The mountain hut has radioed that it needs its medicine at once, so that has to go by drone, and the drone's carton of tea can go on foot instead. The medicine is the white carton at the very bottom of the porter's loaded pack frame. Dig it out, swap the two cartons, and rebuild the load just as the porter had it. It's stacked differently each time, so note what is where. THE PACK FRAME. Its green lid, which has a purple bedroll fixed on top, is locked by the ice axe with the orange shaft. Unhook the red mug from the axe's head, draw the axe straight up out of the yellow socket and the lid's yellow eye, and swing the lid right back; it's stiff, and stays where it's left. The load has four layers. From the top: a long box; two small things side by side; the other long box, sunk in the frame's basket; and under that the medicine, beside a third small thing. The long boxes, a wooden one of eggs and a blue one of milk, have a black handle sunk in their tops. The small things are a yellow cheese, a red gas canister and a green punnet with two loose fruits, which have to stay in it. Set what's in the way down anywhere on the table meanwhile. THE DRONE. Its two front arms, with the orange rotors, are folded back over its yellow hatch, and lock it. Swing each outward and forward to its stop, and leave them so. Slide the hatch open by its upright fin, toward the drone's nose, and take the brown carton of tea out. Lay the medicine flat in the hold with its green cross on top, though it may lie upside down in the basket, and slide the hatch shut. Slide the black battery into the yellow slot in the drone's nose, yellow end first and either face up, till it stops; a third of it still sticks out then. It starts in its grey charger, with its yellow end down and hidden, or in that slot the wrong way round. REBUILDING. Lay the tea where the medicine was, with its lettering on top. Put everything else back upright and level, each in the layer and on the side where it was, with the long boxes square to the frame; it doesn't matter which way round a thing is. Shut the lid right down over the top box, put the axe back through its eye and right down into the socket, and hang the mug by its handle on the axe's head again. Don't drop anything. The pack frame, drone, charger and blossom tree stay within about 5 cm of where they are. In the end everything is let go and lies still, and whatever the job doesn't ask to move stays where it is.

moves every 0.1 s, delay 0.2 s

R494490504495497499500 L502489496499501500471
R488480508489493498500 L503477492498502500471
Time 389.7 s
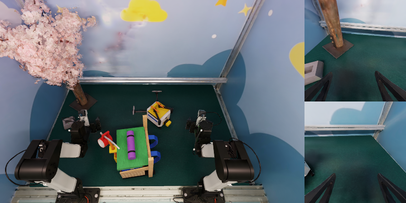C551 R576696380513535593599496487095 L413698380491535593599497511089

R469466511479486496460 L506453484497504501484
R451461511471479494460 L509436479495505501500
R434480499460474492460 L512430474491507502500
R429505484452473490460 L515438468486509502500
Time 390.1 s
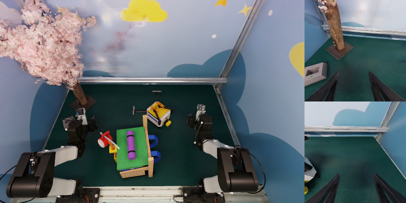C551 R569682387506542591600493497056 L413682377491531595599497510067

R429526475446474488460 L516451464480509503500
R431534474445474486473 L517459461477510503500
R436531479447474485490 L517457460477510503500
R439524483450474486500 L516453459479510503500
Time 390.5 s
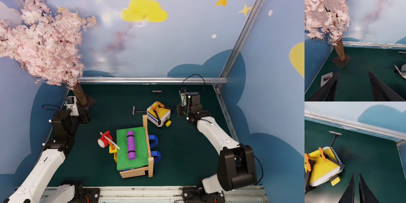C551 R540677390487577563594489533000 L417649369497534594600499503067

R453520485457478488500 L517450457480510504500
R465519483463481489500 L519451456480511505500
R486516474472488491500 L526461449476515508500
R499511473481493494500 L531471441473519512500
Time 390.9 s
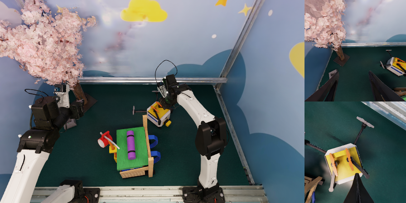C551 R523680395485593533584494554000 L422626361503541591600501496067

R505514474485496495500 L539501430470524518500
R502517484489497496500 L541528424468527523500
R498521492491498496500 L534561425469525527500
R496526496492498496500 L523573431474521529500
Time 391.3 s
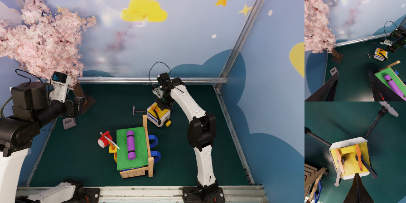C551 R522683391489597519582498558000 L438613344522557579594509468067

R496519497494498497500 L512578442482516527500
R498510496496499498500 L505574451489511523500
R499503497497499499500 L498556466495505516500
R500501497 L497540479498502511500
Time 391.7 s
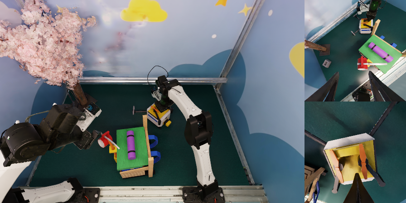C551 R521689391491599514581499559000 L450637324523580555575521437067

R500501497 L495519492501497506500
R500503496497499499500 L494508499502496503500
R500504496497499499500 L494501501502496502500
R500504497 L493501502502496502500
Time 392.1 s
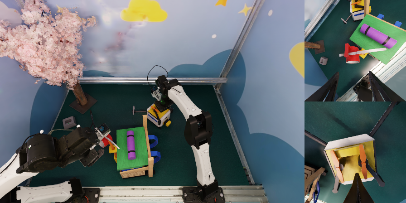C551 R521689391491599514581499559000 L451647318519583552570526433067

R499502498 L493501501501497502500
L494501500
L494502500
L495502499
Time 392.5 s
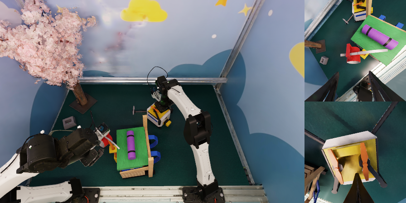C551 R522690390492599512581499559000 L451647319518583553572527435067

L496501499
L498501499
hold
hold
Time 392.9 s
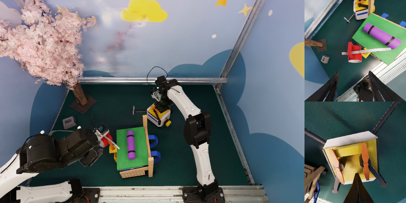C551 R521690390492599512581499559000 L450647318516583554572528436067

hold
R495499504502500501500 L503507505499501499494
R490499508 L505514511498501499494
R485499513503500502500 L509519515
R483501514503500502500 L514519517499503497500
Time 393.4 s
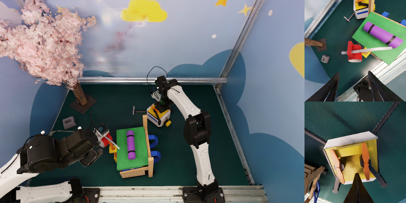C551 R519689391491599514580499560000 L448651320513584553572529437062

R492503513503501503500 L517517516500504496500
R500502513503501503500 L517515516501504495500
R506500522506502505500 L515509512501504494493
R507500530509502507500 L513504510501504494493
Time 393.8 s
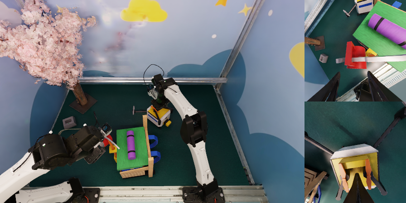C551 R515689394488598516579499561000 L449657324511585551572529437062

R513502537510502508500 L512499506502503495500
R515505539511501508500 L510497504501503495500
R520511538510501506500 L509497503501503496460
R523517537509501505500 L507498502501502497460
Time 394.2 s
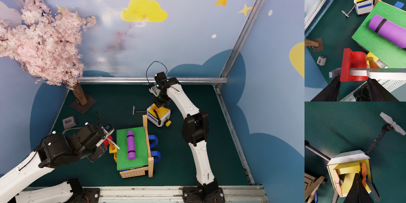C551 R517688402481595524580501560000 L451659325513585552572528437055

R532516528504500501500 L507498502500502497460
R541515518500500498500 L507498502500502497460
R547512506495500495500 L505495500500502497460
R550506498493500493500 L503492499
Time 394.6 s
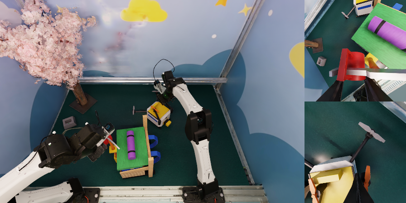C551 R525692410478593528580501560000 L452659326515584552572527436044

R550503489491500492500 L500489498
R551505482488500490500 L498486497
R548508473486500489500 L497489497
R543508468486500489500 L497494497
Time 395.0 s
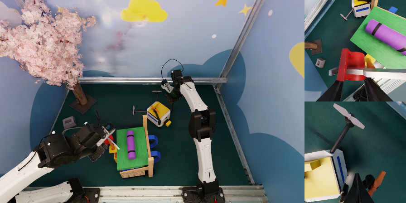C551 R539691409482596522580501560000 L452657325517584552571526435044

R535509465487500489500 L497497497
R529506464488501490500 L497497497
R522497471492501492500 L498496497
R517490481496501494500 L498496498
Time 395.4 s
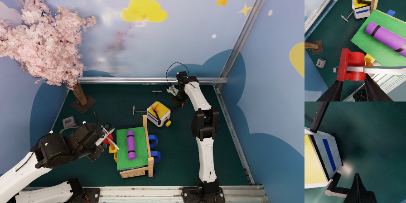C551 R546696404489599512579501561000 L452657325517584552571526435044

R514489485497501496500 L499497498
R512491487497501497500
R503486492501501500500
R494480498505502502500
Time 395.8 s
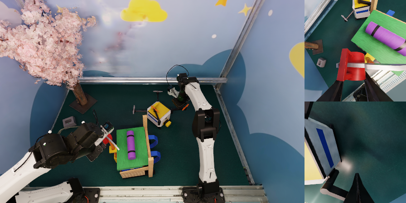C551 R547696402491599511579500561000 L452656325517584552571526435044

R478474507510502507500
R463469517515501511500
R449475514514501510500
R441481509511501508500
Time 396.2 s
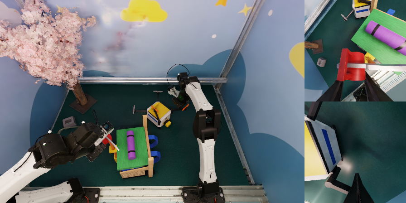C551 R543691403488598516580500561000 L451656325517584551571526435044

R443487500506502505500
R450492495503503503500
R459494492502504501500
R466500489500505499500
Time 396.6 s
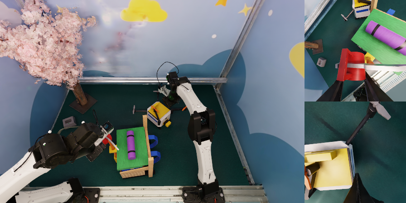C551 R527689401484597519578500563000 L451656325517584551571526435044

R474502485498505497500
R478502482497505497500
R478501485497505497500
R476500488499505498500
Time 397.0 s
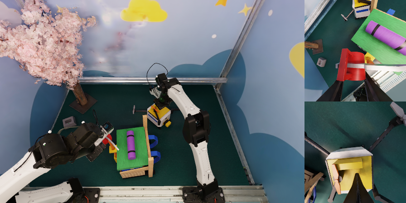C551 R516689395486598517578500563000 L451656325517584551571526435044

R474499492499511504500
R473504492497517509500
R472508489492525513500
R470509485488529515500
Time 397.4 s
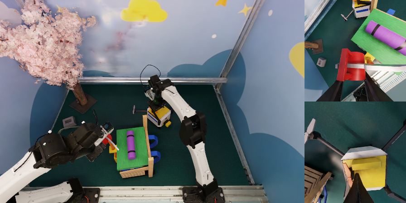C551 R509688391487598516582501558000 L452656325517584551571526435044

R471507477483533514500
R472509470478534512500
R482510461474535510500
R491511456472535508500
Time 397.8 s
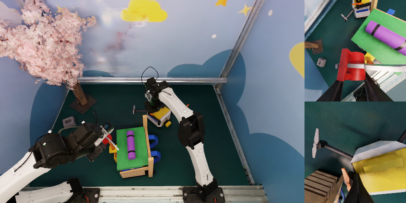C551 R503690386480598508594516531000 L452656325517584551571526435044

R499509454470536507500
R502498456472537507500
R505487460476534506500
R509487458476530505500
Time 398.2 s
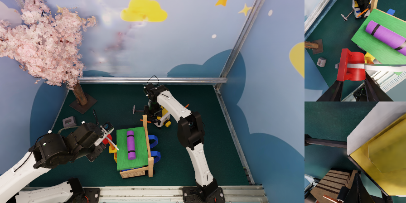C551 R502696374475596489597524495000 L452656325517584551571526435044

R518493459482521502500
R525498460487514501500
R525497469493508500500
R523496481497505501500
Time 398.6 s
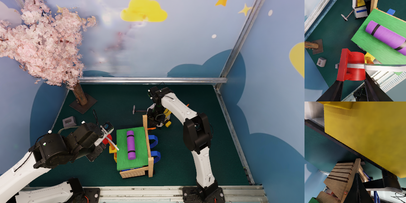C551 R507694362469593479592524469000 L452656325517584551571526435044

R515496493500503501500
R510498497
R507500499
R506500499
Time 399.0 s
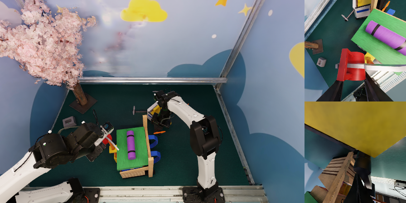C551 R512693358467592477591524465000 L452656325517584551571526435044

R506500499
R506500499
R506500499
R505500499
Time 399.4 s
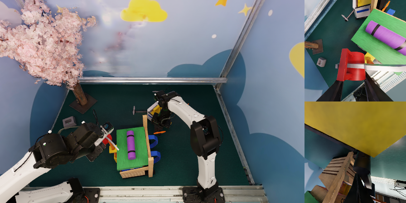C551 R512693358466591478590525465000 L452656325517584551571526435044

R504500499
R503500499
R502500499
R502501499
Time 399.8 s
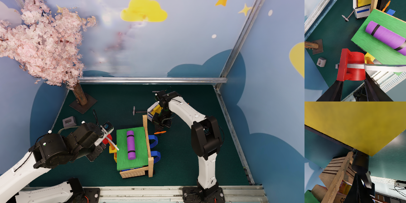C551 R512692358466591478590525465000 L452656325517584551571526435044

R499490500 L498502499
R496480501501500500500 L497504497
R499459502507498505500 L497504497
R500442504514495511500 L497504497
R506423504522492516500 L494503501
R508410505528490520500 L491503504
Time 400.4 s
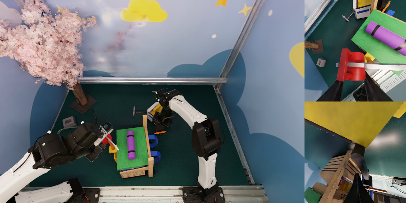C551 R515686357467592480591525466000 L451655325517584552572525435044

R506405504531487523500 L489503506
R503406502531485524500 L489503507
R493416496531480524536 L490504506500503501490
R483424490532475525536 L491504506499504501490
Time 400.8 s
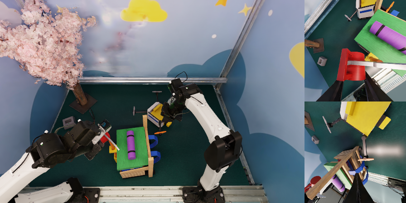C551 R522658357453588504586547483000 L448655327516584553574525437044

R468440480533469524523 L491505506499504501490
R456449475534466524500 L491505506499504501490
R445465471534463524500 L491505507499505501490
R436475469534460523500 L489505509499505501490
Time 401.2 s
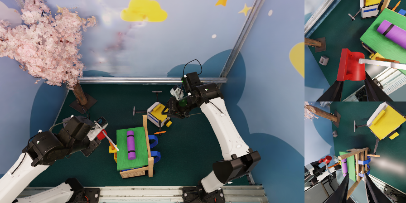C551 R519641349434574514575563521035 L444655330515584553575526439044

R434484472536461523500 L489505508496501499490
R435486476538463525500 L491506505493497496490
R439489479541465527500 L496507499485489491490
R442487482543467529500 L499506495479482486490
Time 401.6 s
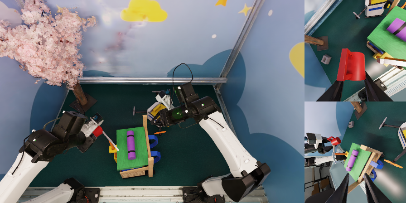C551 R505643338422563505555563555035 L439655333514584552577524441044

R446489485545469531500 L500507490474475482490
R448489486546470533500 L499509485472471480490
R451490486547471535500 L498512481472469477490
R452489485547472536500 L498510479473467475490
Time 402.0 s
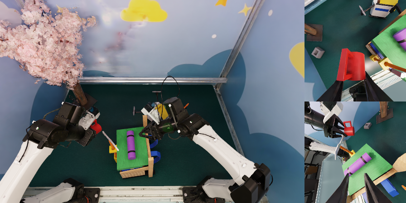C551 R493652331412548498525549583035 L438657335516591538591502458044

R451485485544474534500 L499512480474467473490
R449483486540477532500 L502514481475467472490
R450480488530483525500 L504521481473467474490
R454478489521488520500 L506528480470468475490
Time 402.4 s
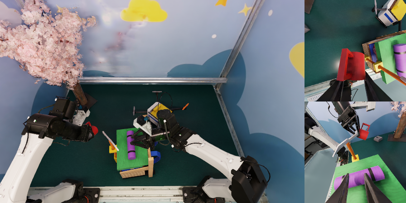C551 R481659327405529490496521598035 L434660333526592527596474495044

R468478491514492514500 L507535479465469480490
R479479496510495511500 L506539479462470483490
R487481499507496509500 L507543478459472487490
R489481499506496508500 L506545477458473490490
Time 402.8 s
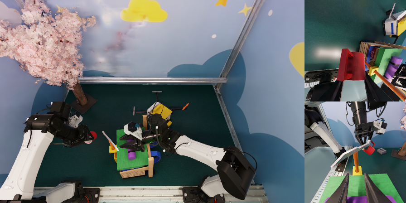C551 R472659324403521486487508599035 L433670330538592512585461535044

R489482498506496508500 L506545476457474492490
R490482498505496508500 L505545476456474493490
R491483497505496507500 L505544478458475494490
R494486496504497506500 L506544479460477495490
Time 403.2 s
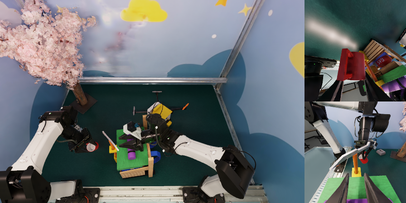C551 R471658325403519486487506599035 L433686326544589486569477569044

R497490497503497504500 L506538482471483496490
R499495498 L506534486481488496490
L505518489489493497490
L505507490493496497490
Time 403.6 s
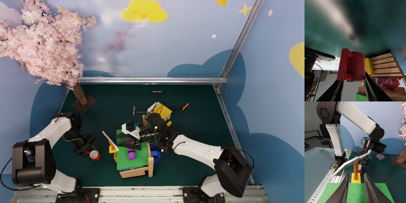C551 R469654324402515484484501599035 L433700323550581468555499584044

R501502500 L505499490493497497490
R500502501 L505497486492497496490
R500502501 L505496485491498496490
R500502501 L505496484491498496490
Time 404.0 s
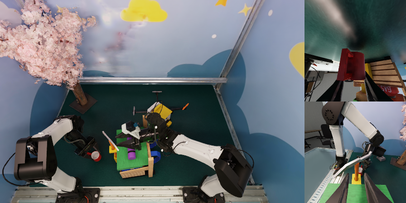C551 R469654324402514483483501599035 L433703324550581470553498585044

L505496484492499497490
L504496486493499498490
L502496490494499498490
L501497495497500499490
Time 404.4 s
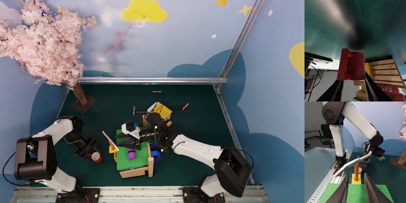C551 R469654324402514483483501599035 L434703322553579467552501586044

L500499497
hold
hold
hold
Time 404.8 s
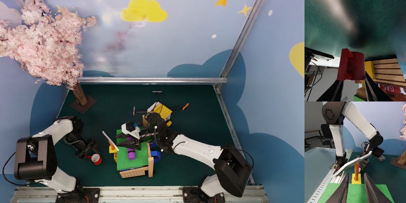C551 R469654324403515483483501599035 L435702320554577465551503586044

hold
L499510501
L499520502
L499521503
L498518507503501501490
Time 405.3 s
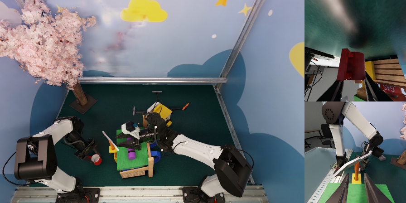C551 R469654324403515483483501599035 L435705319554575463551506586044

L498511510505501501525
L498507509505501501525
L498506507504501501523
L498505506504501501500
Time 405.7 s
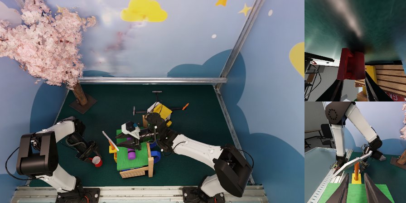C551 R469654324403515483483501599035 L435707319554576463551505586067

L498503506504501501500
L498501505503501501500
L499489504
L499477504
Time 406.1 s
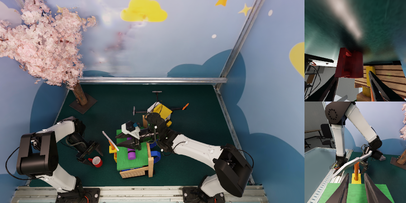C551 R469654324403515483483501599035 L435707320554576464551505586068

L507464513510505494500
L515455520518509488500
L524453526525514480500
L530455528529517476500
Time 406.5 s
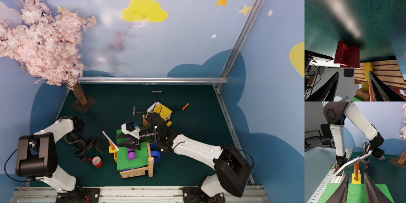C551 R469654324403515483483501599035 L436699325557577469555493583068

L533455529532519473460
L534454530534519472460
L534450529536519472460
L534448528538519472472
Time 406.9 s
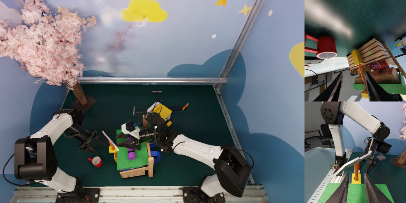C551 R469654324403515483483501599035 L444689333568570478562462569028

L534447523539519472481
L535446520539519472500
L533450515537517474500
L531452513535515476500
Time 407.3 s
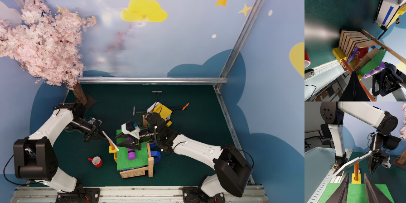C551 R469654324403515483483501599035 L453676340580558486558429539000

L525468509527510481500
L522481508522507486500
L518493506516504491500
L516500505513502494500
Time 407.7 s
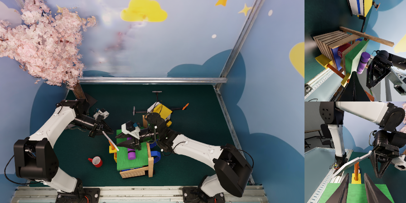C551 R469654324403515483483501599035 L460669343588546487548413515000

L514503505511501495500
L513503506510500495500
L510498507509500496500
L507497507509500497500
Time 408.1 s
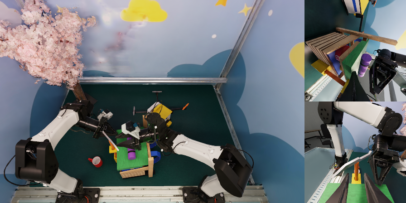C551 R469654324403515483483501599035 L464672342589543487545411511000

L504497507508500499500
L503497506507500499500
L503497505507500499500
L503497505507501500500
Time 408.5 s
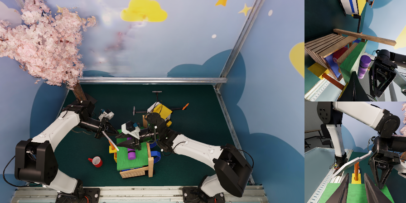C551 R469654324403515483483501599035 L465672343590542488543410510000

L502497504506501500500
L501497503505500500500
L500496502504500500500
L500497501
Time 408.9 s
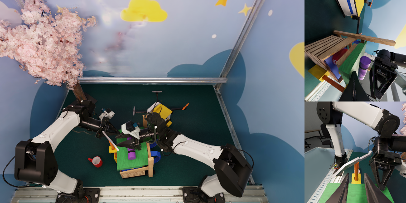C551 R469654324403515483483501599035 L466672343590542489543410507000

hold
hold
hold
R494501499500500500494
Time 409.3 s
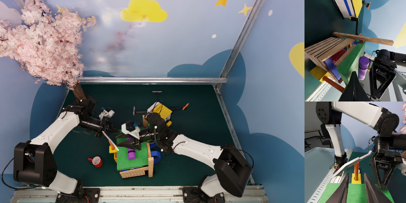C551 R469654324403515483483501599035 L466671344590542491543410504000

R487503497500500500494
R481504496
R479503495
R480500497
R481498499
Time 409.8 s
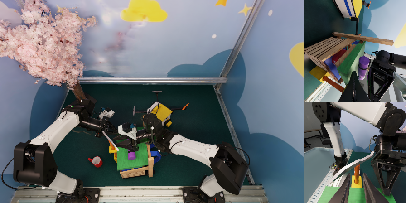C551 R465657322403516482482502598030 L466671344590542491543410504000

R487497500500502502486
R493497500500502501486
R498497500500501501493
R499497500
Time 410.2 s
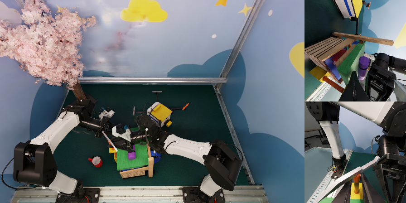C551 R460657322403516483483501598016 L466671344590542491543410504000

R499497500
R499497500
R499497499
R499498499
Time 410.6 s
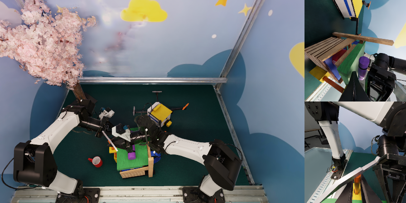C551 R460657322403516483483501599016 L466671344590542491543410504000

R500491499
R500483500
R500476500
R502472498
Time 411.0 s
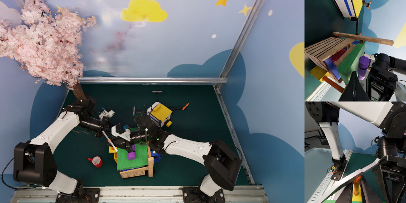C551 R459655322403515483483501599016 L466671344590542491543410504000

R504470497
R504464497
R504464497502500503484
R505468497503500505484
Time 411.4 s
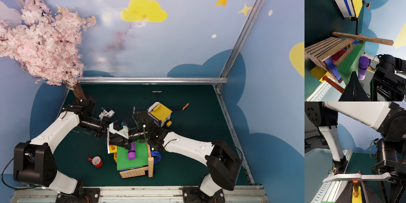C551 R459651323403519482483505598016 L466671344590542491543410504000

R504473499503501505489
R504474499503501505490
R504465499502501505490
R503455498502501505490
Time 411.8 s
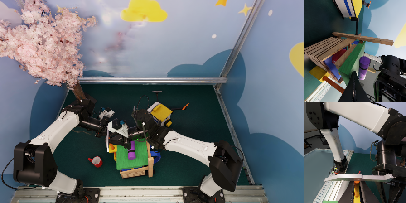C551 R459650322404520482482504598011 L466671344590542491543410504000

R503443498502501506490
R502431498501501507490
R503421498501502508490 L499503500
R503415498501502510490 L498506500
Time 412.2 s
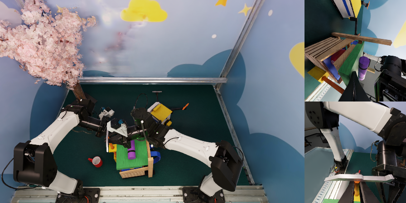C551 R459647322405524482482503598011 L466669344591541491541409504000

R504413498501502511490 L498508499499500503500
R507431495501500507490 L498507499
R507447495501500503490 L498505499
R506455496 L499503499
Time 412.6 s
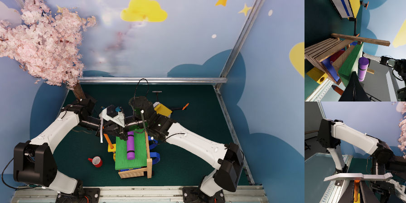C551 R458624323403516484484502599011 L466670344590542491542409503000

R505465497
R502477499498499497490
R501497500497499495490
R500509500496500494490
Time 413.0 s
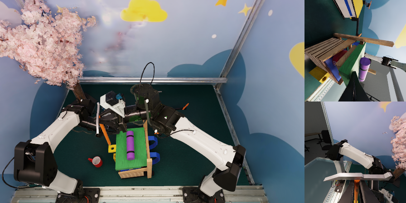C551 R459606322402510485484497599011 L466671344590543490544410504000

R500514500497499494490 L501498499
R501511500498500495490 L501498499
R500508500498500497490 L501498499
R501505500 L500498500
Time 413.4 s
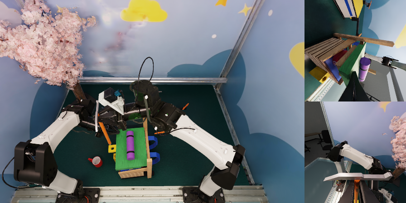C551 R459607322402514484484500599011 L466671344590543490544410504000

R501503500 L501498500
R501503500 L501498500
R501502500 L501498500
R501502500 L500498500
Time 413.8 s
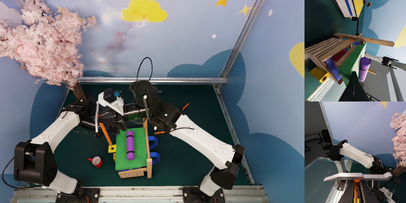C551 R459607322402515484484501599011 L466671344590543490544410504000

L500498500
L501498500
L501498500
hold
hold
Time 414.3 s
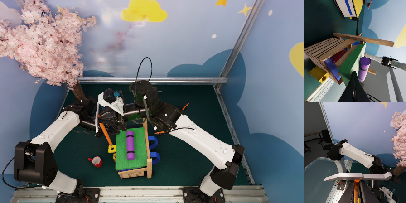C551 R459608322402515484484502599011 L466671344590543490543410504000

hold
R501498499
R501498499
R501498499
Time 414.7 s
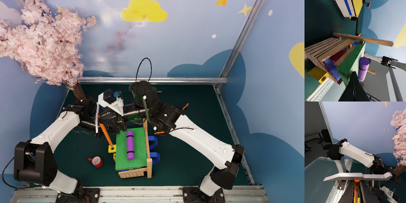C551 R459608322402515484485503599011 L466671344590542490543410504000

R501497499
R501497499
R501497499
R501497499
R501497499
R501497499
R507492506498504500490
R513487514495509500490
R528483530488519499490
R540480547482529498490
R549478557477536497490 L491492501
R551481560474539497490 L482485502
R553483560472540498490 L469479489502497504540
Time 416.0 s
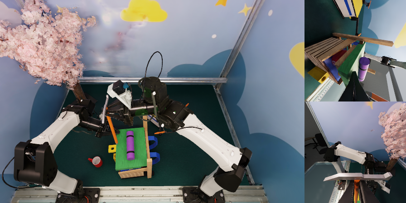C551 R469603332401515503505514599011 L466671343590542490543410504000

R556488559470541498490 L460479474503494508540
R563489554470542501490 L463489449503489513540
R567489549471542503490 L469497432505486518521
R573492540472541507490 L490511445503489516514
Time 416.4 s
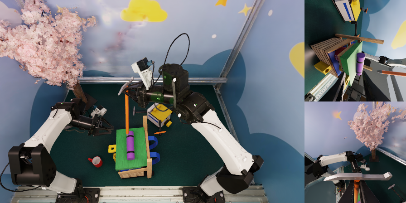C551 R489592351411519541545539580011 L454663337588547502547412504051

R579491531474540511490 L506520471499492512500
R583503521475538512490 L507522496496495508500
R587509511476537514490 L502519508496496506500
R582528503475534511490 L497510512499495505500
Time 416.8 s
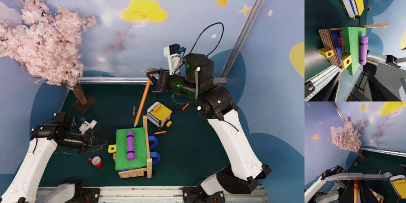C551 R509588360428523565564557551011 L455665323584554507554416504060

R574547501472530508490 L496507509501497504500
R561568502469525504490 L496506506501498504500
R553580503468521502490 L496506505501498504500
R547586500468518500490 L497506503501499503500
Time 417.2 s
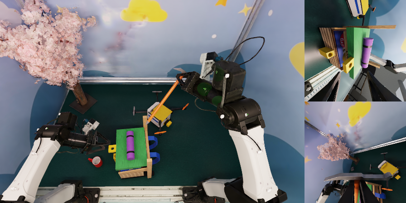C551 R535596359449532580568571515011 L455666325583555508555417507060

R546582496469517500490 L498504502
R545577493471515500490 L499502501
R545575492472515501490
R545576491472514501490
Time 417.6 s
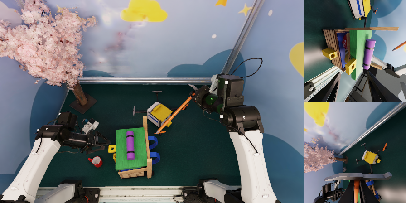C551 R551621359466557575568570478011 L454667326581557509557418507060

R544576490472514500490
R544576489472513500490
R544576489472512500490
R545579490471512500490
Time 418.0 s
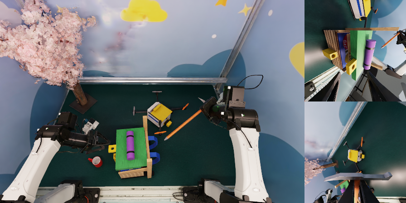C551 R567643357478575562560560448011 L454668326581558509557418507060

R545579490470512500490
R546578489470513499490
R548577489471513498490
R549577488471513498490
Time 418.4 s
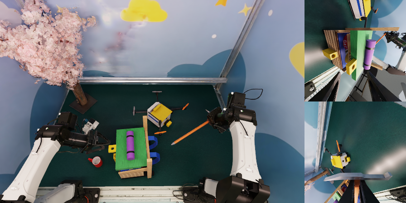C551 R583669355485591538548540422011 L454668326581558509557418507060

R550576488471514497490
R549574487472513497490
R548572486472513497490
R537560486477511498490
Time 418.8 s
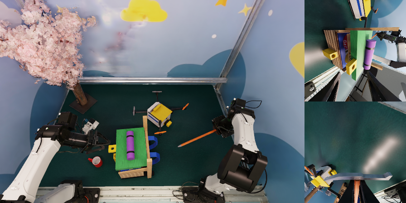C551 R598692354490598515535517408011 L454668326581558509557418507060

R526549487482508498490
R514528489489504498490
R506515490492502499490
R502510487492502500490
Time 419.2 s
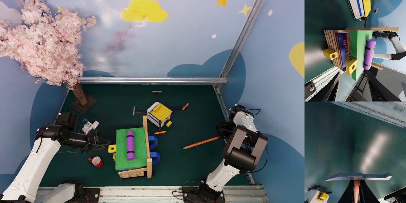C551 R606705355493600504529506404011 L454668326581558509557418507060

R500510486491502501490
R499510485491502502490
R498510485491501502490
R498508485492501502490
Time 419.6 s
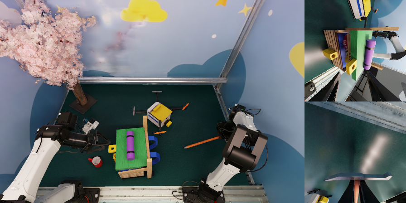C551 R607706355494600504528505404011 L454668326581558509557418507060

R497505488493501502490
R498502492496500501490
R498501496
hold
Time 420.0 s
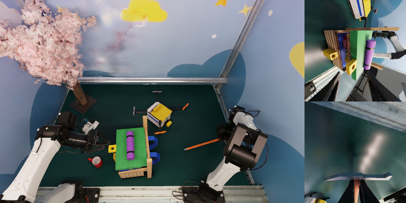C551 R607708352493600498527500404011 L454668326581558509557418507060

hold
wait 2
R500506501 L507504501
R501512501501500499490 L514509501
R502517502 L519513502
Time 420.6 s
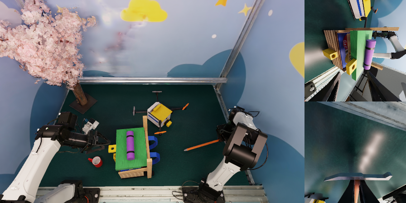C551 R606708351493600497527499404011 L454668326581558509557418507060

R504519504502501498490 L521516503
R505516506502501498490 L515512506501497501500
R505512507503501497490 L509510508502496501500
R505507507503501498524 L502506508502496502500
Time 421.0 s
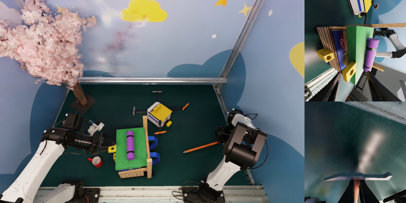C551 R606713350492600495527498404011 L461671325583556506556417507060

R504504506502500498524 L499504506502496502500
R503502506502500499519 L500502504502497503500
R503502505 L502500503502498503500
R503500505 L502491503502498503500
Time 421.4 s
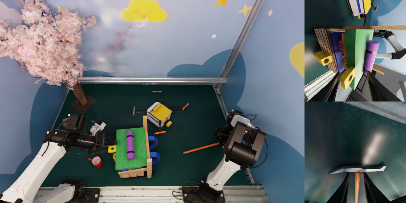C551 R606715350493600496527498404033 L462671326583556508555417508060

R503498505 L501482503502498502500
R500487505502499499500 L503462504502498502500
R498476505502498499500 L507446503502499502500
R478470512506486499500 L516435503502499503500
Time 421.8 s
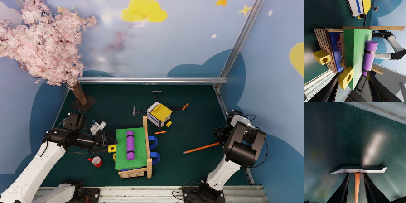C551 R606715350493600497527498404033 L462667326582557509556418509060

R459466519510475498500 L523433503501499503500
R441465524513464498500 L529445504500498505500
R433469523513459499500 L531456504497497507500
R437473518512459500500 L532468505496495508500
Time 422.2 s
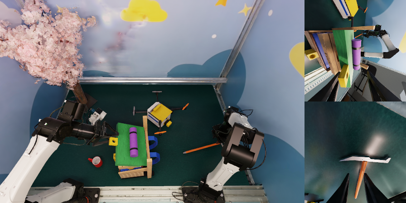C551 R597707355496600502545503411033 L469644327581558508558419503060

R440474516512458500500 L534472506497494507500
R445472513514458500523 L536476507498494505500
R448469512515457500523 L539478508498494503500
R453465510516457500512 L543481509498494501500
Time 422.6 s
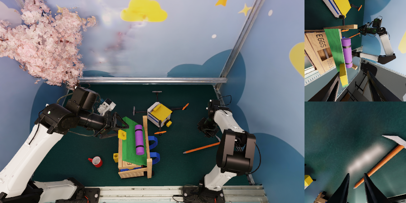C551 R577701360495599510578510438044 L481633328577563507563423504060

R456463509516456500500 L546484509499495500500
R458464510517456500500 L549490510500495500500
R458464512518455500500 L551493512501495499500
R456471516519454500500 L553498513501495499500
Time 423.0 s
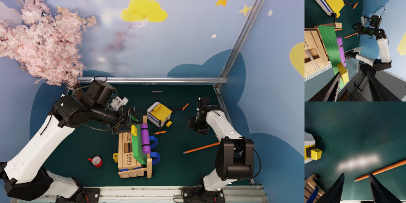C551 R564694361490598517596514477056 L495628329576565506565424506060

R455478521520454500500 L554502516502494499500
R453489528521454500500 L553507517503494499500
R452497534522454501500 L551511517503494499500
R451510541522454501500 L540511516504494498500
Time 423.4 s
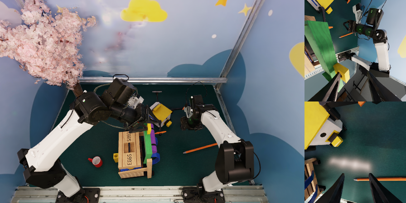C551 R550691364482595524596512527056 L512629331575566504565425508060

R450519545522455502500 L531510515504495498500
R455518542520461502500 L518506513504495499500
R461512537519467503500 L512504512504495499500
R472500527516478504500 L509504512504495500500
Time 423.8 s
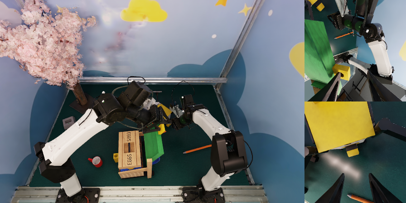C551 R540699372474593526580506559056 L519631331576565504564424508060

R480490521513486505500 L507503512504495500500
R485486515510491505500 L507503512504495500500
R487487511507494505500 L508503512504495500500
R488488509506495504500 L499500510504496500500
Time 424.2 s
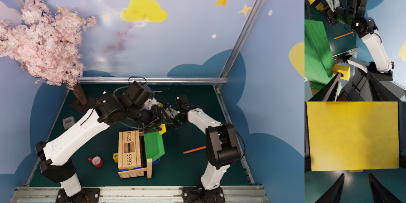C551 R536702377470591529570501571056 L520631332576565504564424508060

R488489508505496504500 L488496509503496500500
R490489508504497504500 L480489505502497499500
R493491506503498503500 L472483503502498500500
R496495503 L475482498
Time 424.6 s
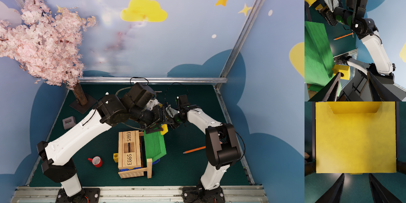C551 R534701378466589531568500574056 L520632333576565507564424509060

L480483491
L485485488
L487487488
L488487489
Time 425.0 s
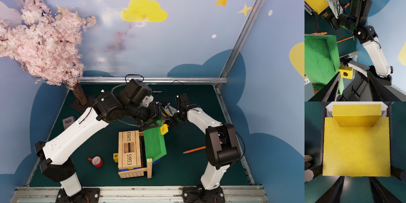C551 R533699379464588532567500574056 L517631336575566510565425509060

L488486489
L490487490
L493491493
L497497496
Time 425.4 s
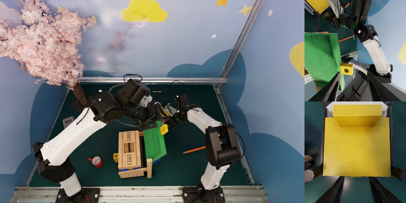C551 R533699379464588532567500574056 L515629334575565510565424508060

L501503499
L502505501
L502504501
L502504502
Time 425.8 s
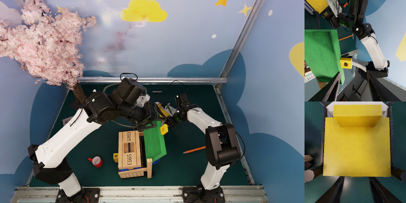C551 R533699379464588532567500574056 L514627333576564509564423507060

L502504502
L502504502
L502504502
L502504502
L502504502
L502504501
L502503501
L501502501
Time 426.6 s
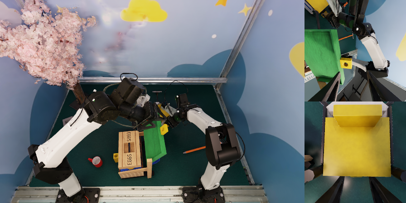C551 R533699379464588532567500574056 L514627333576565509564424508060

hold
hold
hold
hold
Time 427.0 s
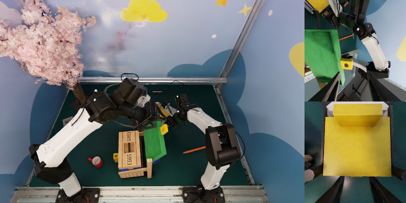C551 R533699379465588532567500574056 L514628333575565509565424508060

hold
R500507500 L490507499501498505464
R499515500 L480515497502496511464
R499520500 L461524494506491522480
R499522501 L444526490510487530500
R499521504 L444521489518486533500
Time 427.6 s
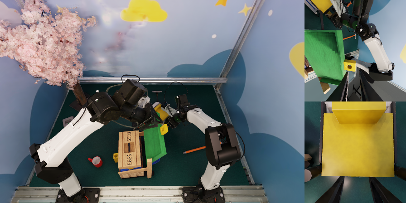C551 R533702378465588531567500574056 L511633334569571510570430510025

R499521505 L451516490523487533500
R499517505 L450535494519490535500
R499512504 L443556499513491537500
R499508504501500500488 L437568500507492538500
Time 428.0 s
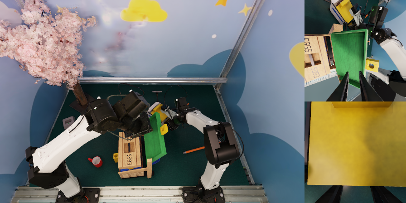C551 R533706378465588531567500575056 L501641328544585527588452506024

R499507503501500500488 L439564500506493536500
R499508502500500500460 L451545499506495527500
R500508501500500500460 L460531498506497521500
R500507501499500500467 L474509500506498512500
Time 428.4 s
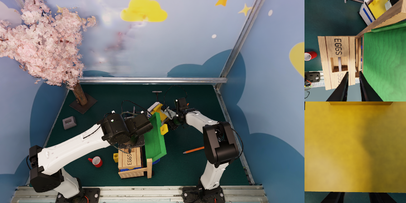C551 R533707379465588533567499575034 L485666327506596529599491511024

R500507501499500500467 L484496502506498505500
R500506501499500500467 L490489502506499502500
R500506501 L490489501505499501500
R500506501 L490489500505499501500
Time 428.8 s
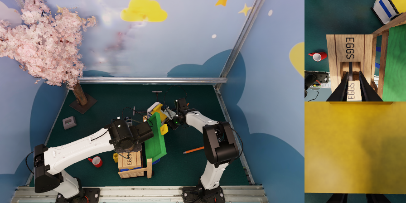C551 R533707379465588533567499575034 L481671327498595530599499511024

R500507501 L490489500504499501500
R500506501 L491491499503499502500
R500506501 L492496499502499503500
R500506501 L495499499
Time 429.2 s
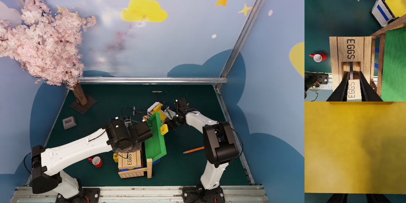C551 R533707379465588533567499575033 L480669327498594534599498512024

R500506501 L498499499
R500506501
R500506501
R500506501
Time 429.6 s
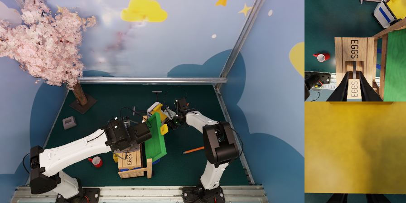C551 R533707379465588533567499575033 L479669327496594534599500512024

R500506501
R500506501
R500507501
R500507501
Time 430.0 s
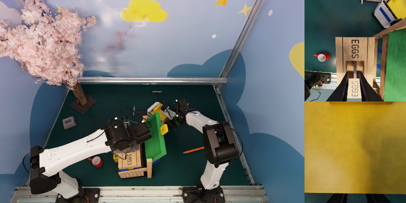C551 R533707379465588533567499575033 L479668327496594534599500512024

R500506501
R500506501
R500506501499500500515 L501511500499500499500
R500507501499500500515 L502520500
R500506501499500500514 L502529500
L502530500
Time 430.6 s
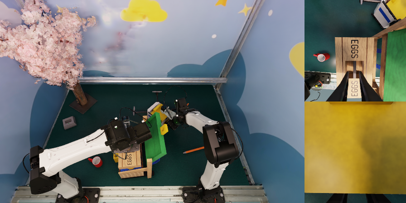C551 R533708379465588532567499575047 L479670327495594534599501512024

R500496501 L504522501500500496500
R501495501 L505515501500500495500
R501495501 L505508501500500495476
R501496501 L504505500500500496476
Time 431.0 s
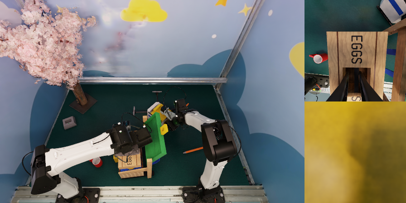C551 R533710379465588531567500575047 L478679327493594533599503512024

R500496501 L502505499499500498491
R499496501 L501505499499500498492
R499496500 L500505499499500499492
R499496500 L500505499499500499492
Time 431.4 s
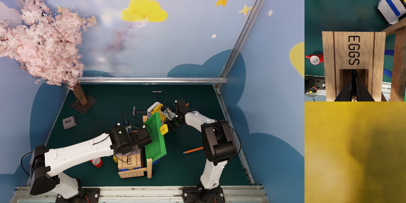C551 R533710379465588531567500575047 L479679327495594534599501512008

R500496501 L500501499
R500496501 L500497499
R499497500 L499486499
R499497500 L500476500
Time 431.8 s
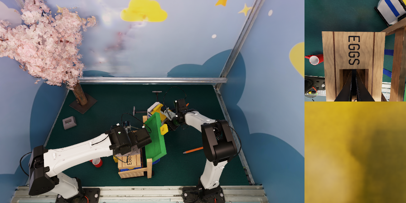C551 R533709379465588531567500575047 L479679327496594534599500512008

L483475516496508500492
L466479533495515500492
L447481547496520501492
L442476549499524500492
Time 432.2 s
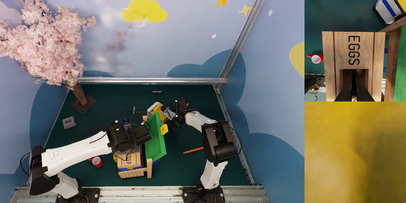C551 R533709379465588532567500575047 L476675331497596529600500510008

L448470547501528498492
L452469547502529498492
L455474550504530497492
L455479553506531496492
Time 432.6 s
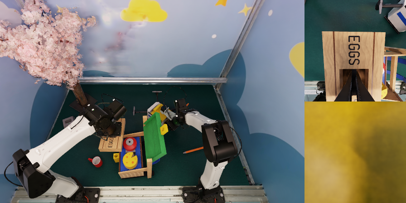C551 R532709379465588531567500575047 L454671347500597524600501497008

L471513541506530497492
L488540532507528498492
L509560517508524497492
L521563511510520495492
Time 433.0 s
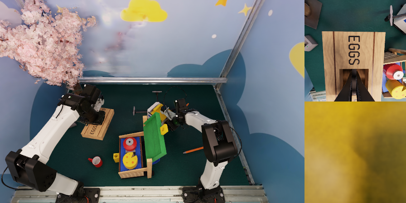C551 R532709379465588531567500575047 L437675358505597523598500478008

L521554517514513494492
L521544524517509493492
L518528530518506493492
L515520531516504494492
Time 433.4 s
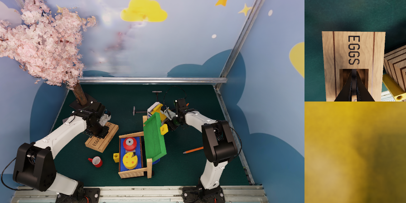C551 R532709379465588531567500575047 L439702353507598516593499464008

L513507529514503494492
L512498525511502495492
L511492521509502496492
L510490519508502496492
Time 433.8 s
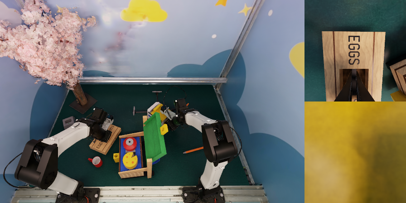C551 R532709379465588531566500575047 L440709356510597524593500463008

L509491516507502496492
L509491515506502497492
L508492513505502497492
L506493510504502498492
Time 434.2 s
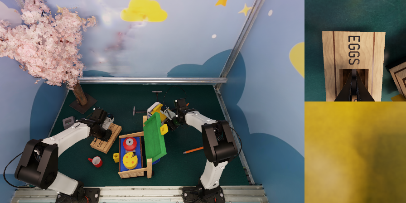C551 R532709379465588531566500575047 L441708358511596527593500463008

L504494508503501498492
L503495506
L501497503
hold
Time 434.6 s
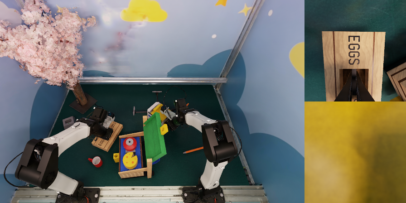C551 R532709379465588531566500575047 L443707360513595530592499461008

hold
hold
hold
R500501500500501500460 L500506500
R500501500500501500460 L500511500
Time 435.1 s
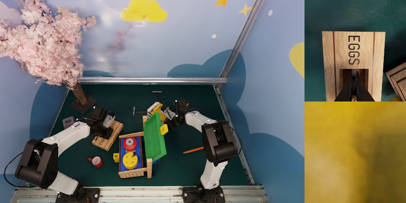C551 R532709379465588531566500575047 L443707361514594530592499461008

R500501500500501500467 L500516501501500500492
R501501500500501500467 L500520500
R501501500500501500467 L499520497
L499517496
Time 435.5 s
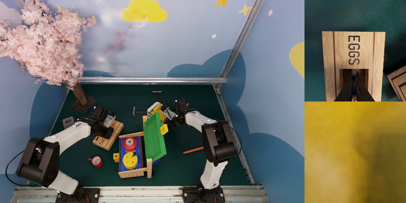C551 R532709379465588531566500575034 L443710362514594531592499461008

R500500500 L499511497500500501516
R501499501 L499508497500500501516
R504499498 L498507496499500501514
R507499495 L497509491497500501500
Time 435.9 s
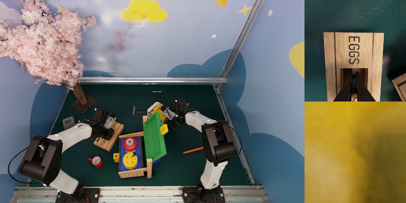C551 R532709379465588531567500575034 L444711363515593534592499461023

R509499491 L496509489496500502500
R512499489 L496507488495500502500
R513500489 L496496487495500502500
R512500489 L496485487495500502500
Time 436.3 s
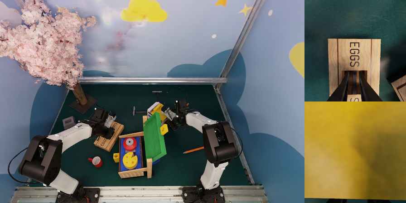C551 R534708377465588532568500574034 L444711364515592535592500461024

R512500489 L498464478494498501500
R512499490 L500446469494497501500
R512500490 L501437455491494501500
R512500490 L500438444488492501500
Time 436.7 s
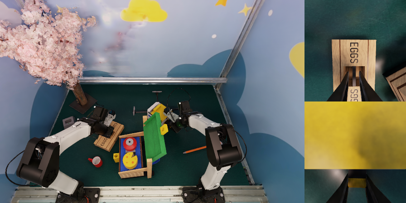C551 R537708374465588532568500574034 L445701363516592535592499461024

R512500489 L504448434483488503540
R512500489 L508456427481486504540
R512500489 L519468424480483505540
R512501489 L524477425481480507524
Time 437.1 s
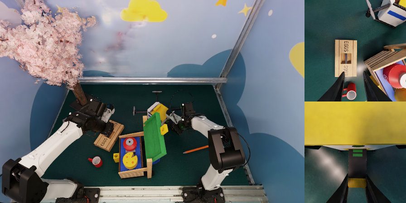C551 R541708371465588532568500574034 L453677351520592534593494464063

R514499487 L530489428482476509515
R516497485499501500490 L533498435484473510500
R511491483495509500490 L532514443486470512500
R505487482490518500490 L529523450489468513500
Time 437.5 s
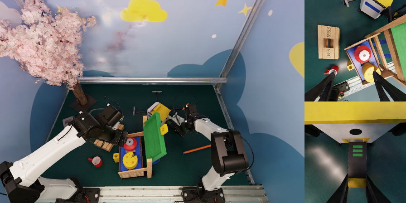C551 R545707369466588533569499572034 L471667330519596523595488472086

R502483481485529499490 L514529466493471513500
R502479481481537498490 L503531480497474511500
R504475484481542498490 L490522493500480509500
R508475483481546497490 L485515500501486509500
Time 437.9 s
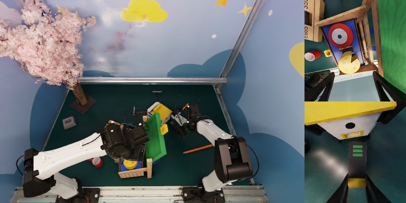C551 R545702365472591531582506557034 L485674315510598515599492492086

R512480482481548496490 L485510502501491508500
R514484481482550495490 L485510501501495509500
R517488483484550493490 L485509501501496509500
R519492486486551492490 L485509501501497509500
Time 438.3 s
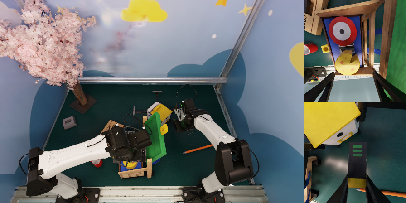C551 R545693363485595526598511517034 L484675315508598516600492502086

R522498489487551490490 L485509499500498508500
R524502491489551489490 L488506498500499507500
R525506493491551487490 L492503498500500504500
R525508494494551486490 L496501499
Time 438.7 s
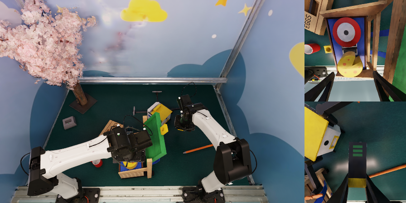C551 R548689362499598519595507469034 L482677316502599517600497505086

R523512498497550485490 L498500500
R522516499499550484490
R520522502502549482490
R519526504504549481490
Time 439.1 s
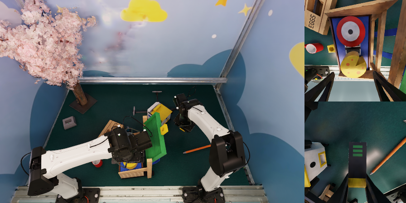C551 R552692362515598512570498429034 L481678316500599517600499505086

R517531506507547480490
R516534508510546479490
R514529507510539480490
R513524507510533482490
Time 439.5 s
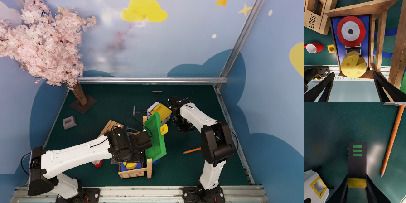C551 R554702364532595504531494405034 L481678316500599517600499505086

R513512504507522486490
R513504501504513489490
R512500498501506491490
R511499497499502491490
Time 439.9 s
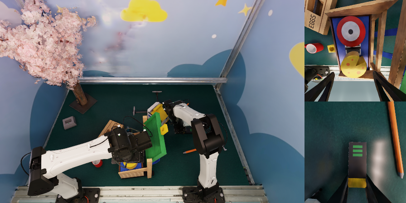C551 R555708367541591502504500400034 L481678316500599517600499505086

R511500497498500492490
R511500496497500492490
R509501496496499493490
R507501495496499494490
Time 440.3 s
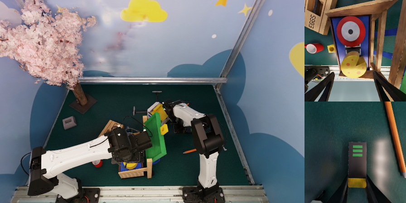C551 R555708367543590503502503400034 L481678316500599517600499504086

R505500495497499496490
R502499496
R501499498
hold
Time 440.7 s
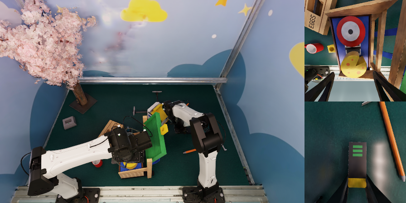C551 R557708367547588501502500400034 L481678316500599517600499504086

hold
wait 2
R499511500500500500490 L500502500504501500500
R498520501500500498490 L500505500508502500500
R498522501 L500512501514503500500
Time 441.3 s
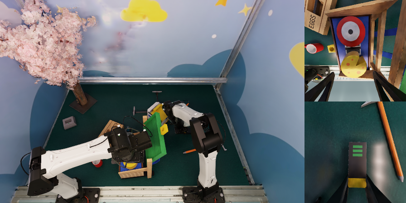C551 R557708366548588501503499400034 L481678316500599517600499504086

R499521499 L501515504518503500500
R501513500501500500523 L503518508515501499500
R501507501502501500523 L505518511511498498500
R501505501501501500521 L506515511508497497500
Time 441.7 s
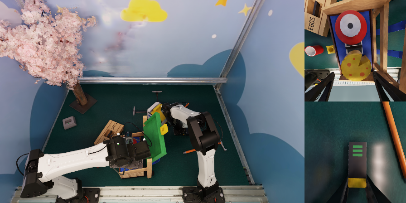C551 R557713366549587500503498400034 L479683313499596527600501497086

R501505500 L506511509506498498500
R501503499 L505506508505498498460
R501502499 L504503507504498499460
R500489499500500501500 L501502506503498500460
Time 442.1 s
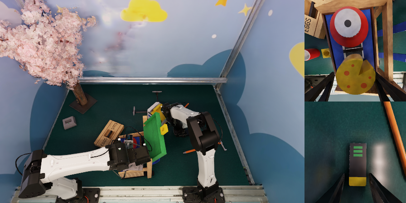C551 R557713367550587501503499400056 L481687314501595530600499498070

R500477499 L500502505503498501460
R501463499492489505500 L500502505503498501460
R501451500485479510500 L500502505503498501490
R501447497480469514500 L500498505503498501490
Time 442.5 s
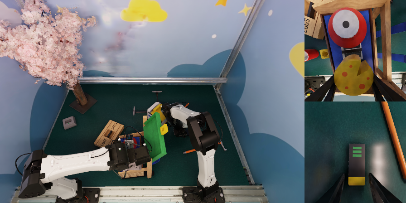C551 R557711366550587499505496400056 L481687314502595531600499498070

R503451493477464515500 L500494505503498501490
R503464489478458515500 L499483504
R502474489481454516500 L499471503
R502483491486451517500 L487451504501500497490
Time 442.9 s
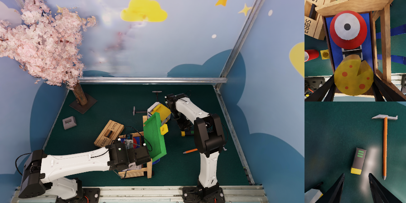C551 R559696368540592498540480411056 L480686315501595532600499500070

R503489494491450517500 L472437506501500495490
R502495497495450518500 L452434515501500495490
R500499503499449519500 L440433524500501496490
R498500507502449520500 L435458534499503500490
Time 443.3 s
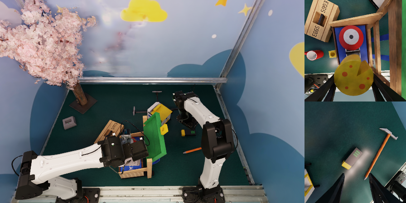C551 R562693364530595499573476436056 L476671318506593535600492502070

R497499508504448520500 L435482539497506503490
R495498510505447521500 L438510538496509505490
R495497510505447521500 L444526537496512504490
R495497510506447521500 L452535537498514501490
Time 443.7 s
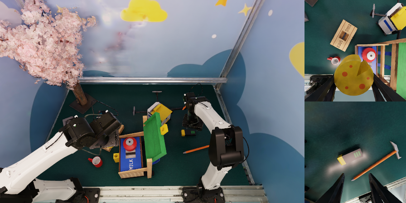C551 R566695363513599504596488475056 L451662333502593536599494512070

R494497508506447521500 L458535542501515499490
R494497506506446521500 L460533548504515497490
R493497505506446522500 L461532553507515497490
R493498505506446522500 L460535557507514497490
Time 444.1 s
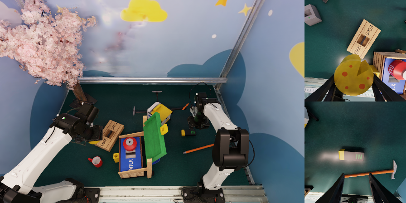C551 R569695364495600505598504521056 L430677342497596527599500512070

R494499506506447522500 L459536558508514498490
R493500505508447522500 L466539553509513498490
R493501504510448522500 L473540548510512498490
R491505504514449522500 L489537536510511498490
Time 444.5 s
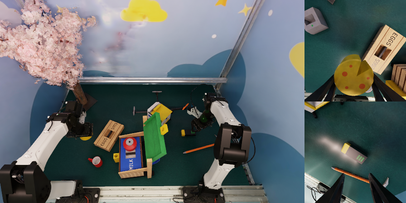C551 R572697364478598498576518563056 L412693354496597525600501509070

R491508505518451523500 L499531529510509497490
R490511508522453523500 L505514524510507497490
R490513510526455523500 L505501522509505497490
R489513511525463521500 L505493521509504497490
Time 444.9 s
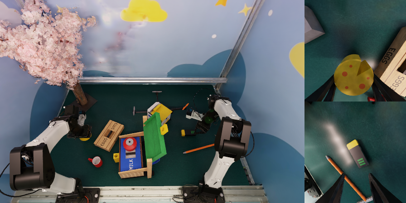C551 R573701364463593493531519593056 L408707358497597526600502503070

R489512510523470519500 L505493517507503496490
R489506509517480515500 L505494514506503496490
R489501508512488512500 L506495512505503496490
R490498506508494510500 L505495511504503497490
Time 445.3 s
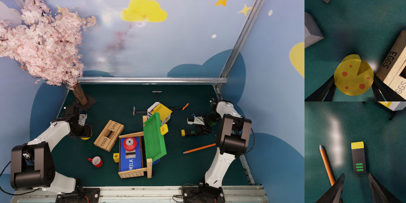C551 R573706365455589495503507600056 L408706360498596529600502502070

R490497504506498509500 L503496508503502498490
R491498504504500508500 L501496506
R491498503503500508500 L500496505
R493497503503501507500 L499496504
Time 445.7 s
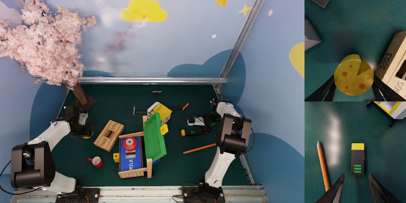C551 R572706366452588497497502600056 L410706362501595532600499499070

R494498502502501506500 L499498502
R496499501501501504500
R497499501
hold
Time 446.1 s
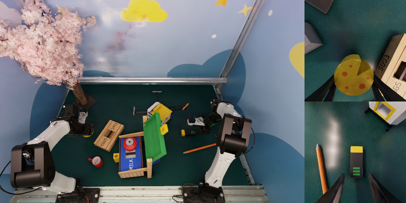C551 R571705366448585499497499600056 L409705363501594533600499499070

hold
hold
hold
R501507499 L500506498497500500490
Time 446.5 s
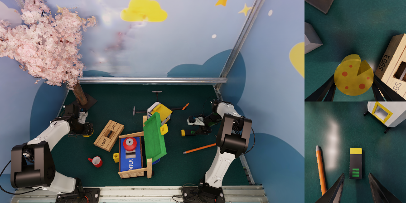C551 R570705367447585500498499600056 L409705363501594533600499499070

R501513498 L500512496494500500490
R501519498 L500516495492501500490
R501521499 L499516494491501500490
R502519502 L499512495494501500490
R502518503 L499509495496501501490
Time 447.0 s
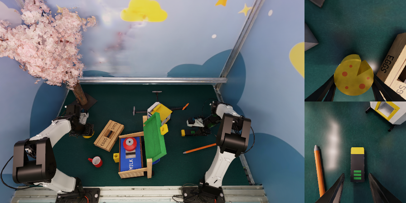C551 R570710365447584498498501600056 L409709363502596527600498499070

R502512503 L500505495498500501520
R502507503 L500504496498500501520
R502502503 L500504496498500501518
R502501502 L500504495
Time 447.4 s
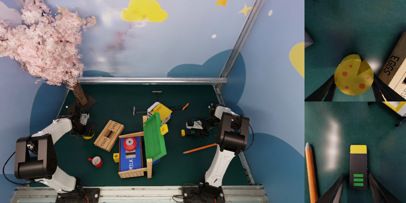C551 R570714366447585499498500600056 L409711363502597526600498498088

R502501501 L500503494
L500501494
L500490494
L501479494
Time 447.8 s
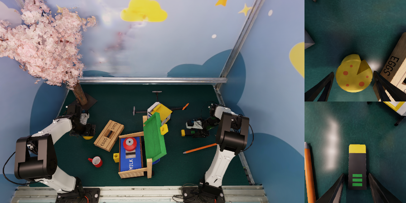C551 R570714366447585499498499600056 L409710363502597526600498498089

L501457494
L501438492
L513434475499504501500
L526440457498508501500
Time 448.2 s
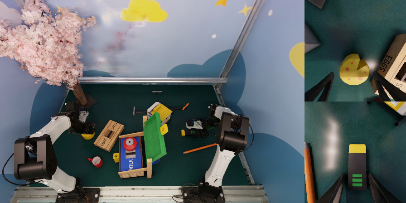C551 R570714366447585499498499600056 L409701365502596527600498498089

L549460445495511500500
L563473448494511500500
L570481457495509500500
L569483463496505500500
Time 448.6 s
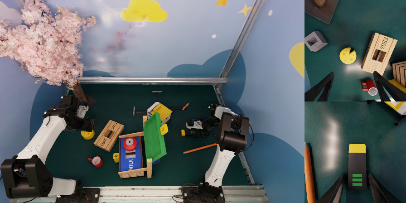C551 R570714366447585499498499600056 L422683356505595531599500485089

L566481468498502500500
L564478471500500500500
L563479473500499501500
L562483475499499502500
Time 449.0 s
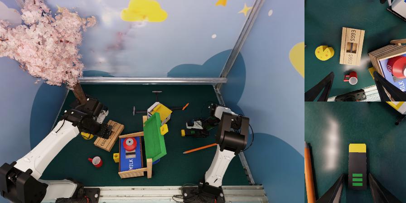C551 R570714366447585499498500600056 L449677347511595529596498470089

L559494476499500502500
L556501477500501503500
L536513483501501502500
L520520491502501501500
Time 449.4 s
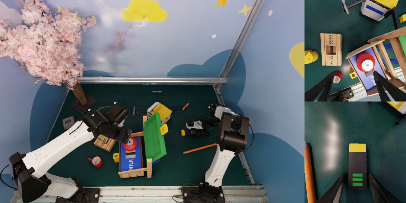C551 R570714366447585499498500600056 L473672340514595528592497462089

L504517498
L498511502502498501500
L498502502502498501500
L497502502
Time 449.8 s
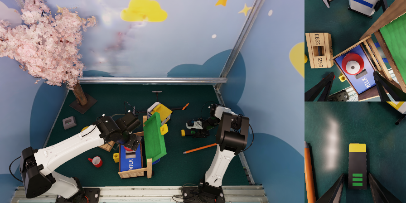C551 R570714366447585499498500600056 L479677337515595528591498459089

L496502500
L496502500
L496502500
L497502499
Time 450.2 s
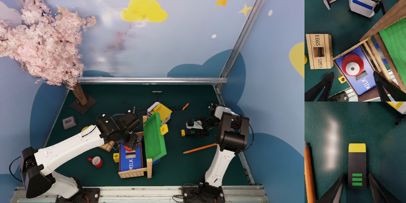C551 R571714366447585499498499600056 L479677338515594529592498460089

L497502499
L498502498
L499501498
hold
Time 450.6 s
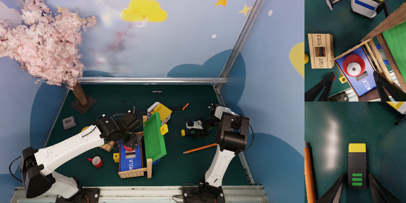C551 R571714366447585499498499600056 L478677338513594530592499461089

hold
hold
R500500500500500500460 L500511499
R500500500500500500460 L499522500
R500500500500500500463 L500531500
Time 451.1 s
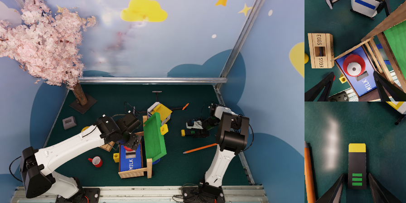C551 R571714366447585499498499600037 L478678338513595530592500461089

R500500500500500500467 L503530503502501497500
R500500500500500500467 L507520505503501496500
R500500500500500500467 L509511507504501495500
R500496500 L510501507504500495460
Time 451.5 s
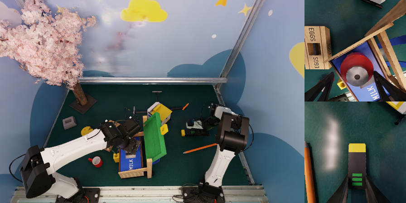C551 R571714366447585499498499600034 L476690336509596527592502461089

R500493500 L508499506503500496460
R498485502500502499490 L505499504502500497460
R496478502500504499490 L504499503502500497460
R483481502500517499490 L504499503502500497460
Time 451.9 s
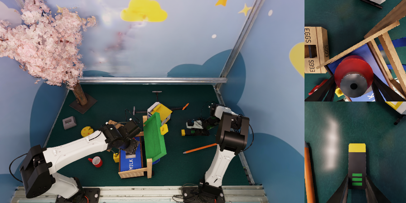C551 R571714367448585500498499600034 L477691337511595529592501461070

R471484502502529498490 L504499503502500497460
R459479498504539500490 L504495503
R455474499506544503490 L504491503
R458477509508546508490 L504479503
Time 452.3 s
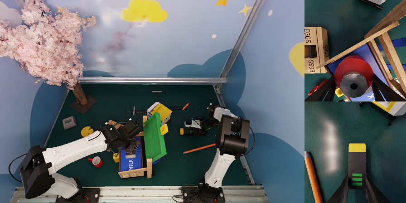C551 R564711364451587507517501599034 L477691337512595529592500461070

R461482517509546512490 L504466503
R468493524508538513490 L500456492500500499490
R474498527508530511490 L494453479
R481499531509521508490 L474453495497500502490
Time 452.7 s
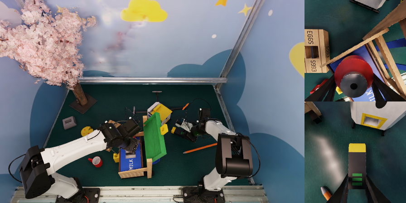C551 R549710361453584528555503583034 L479683337514594531592499461070

R485500530509514505490 L457451520497500503490
R490498524508508504490 L446453547497499502490
R494498516507505503490 L443461554497502502490
R497494512506503502490 L446485551495507503490
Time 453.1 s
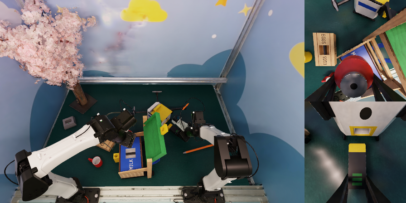C551 R546712366454581536565503576034 L470669344513594532594498466070

R497493509506502501490 L448504550495510503490
R497494507505501501490 L451525547495511502490
R496494507506500501490 L455534547498511500490
R497495506505500501490 L461542548501511498490
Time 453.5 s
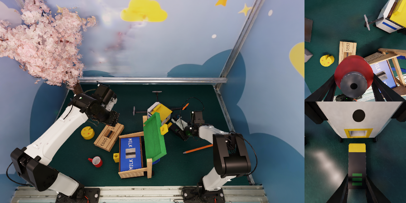C551 R546711367454580538567503574034 L448668362508595529595501469070

R497495504504500501490 L463549549503510497490
R498495503 L463552552504509496490
R499496502 L463551555506508496490
R500497501 L467550553507508496490
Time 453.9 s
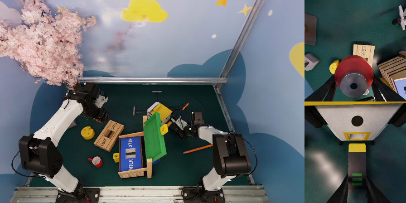C551 R545711368454579541567501574034 L432684374508597525594501467070

R500497500 L472551548507508496490
R500497500 L486545533506507496490
R500498500 L497539522506506496490
L504521513505505496490
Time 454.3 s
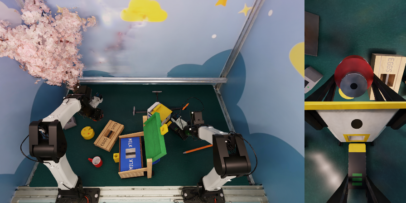C551 R545710368454578542567500574034 L420703387509596526594500465070

L506507512505505496490
L505499512505504496490
L505499509503503496490
L505500506502503496490
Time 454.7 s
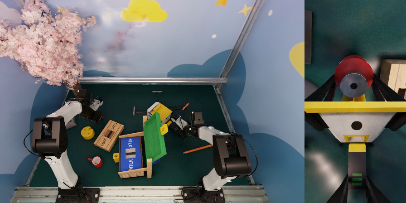C551 R545710369454578542567500574034 L419708389510595528593501463070

L505500504501503496490
L505500503501502497490
L503500503
L502499502
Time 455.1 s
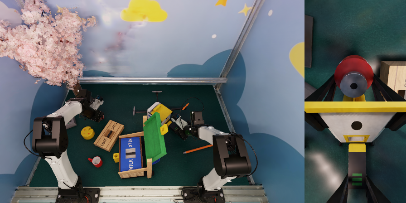C551 R545710369454578542567500574034 L421708389513595529592500461070

L500499502
L500498502
L500498502
L499499502
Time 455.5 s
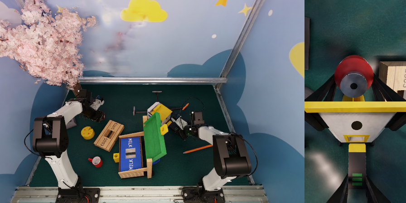C551 R545710368454578542567500574034 L421708390514595529592499461070

L499499501
hold
hold
R498499502 L499506499
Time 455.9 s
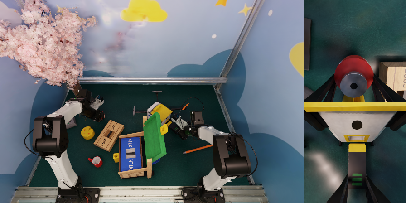C551 R545710368454578542567500574034 L421708390514594530592499461070

R496499503 L498513497499500501490
R494498505 L498519495
R492498506500500499490 L498526491497500501490
R492498509 L498524491497500501490
R494500510 L498518494
R497503509 L498511496499500501520
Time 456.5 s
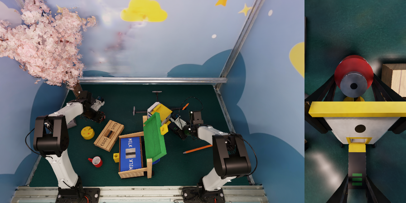C551 R542709369453578541566500575034 L421713390514595529592499460070

R498505507 L498507496499500501520
R498505507 L498507494499500501518
R498504507499501498490 L498508492
R498501508498501496490 L498506491497500501500
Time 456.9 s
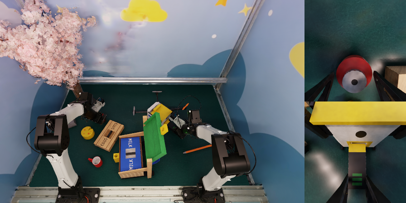C551 R542710369453579541566501575034 L421714391514594531592499460089

R497499509497501495490 L498504491497500501500
R496497510497501494490 L498491492497500501500
R495497511497501494490 L498478492497500501500
R496498510499501496490 L504458480498505500500
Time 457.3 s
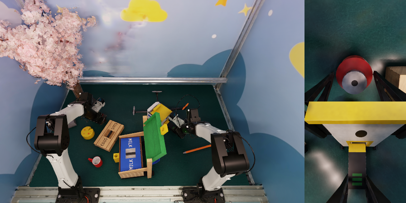C551 R541709370457582537566501575034 L421714390514594530592499460089

R497500509 L509440470501511500500
R498501508 L522433450502519498500
R499501508 L532435438503525497500
R499501508 L546450427500529496460
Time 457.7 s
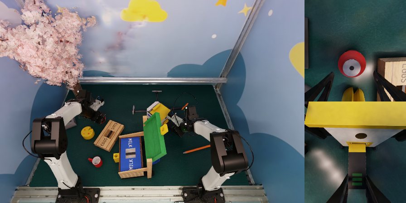C551 R540709370458584536566501575034 L423697384517593533587501452089

R499501508 L554462423497530496460
R498500507 L558469425496528496460
R499499506 L558470427496526496475
L558472427497525497484
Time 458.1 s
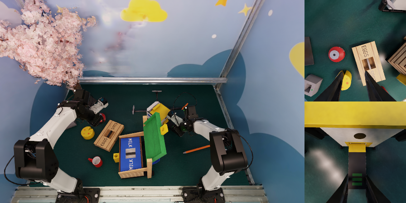C551 R540709372459583537567500575034 L441682365529591529569502428035

L557475428497524497500
R502501499 L557489428497525497500
R502501499 L557501429497526496500
R502501499 L553521436497526496500
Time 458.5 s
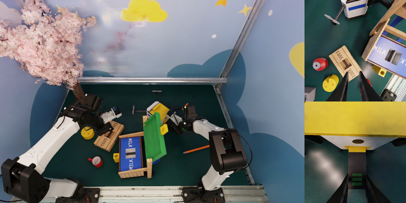C551 R539709373459583538567499575034 L462674345540589521543502410025

L550532445498525495500
R500501498 L539532463500519495500
L532526476502514494500
L520512491502507494500
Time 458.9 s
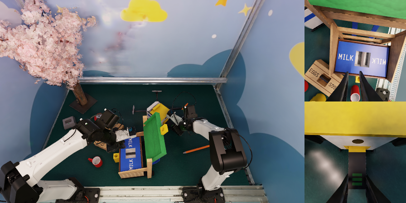C551 R540709373459583538567499575034 L476684328544590506518498402025

L512505498502503495500
L506501500501501497500
L502501498
L500503496
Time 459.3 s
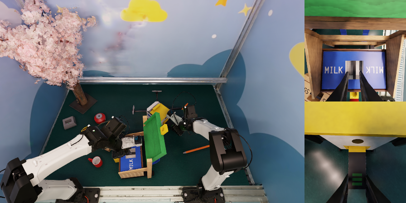C551 R540709373459583538567499575034 L481686327548587506512501401025

L499503495
L499502496
L500501497
L500499498
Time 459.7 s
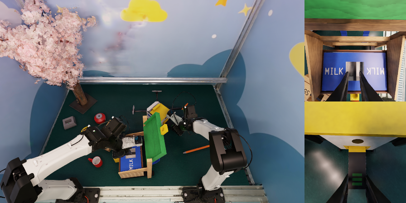C551 R540709373459583538567499575034 L481687327548587506512500401025

hold
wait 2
R497500502498501499490 L499508499
R493499505497502498490 L499517500
R490498509497502497490 L500525500
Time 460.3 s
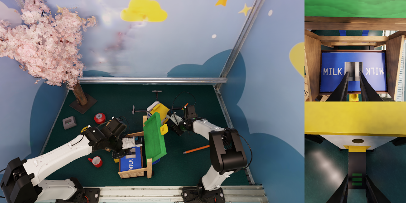C551 R540709372460584537567499574034 L481688326548587505512499401025

R487498511498502497490 L502526503
R487499513 L504520505
R487499513 L505515506
R486499514 L503511504500499500475
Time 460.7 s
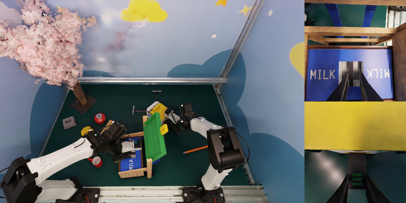C551 R536708375463585536568499573034 L480695325549587505512499401025

R486500515 L500510502499499501475
R486500515 L498509501498499502491
R486500514 L498509500498499502493
R491500510 L498509500498499502492
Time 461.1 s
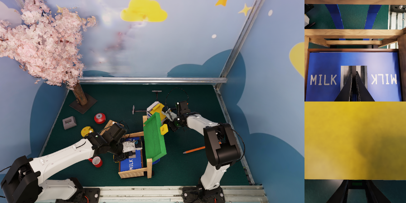C551 R532708379463586536568499573034 L482696326550586507512501401008

R495500506 L498509500498499502492
R497500505 L498505500
R497500505 L498501500
R497500505 L498489500
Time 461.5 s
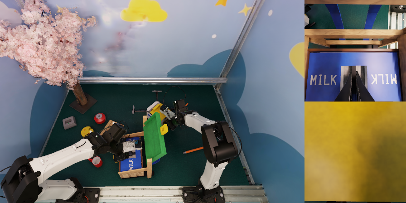C551 R531708380463586536569499573034 L482696326550586507512501401008

R497500505 L498478500
R497500504 L498458500
R498500503 L499441501
R498500503 L486439497500498501492
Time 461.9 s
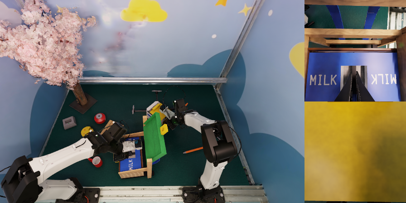C551 R530708380463586535569499573034 L481693326549587505512499401008

R498500503 L473444493501496501492
R499500502 L447459483501493503492
L428469479501490505492
L417480483501488505492
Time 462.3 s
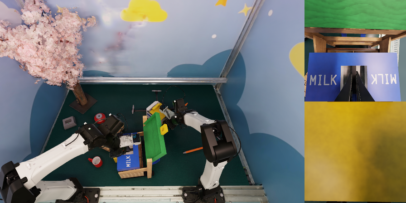C551 R530708381464586535569499573034 L476678324547588505516498401008

L413493487500488505492
L417510499498489505493
L424518508498492503493
L433522516499496499493
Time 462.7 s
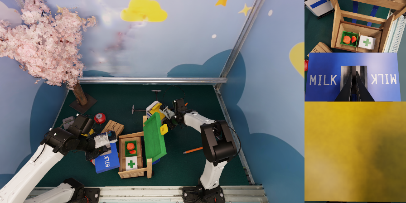C551 R530708381464586535569499573034 L446675323540590517539500408008

L438523522502498497493
L438522518505499495493
L436519513508498495492
L434514502510498495492
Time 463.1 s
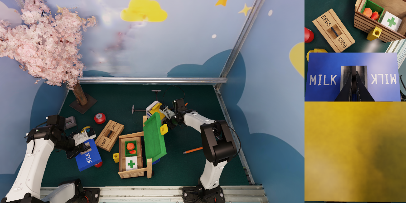C551 R530708381464586536569499573034 L418686329536591518556494417008

L436512493511498495492
L458515492510502496492
L478517496509505497492
L497509501508508498492
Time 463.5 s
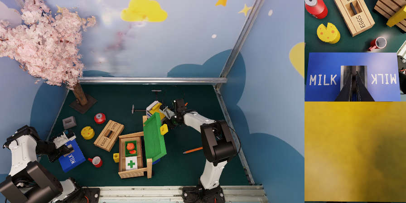C551 R530708381464586536569499573034 L397693326536590526566495425008

L504501502506505496492
L504494503505503497492
L505493503504501496492
L506493502503501495492
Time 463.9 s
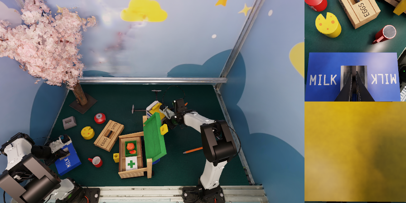C551 R530708381463586536569499573034 L395697326536589527560499420008

L506493501502500495492
L506493501502500495492
L505494500501500496492
L504495499
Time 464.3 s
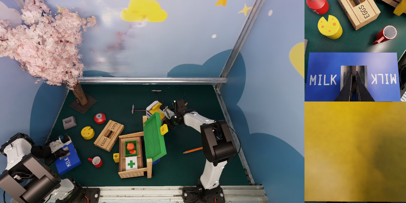C551 R530708381463586536569499573034 L396696327538588529560500420008

L502496500
L500498500
hold
hold
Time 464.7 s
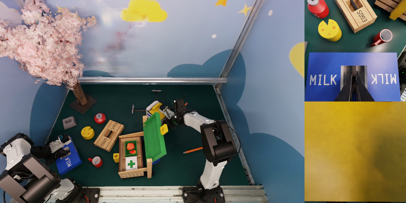C551 R530708381463586536569499573034 L397695327541587529560499420008

hold
R501500499499500501521 L499510500
R501500498499500501521 L499519501
R501500498499500501519 L499531501
R501502495 L500539501
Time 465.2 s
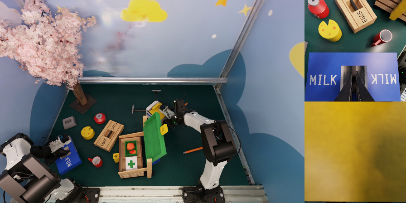C551 R529708382463585537569498573053 L397697327541586529560498420008

R502503494 L499539502
R502503494 L496536504502500502492
R506494490 L495526505503500503492
R510486487 L495519505503500503492
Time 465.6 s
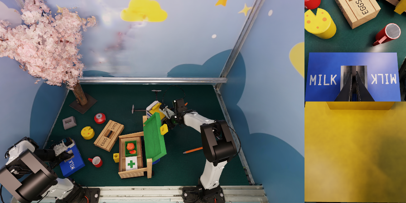C551 R529708381462585536568499573053 L398708326543586527560495420008

R513463487 L496511504503500503516
R515442490501501499500 L498508502502500502516
R508424498502502499500 L500507500501500501514
R502415505502502499500 L499508498
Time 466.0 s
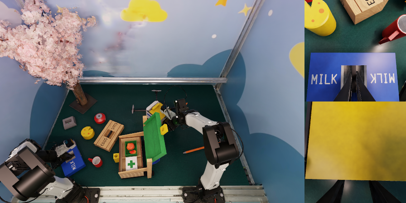C551 R532703377463587534569501572053 L397710328543585530560498420023

R483436518499505499460 L499507497
R469463525496509498460 L498506496498500502500
R456493534493511497465 L499494496498500502500
R452514540491512496486 L499484496498500502500
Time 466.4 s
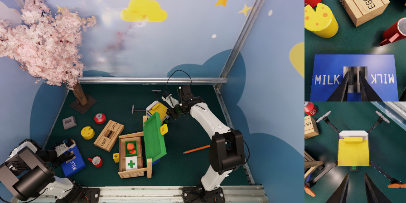C551 R525676387462583541571498571009 L397709328543585531560499420024

R457517544493513496500 L517471494494497503500
R460509547497514496500 L536464492490494505500
R470501538499512497500 L559464487484490505500
R478499530500510497500 L569469482478485504500
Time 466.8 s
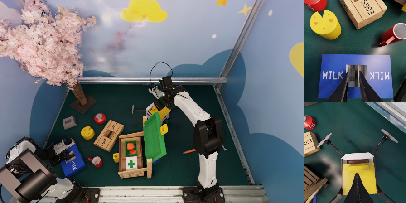C551 R509682399466586537575501566000 L401701329540586532560502420024

R493502514499508497500 L569476479473479504500
R502503506498506497500 L564478479471475505500
R507513500496505495500 L558476484473471508500
R508519500495504493500 L554474489476468511500
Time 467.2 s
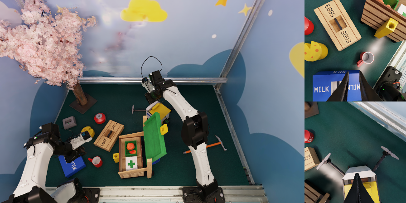C551 R502681405468586539579502562000 L428690326538591517559490420024

R507525501494503492500 L554474492478466513500
R508529500493503492500 L554474495481464514500
R506520501495502493500 L554474496486461513540
R505511501498502495500 L554473495491458512540
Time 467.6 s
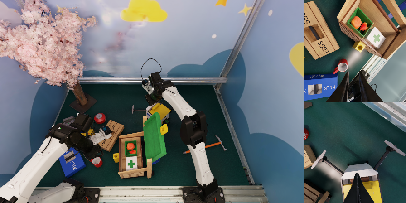C551 R504688404473591533580502561000 L455678321530595497573475436033

R504502503500502497500 L549475493499453510528
R503499504501502498500 L546480493505448510507
R503499504501502498500 L534509498510447512500
R503499504501502498500 L527535507513448515500
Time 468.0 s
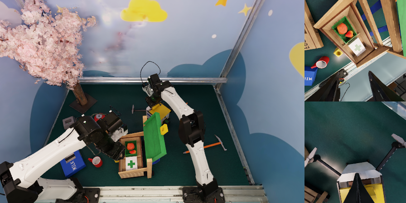C551 R504690404475592531580502560000 L474670313523597498591478464069

R502500504 L516559518513455516500
R502502502 L512570526514462514500
R501504501 L509559527514473509500
R501503500 L508545525514481504500
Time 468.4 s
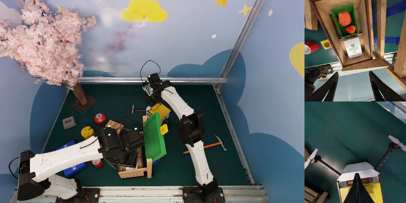C551 R505689405476592532581500559000 L478687311502600504600498499069

L509523522514489500500
L507511518513494499500
R499498500 L504504516512496500500
R499498500 L501504514510497501500
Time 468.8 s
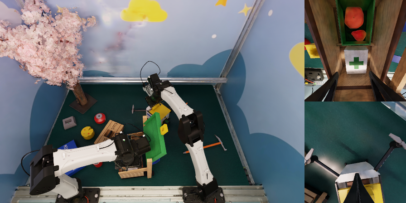C551 R505690405477592532581500559000 L480695314500600507599499510069

L499504513510498502500
L498504512509498503500
L498503511508499503500
L498502509507499502500
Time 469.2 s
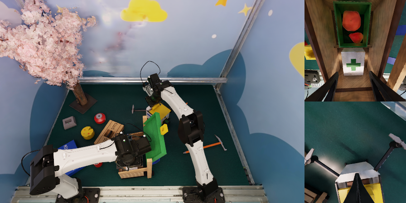C551 R505690405477592532581500559000 L481695315501599511599498512069

L497501507505500502500
L498500504503500501500
L499499502
hold
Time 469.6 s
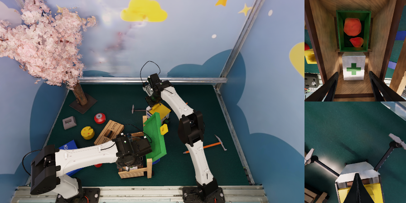C551 R505690405477592532581500559000 L480696317499599517599499512069

hold
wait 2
R505499495499499499500 L500506499
R510500491498500497500 L500512499
R517500484495500495500 L500517499
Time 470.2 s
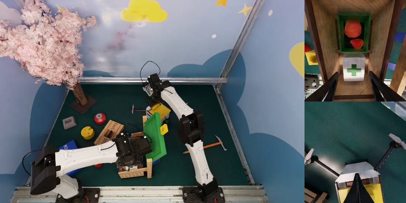C551 R505690405477592532581500559000 L480696317499599517599499512069

R523499478492500494500 L502518500
R529494473490499492500 L504518500
R533494467487499490500 L505518501
R537495465487499490500 L504513500
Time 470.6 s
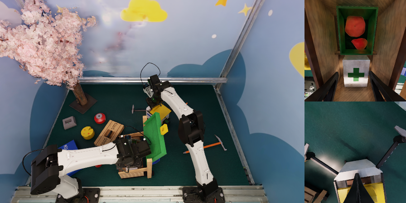C551 R508692401481595526581500559000 L480702317499599517599499512069

R538495465488500491500 L501511499
R536494467490500492500 L499509498
R534494470492500493500 L498508497498501503500
R526494478495499495500 L497508497498501503500
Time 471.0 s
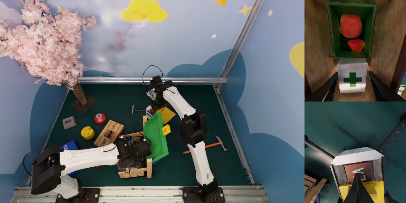C551 R515692393488598516581500559000 L481703318501598518599496512069

R519494484496499496500 L497507497498501503500
R513494490498499497500 L498506498498500502500
R511494491498499498500 L498505498
R511495491 L499504498
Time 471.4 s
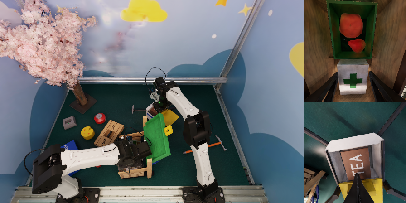C551 R518692391489598514581500559000 L481704318500598518599498512069

R511494492 L499504498
R510495493 L500503498
R507496495 L500503498
R503499496 L500503498
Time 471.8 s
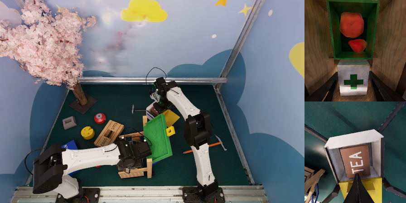C551 R520690389490599513580500560000 L480704317499598518599498512069

R501501498 L500503498
R500502498 L500503498
R500502498 L499502499
R500502499 L499502499
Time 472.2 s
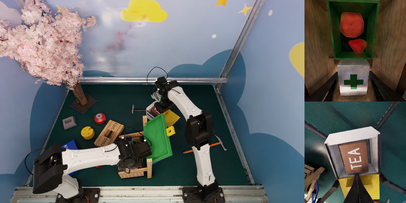C551 R521689389491599513580499560000 L480704317499598518599498512069

R500502499 L499502499
R500502498 L499502499
R500502499 L499502499
R500502499 L499502499
R500502499 L499502499
R500502498 L499502499
R500502499 L499502499
R500502499 L499502499
R500502499 L499502499
R500502499 L499502499
R500502499 L499502499
R500502499 L499502499
R495496506502501502500 L499502499
R489490513505501504500 L499502499
R484486518509495508540 L499502499
R479484524514490512540 L499502499
R478495525516485513540 L499502499
R478502524517482514530 L499502499
R482495522516486513522 L499502499
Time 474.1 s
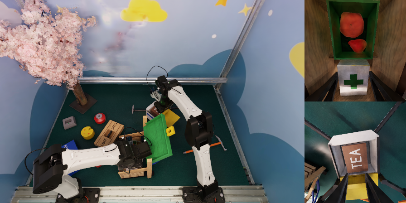C551 R519691390486598515575501566054 L480704317499598518599498512069

R485485522515491511508 L499502499
R487482521513495509500 L499502499
R487482519511496508500 L499502499
R488483517510497507500 L499502499
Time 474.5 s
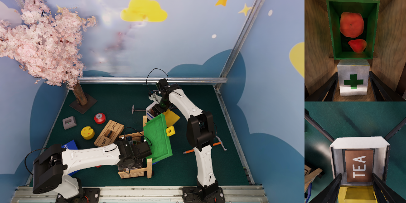C551 R518693391480596518570501571068 L480704317499598518599498512069

R489483515510498507500 L499502499
R491484515509498506500 L499502499
R493485512508499505500 L499502499
R496490509505500503500 L499502499
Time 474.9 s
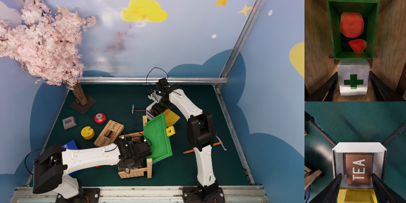C551 R516691393477595521569501573068 L480704317499598518599498512069

R498495505503500502500 L499502499
R499499503 L499502499
L499502499
L499502499
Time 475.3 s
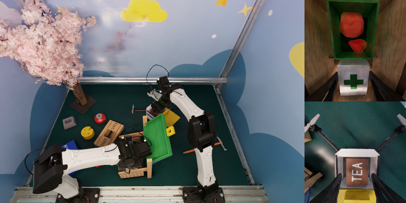C551 R515688395473593526568499573068 L480704317499598518599498512069

L499502499
L499502499
R500507499 L499502499
R500514498499501499500 L499502499
R500520498 L499502499
R500523498 L499502499
R499521500 L499502499
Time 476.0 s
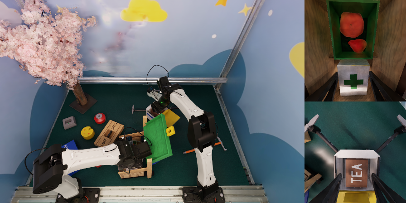C551 R515692395474593525568500573068 L480704317499598518599498512069

R499521501 L499502499
R499515501 L499502499
R499510501 L499502499
R499506501 L499502499
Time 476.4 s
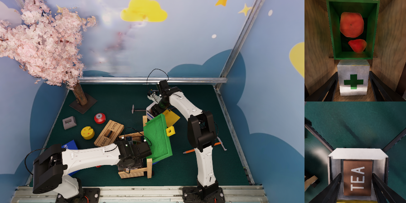C551 R515696395474593525568500573068 L480704317499598518599498512069

R499506500 L499502499
R500506499 L499502499
R500507498 L499502499
R500506498 L499502499
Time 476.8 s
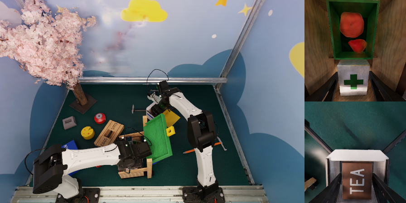C551 R515696395473593526568499573068 L480704317499598518599498512069

R500506498 L499502499
R501504499 L499502499
R502504499 L499502499
R501503500 L499502499
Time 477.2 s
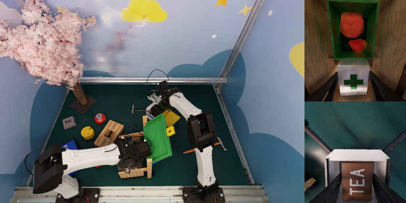C551 R515697395474593526569499573068 L480704317499598518599498512069

R500503500 L499502499
R500502500 L499502499
R500502500 L499502499
R500502500 L499502499
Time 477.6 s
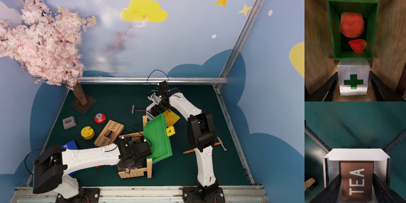C551 R515697395474593526569499572068 L480704317499598518599498512069

R500502500 L499502499
L499502499
L499502499
L499502499
L499502499
L499502499
L499502499
L499502499
L499502499
R500501500500500500460 L499502499499500501460
R500501500500500500460 L499502499499500501460
R500500500500500500460 L498502500500500501460
R500500500500500500460 L498502500500500501460
R500500500500500500460 L498502500500500501460
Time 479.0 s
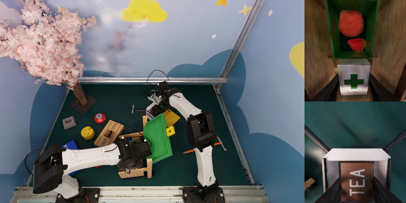C551 R515698395474593526569499572058 L481704317500599517599498512058

L498502500
L498502500
L498502500
L498502500
R500497500 L498498500
R500493500 L498495500
R500481500 L498485500
R500469500 L498475500
R500449500502501501490 L498462501
R501436499503501502490 L500451503
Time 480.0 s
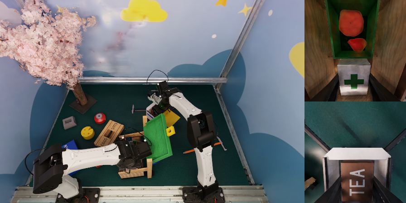C551 R515696395475594524569500572058 L480704316498599515599500512058

R510427489505503503490 L503434508503500497490
R517419481507505504490 L500422510503500496490
R535437458505506503490 L496416510503500497490
R550450444505508503490 L490416509
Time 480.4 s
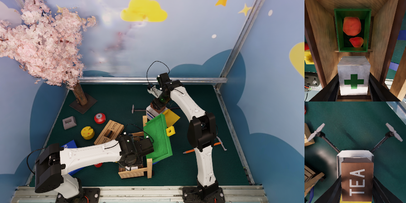C551 R516680395474592528570499571058 L483692317498599514599501512058

R560474434503509502490 L486431487506510499490
R558492437502509501490 L485446466509519499490
R551504443503508501490 L484465442514530497490
R548510445503507501490 L487471432518536493490
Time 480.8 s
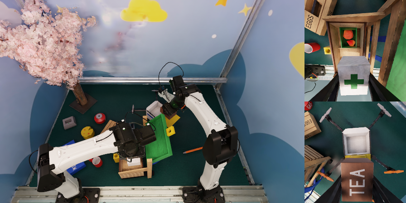C551 R534673374477593528576500565058 L484675316500599516600500506058

R545510443504506501490 L490477432520537489490
R543509442505506501490 L499478438521536485490
R537510440505505501490 L514484443519534484490
R533513439505505501490 L525489445516532483490
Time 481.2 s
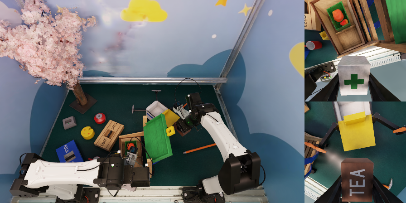C551 R551680353481594527583501556058 L481675288508596525592503460058

R523511449505503502490 L547498464509524486490
R515509458503501502490 L564507480503517490490
R505502477503499502490 L577512504497506494490
R500499489502497502490 L584508514492500494490
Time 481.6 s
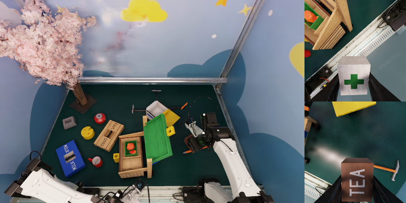C551 R561686335484594531587499549058 L489682270517594530574507434058

R497497496502497502490 L583504525489490493490
R497497498502498502490 L579503532490483493490
R497497497502498502490 L565500539493473492490
R497497497502498502490 L554497544496466491490
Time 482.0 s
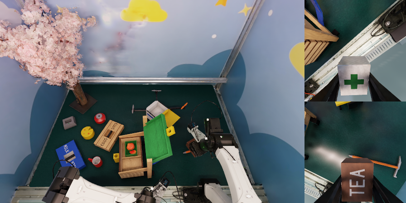C551 R562686333484594531587498549058 L513695278509597524580507441058

R497497498 L539491548499460491490
R498497499 L530487549501457492490
L522486547503459492490
L517488545504462493490
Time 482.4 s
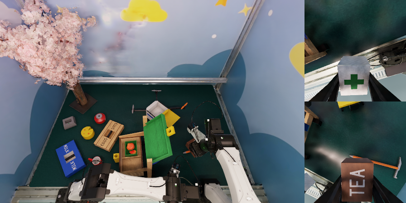C551 R562686332482593533586499550058 L528704292503597523596504473058

L509490537504473495490
L505492531505482495490
L501485522505490495490
L501480516505495495490
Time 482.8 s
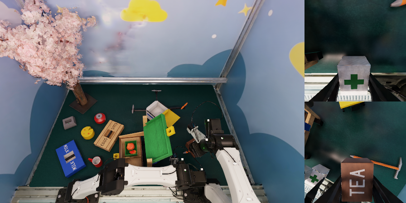C551 R561686332482593532586499551058 L532710301497597522600503503058

L502480516505496496490
L502480516505496496490
L502480516505496496490
L502480516505497496490
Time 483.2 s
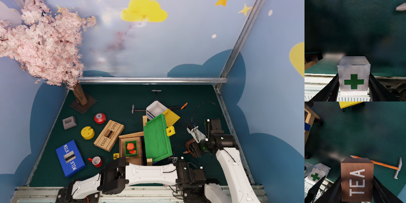C551 R561686332482593532586499551058 L532710301496597522600503505058

L502481514505498496490
L503481509504499496490
L503483502503500496490
L504484498501501496490
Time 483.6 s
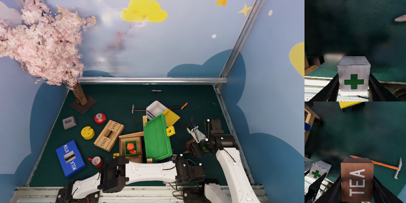C551 R561686332482593532586499551058 L532709306496597526600502508058

L502486497500501497490
L502487496500501497490
L502490497
L501495498
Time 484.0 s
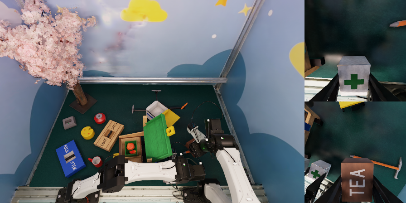C551 R561686332482593532586499551058 L532706306498596527600500509058

hold
L500503499
L500503499
L500503499
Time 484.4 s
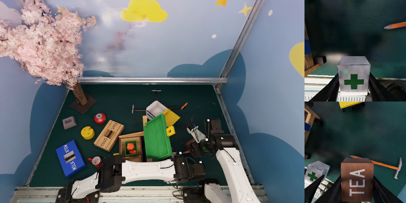C551 R561686332482593532586499551058 L532704306500596527600498508058

L500503499
L500503499
L500503499
L500503499
L500503499
L500503499
L500503499
L499510500
L499518501
L499520501
L501517501
L503510501500500499519
L503508501500500499519
L501508501500500500517
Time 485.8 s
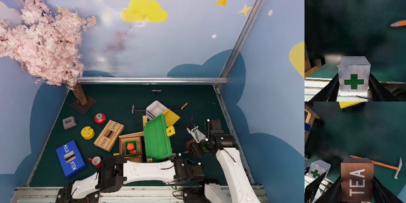C551 R561686332482593532586499551058 L532708306499596527600499508059

L500508501
L500506501
L500504501
L499492497
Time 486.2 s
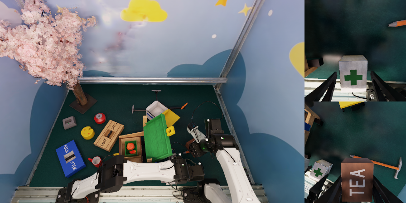C551 R561686332482593532586499551058 L532708306500596527600498508076

L499480493
L494473479502514500500
L488472466504526499500
L480475457506537499500
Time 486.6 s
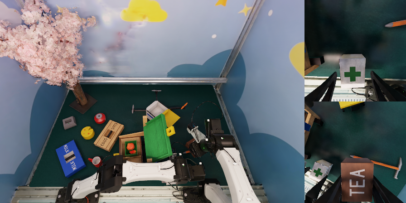C551 R561686332482593533586499551058 L533704305502596527600497506076

L486471455507544495500
R493497498498502500490 L493471458508546492500
R485494497497504499490 L495475460509547491500
R467496489492510499490 L485473461510545492500
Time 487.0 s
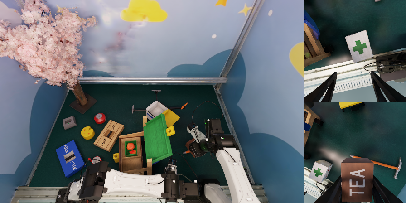C551 R562685332482593533587499550058 L524697288511595529594499466076

R454502481488517499490 L474469460510542493500
R469489466489524498490 L457462474508523493500
R493471456492531497490 L444458488506505494500
R515454451497533496490 L435461508504484496500
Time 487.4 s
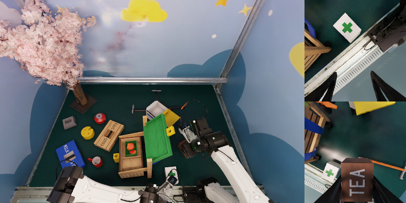C551 R546683327483595526586502550058 L514689274527592527571500430076

R526449446500532496490 L428467521503470500500
R511480447499528495490 L435478524503467503500
R495512453499528494490 L443486522503470504500
R479542471500526494490 L462494515503479504500
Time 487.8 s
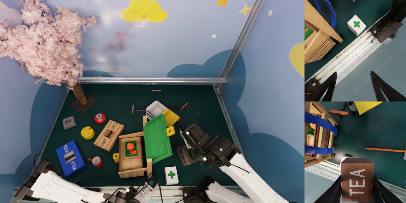C551 R546665312485593532595505531058 L495676275528590533582496443076

R470557492503527495490 L478498511502487502500
R472560506506524499490 L488500508502493501500
R472555509508517503490 L493500506502496501500
R481545509508511505490 L495500505502497501500
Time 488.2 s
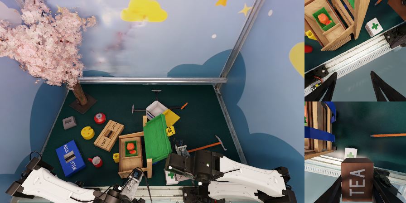C551 R537680302499596529599496516058 L487674278520591537590499456076

R489536508507506504490 L496500505
R495523508505504502490 L497500504
R498514506505502500490 L498501502
R501507505504501499490
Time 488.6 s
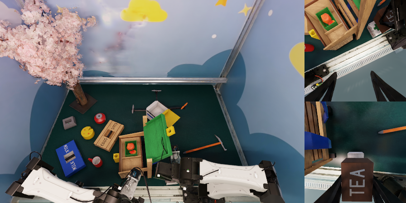C551 R532692303496595532600501508058 L486674279518590539591500458076

R504507505504501497490
R507507504503501496490
R508508504503501495490
R508506503503500495490
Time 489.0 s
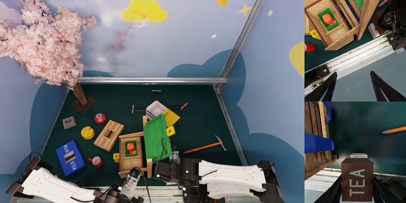C551 R531693304494594533600504508058 L486674279518590539591500458076

R505504502502500497490
R503501501
hold
hold
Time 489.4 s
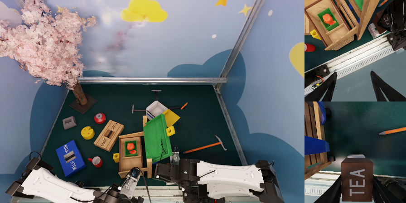C551 R533694305498594535600500507058 L486674279518590539591500458076

hold
hold
R499508499
R498516498
R498517498
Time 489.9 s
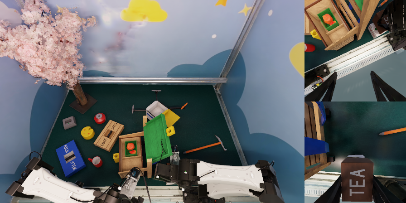C551 R533696305498593535600499507058 L486674279518590539591500458076

R496513499
R495505500500500502519
R495502501500500502519
R497501500500500501517
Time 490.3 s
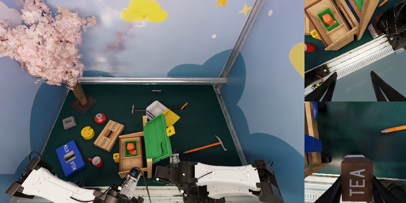C551 R533699304498594535600499508058 L486674279518590539591500458076

R498501500
R499500500
R500498500
R500488499
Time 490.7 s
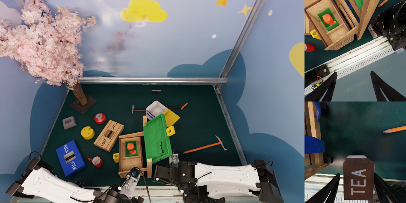C551 R532699304497593536600500508076 L486674279518590539591500458076

R500477499
R507456502500501501500
R514441504500502503500
R530435511500502503500 L510503500500502499506
R544438517499502501500 L520507499501504499506
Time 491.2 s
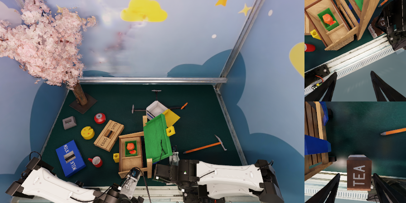C551 R532689305494593536600504507076 L486674279518590539591500458076

R558459527497500496500 L541514497501508498500
R562479532495497494500 L560521496503510498500
R560500536493492492500 L577525495503512497500
R549509538493485494500 L586524494503515494500
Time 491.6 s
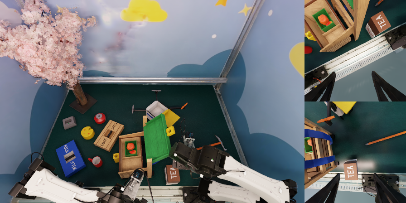C551 R549672316497591540599508490076 L492678278519590539589502454081

R535521539496480497500 L588522499502512494500
R528530542499479498500 L588521504501509494500
R514531533504480500500 L578519521497496495500
R506525527508483501500 L564519535494484498500
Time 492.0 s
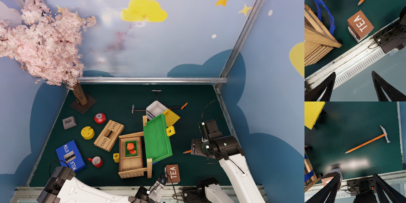C551 R569679327506595531599498485076 L517686278524589539583502445081

R496512520509486503500 L539514545489473500500
R494500517509490503500 L519511547486467503500
R493494514508493504500 L500510544484464506500
R493495510506495504500 L493511540483463507500
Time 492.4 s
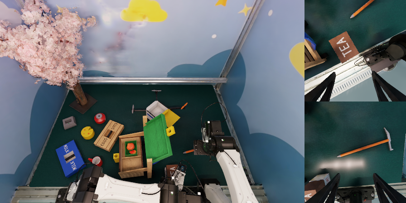C551 R572687331505595532600496496076 L534690292519590538593495464081

R493496507504496504500 L490513530485468508500
R494497506504497504500 L487515521487473509500
R495498505503498504500 L488514507490483508500
R496498503502499503500 L490513498493491506500
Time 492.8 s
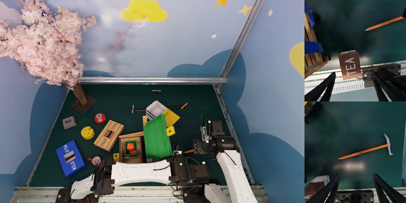C551 R571686333502593536600498500076 L534689307505595530600494501081

R497499501 L492512494494496505500
L496511495496497504500
L497510496496498503500
L498510497497498503500
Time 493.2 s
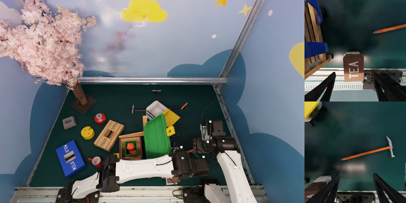C551 R570686333500593537600500501076 L532690307501596528600497505081

L500509498497499502500
L500508499
L501504500
hold
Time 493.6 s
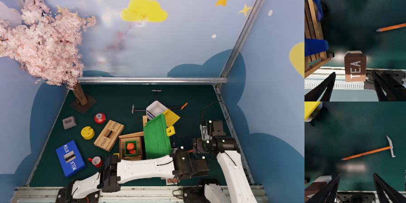C551 R570686333500593537600500501076 L532693306498597525600500506081

L501499502
L500499502
hold
hold
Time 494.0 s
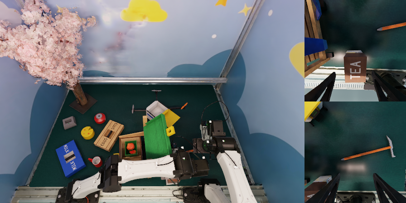C551 R570686333500593537600500501076 L532692306499597524600500507081

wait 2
L502509500
L504517500501499500500
L504524500
L506527501
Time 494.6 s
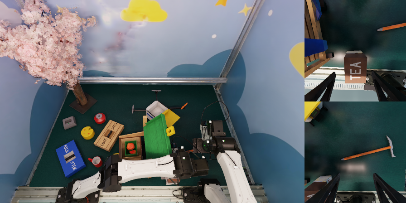C551 R570686333500593537600500501076 L531694306497597524600501507081

L506519500
L508507501501500496500
L509498501501500495500
L507497500501500497500
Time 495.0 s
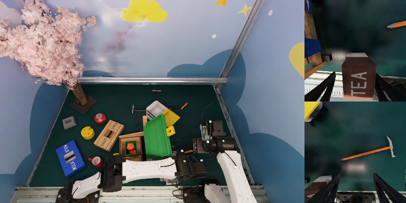C551 R570686333500593537600500501076 L531702306495597524600503508081

L505497500
L504497500
L503498500
L503498500
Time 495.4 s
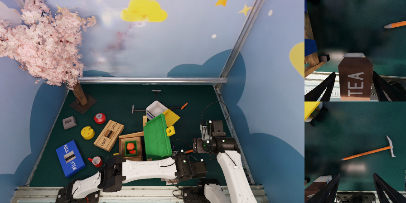C551 R570686333500593537600500501076 L532702306497597524600501508081

L502498500
L502498500
hold
hold
hold
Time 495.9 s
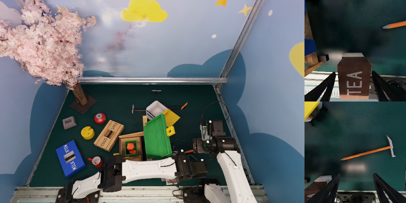C551 R570686333500593537600500501076 L533701306498597524600500508081

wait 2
L500501500501500500460
L500501500500500500460
L500501500500500500460
L499501501500500500460
L499501500500500500460
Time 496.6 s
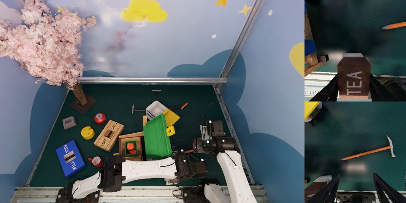C551 R570686333500593537600500501076 L533701306498597525600500508058

L499501500500500500460
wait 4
L499497500
L499494500
L499484495500501500490
L499474490500502500490
L494475476502515500490
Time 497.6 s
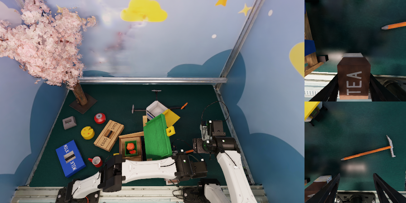C551 R570686333500593537600500500076 L533701306499597525600499508058

L487485463503528501490
L480492453504538502490
L489483452504544495490
R492496493499500500506 L489470457506545489490
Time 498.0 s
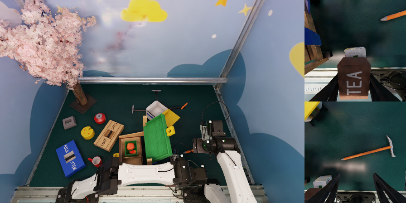C551 R570686333500593537600500500076 L527700297497596526599507489058

R483492486499500500506 L482466459508545487490
R466484470498499502500 L467456469511536486490
R456478457497501503500 L458448478513528485490
R452477445496504506500 L451442492514516484490
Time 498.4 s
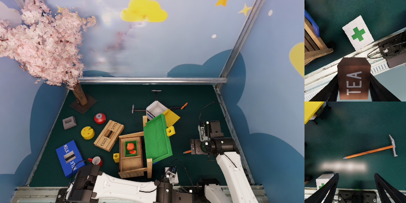C551 R564683330497593537600501505081 L517696282513595529585504448058

R455480438495508508500 L446441501515507484490
R462486434496512511500 L442444513513498486490
R466490435498516513500 L436448522512492489490
R471513455501519508500 L440458542505481494490
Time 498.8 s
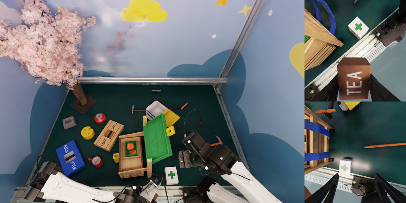C551 R543675309481592533597512522081 L499679278532588536577499436058

R470534472504520504500 L445466558498472498490
R479557502505519494500 L461481571490465504490
R489569527506517488500 L474492573484464507490
R494557534505511490500 L489498565478467507490
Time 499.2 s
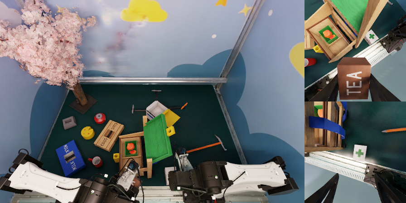C551 R534683295483593531598512517081 L483668294525586545590496457058

R493544528505502492500 L497503559474470506490
R491523517504496497500 L501510546475476505490
R494511511504495498500 L502514536476479503490
R498505507504497498500 L502522510483489501490
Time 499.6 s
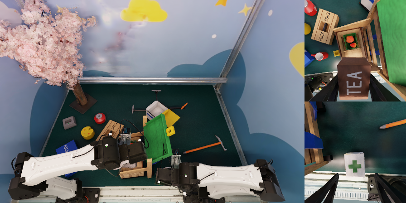C551 R533699302497594534600501505081 L479669320502594533600498501058

R503504505503498497500 L503527493488496499490
R505505505503498496500 L503528482493500498490
R507504505503499495500 L506526482496500496490
R507504504503499496500 L509520486499500494490
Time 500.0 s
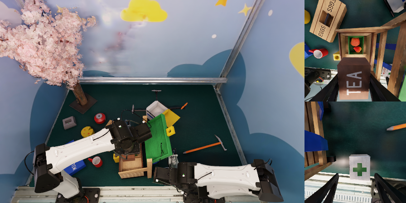C551 R530699303494594535600504507081 L478680323493598519599505511058

R506503503502500497500 L510516488500499493490
R504502502 L509506493500499492490
R502500501 L508498496500499492490
L507493498500499493490
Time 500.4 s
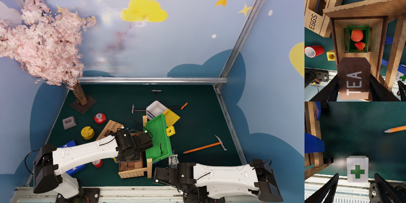C551 R532701304497593537600500508081 L478689319492598518599506511058

L505491497500500494490
L503492497499500495490
L503492496499500496490
L502494497499500496490
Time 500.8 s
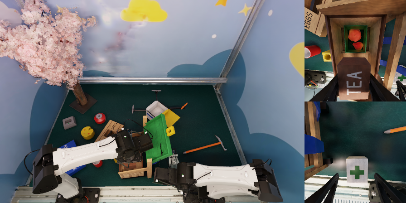C551 R532700304497593537600500508081 L480688319495598519599503511058

L501496498
L501498498
hold
hold
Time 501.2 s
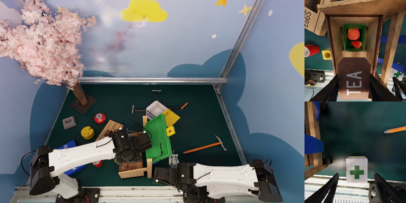C551 R532700304497593537600500508081 L480687319498598518599500511058

hold
hold
R500510500500499500500 L501506499
R500520500 L501513498500499501490
R499527500 L501517498
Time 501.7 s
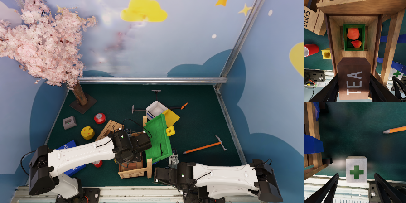C551 R533702304498593537600499508081 L480687318499598518599499511058

R495528501 L501518498
R492518501500499503500 L502518500
R490509501500499504500 L503519500
R490502501500499504500 L503514500
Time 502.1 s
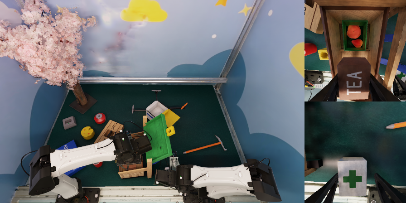C551 R535709304501593537600496508081 L480691317498598518599500512058

R493501501500499503500 L503510500
R495501500 L502507501
R496501500 L501506501
R498501499 L499506500
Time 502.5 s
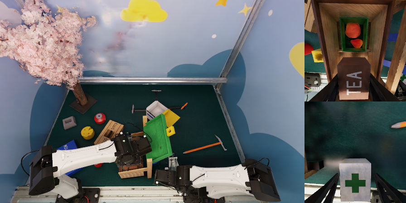C551 R533710305498593537600500508081 L481693317499598518599498512058

R499502499 L499506500
L499506500
L499505500
L499503501
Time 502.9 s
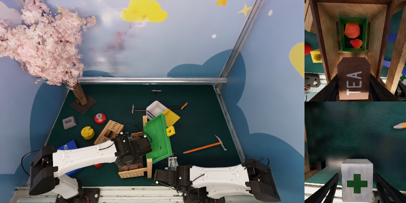C551 R532710305497593537600500508081 L481694317499598518599499512058

hold
hold
hold
R500500499499499500460 L499503501
R500500499500500500460 L499507501501499500490
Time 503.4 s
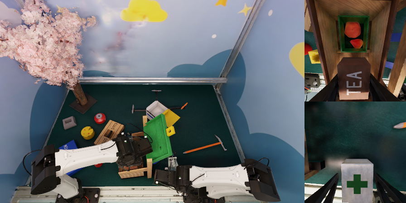C551 R532710305497593537600500508072 L481695317498598517599500512058

R500500500500500500460 L499509501
R500500500500500500460 L500509501
R501500500500500500460 L502509502
R500500500500500500460 L502510502
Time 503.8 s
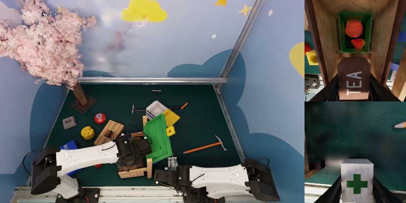C551 R532710305497593537600500509058 L480697317497598517599501513058

R500496500 L502512502
R500493500 L502513502
R500481500 L502513502
R500469500 L503512502
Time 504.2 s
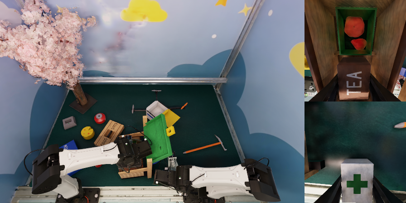C551 R532710305497593537600500509058 L480701317497598517599501513058

R502447499501501501490 L503507502
R505431498503502501490 L503504502
R516421500504504500490 L502503502
R527418502505507497490 L501503501
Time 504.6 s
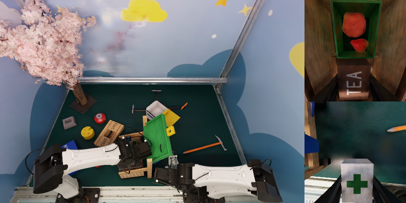C551 R531698304495593537600502509058 L480704317498598517599500513058

R547431521505513495490 L501503501
R560444537505517494490 L501503501
R570466553504520493490 L501503501
R566480557503515493490 L500502501
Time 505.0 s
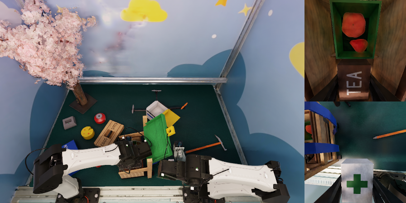C551 R542674312500592540599505490058 L480704317498598518599499513058

R544489564501503494490 L500502500
R521491573501491497490 L499502499
R488490584502475500490 L499502499
R467487591505466503490 L499502499
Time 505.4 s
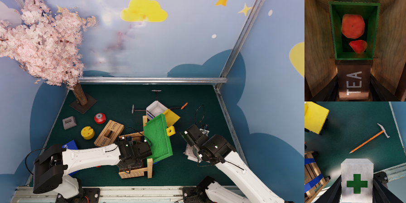C551 R561673327515592535595497469058 L480704318498598519599499513058

R450484590508459505490 L499502499
R443481586509457506490 L499502499
R440481583509457505490 L499502499
R439485581508458505490 L499502499
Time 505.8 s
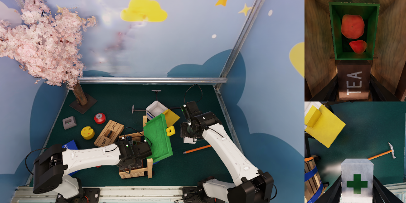C551 R550674351503594533600496501058 L480704318499598519599499513058

R439491577507458504490 L499502499
R439495574506458504490 L499502499
R439500569505460503490 L499501499
R439504564504461503490 L498501499
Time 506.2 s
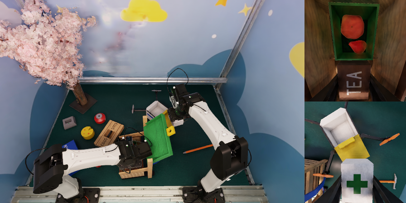C551 R532675379487594531591498542058 L481704318499598519599498513058

R449505547502467503490 L498501498
R459504533501473502490 L498501498
R476498514500482502490 L498501499
R485493504501489502490 L498501499
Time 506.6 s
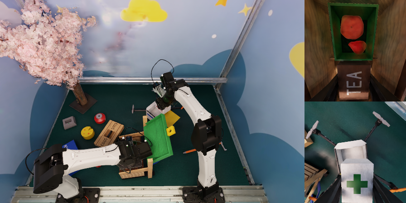C551 R518680395478594527574498567058 L481704318499598519599498513058

R491492498501493503490 L498501499
R492492500501496503490 L498501499
R491492501502497504490 L498501499
R492491502502498504490 L498501499
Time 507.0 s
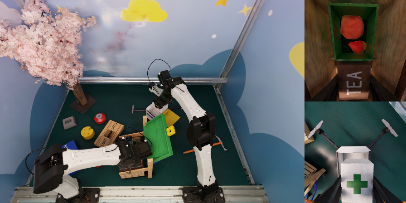C551 R517680395478594524570498571058 L481704318499598519599498513058

R492492503502498503490 L498501499
R494493504503499503490 L497501498
R496496503 L497501499
R499501501 L498501498
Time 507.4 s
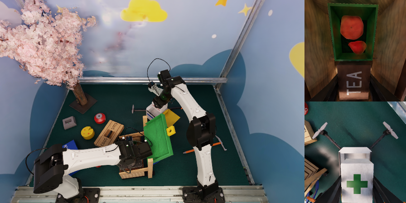C551 R516677396474593526569499572058 L481704318499598519599498513058

L498501499
R501502500 L497501499
R501502500 L498501499
L498501499
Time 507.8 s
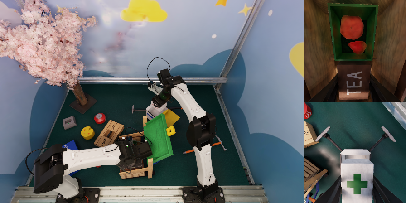C551 R515677396474593526569499572058 L481704318499598519599498513058

L498501499
L498501499
R500506499 L498501499499500501514
R500511499 L498502499499500501511
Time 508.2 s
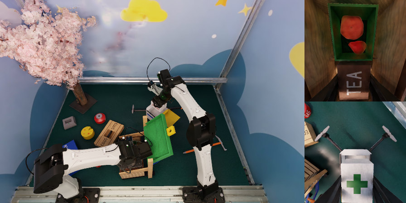C551 R515678396474593526569499572058 L481704318499598519599499513058

R500515499 L498502499499500501510
R499510501503500502490 L498501499
R498499503504500503490 L498500499
R497490504505500503490 L498498499
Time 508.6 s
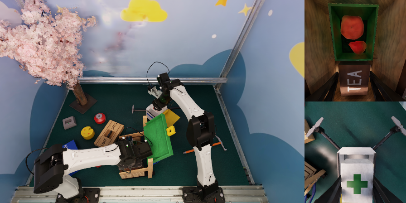C551 R516687395475594522569501573058 L481704318499598519599499513069

R499489502504500502490 L498486499
R499492501503500502490 L498474499
R500495500503500502490 L490454500498503500500
R500496501503501502490 L483436502496507498500
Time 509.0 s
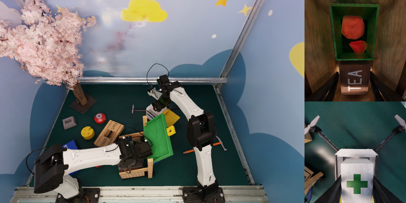C551 R515689395474594524569501573058 L480702317495598517599503513068

R500496501503501502490 L460434506492517495500
R500494501503501501490 L438437509488525491500
R500494501503501501490 L415449509492532490460
R500494502503500501490 L404462504497537490460
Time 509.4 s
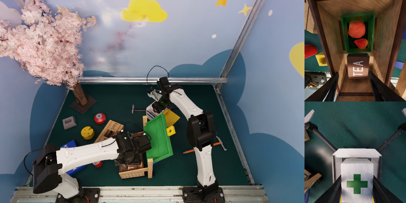C551 R515692395474594523569501573058 L468689320497600506600503501059

R500493501503500501490 L418473503505541483474
R500490502503501501490 L428477509512543477495
R500489501503501501490 L433485514520545476500
R500488501503501501490 L434492519526547476500
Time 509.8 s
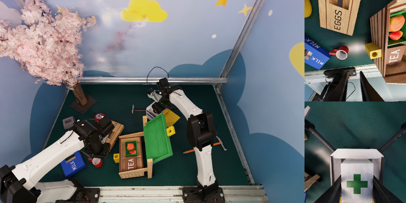C551 R515693395474594523569501573058 L439686319504600497598496481025

R500488501503501501490 L431505522533547478500
R500488500503501501490 L425515525539548480500
R500489500 L423528528546546484500
R500492500 L419539532551545488500
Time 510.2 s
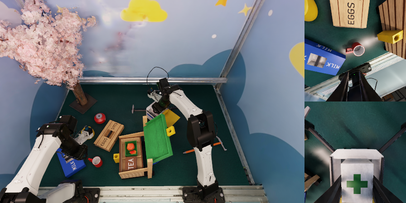C551 R515692395473593525569500573058 L419690319526596496587475457024

R500497501 L426538534553540493500
L433534535552534499500
R501503500 L448519534547527506500
R501503500 L464502533539520512500
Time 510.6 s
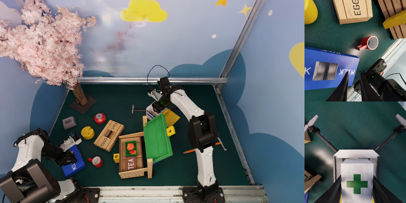C551 R515689395472592527569500572058 L406702319546588507571468437024

R501503500 L477487532531513515500
R501502500 L480485528524506514500
R500502500 L482485524519502512500
R500502500 L483485522517500511500
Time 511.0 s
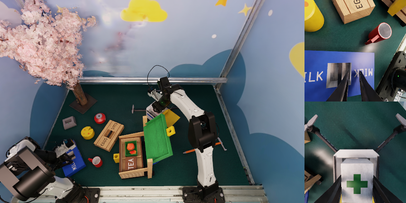C551 R515690395473592527569499572058 L401707321548586516560481422024

R500502500 L485485519514499509500
L488488514510499507500
L491492509506499505500
L495496505503499502500
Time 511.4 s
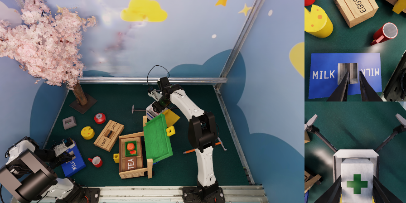C551 R515690395473592527569499572058 L398704326542587526559496419024

L498499501
hold
hold
hold
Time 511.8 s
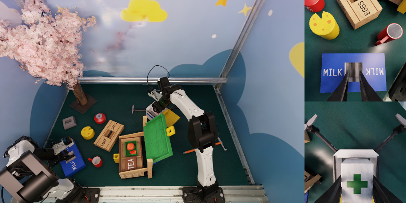C551 R515690395473592527569499572058 L397703327540587529559499419024

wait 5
R500508500 L500507499
R500515500 L499514499
R500521500 L499521499
R500522501 L502528497
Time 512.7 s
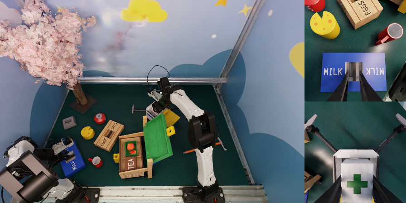C551 R515692395473593526569500572058 L396704327539587530560500420024

R499517502 L502529498
R499513503 L501527499
R499508503500500501514 L500520500
R499506502500500501510 L500513499
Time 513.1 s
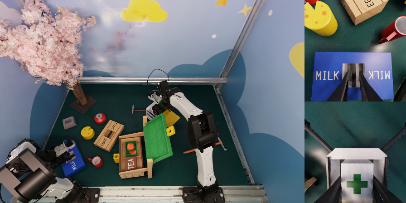C551 R515696395473593526569499572058 L397710327540587529560499420024

R500506501499500501509 L501508498
R500507500 L501507498
R501505498 L502507497
R500504498 L502507497
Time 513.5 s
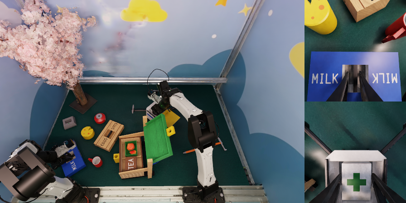C551 R515696396473592528569499572068 L396711327540587530560500420024

R500491497 L502507497
R501478497 L501506496
R513456489495504497500 L500506496497501501500
R525439480492507493500 L500505496497501501500
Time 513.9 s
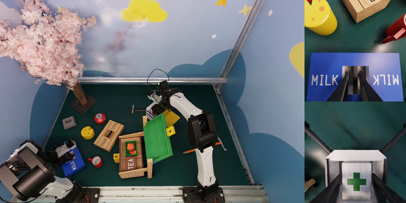C551 R515692396473592527569499572068 L397712328541586532560501420024

R541453461487511488500 L500505496497501501500
R555471446482515484500 L500505496497500501500
R555500443479514483460 L500505496497500501500
R546513450480512484460 L500505496497500501500
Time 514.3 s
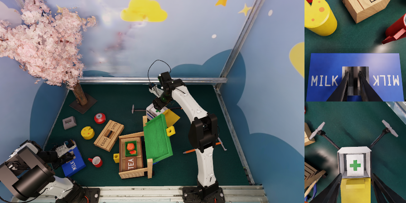C551 R521679391480595524574498567068 L397712328541586532560501420024

R530512466486507489460 L499505495496501501500
R518504479492505493472 L499504496497501501500
R511503490497503497481 L499504496497501501500
R507509495499502498500 L499504496497500502500
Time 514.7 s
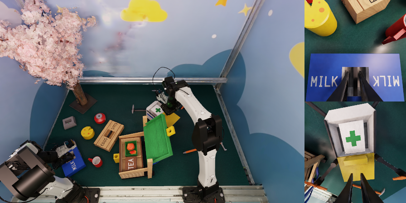C551 R530684380493599509579500561000 L397712328542585532560501420024

R506516496 L499504496496500502500
R504516499 L498504496496500502500
R503507501 L498504496497500502500
R503499502 L498504495497500502500
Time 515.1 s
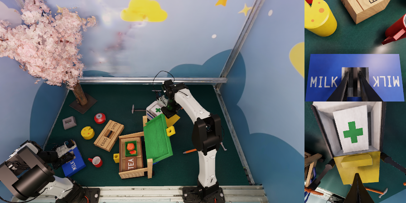C551 R531690379495600506579501561000 L397712328542585532560501420024

R503494502 L499504496497500502500
R504495499 L499504496497500502500
R504495497 L498504496497500502500
R504495497 L498504496497500502500
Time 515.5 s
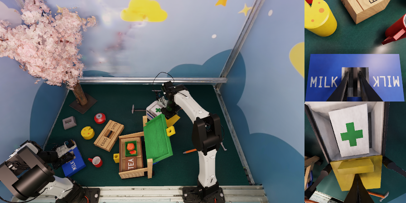C551 R530691380494599508580500561000 L397712328542585532560501420024

R504495497 L499504496497500502500
R503495498 L499504496497500502500
R502497498 L499504496497500502500
R502499499 L499504496497500502500
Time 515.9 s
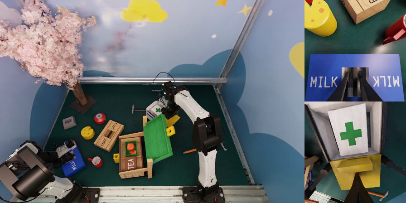C551 R531690380494599509580499560000 L397712328542585532560501420024

L499504496497500502500
L498504496497500502500
L499504496497500502500
L499504496497500502500
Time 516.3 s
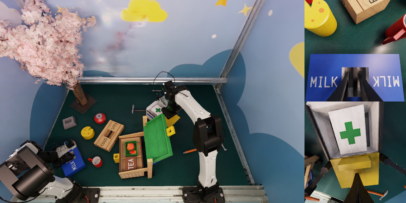C551 R531690380495599509580499560000 L397712328542585532560501420024

L499504496497500502500
R494501505 L499504496497500502476
R489501510 L498504496497500502476
R482501517 L499502494496500502491
R477505522 L498502494496501503492
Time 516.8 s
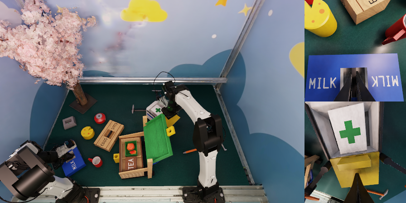C551 R531689380495599509580499560000 L398712328542585532560500420008

R473510523499500501500 L498501495497502503492
R471512521499500501500 L498501495497502503492
R470512523502500503500 L498498495497502503492
R468512525505500505500 L498494495497502503492
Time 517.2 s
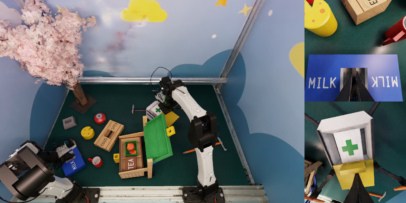C551 R525687388494599513581498559000 L398712328542585532561500421008

R468511525507500507500 L498483495497502503492
R466511527508499508500 L498471495497502503492
R465511529508499508500 L499453495497502503492
R465510529509498509500 L502436499
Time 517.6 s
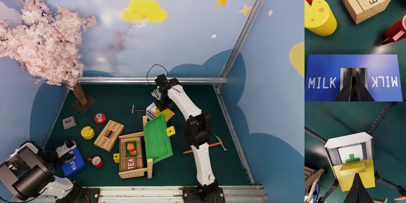C551 R520687393491598518582497558000 L397711327541587529560499420008

R472510523506499507500 L518424503503505501492
R479510516504499505500 L535420504504508501492
R483511512502499504500 L556420502503512500492
R485511509502498504500 L567421500502513499492
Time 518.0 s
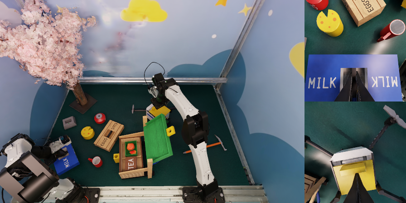C551 R515687398487596524582497558000 L396694329534590528556505417008

R486511509501498503500 L574430496500511497492
R486511508501498503500 L579438492498509497492
R489512505 L583450488495506496492
R493512501 L583456487494503496492
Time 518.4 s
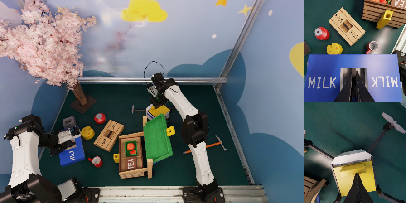C551 R513687400484595526582498558000 L417675331536591523536509407008

R497511498497499500500 L581467488495501495492
R497511498497499500500 L580474490496499494492
R497511498 L580486494498499493492
R497511498 L582493501501499492492
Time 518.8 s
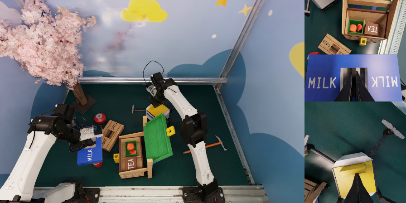C551 R512687401483595527581498558000 L447668325538592506519498402008

R497511498 L581500507504499490492
R497511498 L580505509505499488492
R497511498 L567503510505498487492
R497511498 L557497511506498487492
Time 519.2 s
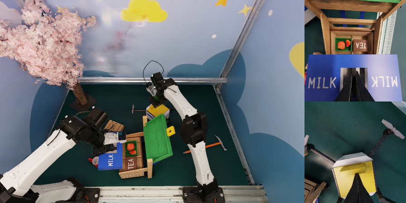C551 R512687401483595527581498558000 L468673323538592500512495401008

R497511498 L539487512507497487492
R497511498 L526481511507497488492
R497511498 L516479509506498489492
R497511498 L513480506506499491492
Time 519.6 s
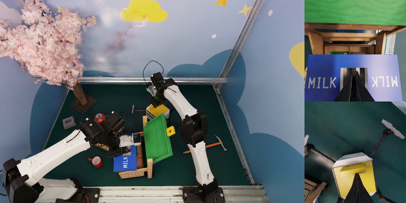C551 R512687401483595527581498558000 L479678324541591501513495401008

R497511498 L512480504505500491492
R497511498 L512481503505500491492
R497511498 L511481503505501492492
R497511498 L509483501504501493492
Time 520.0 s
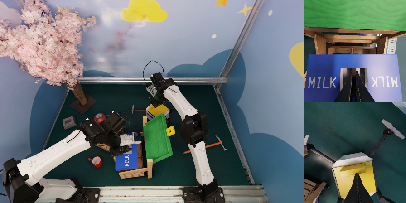C551 R512687401483595527581498558000 L480677325543590503515496401008

R497511498 L507485500503501494492
R497511498 L505488500502501496492
R497511498 L504492500501501497492
R497511498 L503496500
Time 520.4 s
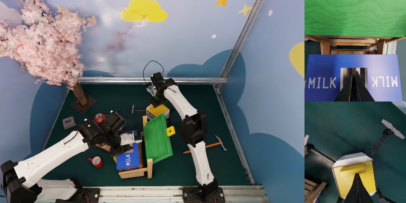C551 R512687401483595527581498558000 L481674326547588506514499401008

R497511498
R497511498
R497511498
R497511498
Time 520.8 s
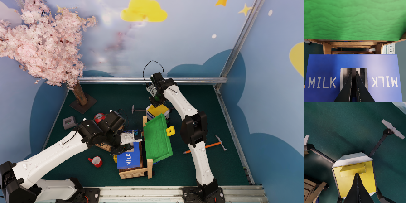C551 R512687401483595527581498558000 L482673325548587506514499401008

R499494499499500500500 L502504501500500498492
R501478499 L503508502501500495492
R516475490498507501500 L503508502500500495492
R534474477496515501500 L500509501
R559479459492525501500 L500506501
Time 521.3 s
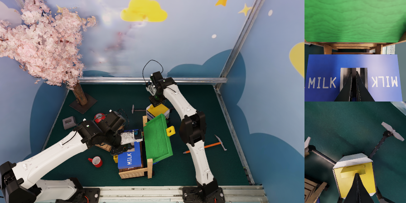C551 R511686401483595526582499557000 L483673325552585506513499401008

R573473456494532502500 L499506501
R581471458496538503500 L497510501
R580470461498540504500 L497514501
R577474461498541504527 L497515500
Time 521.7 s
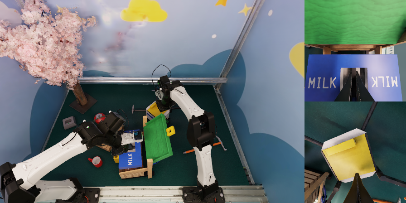C551 R529687387490598516594504535000 L484673325553584506512499401008

R576478458496542503527 L498514501
R574479458494544503519 L498513501
R573480456493544503500 L498514501
R570483455492545503500 L498517501
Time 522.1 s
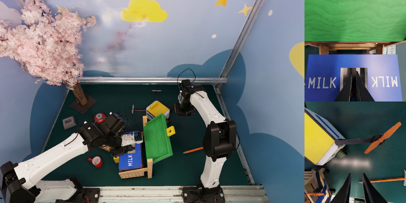C551 R553684377493599513599508492026 L483677325553585505512498401008

R566486453491545504500 L498518501
R563496454490544504500 L498519501
R562506455489544504500 L498520500
R559522458489542504500 L499518501
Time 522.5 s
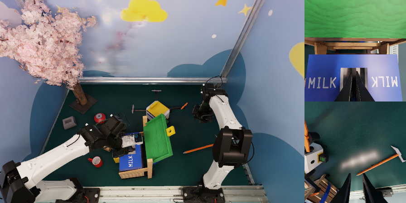C551 R576684367493600507584510447027 L483681325553585505513498401008

R557533461490541503500 L499516501
R552543468492537503500 L499514501
R549550476493534502500 L499514501
R539543484495527501500 L499514500
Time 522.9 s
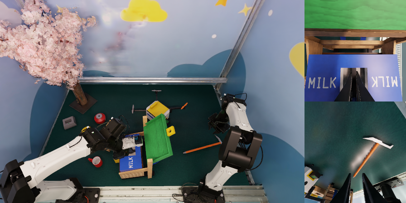C551 R596695356489599498553504415027 L483685325553585506513499401008

R531532489497521499500 L498515500
R519512494499513498500 L498518500
R510500496500507498500 L498521500
R504495495500503498500 L499524500
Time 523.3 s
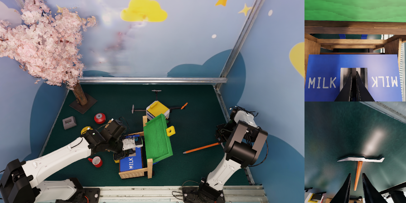C551 R606709352485599495530500405027 L483688325553584506513499401008

R503494493 L498528499
R502494492 L497527500499500503492
R502494490 L498525500499500504492
R501494490 L498523500499500505492
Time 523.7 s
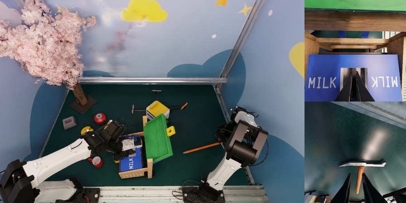C551 R607710353486599497529501404027 L483690326556583507513499401008

R501493492 L498514500500500504492
R500493495 L497511500500500503492
R501493498 L497511500500500503492
R501496499 L497510500500499503492
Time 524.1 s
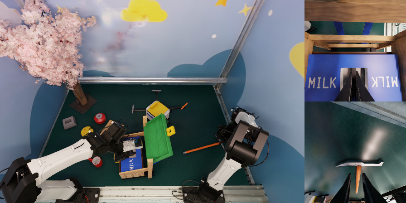C551 R607709351485599496528500404027 L483694326555584506513498401008

R501498499 L497507500500499503492
L498504500
L498502500
hold
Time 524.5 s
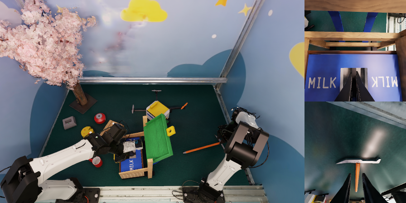C551 R607708351486599496528500404027 L483695326553585506513499401008

hold
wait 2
R500508501 L499500500500500500516
R499516500 L500501500499500500516
R499522500 L499501500499500500514
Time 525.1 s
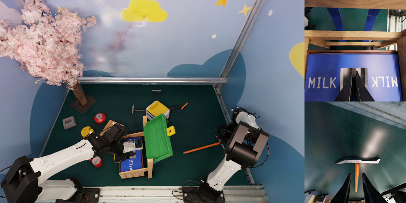C551 R607708351486599496528500404027 L483696326553585507514499401010

R500525502 L498502498
R502519505 L498500497
R502515505 L498499496
R501512503 L498487496
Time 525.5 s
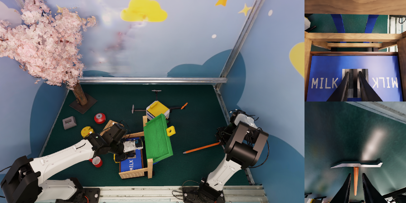C551 R607712350487599497528501404027 L483695327554584508514500401024

R500512501 L498474497
R499512500 L484458508497493503500
R499511500 L468450516495485505500
R499509500 L446456527491473508500
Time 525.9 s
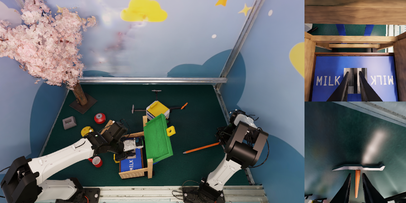C551 R607713351487599498528501404027 L484689328554584508514500401024

R499505500 L432466531487466511500
R499502501 L428489534484461513540
L431505536482459513540
L439525539481457513540
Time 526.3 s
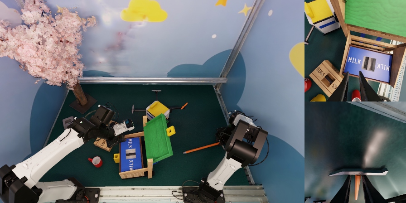C551 R607715351486599496527500404027 L465673344545586522549496413052

L443534543481456512531
L446538549484455511522
L446538554487454511507
L446537559490455510500
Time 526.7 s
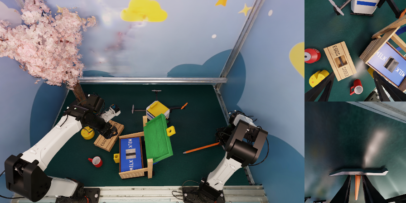C551 R607715351486599496527500404027 L450681357529593521579489439093

L446536563492456510500
L446535564493459509500
L447534562494461509500
L456528548495468508500
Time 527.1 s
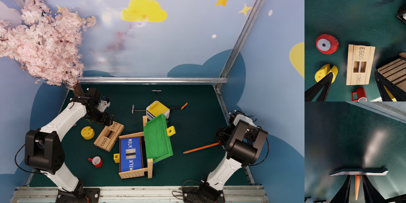C551 R607715351486599496527500404027 L435694377512597519597492479093

L464522534495474507500
L477513515496484506500
L485507503496490504500
L490506494495494504500
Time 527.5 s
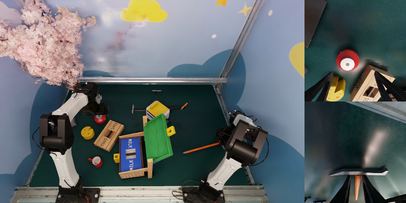C551 R607715351486599496527500404027 L424701392504598520600495506093

L491505493495496504500
L491505493495497504500
L492505493495498504500
L493506494496498503500
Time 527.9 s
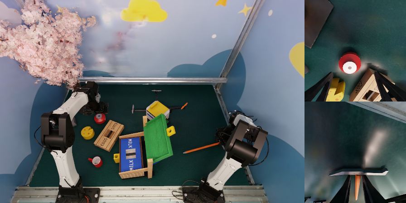C551 R607715351486599496527500404027 L424701392502598519599496509093

L494505495497499502500
L496503497
L498502498
hold
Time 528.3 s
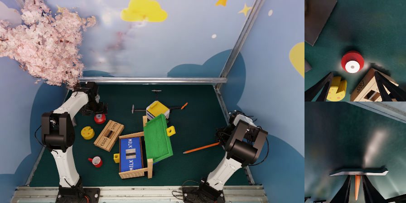C551 R607715351486599496527500404027 L422702391500599517599499511093

hold
hold
hold
hold
L501501499
L501501499
L501501499
hold
L501501499
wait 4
R500501500500500500473 L501511500
R500501500500500500473 L500523501
R500501501501500500490 L500532502
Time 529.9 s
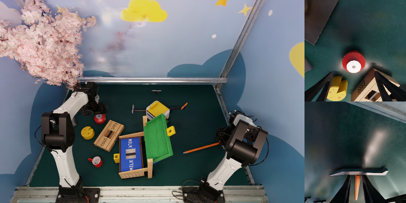C551 R607715350487599495527499404011 L422703390499599516599499511093

R500501502501500500490 L500534506
R500501502501500500490 L500524509504500500500
R500501502 L500514511505500500500
R500501502 L500504512505500500460
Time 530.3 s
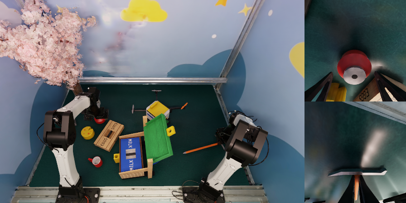C551 R607715350487599495527499404010 L422714388499599511599500511093

R500501502 L501499511505500499460
R500501502 L500499508504500499460
R500501502 L500499507503500500460
R500501502 L500499508503500500460
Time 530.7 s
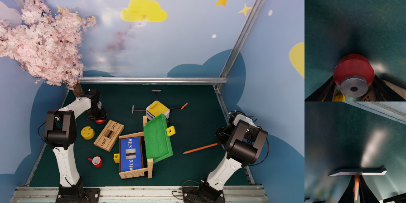C551 R607715350487599495527499404010 L422716389499599513599499511070

R500501502 L500499507503500500460
R500501502 L500495507503500500490
R500501502 L500491507503500500490
R499501502 L500479507503500500490
R499501502 L500467505
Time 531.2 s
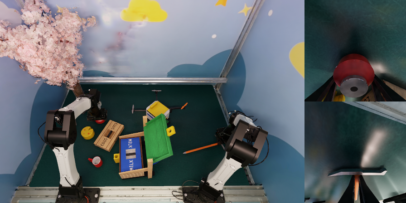C551 R607715350487599495527499404010 L422716389499599514599499511070

R500501502 L507449495
R500501502 L513436484
R500501502 L524425466
R500501502 L533414456501499500490
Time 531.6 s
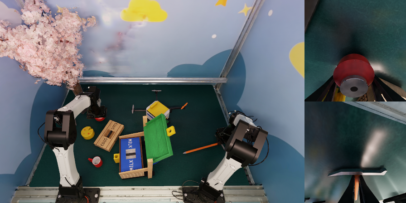C551 R607715350487599495527499404010 L422710390499599514599499511070

R500501502 L539412449
R500501502 L538416444
R500501502 L538428439499496500490
R500501502 L539437435498495500490
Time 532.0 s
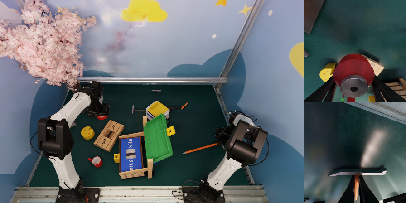C551 R607715350487599495527499404010 L435687379501599517600497508070

R499501502 L544449432499495499490
R499501502 L547457431501494499490
R500501502 L550468432502493498490
R500501502 L551479433503492498490
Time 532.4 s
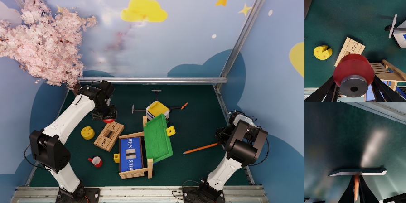C551 R607715350487599495527499404010 L456671359504598517600495506070

R500501502 L549494438502491499490
R500501502 L547503444501491501490
R500501502 L530511465500490504490
R500501502 L515516483499490506490
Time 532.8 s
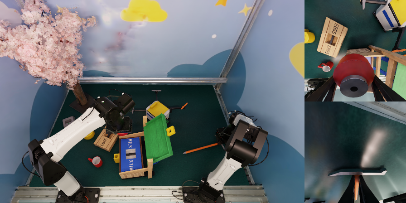C551 R607715350487599495527499404010 L474671341506599516600494504070

R500501502 L500515498499490507490
R500501502 L494507502501493505490
R499501502 L494497501502496503490
R499501502 L493493500503497502490
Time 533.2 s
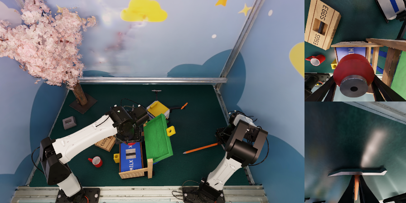C551 R607715350487599495527499404010 L480677336501599514599498511070

R500501502 L493493499503498502490
R500501502 L493493499502498502490
R500501502 L493494499
R500501502 L494494498
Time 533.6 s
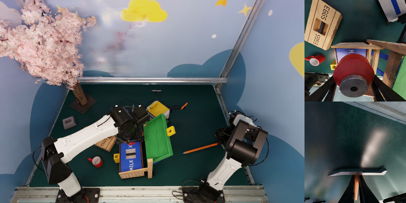C551 R607715350487599495527499404010 L480676337499599515599499513070

R500501502 L496494498
R500501502 L498494498
R500501502 L499494499
R500501502 L500495500
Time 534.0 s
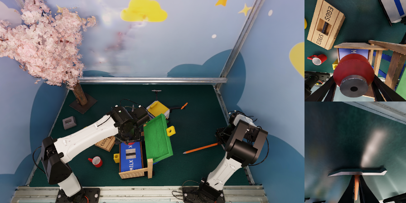C551 R607715350487599495527499404010 L478676336497599515599501514070

R499501502 L501496501
R499501502
R500501502
R500501502
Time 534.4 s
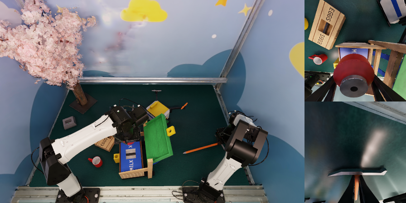C551 R607715350487599495527499404010 L478675337499599516599499514070

R500501502
R500501502
R500501502
R500501502
R500501502
R500501502
R500501502
R499501502
R499501502
R500489502 L501506496499500500490
R500477502 L502511493497500499490
R498465502505495501490 L501515492496500499490
R495453502509490502490 L502516491496500499490
R489456503518480502490 L503515493497500498490
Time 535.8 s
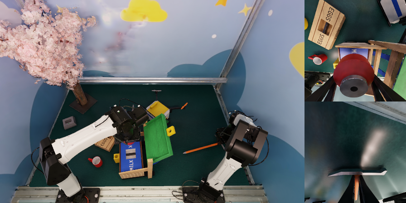C551 R607713350486599495529499404010 L478677336497599514599501513070

R483462504525472502490 L504514495
R477464505529466502490 L504518496
R473464508531463502490 L504522497
R472455516533461500490 L504524497
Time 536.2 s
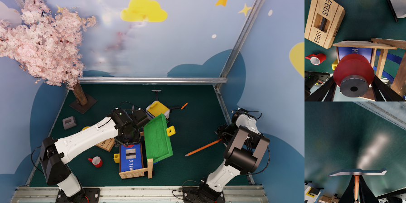C551 R603704349485598508546515413010 L478681335497599512599501513070

R470449519535460499490 L504523498500500497490
R467445518536460498490 L505517499501500496490
R463445515536459498490 L506511499501500496490
R458444512536460497490 L505506499501500496518
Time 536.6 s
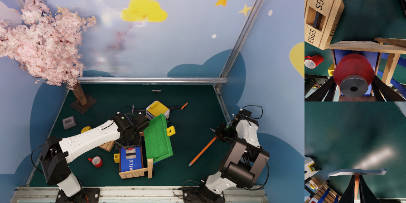C551 R596693352478593530572536441010 L477689334496599511599503513070

R454443510536459496490 L505502498500500497518
R450442507536460495490 L503502497500500497516
R449441504537461495490 L501502496
R447441501537462495490 L501500496
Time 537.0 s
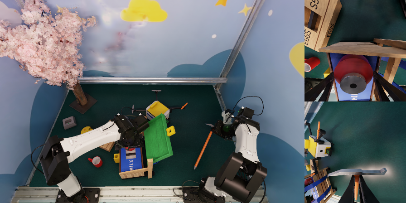C551 R585679355468582548588544484010 L478690335498599512599501513086

R445440499538463494490 L500498495
R443440497539463494490 L501486496
R444438496540464493490 L500474496
R446438496540464493490 L486456501501502498500
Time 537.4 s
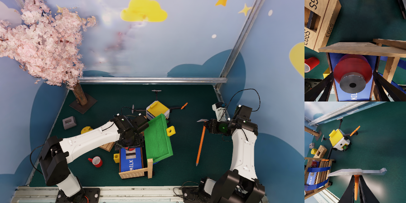C551 R569663355452565559588534534010 L479689335499599513599499513086

R447438496540465493490 L470445506502504496500
R455442497536470494490 L444457511502507497508
R463444498534475495490 L426472519502510498508
R477454498526483497490 L419501520499513501505
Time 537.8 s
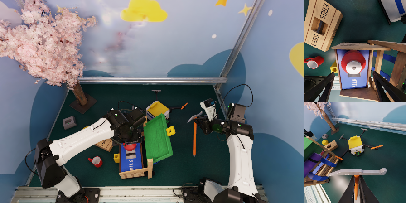C551 R556654354438553558575518564010 L473675339505598518599492512090

R486464497519489499490 L422523520496516504500
R491471497514493500490 L430538521495518504500
R492475496512495500490 L437541527496520503500
R493476496511495500490 L441542532500520501500
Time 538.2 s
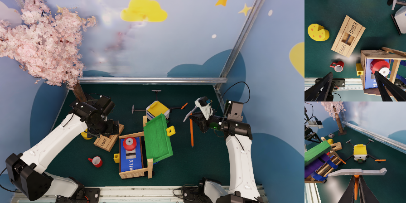C551 R552648354433547557568507573010 L444677345503599515599496509094

R493476496511495500490 L443543536502520500500
R494478496509496501490 L446549538502520500500
R496485498507497501490 L448550540503519500500
R498494499503498501490 L461542536505517500500
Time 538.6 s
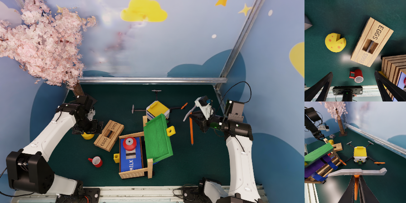C551 R551644353431543559566502575010 L422690353501599511600499499094

L471534531506515499500
R501502501 L487521522505512499500
R501502501 L497513514504509498500
R501503501 L503508508502506498500
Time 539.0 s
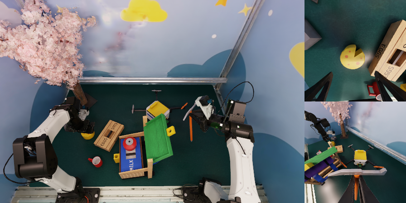C551 R550642353430540559564500577010 L409700362501599514599501487094

R501502501 L503507504501503497500
R501502501 L503507502500502497500
R501502501 L503508501500501497500
R501502501 L502507500
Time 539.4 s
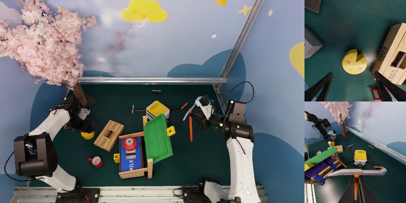C551 R550642353430540558564500577010 L409700363502599516599501484094

L501506500
L500503500
hold
hold
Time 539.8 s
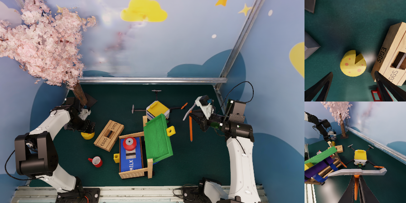C551 R550642353430541558564500577010 L410702363504599516599499483094

hold
hold
L500510500499501500500
L499520501
L499529501
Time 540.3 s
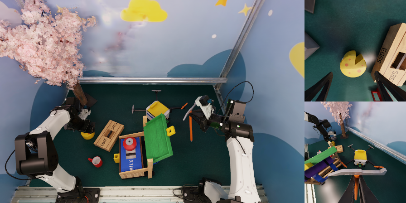C551 R550642353430541558564500577010 L410703363504599516599498483094

L499532502
L499523505
L499515507503501501500
L499506508504500501460
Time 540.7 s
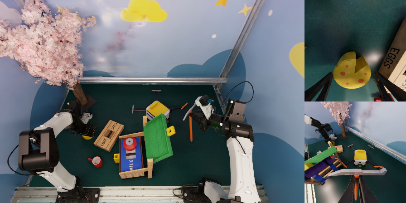C551 R550642353430541558564500577010 L410713362505599512598497483094

L499503506503500501460
L500501504502500501460
L500501503502500501460
L500501503501500500460
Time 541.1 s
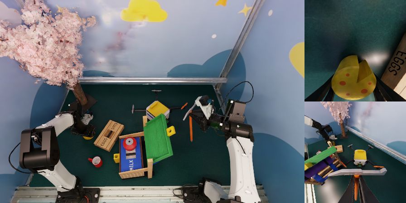C551 R550642353430541558564500577010 L410714363504599514598498483070

L500501503501500501460
L500497503
L500493503
L499483503
L499472503
L505455498
L512441493502498501490
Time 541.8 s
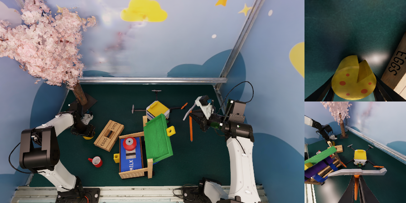C551 R550642353430541558564500577010 L410713363505599513598498483070

L525431480501497501490
L537428469499495501490
L543431459497493500490
L543434453495491500490
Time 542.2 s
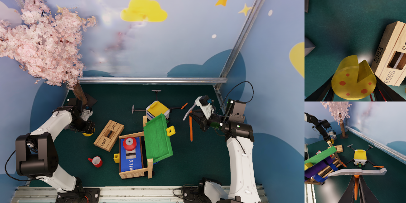C551 R550642353430541558564500577010 L416697361505599517598498482070

L543440449495489500490
L544444448495488501490
L548453445496486501490
L549460445497485500490
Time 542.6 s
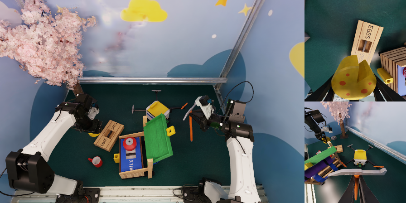C551 R550642353430541558564500577010 L434680350507599514599496484070

L550470445499484500490
L550475448501482499490
L550481451502481499490
L551484455504480498490
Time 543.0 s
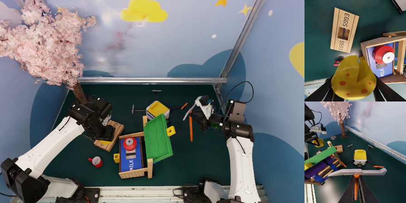C551 R550642353430541558564500577010 L456672333507599511599494488070

L550490461504479500490
L549498467504478502490
L535507481503479506490
L521511492504480508490
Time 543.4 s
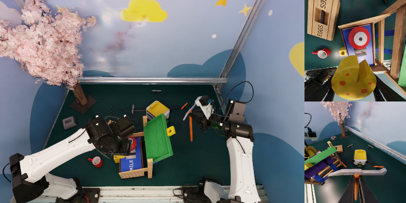C551 R550642353430541558564500577010 L476671317508599512600492496070

L506504502505484505490
L499495507506489503490
L496489507506493501490
L495488505505496501490
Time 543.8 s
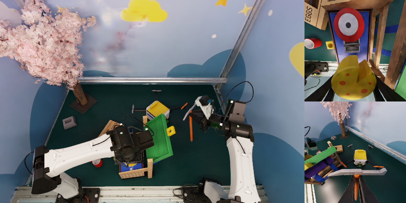C551 R550642353430541558564500577010 L482677314500599512599499510070

L495489504504498501490
L494490504504498501490
L494491503504499502490
L494494501502499502490
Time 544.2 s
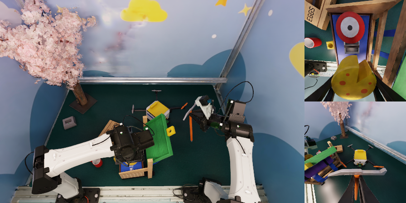C551 R550642353430541558564500577010 L483675315500599514599498513070

L495496500
L497498499
L498499499
hold
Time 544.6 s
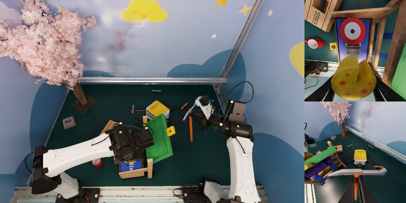C551 R550642353430541558564500577010 L481674315498599516599500514070

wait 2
L501507498499500498490
L501516497498500496490
L502527496497500496490
L504534497497500496490
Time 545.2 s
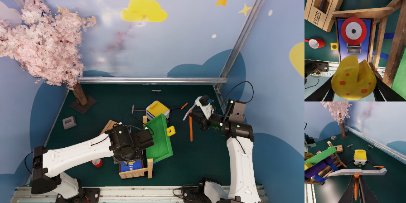C551 R550642353430541558564500577010 L480676315498599516599500514070

L509535499498501496490
L510534500499501495490
L511524500499501495490
L510516500499500495490
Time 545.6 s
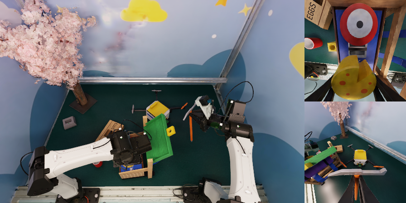C551 R550642353430541558564500577010 L479687314497599514599501514070

L510508500499500495519
L507507499498500496519
L505506498498500497517
L503507498498500498500
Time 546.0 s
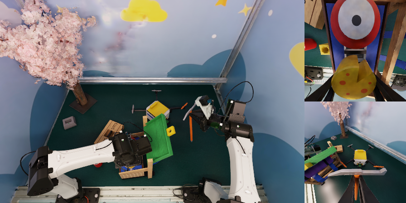C551 R550642353430541558564500577010 L481688315500599515599498514087

L502505497
L501504497
L501490497
L501477497
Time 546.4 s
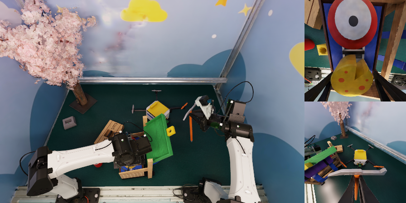C551 R550642353430541558564500577010 L481688315501599516599497514088

L483464504498504499500
L463459510498507499500
L435464516498511500500
L423468519498516500500
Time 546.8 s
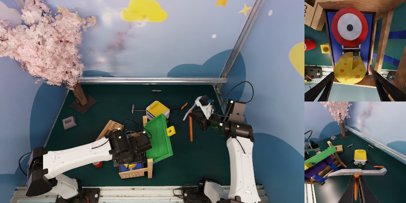C551 R550642353430541558564500577010 L479679317505598517599493513088

L432483517502526501460
L447498513504535503460
L468526526505536505460
L482546544505532504476
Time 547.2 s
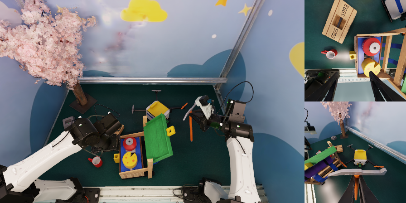C551 R550642353430541558564500577010 L454669325509597522599490503049

L490559562507527503485
L497560572509524500500
L501556577512523498500
L501553578514521496500
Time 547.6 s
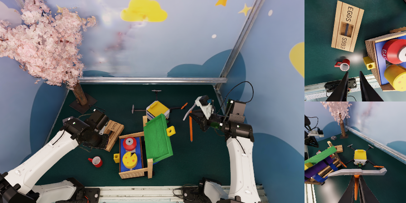C551 R550642353430541558564500577010 L445685337506598519598498481025

L503543567513518496500
L504533556512516496500
L508517539510512496500
L508509524507509496500
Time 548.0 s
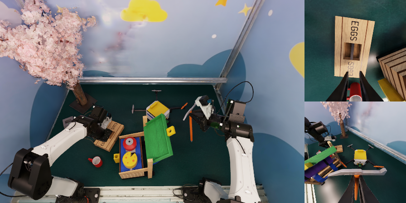C551 R550642353430541558564500577010 L442701356509596525594500467025

L508505513504506496500
L506506508502504497500
L505507505501503497500
L504507504500502497500
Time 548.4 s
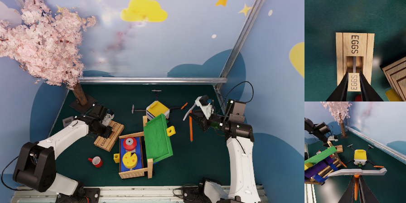C551 R550642353430541558564500577010 L443701360511595530593501462025

L504507503
L503505502
L502502501
hold
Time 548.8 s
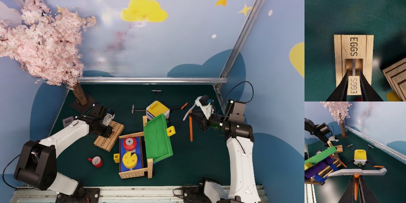C551 R550642353430541558564500577010 L443703361514595529592499461025

hold
hold
hold
L499509500
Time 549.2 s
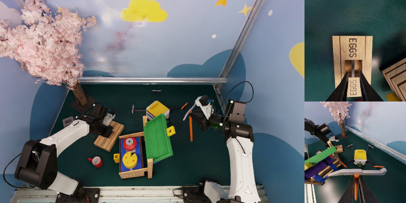C551 R550642353430541558564500577010 L444703361514594530592498461025

L498518500
L499527500
L500528502
L501520505
L502513507504500500500
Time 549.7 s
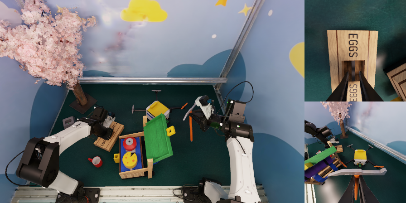C551 R550642353430541558564500577010 L443711360514595527592498461025

L501508504502500500475
L500506501501500501475
L500504499499500501491
L500504499499500501493
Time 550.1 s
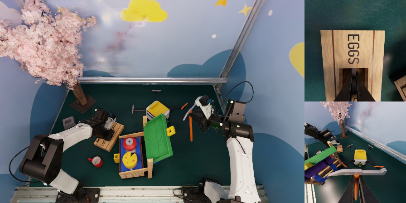C551 R550642353430541558564500577010 L443713361514594530592499461008

L500504499499500501493
L500504499499500501493
L500500499
L499496499
L499484499
L499472499
L500450499
L500429502501498500493
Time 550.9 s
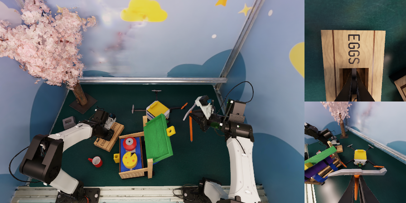C551 R550642353430541558564500577010 L443713360514595528592498461008

L501406506504496499492
L500394505505495499492
L504395493502491500492
L507402479498488501492
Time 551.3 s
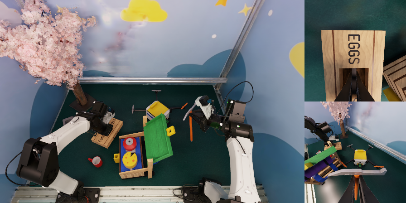C551 R550642353430541558564500577010 L444693363513595528593498462008

L524427456495483502492
L537448440494479502492
L546476429494475502492
L545486429497470502492
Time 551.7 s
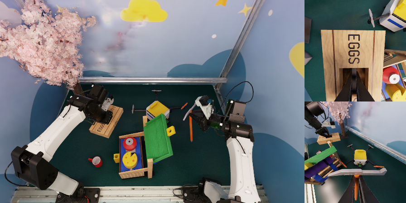C551 R550642353430541558564500577010 L454669357511596528596498470008

L541492438504466501492
L540496446509464500492
L530502461511467499492
L521507473511470500492
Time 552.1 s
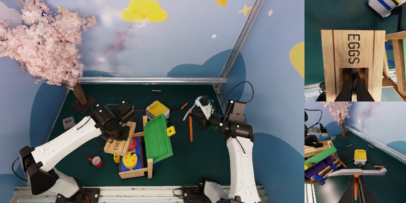C551 R550642353430541558564500577010 L474670333504597523599499487008

L507511490509477500492
L499510503510482500493
L495502508509488499492
L495494509509493499492
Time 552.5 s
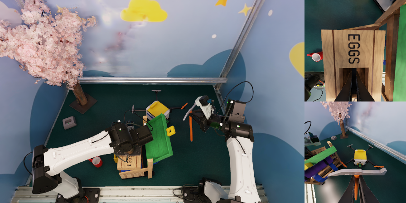C551 R550642353430541558564500577010 L481677323498597526600501506008

L495491506506495499492
L494491505505497500492
L494491504505498500492
L494491504505498500492
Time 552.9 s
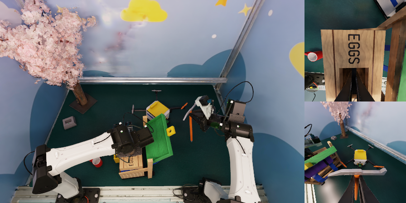C551 R550642353430541558564500577010 L481678325497596529599499511008

L494491504505498500492
L495491503504499500492
L496491502503499500492
L496492501
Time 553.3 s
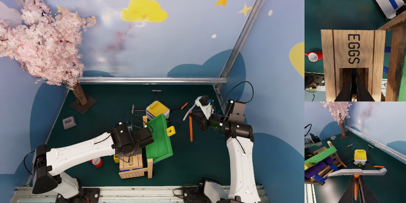C551 R550642353430541558564500577010 L481678326496595531599500513008

L498494500
L500496500
L502497500
L502498501
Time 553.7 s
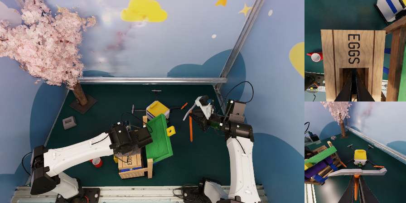C551 R550642353430541558564500577010 L479676326495594532599500514008

L502498501
hold
hold
hold
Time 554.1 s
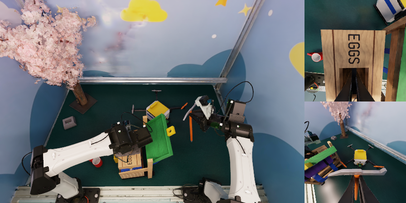C551 R550642353430541558564500577010 L479675326496594533599500514008

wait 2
L502503500
L502505501500501499492
L502509501
L501513501
L501513499
L500510499
L501506499
L500505499
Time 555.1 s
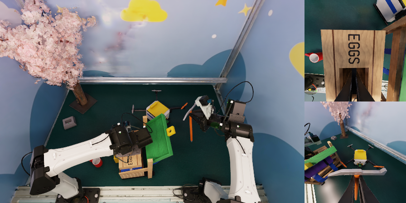C551 R550642353430541558564500577010 L480677326496594533599499514008

L499505499
L499505499
L499505499
L500503499
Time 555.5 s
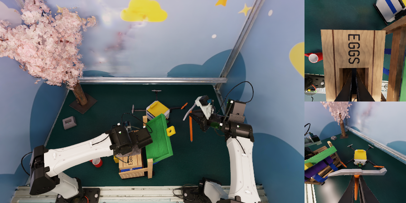C551 R550642353430541558564500577010 L480678326496594533599499513008

hold
hold
hold
hold
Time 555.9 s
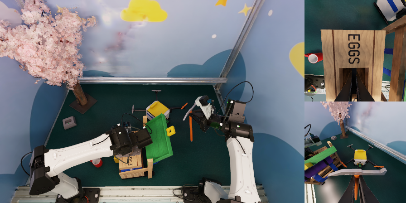C551 R550642353430541558564500577010 L480679326497594533599499513008

L500501499499500500516
L500501499499500500516
L500501499499501500514
L500503499
L500503499
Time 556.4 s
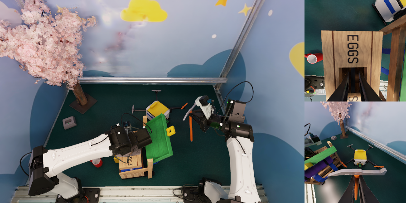C551 R550642353430541558564500577010 L480678326499594534599497513023

L500501499
L500489499
L500477499
L510455503505499495500
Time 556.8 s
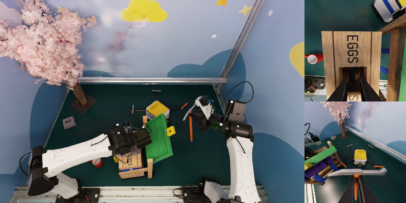C551 R550642353430541558564500577010 L480677326499594534599497512024

L517443507510498490500
L524436512515497485500
L530433515519496482500
L539436519521494481540
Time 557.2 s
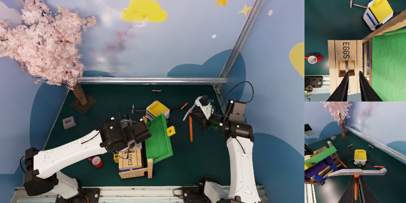C551 R550642353430541558564500577010 L487655329515588545597478510024

L548439521521493480540
L562449524521491481540
L572456525520490481532
L560490517515489491523
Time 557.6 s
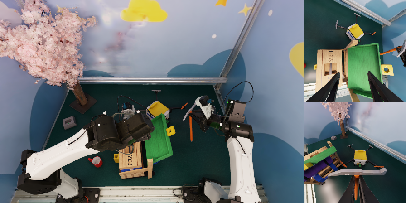C551 R550642353430541558564500577010 L499636333529573561591458507072

L543521508510488501508
L527537504505490506500
L523537504503492505500
L516526505502494503500
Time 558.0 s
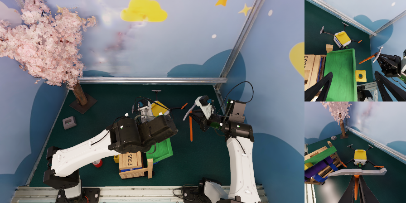C551 R550642353430541558564500577010 L516637335527564572588454508095

L511515505501496501500
L508508504501497500500
L507506503
L507506503
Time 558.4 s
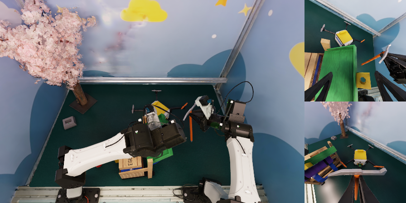C551 R550642353430541558564500577010 L517641335524565572589455511095

L507506503
L506505502
L504503501
L502500501
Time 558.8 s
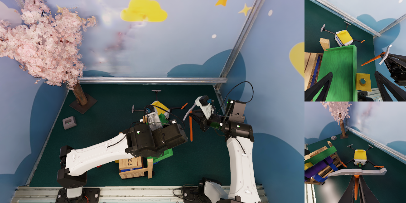C551 R550642353430541558564500577010 L518642336522565573589456512095

hold
hold
hold
hold
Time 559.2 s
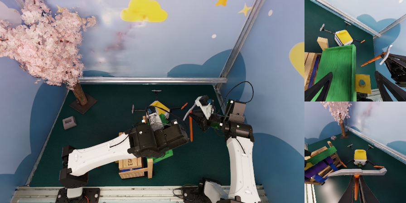C551 R550642353430541558564500577010 L519642336523564573589455512095

L502507500500500505500
L504515500499500510500
L505523500498500514500
L502531499497501517500
L495524498498500514500
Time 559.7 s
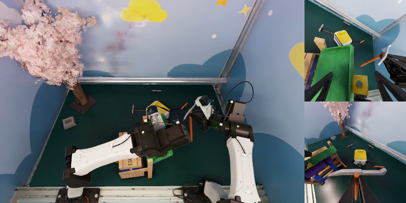C551 R550642353430541558564500577010 L522645337519565573591459512095

L490514497499500510500
L486505497500500506500
L485504497500500504500
L482498496498501502500
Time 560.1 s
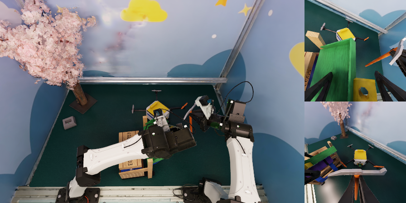C551 R550642353430541558564500577010 L522650337514567573593467512095

L479489496497502500500
L475486495494503500500
L474486492493504499500
L474485493491504498500
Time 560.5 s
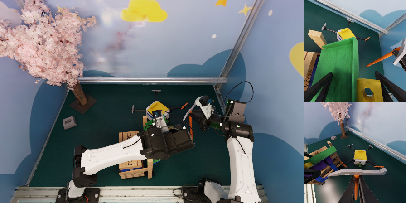C551 R550642353430541558564500577010 L520649336515567572593466512095

L473487493490504498500
L470487493489505497500
L466487492487506497500
L464487491487507497500
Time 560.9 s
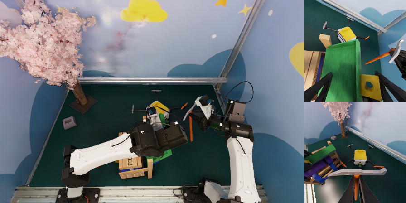C551 R550642353430541558564500577010 L516645335521570568592461512095

L464489491486507498500
L472496491489506500500
L480501492492504502500
L485505493495503504500
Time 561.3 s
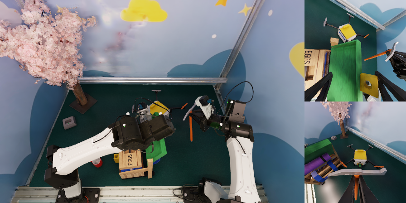C551 R550642353430541558564500577010 L509640334529575559589456512095

L487506493495503505500
L487506493495503505500
L487506493495503505500
L488505494496502504500
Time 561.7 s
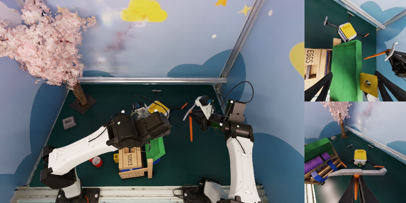C551 R550642353430541558564500577010 L509640334530575558589455512095

L488505494497502504500
L490506495498502505500
L493507495498502505500
L496508496498501505500
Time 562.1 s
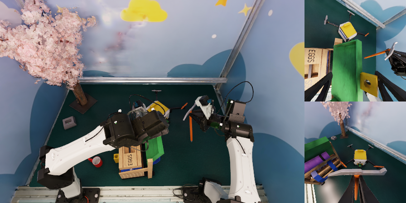C551 R550642353430541558564500577010 L506639334531576557589455511095

L497509497498501505500
L497508497498501505500
L489506496495502503500
L481505494491504501500
L463501490484508495500
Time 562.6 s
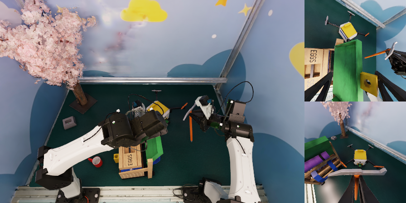C551 R550642353430541558564500577010 L506639334531576557589455511096

L449498487478513490500
L441501484475516486488
L443504483475519483488
L458510484479519481485
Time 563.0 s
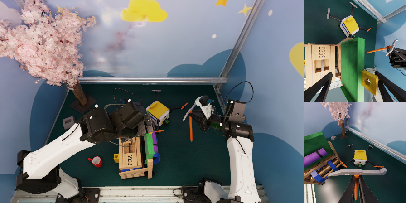C551 R550642353430541558564500577010 L490637331543581539585449513091

L472509487484520478491
L481508491492518477486
L483507495497516475491
L484512498505512477488
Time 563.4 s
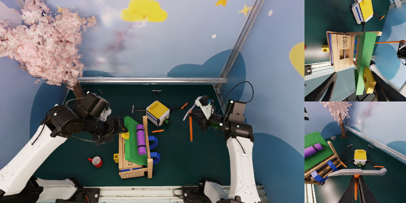C551 R550642353430541558564500577010 L470646326556582512580443520072

L483516502510508479493
L486522506514506482500
L487524512516505483500
L490527517517505487500
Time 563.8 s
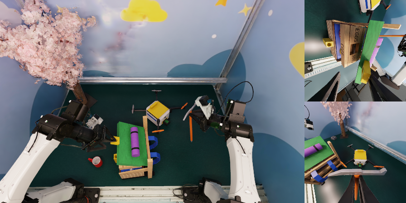C551 R550642353430541558564500577010 L459659320570572503569431522061

L492530519516505490500
L495531520516504493500
L497533520516504495500
L500525522516503497500
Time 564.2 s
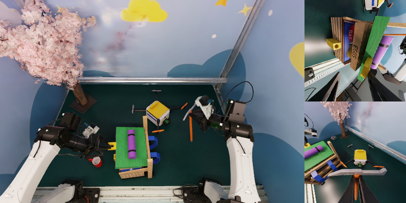C551 R550642353430541558564500577010 L454671319575566502564427521061

L503516525517502498500
L504504527516501499500
L502503526514499501500
L500503525511498502500
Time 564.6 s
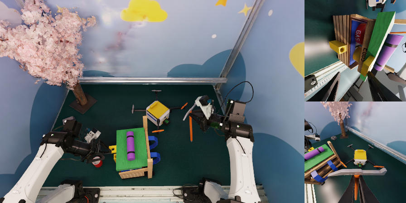C551 R550642353430541558564500577010 L455678319578562503561423516061

L499503524511498503500
L499503523510498503500
L499503523510498503500
L494492521509498503500
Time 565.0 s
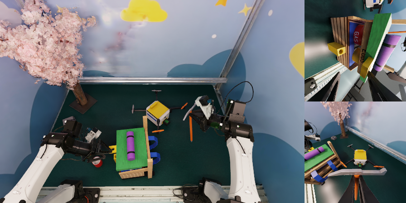C551 R550642353430541558564500577010 L455678319578562504561422514061

L489481519508498502500
L478483516500493505500
L470489511492489507500
L472504503482485510500
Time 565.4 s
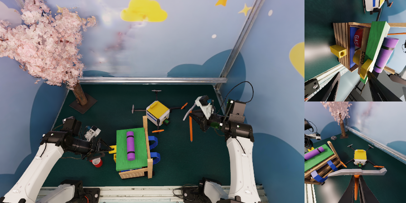C551 R550642353430541558564500577010 L452677323575565507564425516061

L477514499475482512500
L482512498472479514507
L483507500471475515507
L484507501473472517505
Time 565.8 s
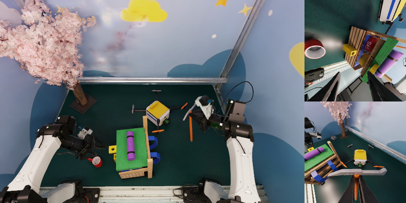C551 R550642353430541558564500577010 L444681322566575501567441545064

L484511500473470518500
L483528498473469520500
L481542499474468521500
L484546500479472518500
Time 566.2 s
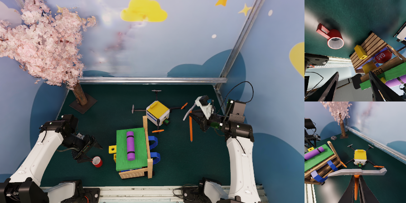C551 R550642353430541558564500577010 L438686320551585491560471575068

L486542505486477515500
L492524512496484510500
L496511515501490505500
L499502514504495502500
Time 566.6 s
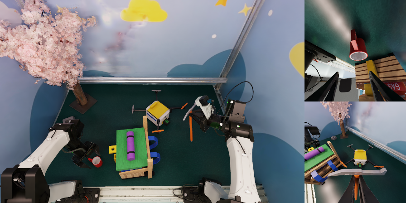C551 R550642353430541558564500577010 L434700316538590480543502590068

L501499512504497500500
L502499510504498499500
L502498510504498499500
L502498508503499499500
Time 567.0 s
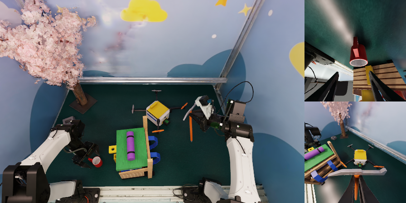C551 R550642353430541558564500577010 L433701317537591482540502591068

L502498506
L502497505
L502497504
L502498503
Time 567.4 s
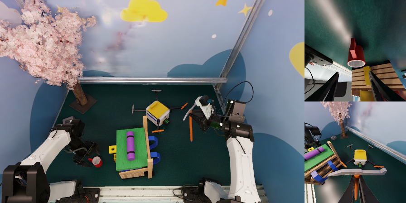C551 R550642353430541558564500577010 L433701318537592484540500592068

L502499500
hold
hold
hold
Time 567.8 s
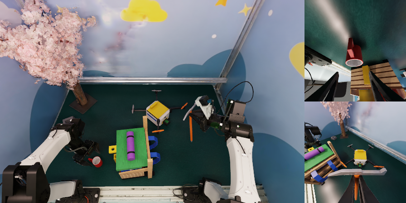C551 R550642353430541558564500577010 L434700319538591485540499592068

hold
R494490496500498500490 L500508499
R488481492501496500490 L501517499500499499500
R472464483502490502490 L501525499
R459452475503485503490 L501529498
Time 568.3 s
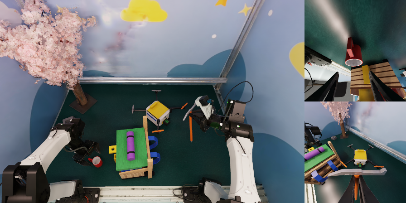C551 R548640352428541557562500579010 L434702319538591485540499592068

R448446469502482505490 L500524501
R444445466500481506490 L500519503
R441448468498481507490 L500512503501500500460
R441452472497483506490 L499508501501500500460
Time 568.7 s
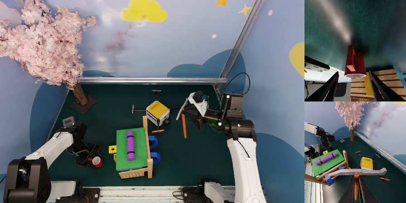C551 R533624344418535544546495589010 L434709319539591484539499592068

R440455477496485506490 L499505499500500500460
R439456481497487505490 L499505498500500500460
R437456485498488505490 L499505498500500500460
R435456487499489506490 L499505498500500500460
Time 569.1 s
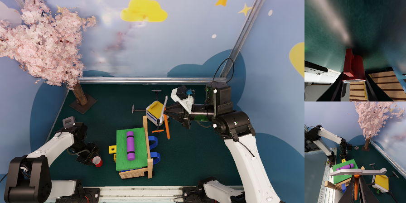C551 R509607331406530518519500598010 L434709319539591485539499592044

R431462489500488507490 L499501498
R428468489500486508490 L500497498
R425486491499482509490 L500486498
R423500492499479510490 L500474498
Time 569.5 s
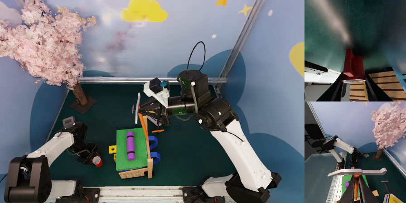C551 R489598325404526500500502600010 L434709319539591485539499592044

R434511493499479510490 L499465500505507497490
R444512493500480510490 L499462500510513494490
R465512494501486510490 L499472498515523491490
R480513495502491509490 L499481497518529488490
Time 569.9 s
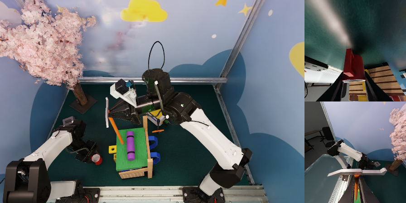C551 R466604323405522478479507598010 L434702322540591489543492590044

R491516496503495507490 L500485499522534487490
R497513497504497506490 L501484503526537487490
R501498495505498507490 L502478504530538488490
R504487493505499507490 L503473505532538488490
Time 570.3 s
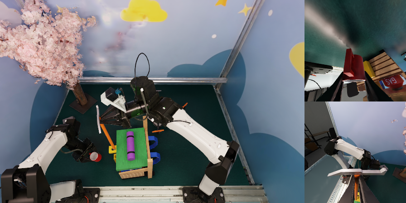C551 R460615324406520471472509596010 L433699323547588494563472572044

R503488495504500506490 L502467507535538490490
R503489495504500505490 L503463508536537490490
R503488495503500504490 L503459507537536492490
R503488495503500504490 L503457506537536492490
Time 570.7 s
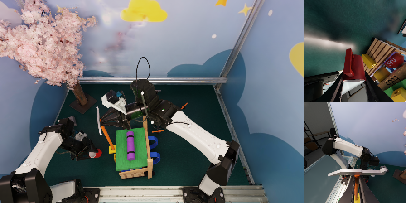C551 R461615323406517471471506596010 L433692326554584503578448535044

R503490496503500503490 L504458504538535494490
R502492498502500503490 L504461503538535495490
R501497500 L505465502539534496490
R499501501 L505467502540533497490
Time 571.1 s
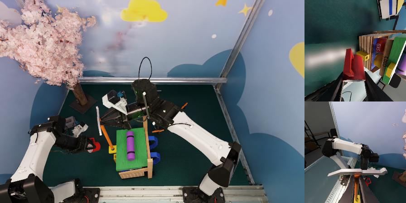C551 R462612322406515471471503596010 L433682329561579512580440490044

R499504501 L505471502541532498490
R499503501 L505473502543531499490
R499503501 L504476502544529500490
R499502501 L504478501544528501490
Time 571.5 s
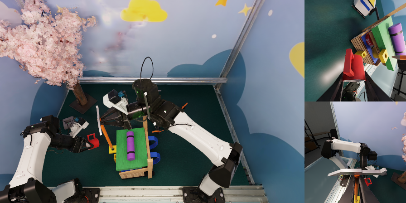C551 R462611322405514471471502596010 L433675330566572521568454444044

R499502501 L505482500538524501490
R499502501 L506486499532521500490
R499502501 L507489498522514499490
R499502501 L506490498514509498490
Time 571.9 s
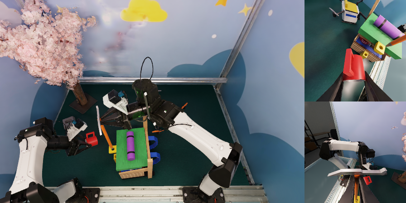C551 R462611322405514471471502596010 L432671331570566529554479419044

R499502501 L506491498508505498490
R499502501 L505492498506502497490
L505492498504501497490
R499502501 L505492498504501497490
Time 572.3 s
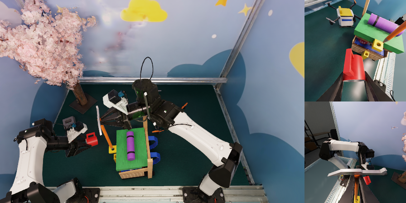C551 R462611322405514471471502596010 L433671330571564530550485415044

L504494498502500497490
L502496499
L501498499
hold
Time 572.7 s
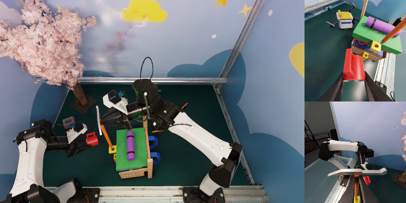C551 R462611322405514471471502596010 L434669330572561531549486414044

hold
hold
hold
hold
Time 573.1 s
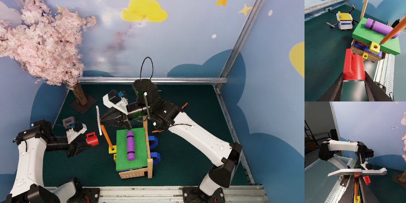C551 R462612322405514471471502596010 L434669330573561531549486414044

R499504501
R499506501501500499490
R500505501
R500502501
R500506500
R500509500
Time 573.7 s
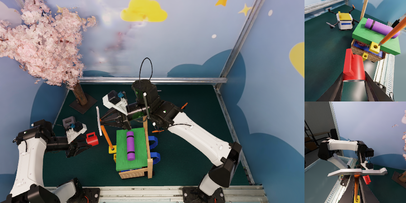C551 R461613322406515471471503596010 L434669330573561531549486414044

R501512500
R501508500503500502490
R502510499
R504506497
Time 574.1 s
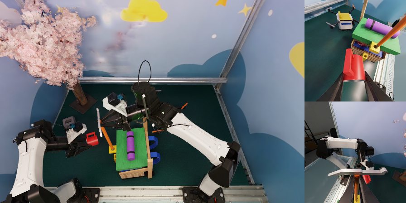C551 R460618323406516471471504596010 L434669330573561531549486414044

R505508496
R506508496502500503490
R506507495503500503490
R506506495503500504490
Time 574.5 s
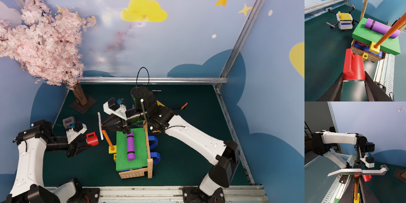C551 R460627324406518471471505596010 L434669330573561531549486414044

R506506495503500504490
R506506495503500504490
R506505495503500504490
R506504496503500505490
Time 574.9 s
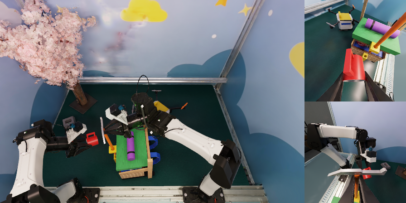C551 R460634323406518471471505596010 L434669330573561531549486414044

R506497496503500505490
R505489496503500505490
R505483496503500505490
R505482496503500504490
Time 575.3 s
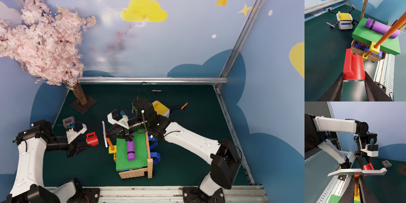C551 R460640323406518471472506596010 L434669330573561531549486414044

R505483496503499504490
R505484496503499504490
R505485496503499504490
R503489497502499503490
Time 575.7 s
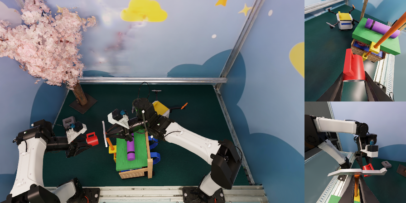C551 R461638323406517471472504596010 L434669330573561531549486414044

R501494498
hold
hold
hold
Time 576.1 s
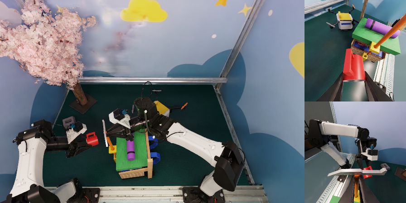C551 R462635322405515471471501596010 L434669330573561531549486414044

R500504500
R500508500500500499490
R500508500
R500508500
R500511500
R500515500
R500518500
R500518500
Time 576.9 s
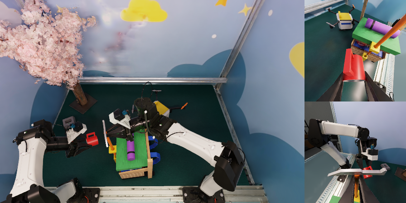C551 R462636322405515471471501596010 L434669330573561531549486414044

R500518501
R499518501
R499518501
R499519501
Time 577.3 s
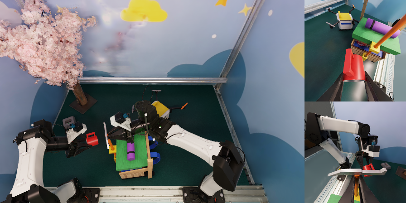C551 R462641322405515471471500596010 L434669330573561531549486414044

R499515502
R498512502
R498510502
R498510502
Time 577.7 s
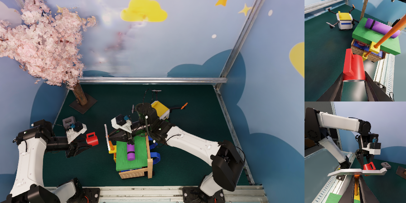C551 R462643322405514471471500596010 L434669330573561531549486414044

R498510502
R498510502
R498509502
R498508502
R499506502
R499504501
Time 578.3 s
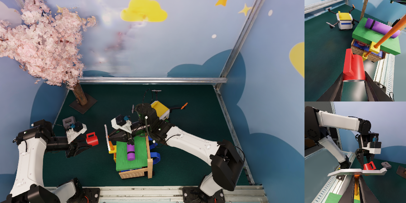C551 R462644322406515471471500596010 L434669330573561531549486414044

R500502501
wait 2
R500501501500500499514
R500501500500500499506
hold
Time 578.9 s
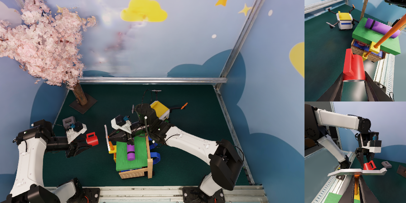C551 R462645322406515471471501596011 L434669330573561531549486414044

hold
hold
hold
R500498501
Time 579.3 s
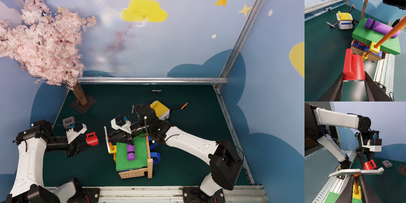C551 R462646322406516471471502596016 L434669330573561531549486414044

R498498500
R496498499
R496505500
R496511500
R497517500
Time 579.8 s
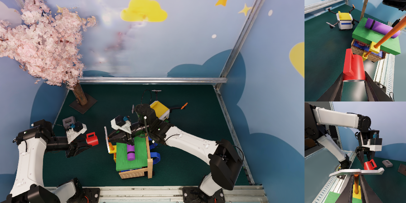C551 R461647322406517471471503596016 L434669330573561531549486414044

R498522499
R498523499502501502500
R498521499503501503500
R498511499503500504520 L507494506503505504490
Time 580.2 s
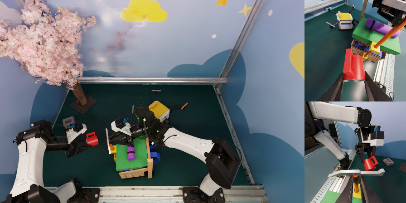C551 R461653322406518471471504596016 L434669330573561531549486414044

R498503499503500503520 L513488512505509508490
R498498500503500503511 L524476521512515513490
R499498499 L529467528517518517490
R509497502 L530469534518515515490
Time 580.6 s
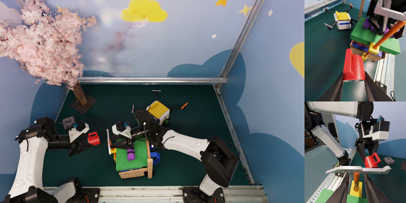C551 R461656322406517471471502596035 L438666332572564527541493409044

R520496505 L528474539516511512490
R537495508500506498500 L519485525510504508490
R550489510498512496500 L514491509507501505490
R556488507496521491500 L507494501505499503490
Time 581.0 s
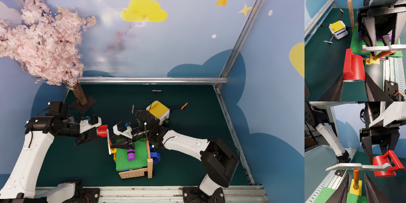C551 R464658324405517473473503596035 L449657339568569524523511403044

R554495506493529486500 L503494501504499501490
R562506508489535482500 L501497503
R572516514485538479500 L501500505
R583522520483540477500 L501500505
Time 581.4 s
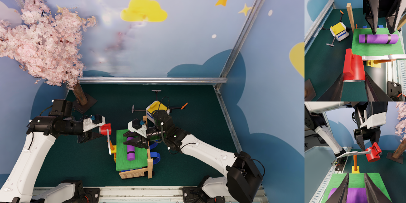C551 R481651325403524495496504600035 L451656338567570527524514404044

R587526520481539476500 L501500505
R589529515480537476500 L501500504
R589528511480535477500 L501500502
R589521508481534478500
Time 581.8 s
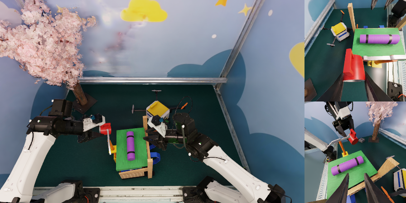C551 R507654332414543529537513592035 L451656339566570528524515404044

R589515505482533479500
R588514502481532479500
R587514499480530479500
R585514498478529479500
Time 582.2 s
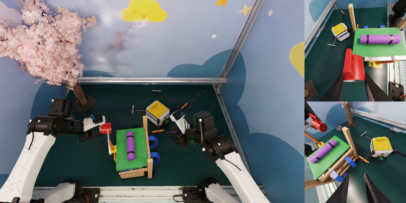C551 R538657339444566551576515563035 L451656339566570528524516404044

R584512497476529479500
R580512497475528480500
R578510495475527481500
R563508493478522484500
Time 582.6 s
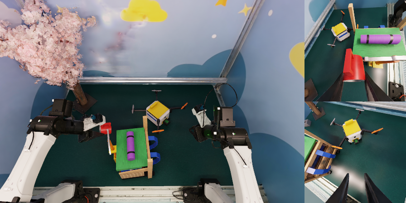C551 R561659344473583549594510534035 L451656339566570528524516404044

R549503491483517487500
R528500489489510491500
R514499489493505495500
R506498490496503497500
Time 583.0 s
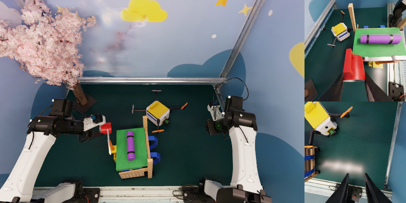C551 R578661345494593536599501513035 L451656339566570528524516404044

R503497492
R502497494
R501497494
R501497496
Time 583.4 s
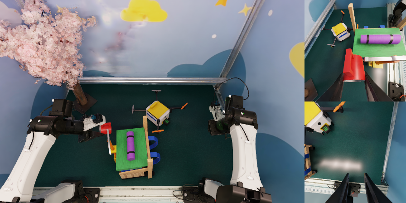C551 R579661344497594534599499512035 L451656339566570528524516404044

R501499497
R500499498
hold
hold
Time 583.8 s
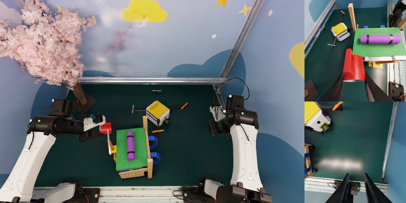C551 R579661343498594533599499511035 L451656339566570528524516404044

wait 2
L503501498500503500490
L505501497500507500490
L505501497500506500490
L503499497501504500490
L504495494502503499490
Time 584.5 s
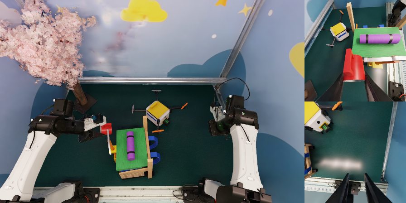C551 R579661343498594533599499510035 L451657339566571525521514403044

L504494491
L504494488
L503494486
L503496485
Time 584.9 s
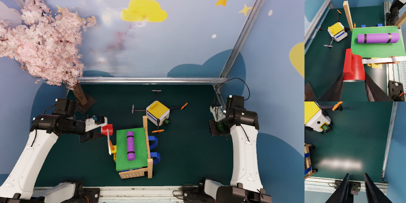C551 R579661343498594533599499510035 L452657338567570524519515403044

L503497486
L503498486
L502498487
L501498490
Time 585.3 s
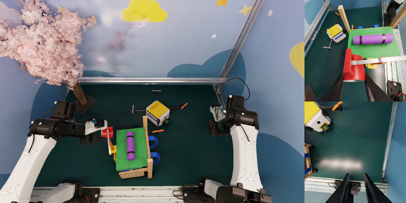C551 R579661343498594533599499510035 L454656334568570524517517403044

L500499494
L499499496
L499499498
L499499498
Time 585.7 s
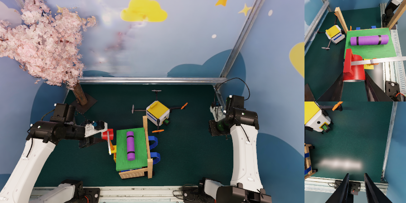C551 R579661343498594533599499510035 L454656332568570524517516403044

L499499498
L499499498
L499499498
hold
hold
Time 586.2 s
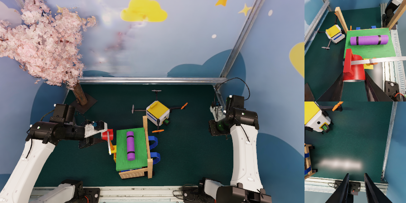C551 R579661343498594533599499510035 L454656332568569524518516403044

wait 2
L501501497
L502503494
L505505494
L507506497
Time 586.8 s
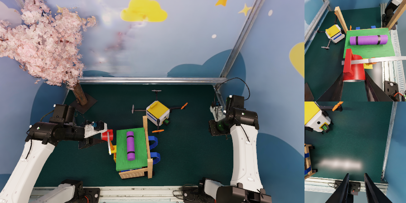C551 R579661343498594533599499510035 L454657330567570524518515403044

L505504502
L503501506
L501499506502499499514
L501498505502499499513
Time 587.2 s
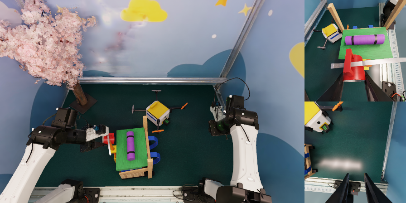C551 R579661343498594533599499510035 L455659329567570523518514403044

L501498505502500500512
L501498504
L501498504
L501498503
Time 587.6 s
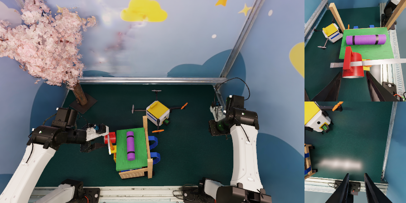C551 R579661343498594533599499510035 L455659329567570523519515403056

L501499502501500500514
L500499501501500500514
L500499501500500500508
hold
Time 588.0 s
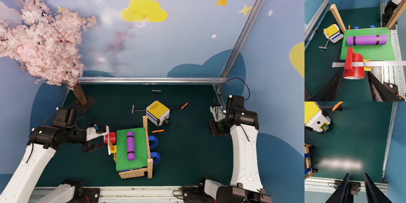C551 R579661343498594533599499510035 L456658330568570524518516403069

hold
hold
hold
hold
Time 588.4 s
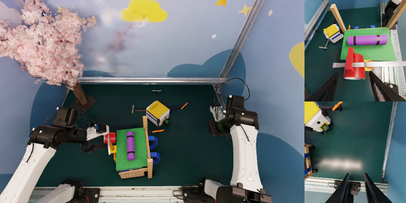C551 R579661343498594533599499510035 L456658330568570524518516403069

L494493497
L487487495
L478481492499499500500
L472478488497498500500
L469490491489488502500
L467502495482479504500
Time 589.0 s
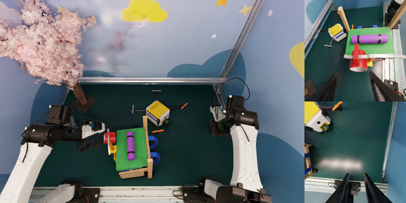C551 R579661343498594533599499510035 L449652332564570530524519405069

L465513500477470505500
L459517506475463507500
L457518509477458507500
L455517511478456508500
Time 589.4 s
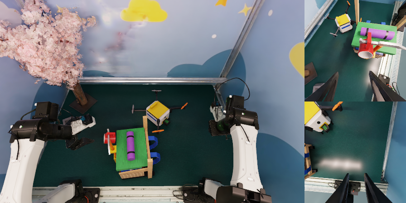C551 R579661343498594533599499510035 L438652333553578533546506412069

L454517512480454507500
L452515514483452508500
L452515515485451508500
L452513516488451508500
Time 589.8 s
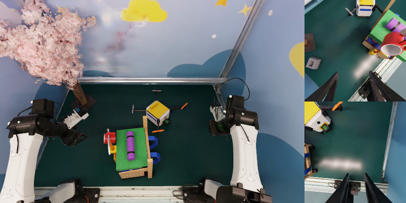C551 R579661343498594533599499510035 L425657337532588534579495439069

L457511515491457508500
L463509513493463507500
L475504508497475505500
L483501505499484504500
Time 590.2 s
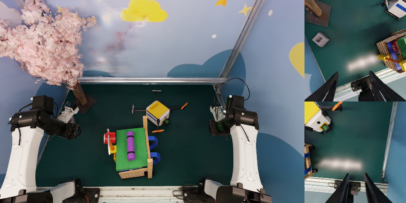C551 R579661343498594533599499510035 L413662341510594532598496479069

L490499502500491502500
L493499501501495502500
L494499501501497501500
L495500501
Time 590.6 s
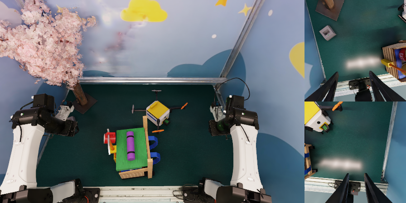C551 R579661343498594533599499510035 L410662342506594532599498487069

L496500501
hold
hold
hold
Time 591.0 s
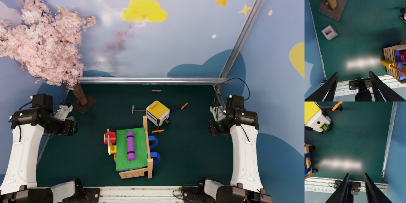C551 R579661343498594533599499510035 L409661342505594533599499489069

hold
hold
hold
hold
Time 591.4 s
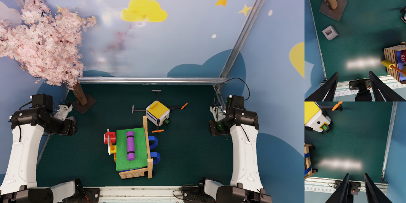C551 R579661343498594533599499510035 L409661342505594533599499489069

hold
hold
hold
hold
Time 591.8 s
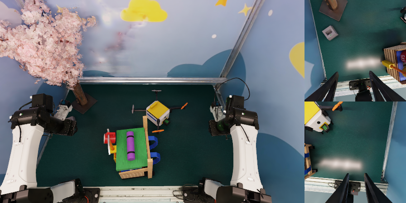C551 R579661343498594533599499510035 L409661342505594533599499489069

hold
hold
hold
hold
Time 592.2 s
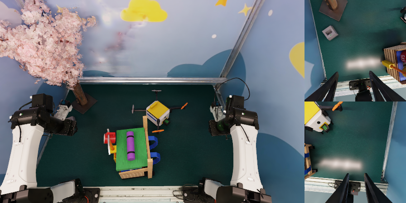C551 R579661343498594533599499510036 L409661342505594533599499489069

done
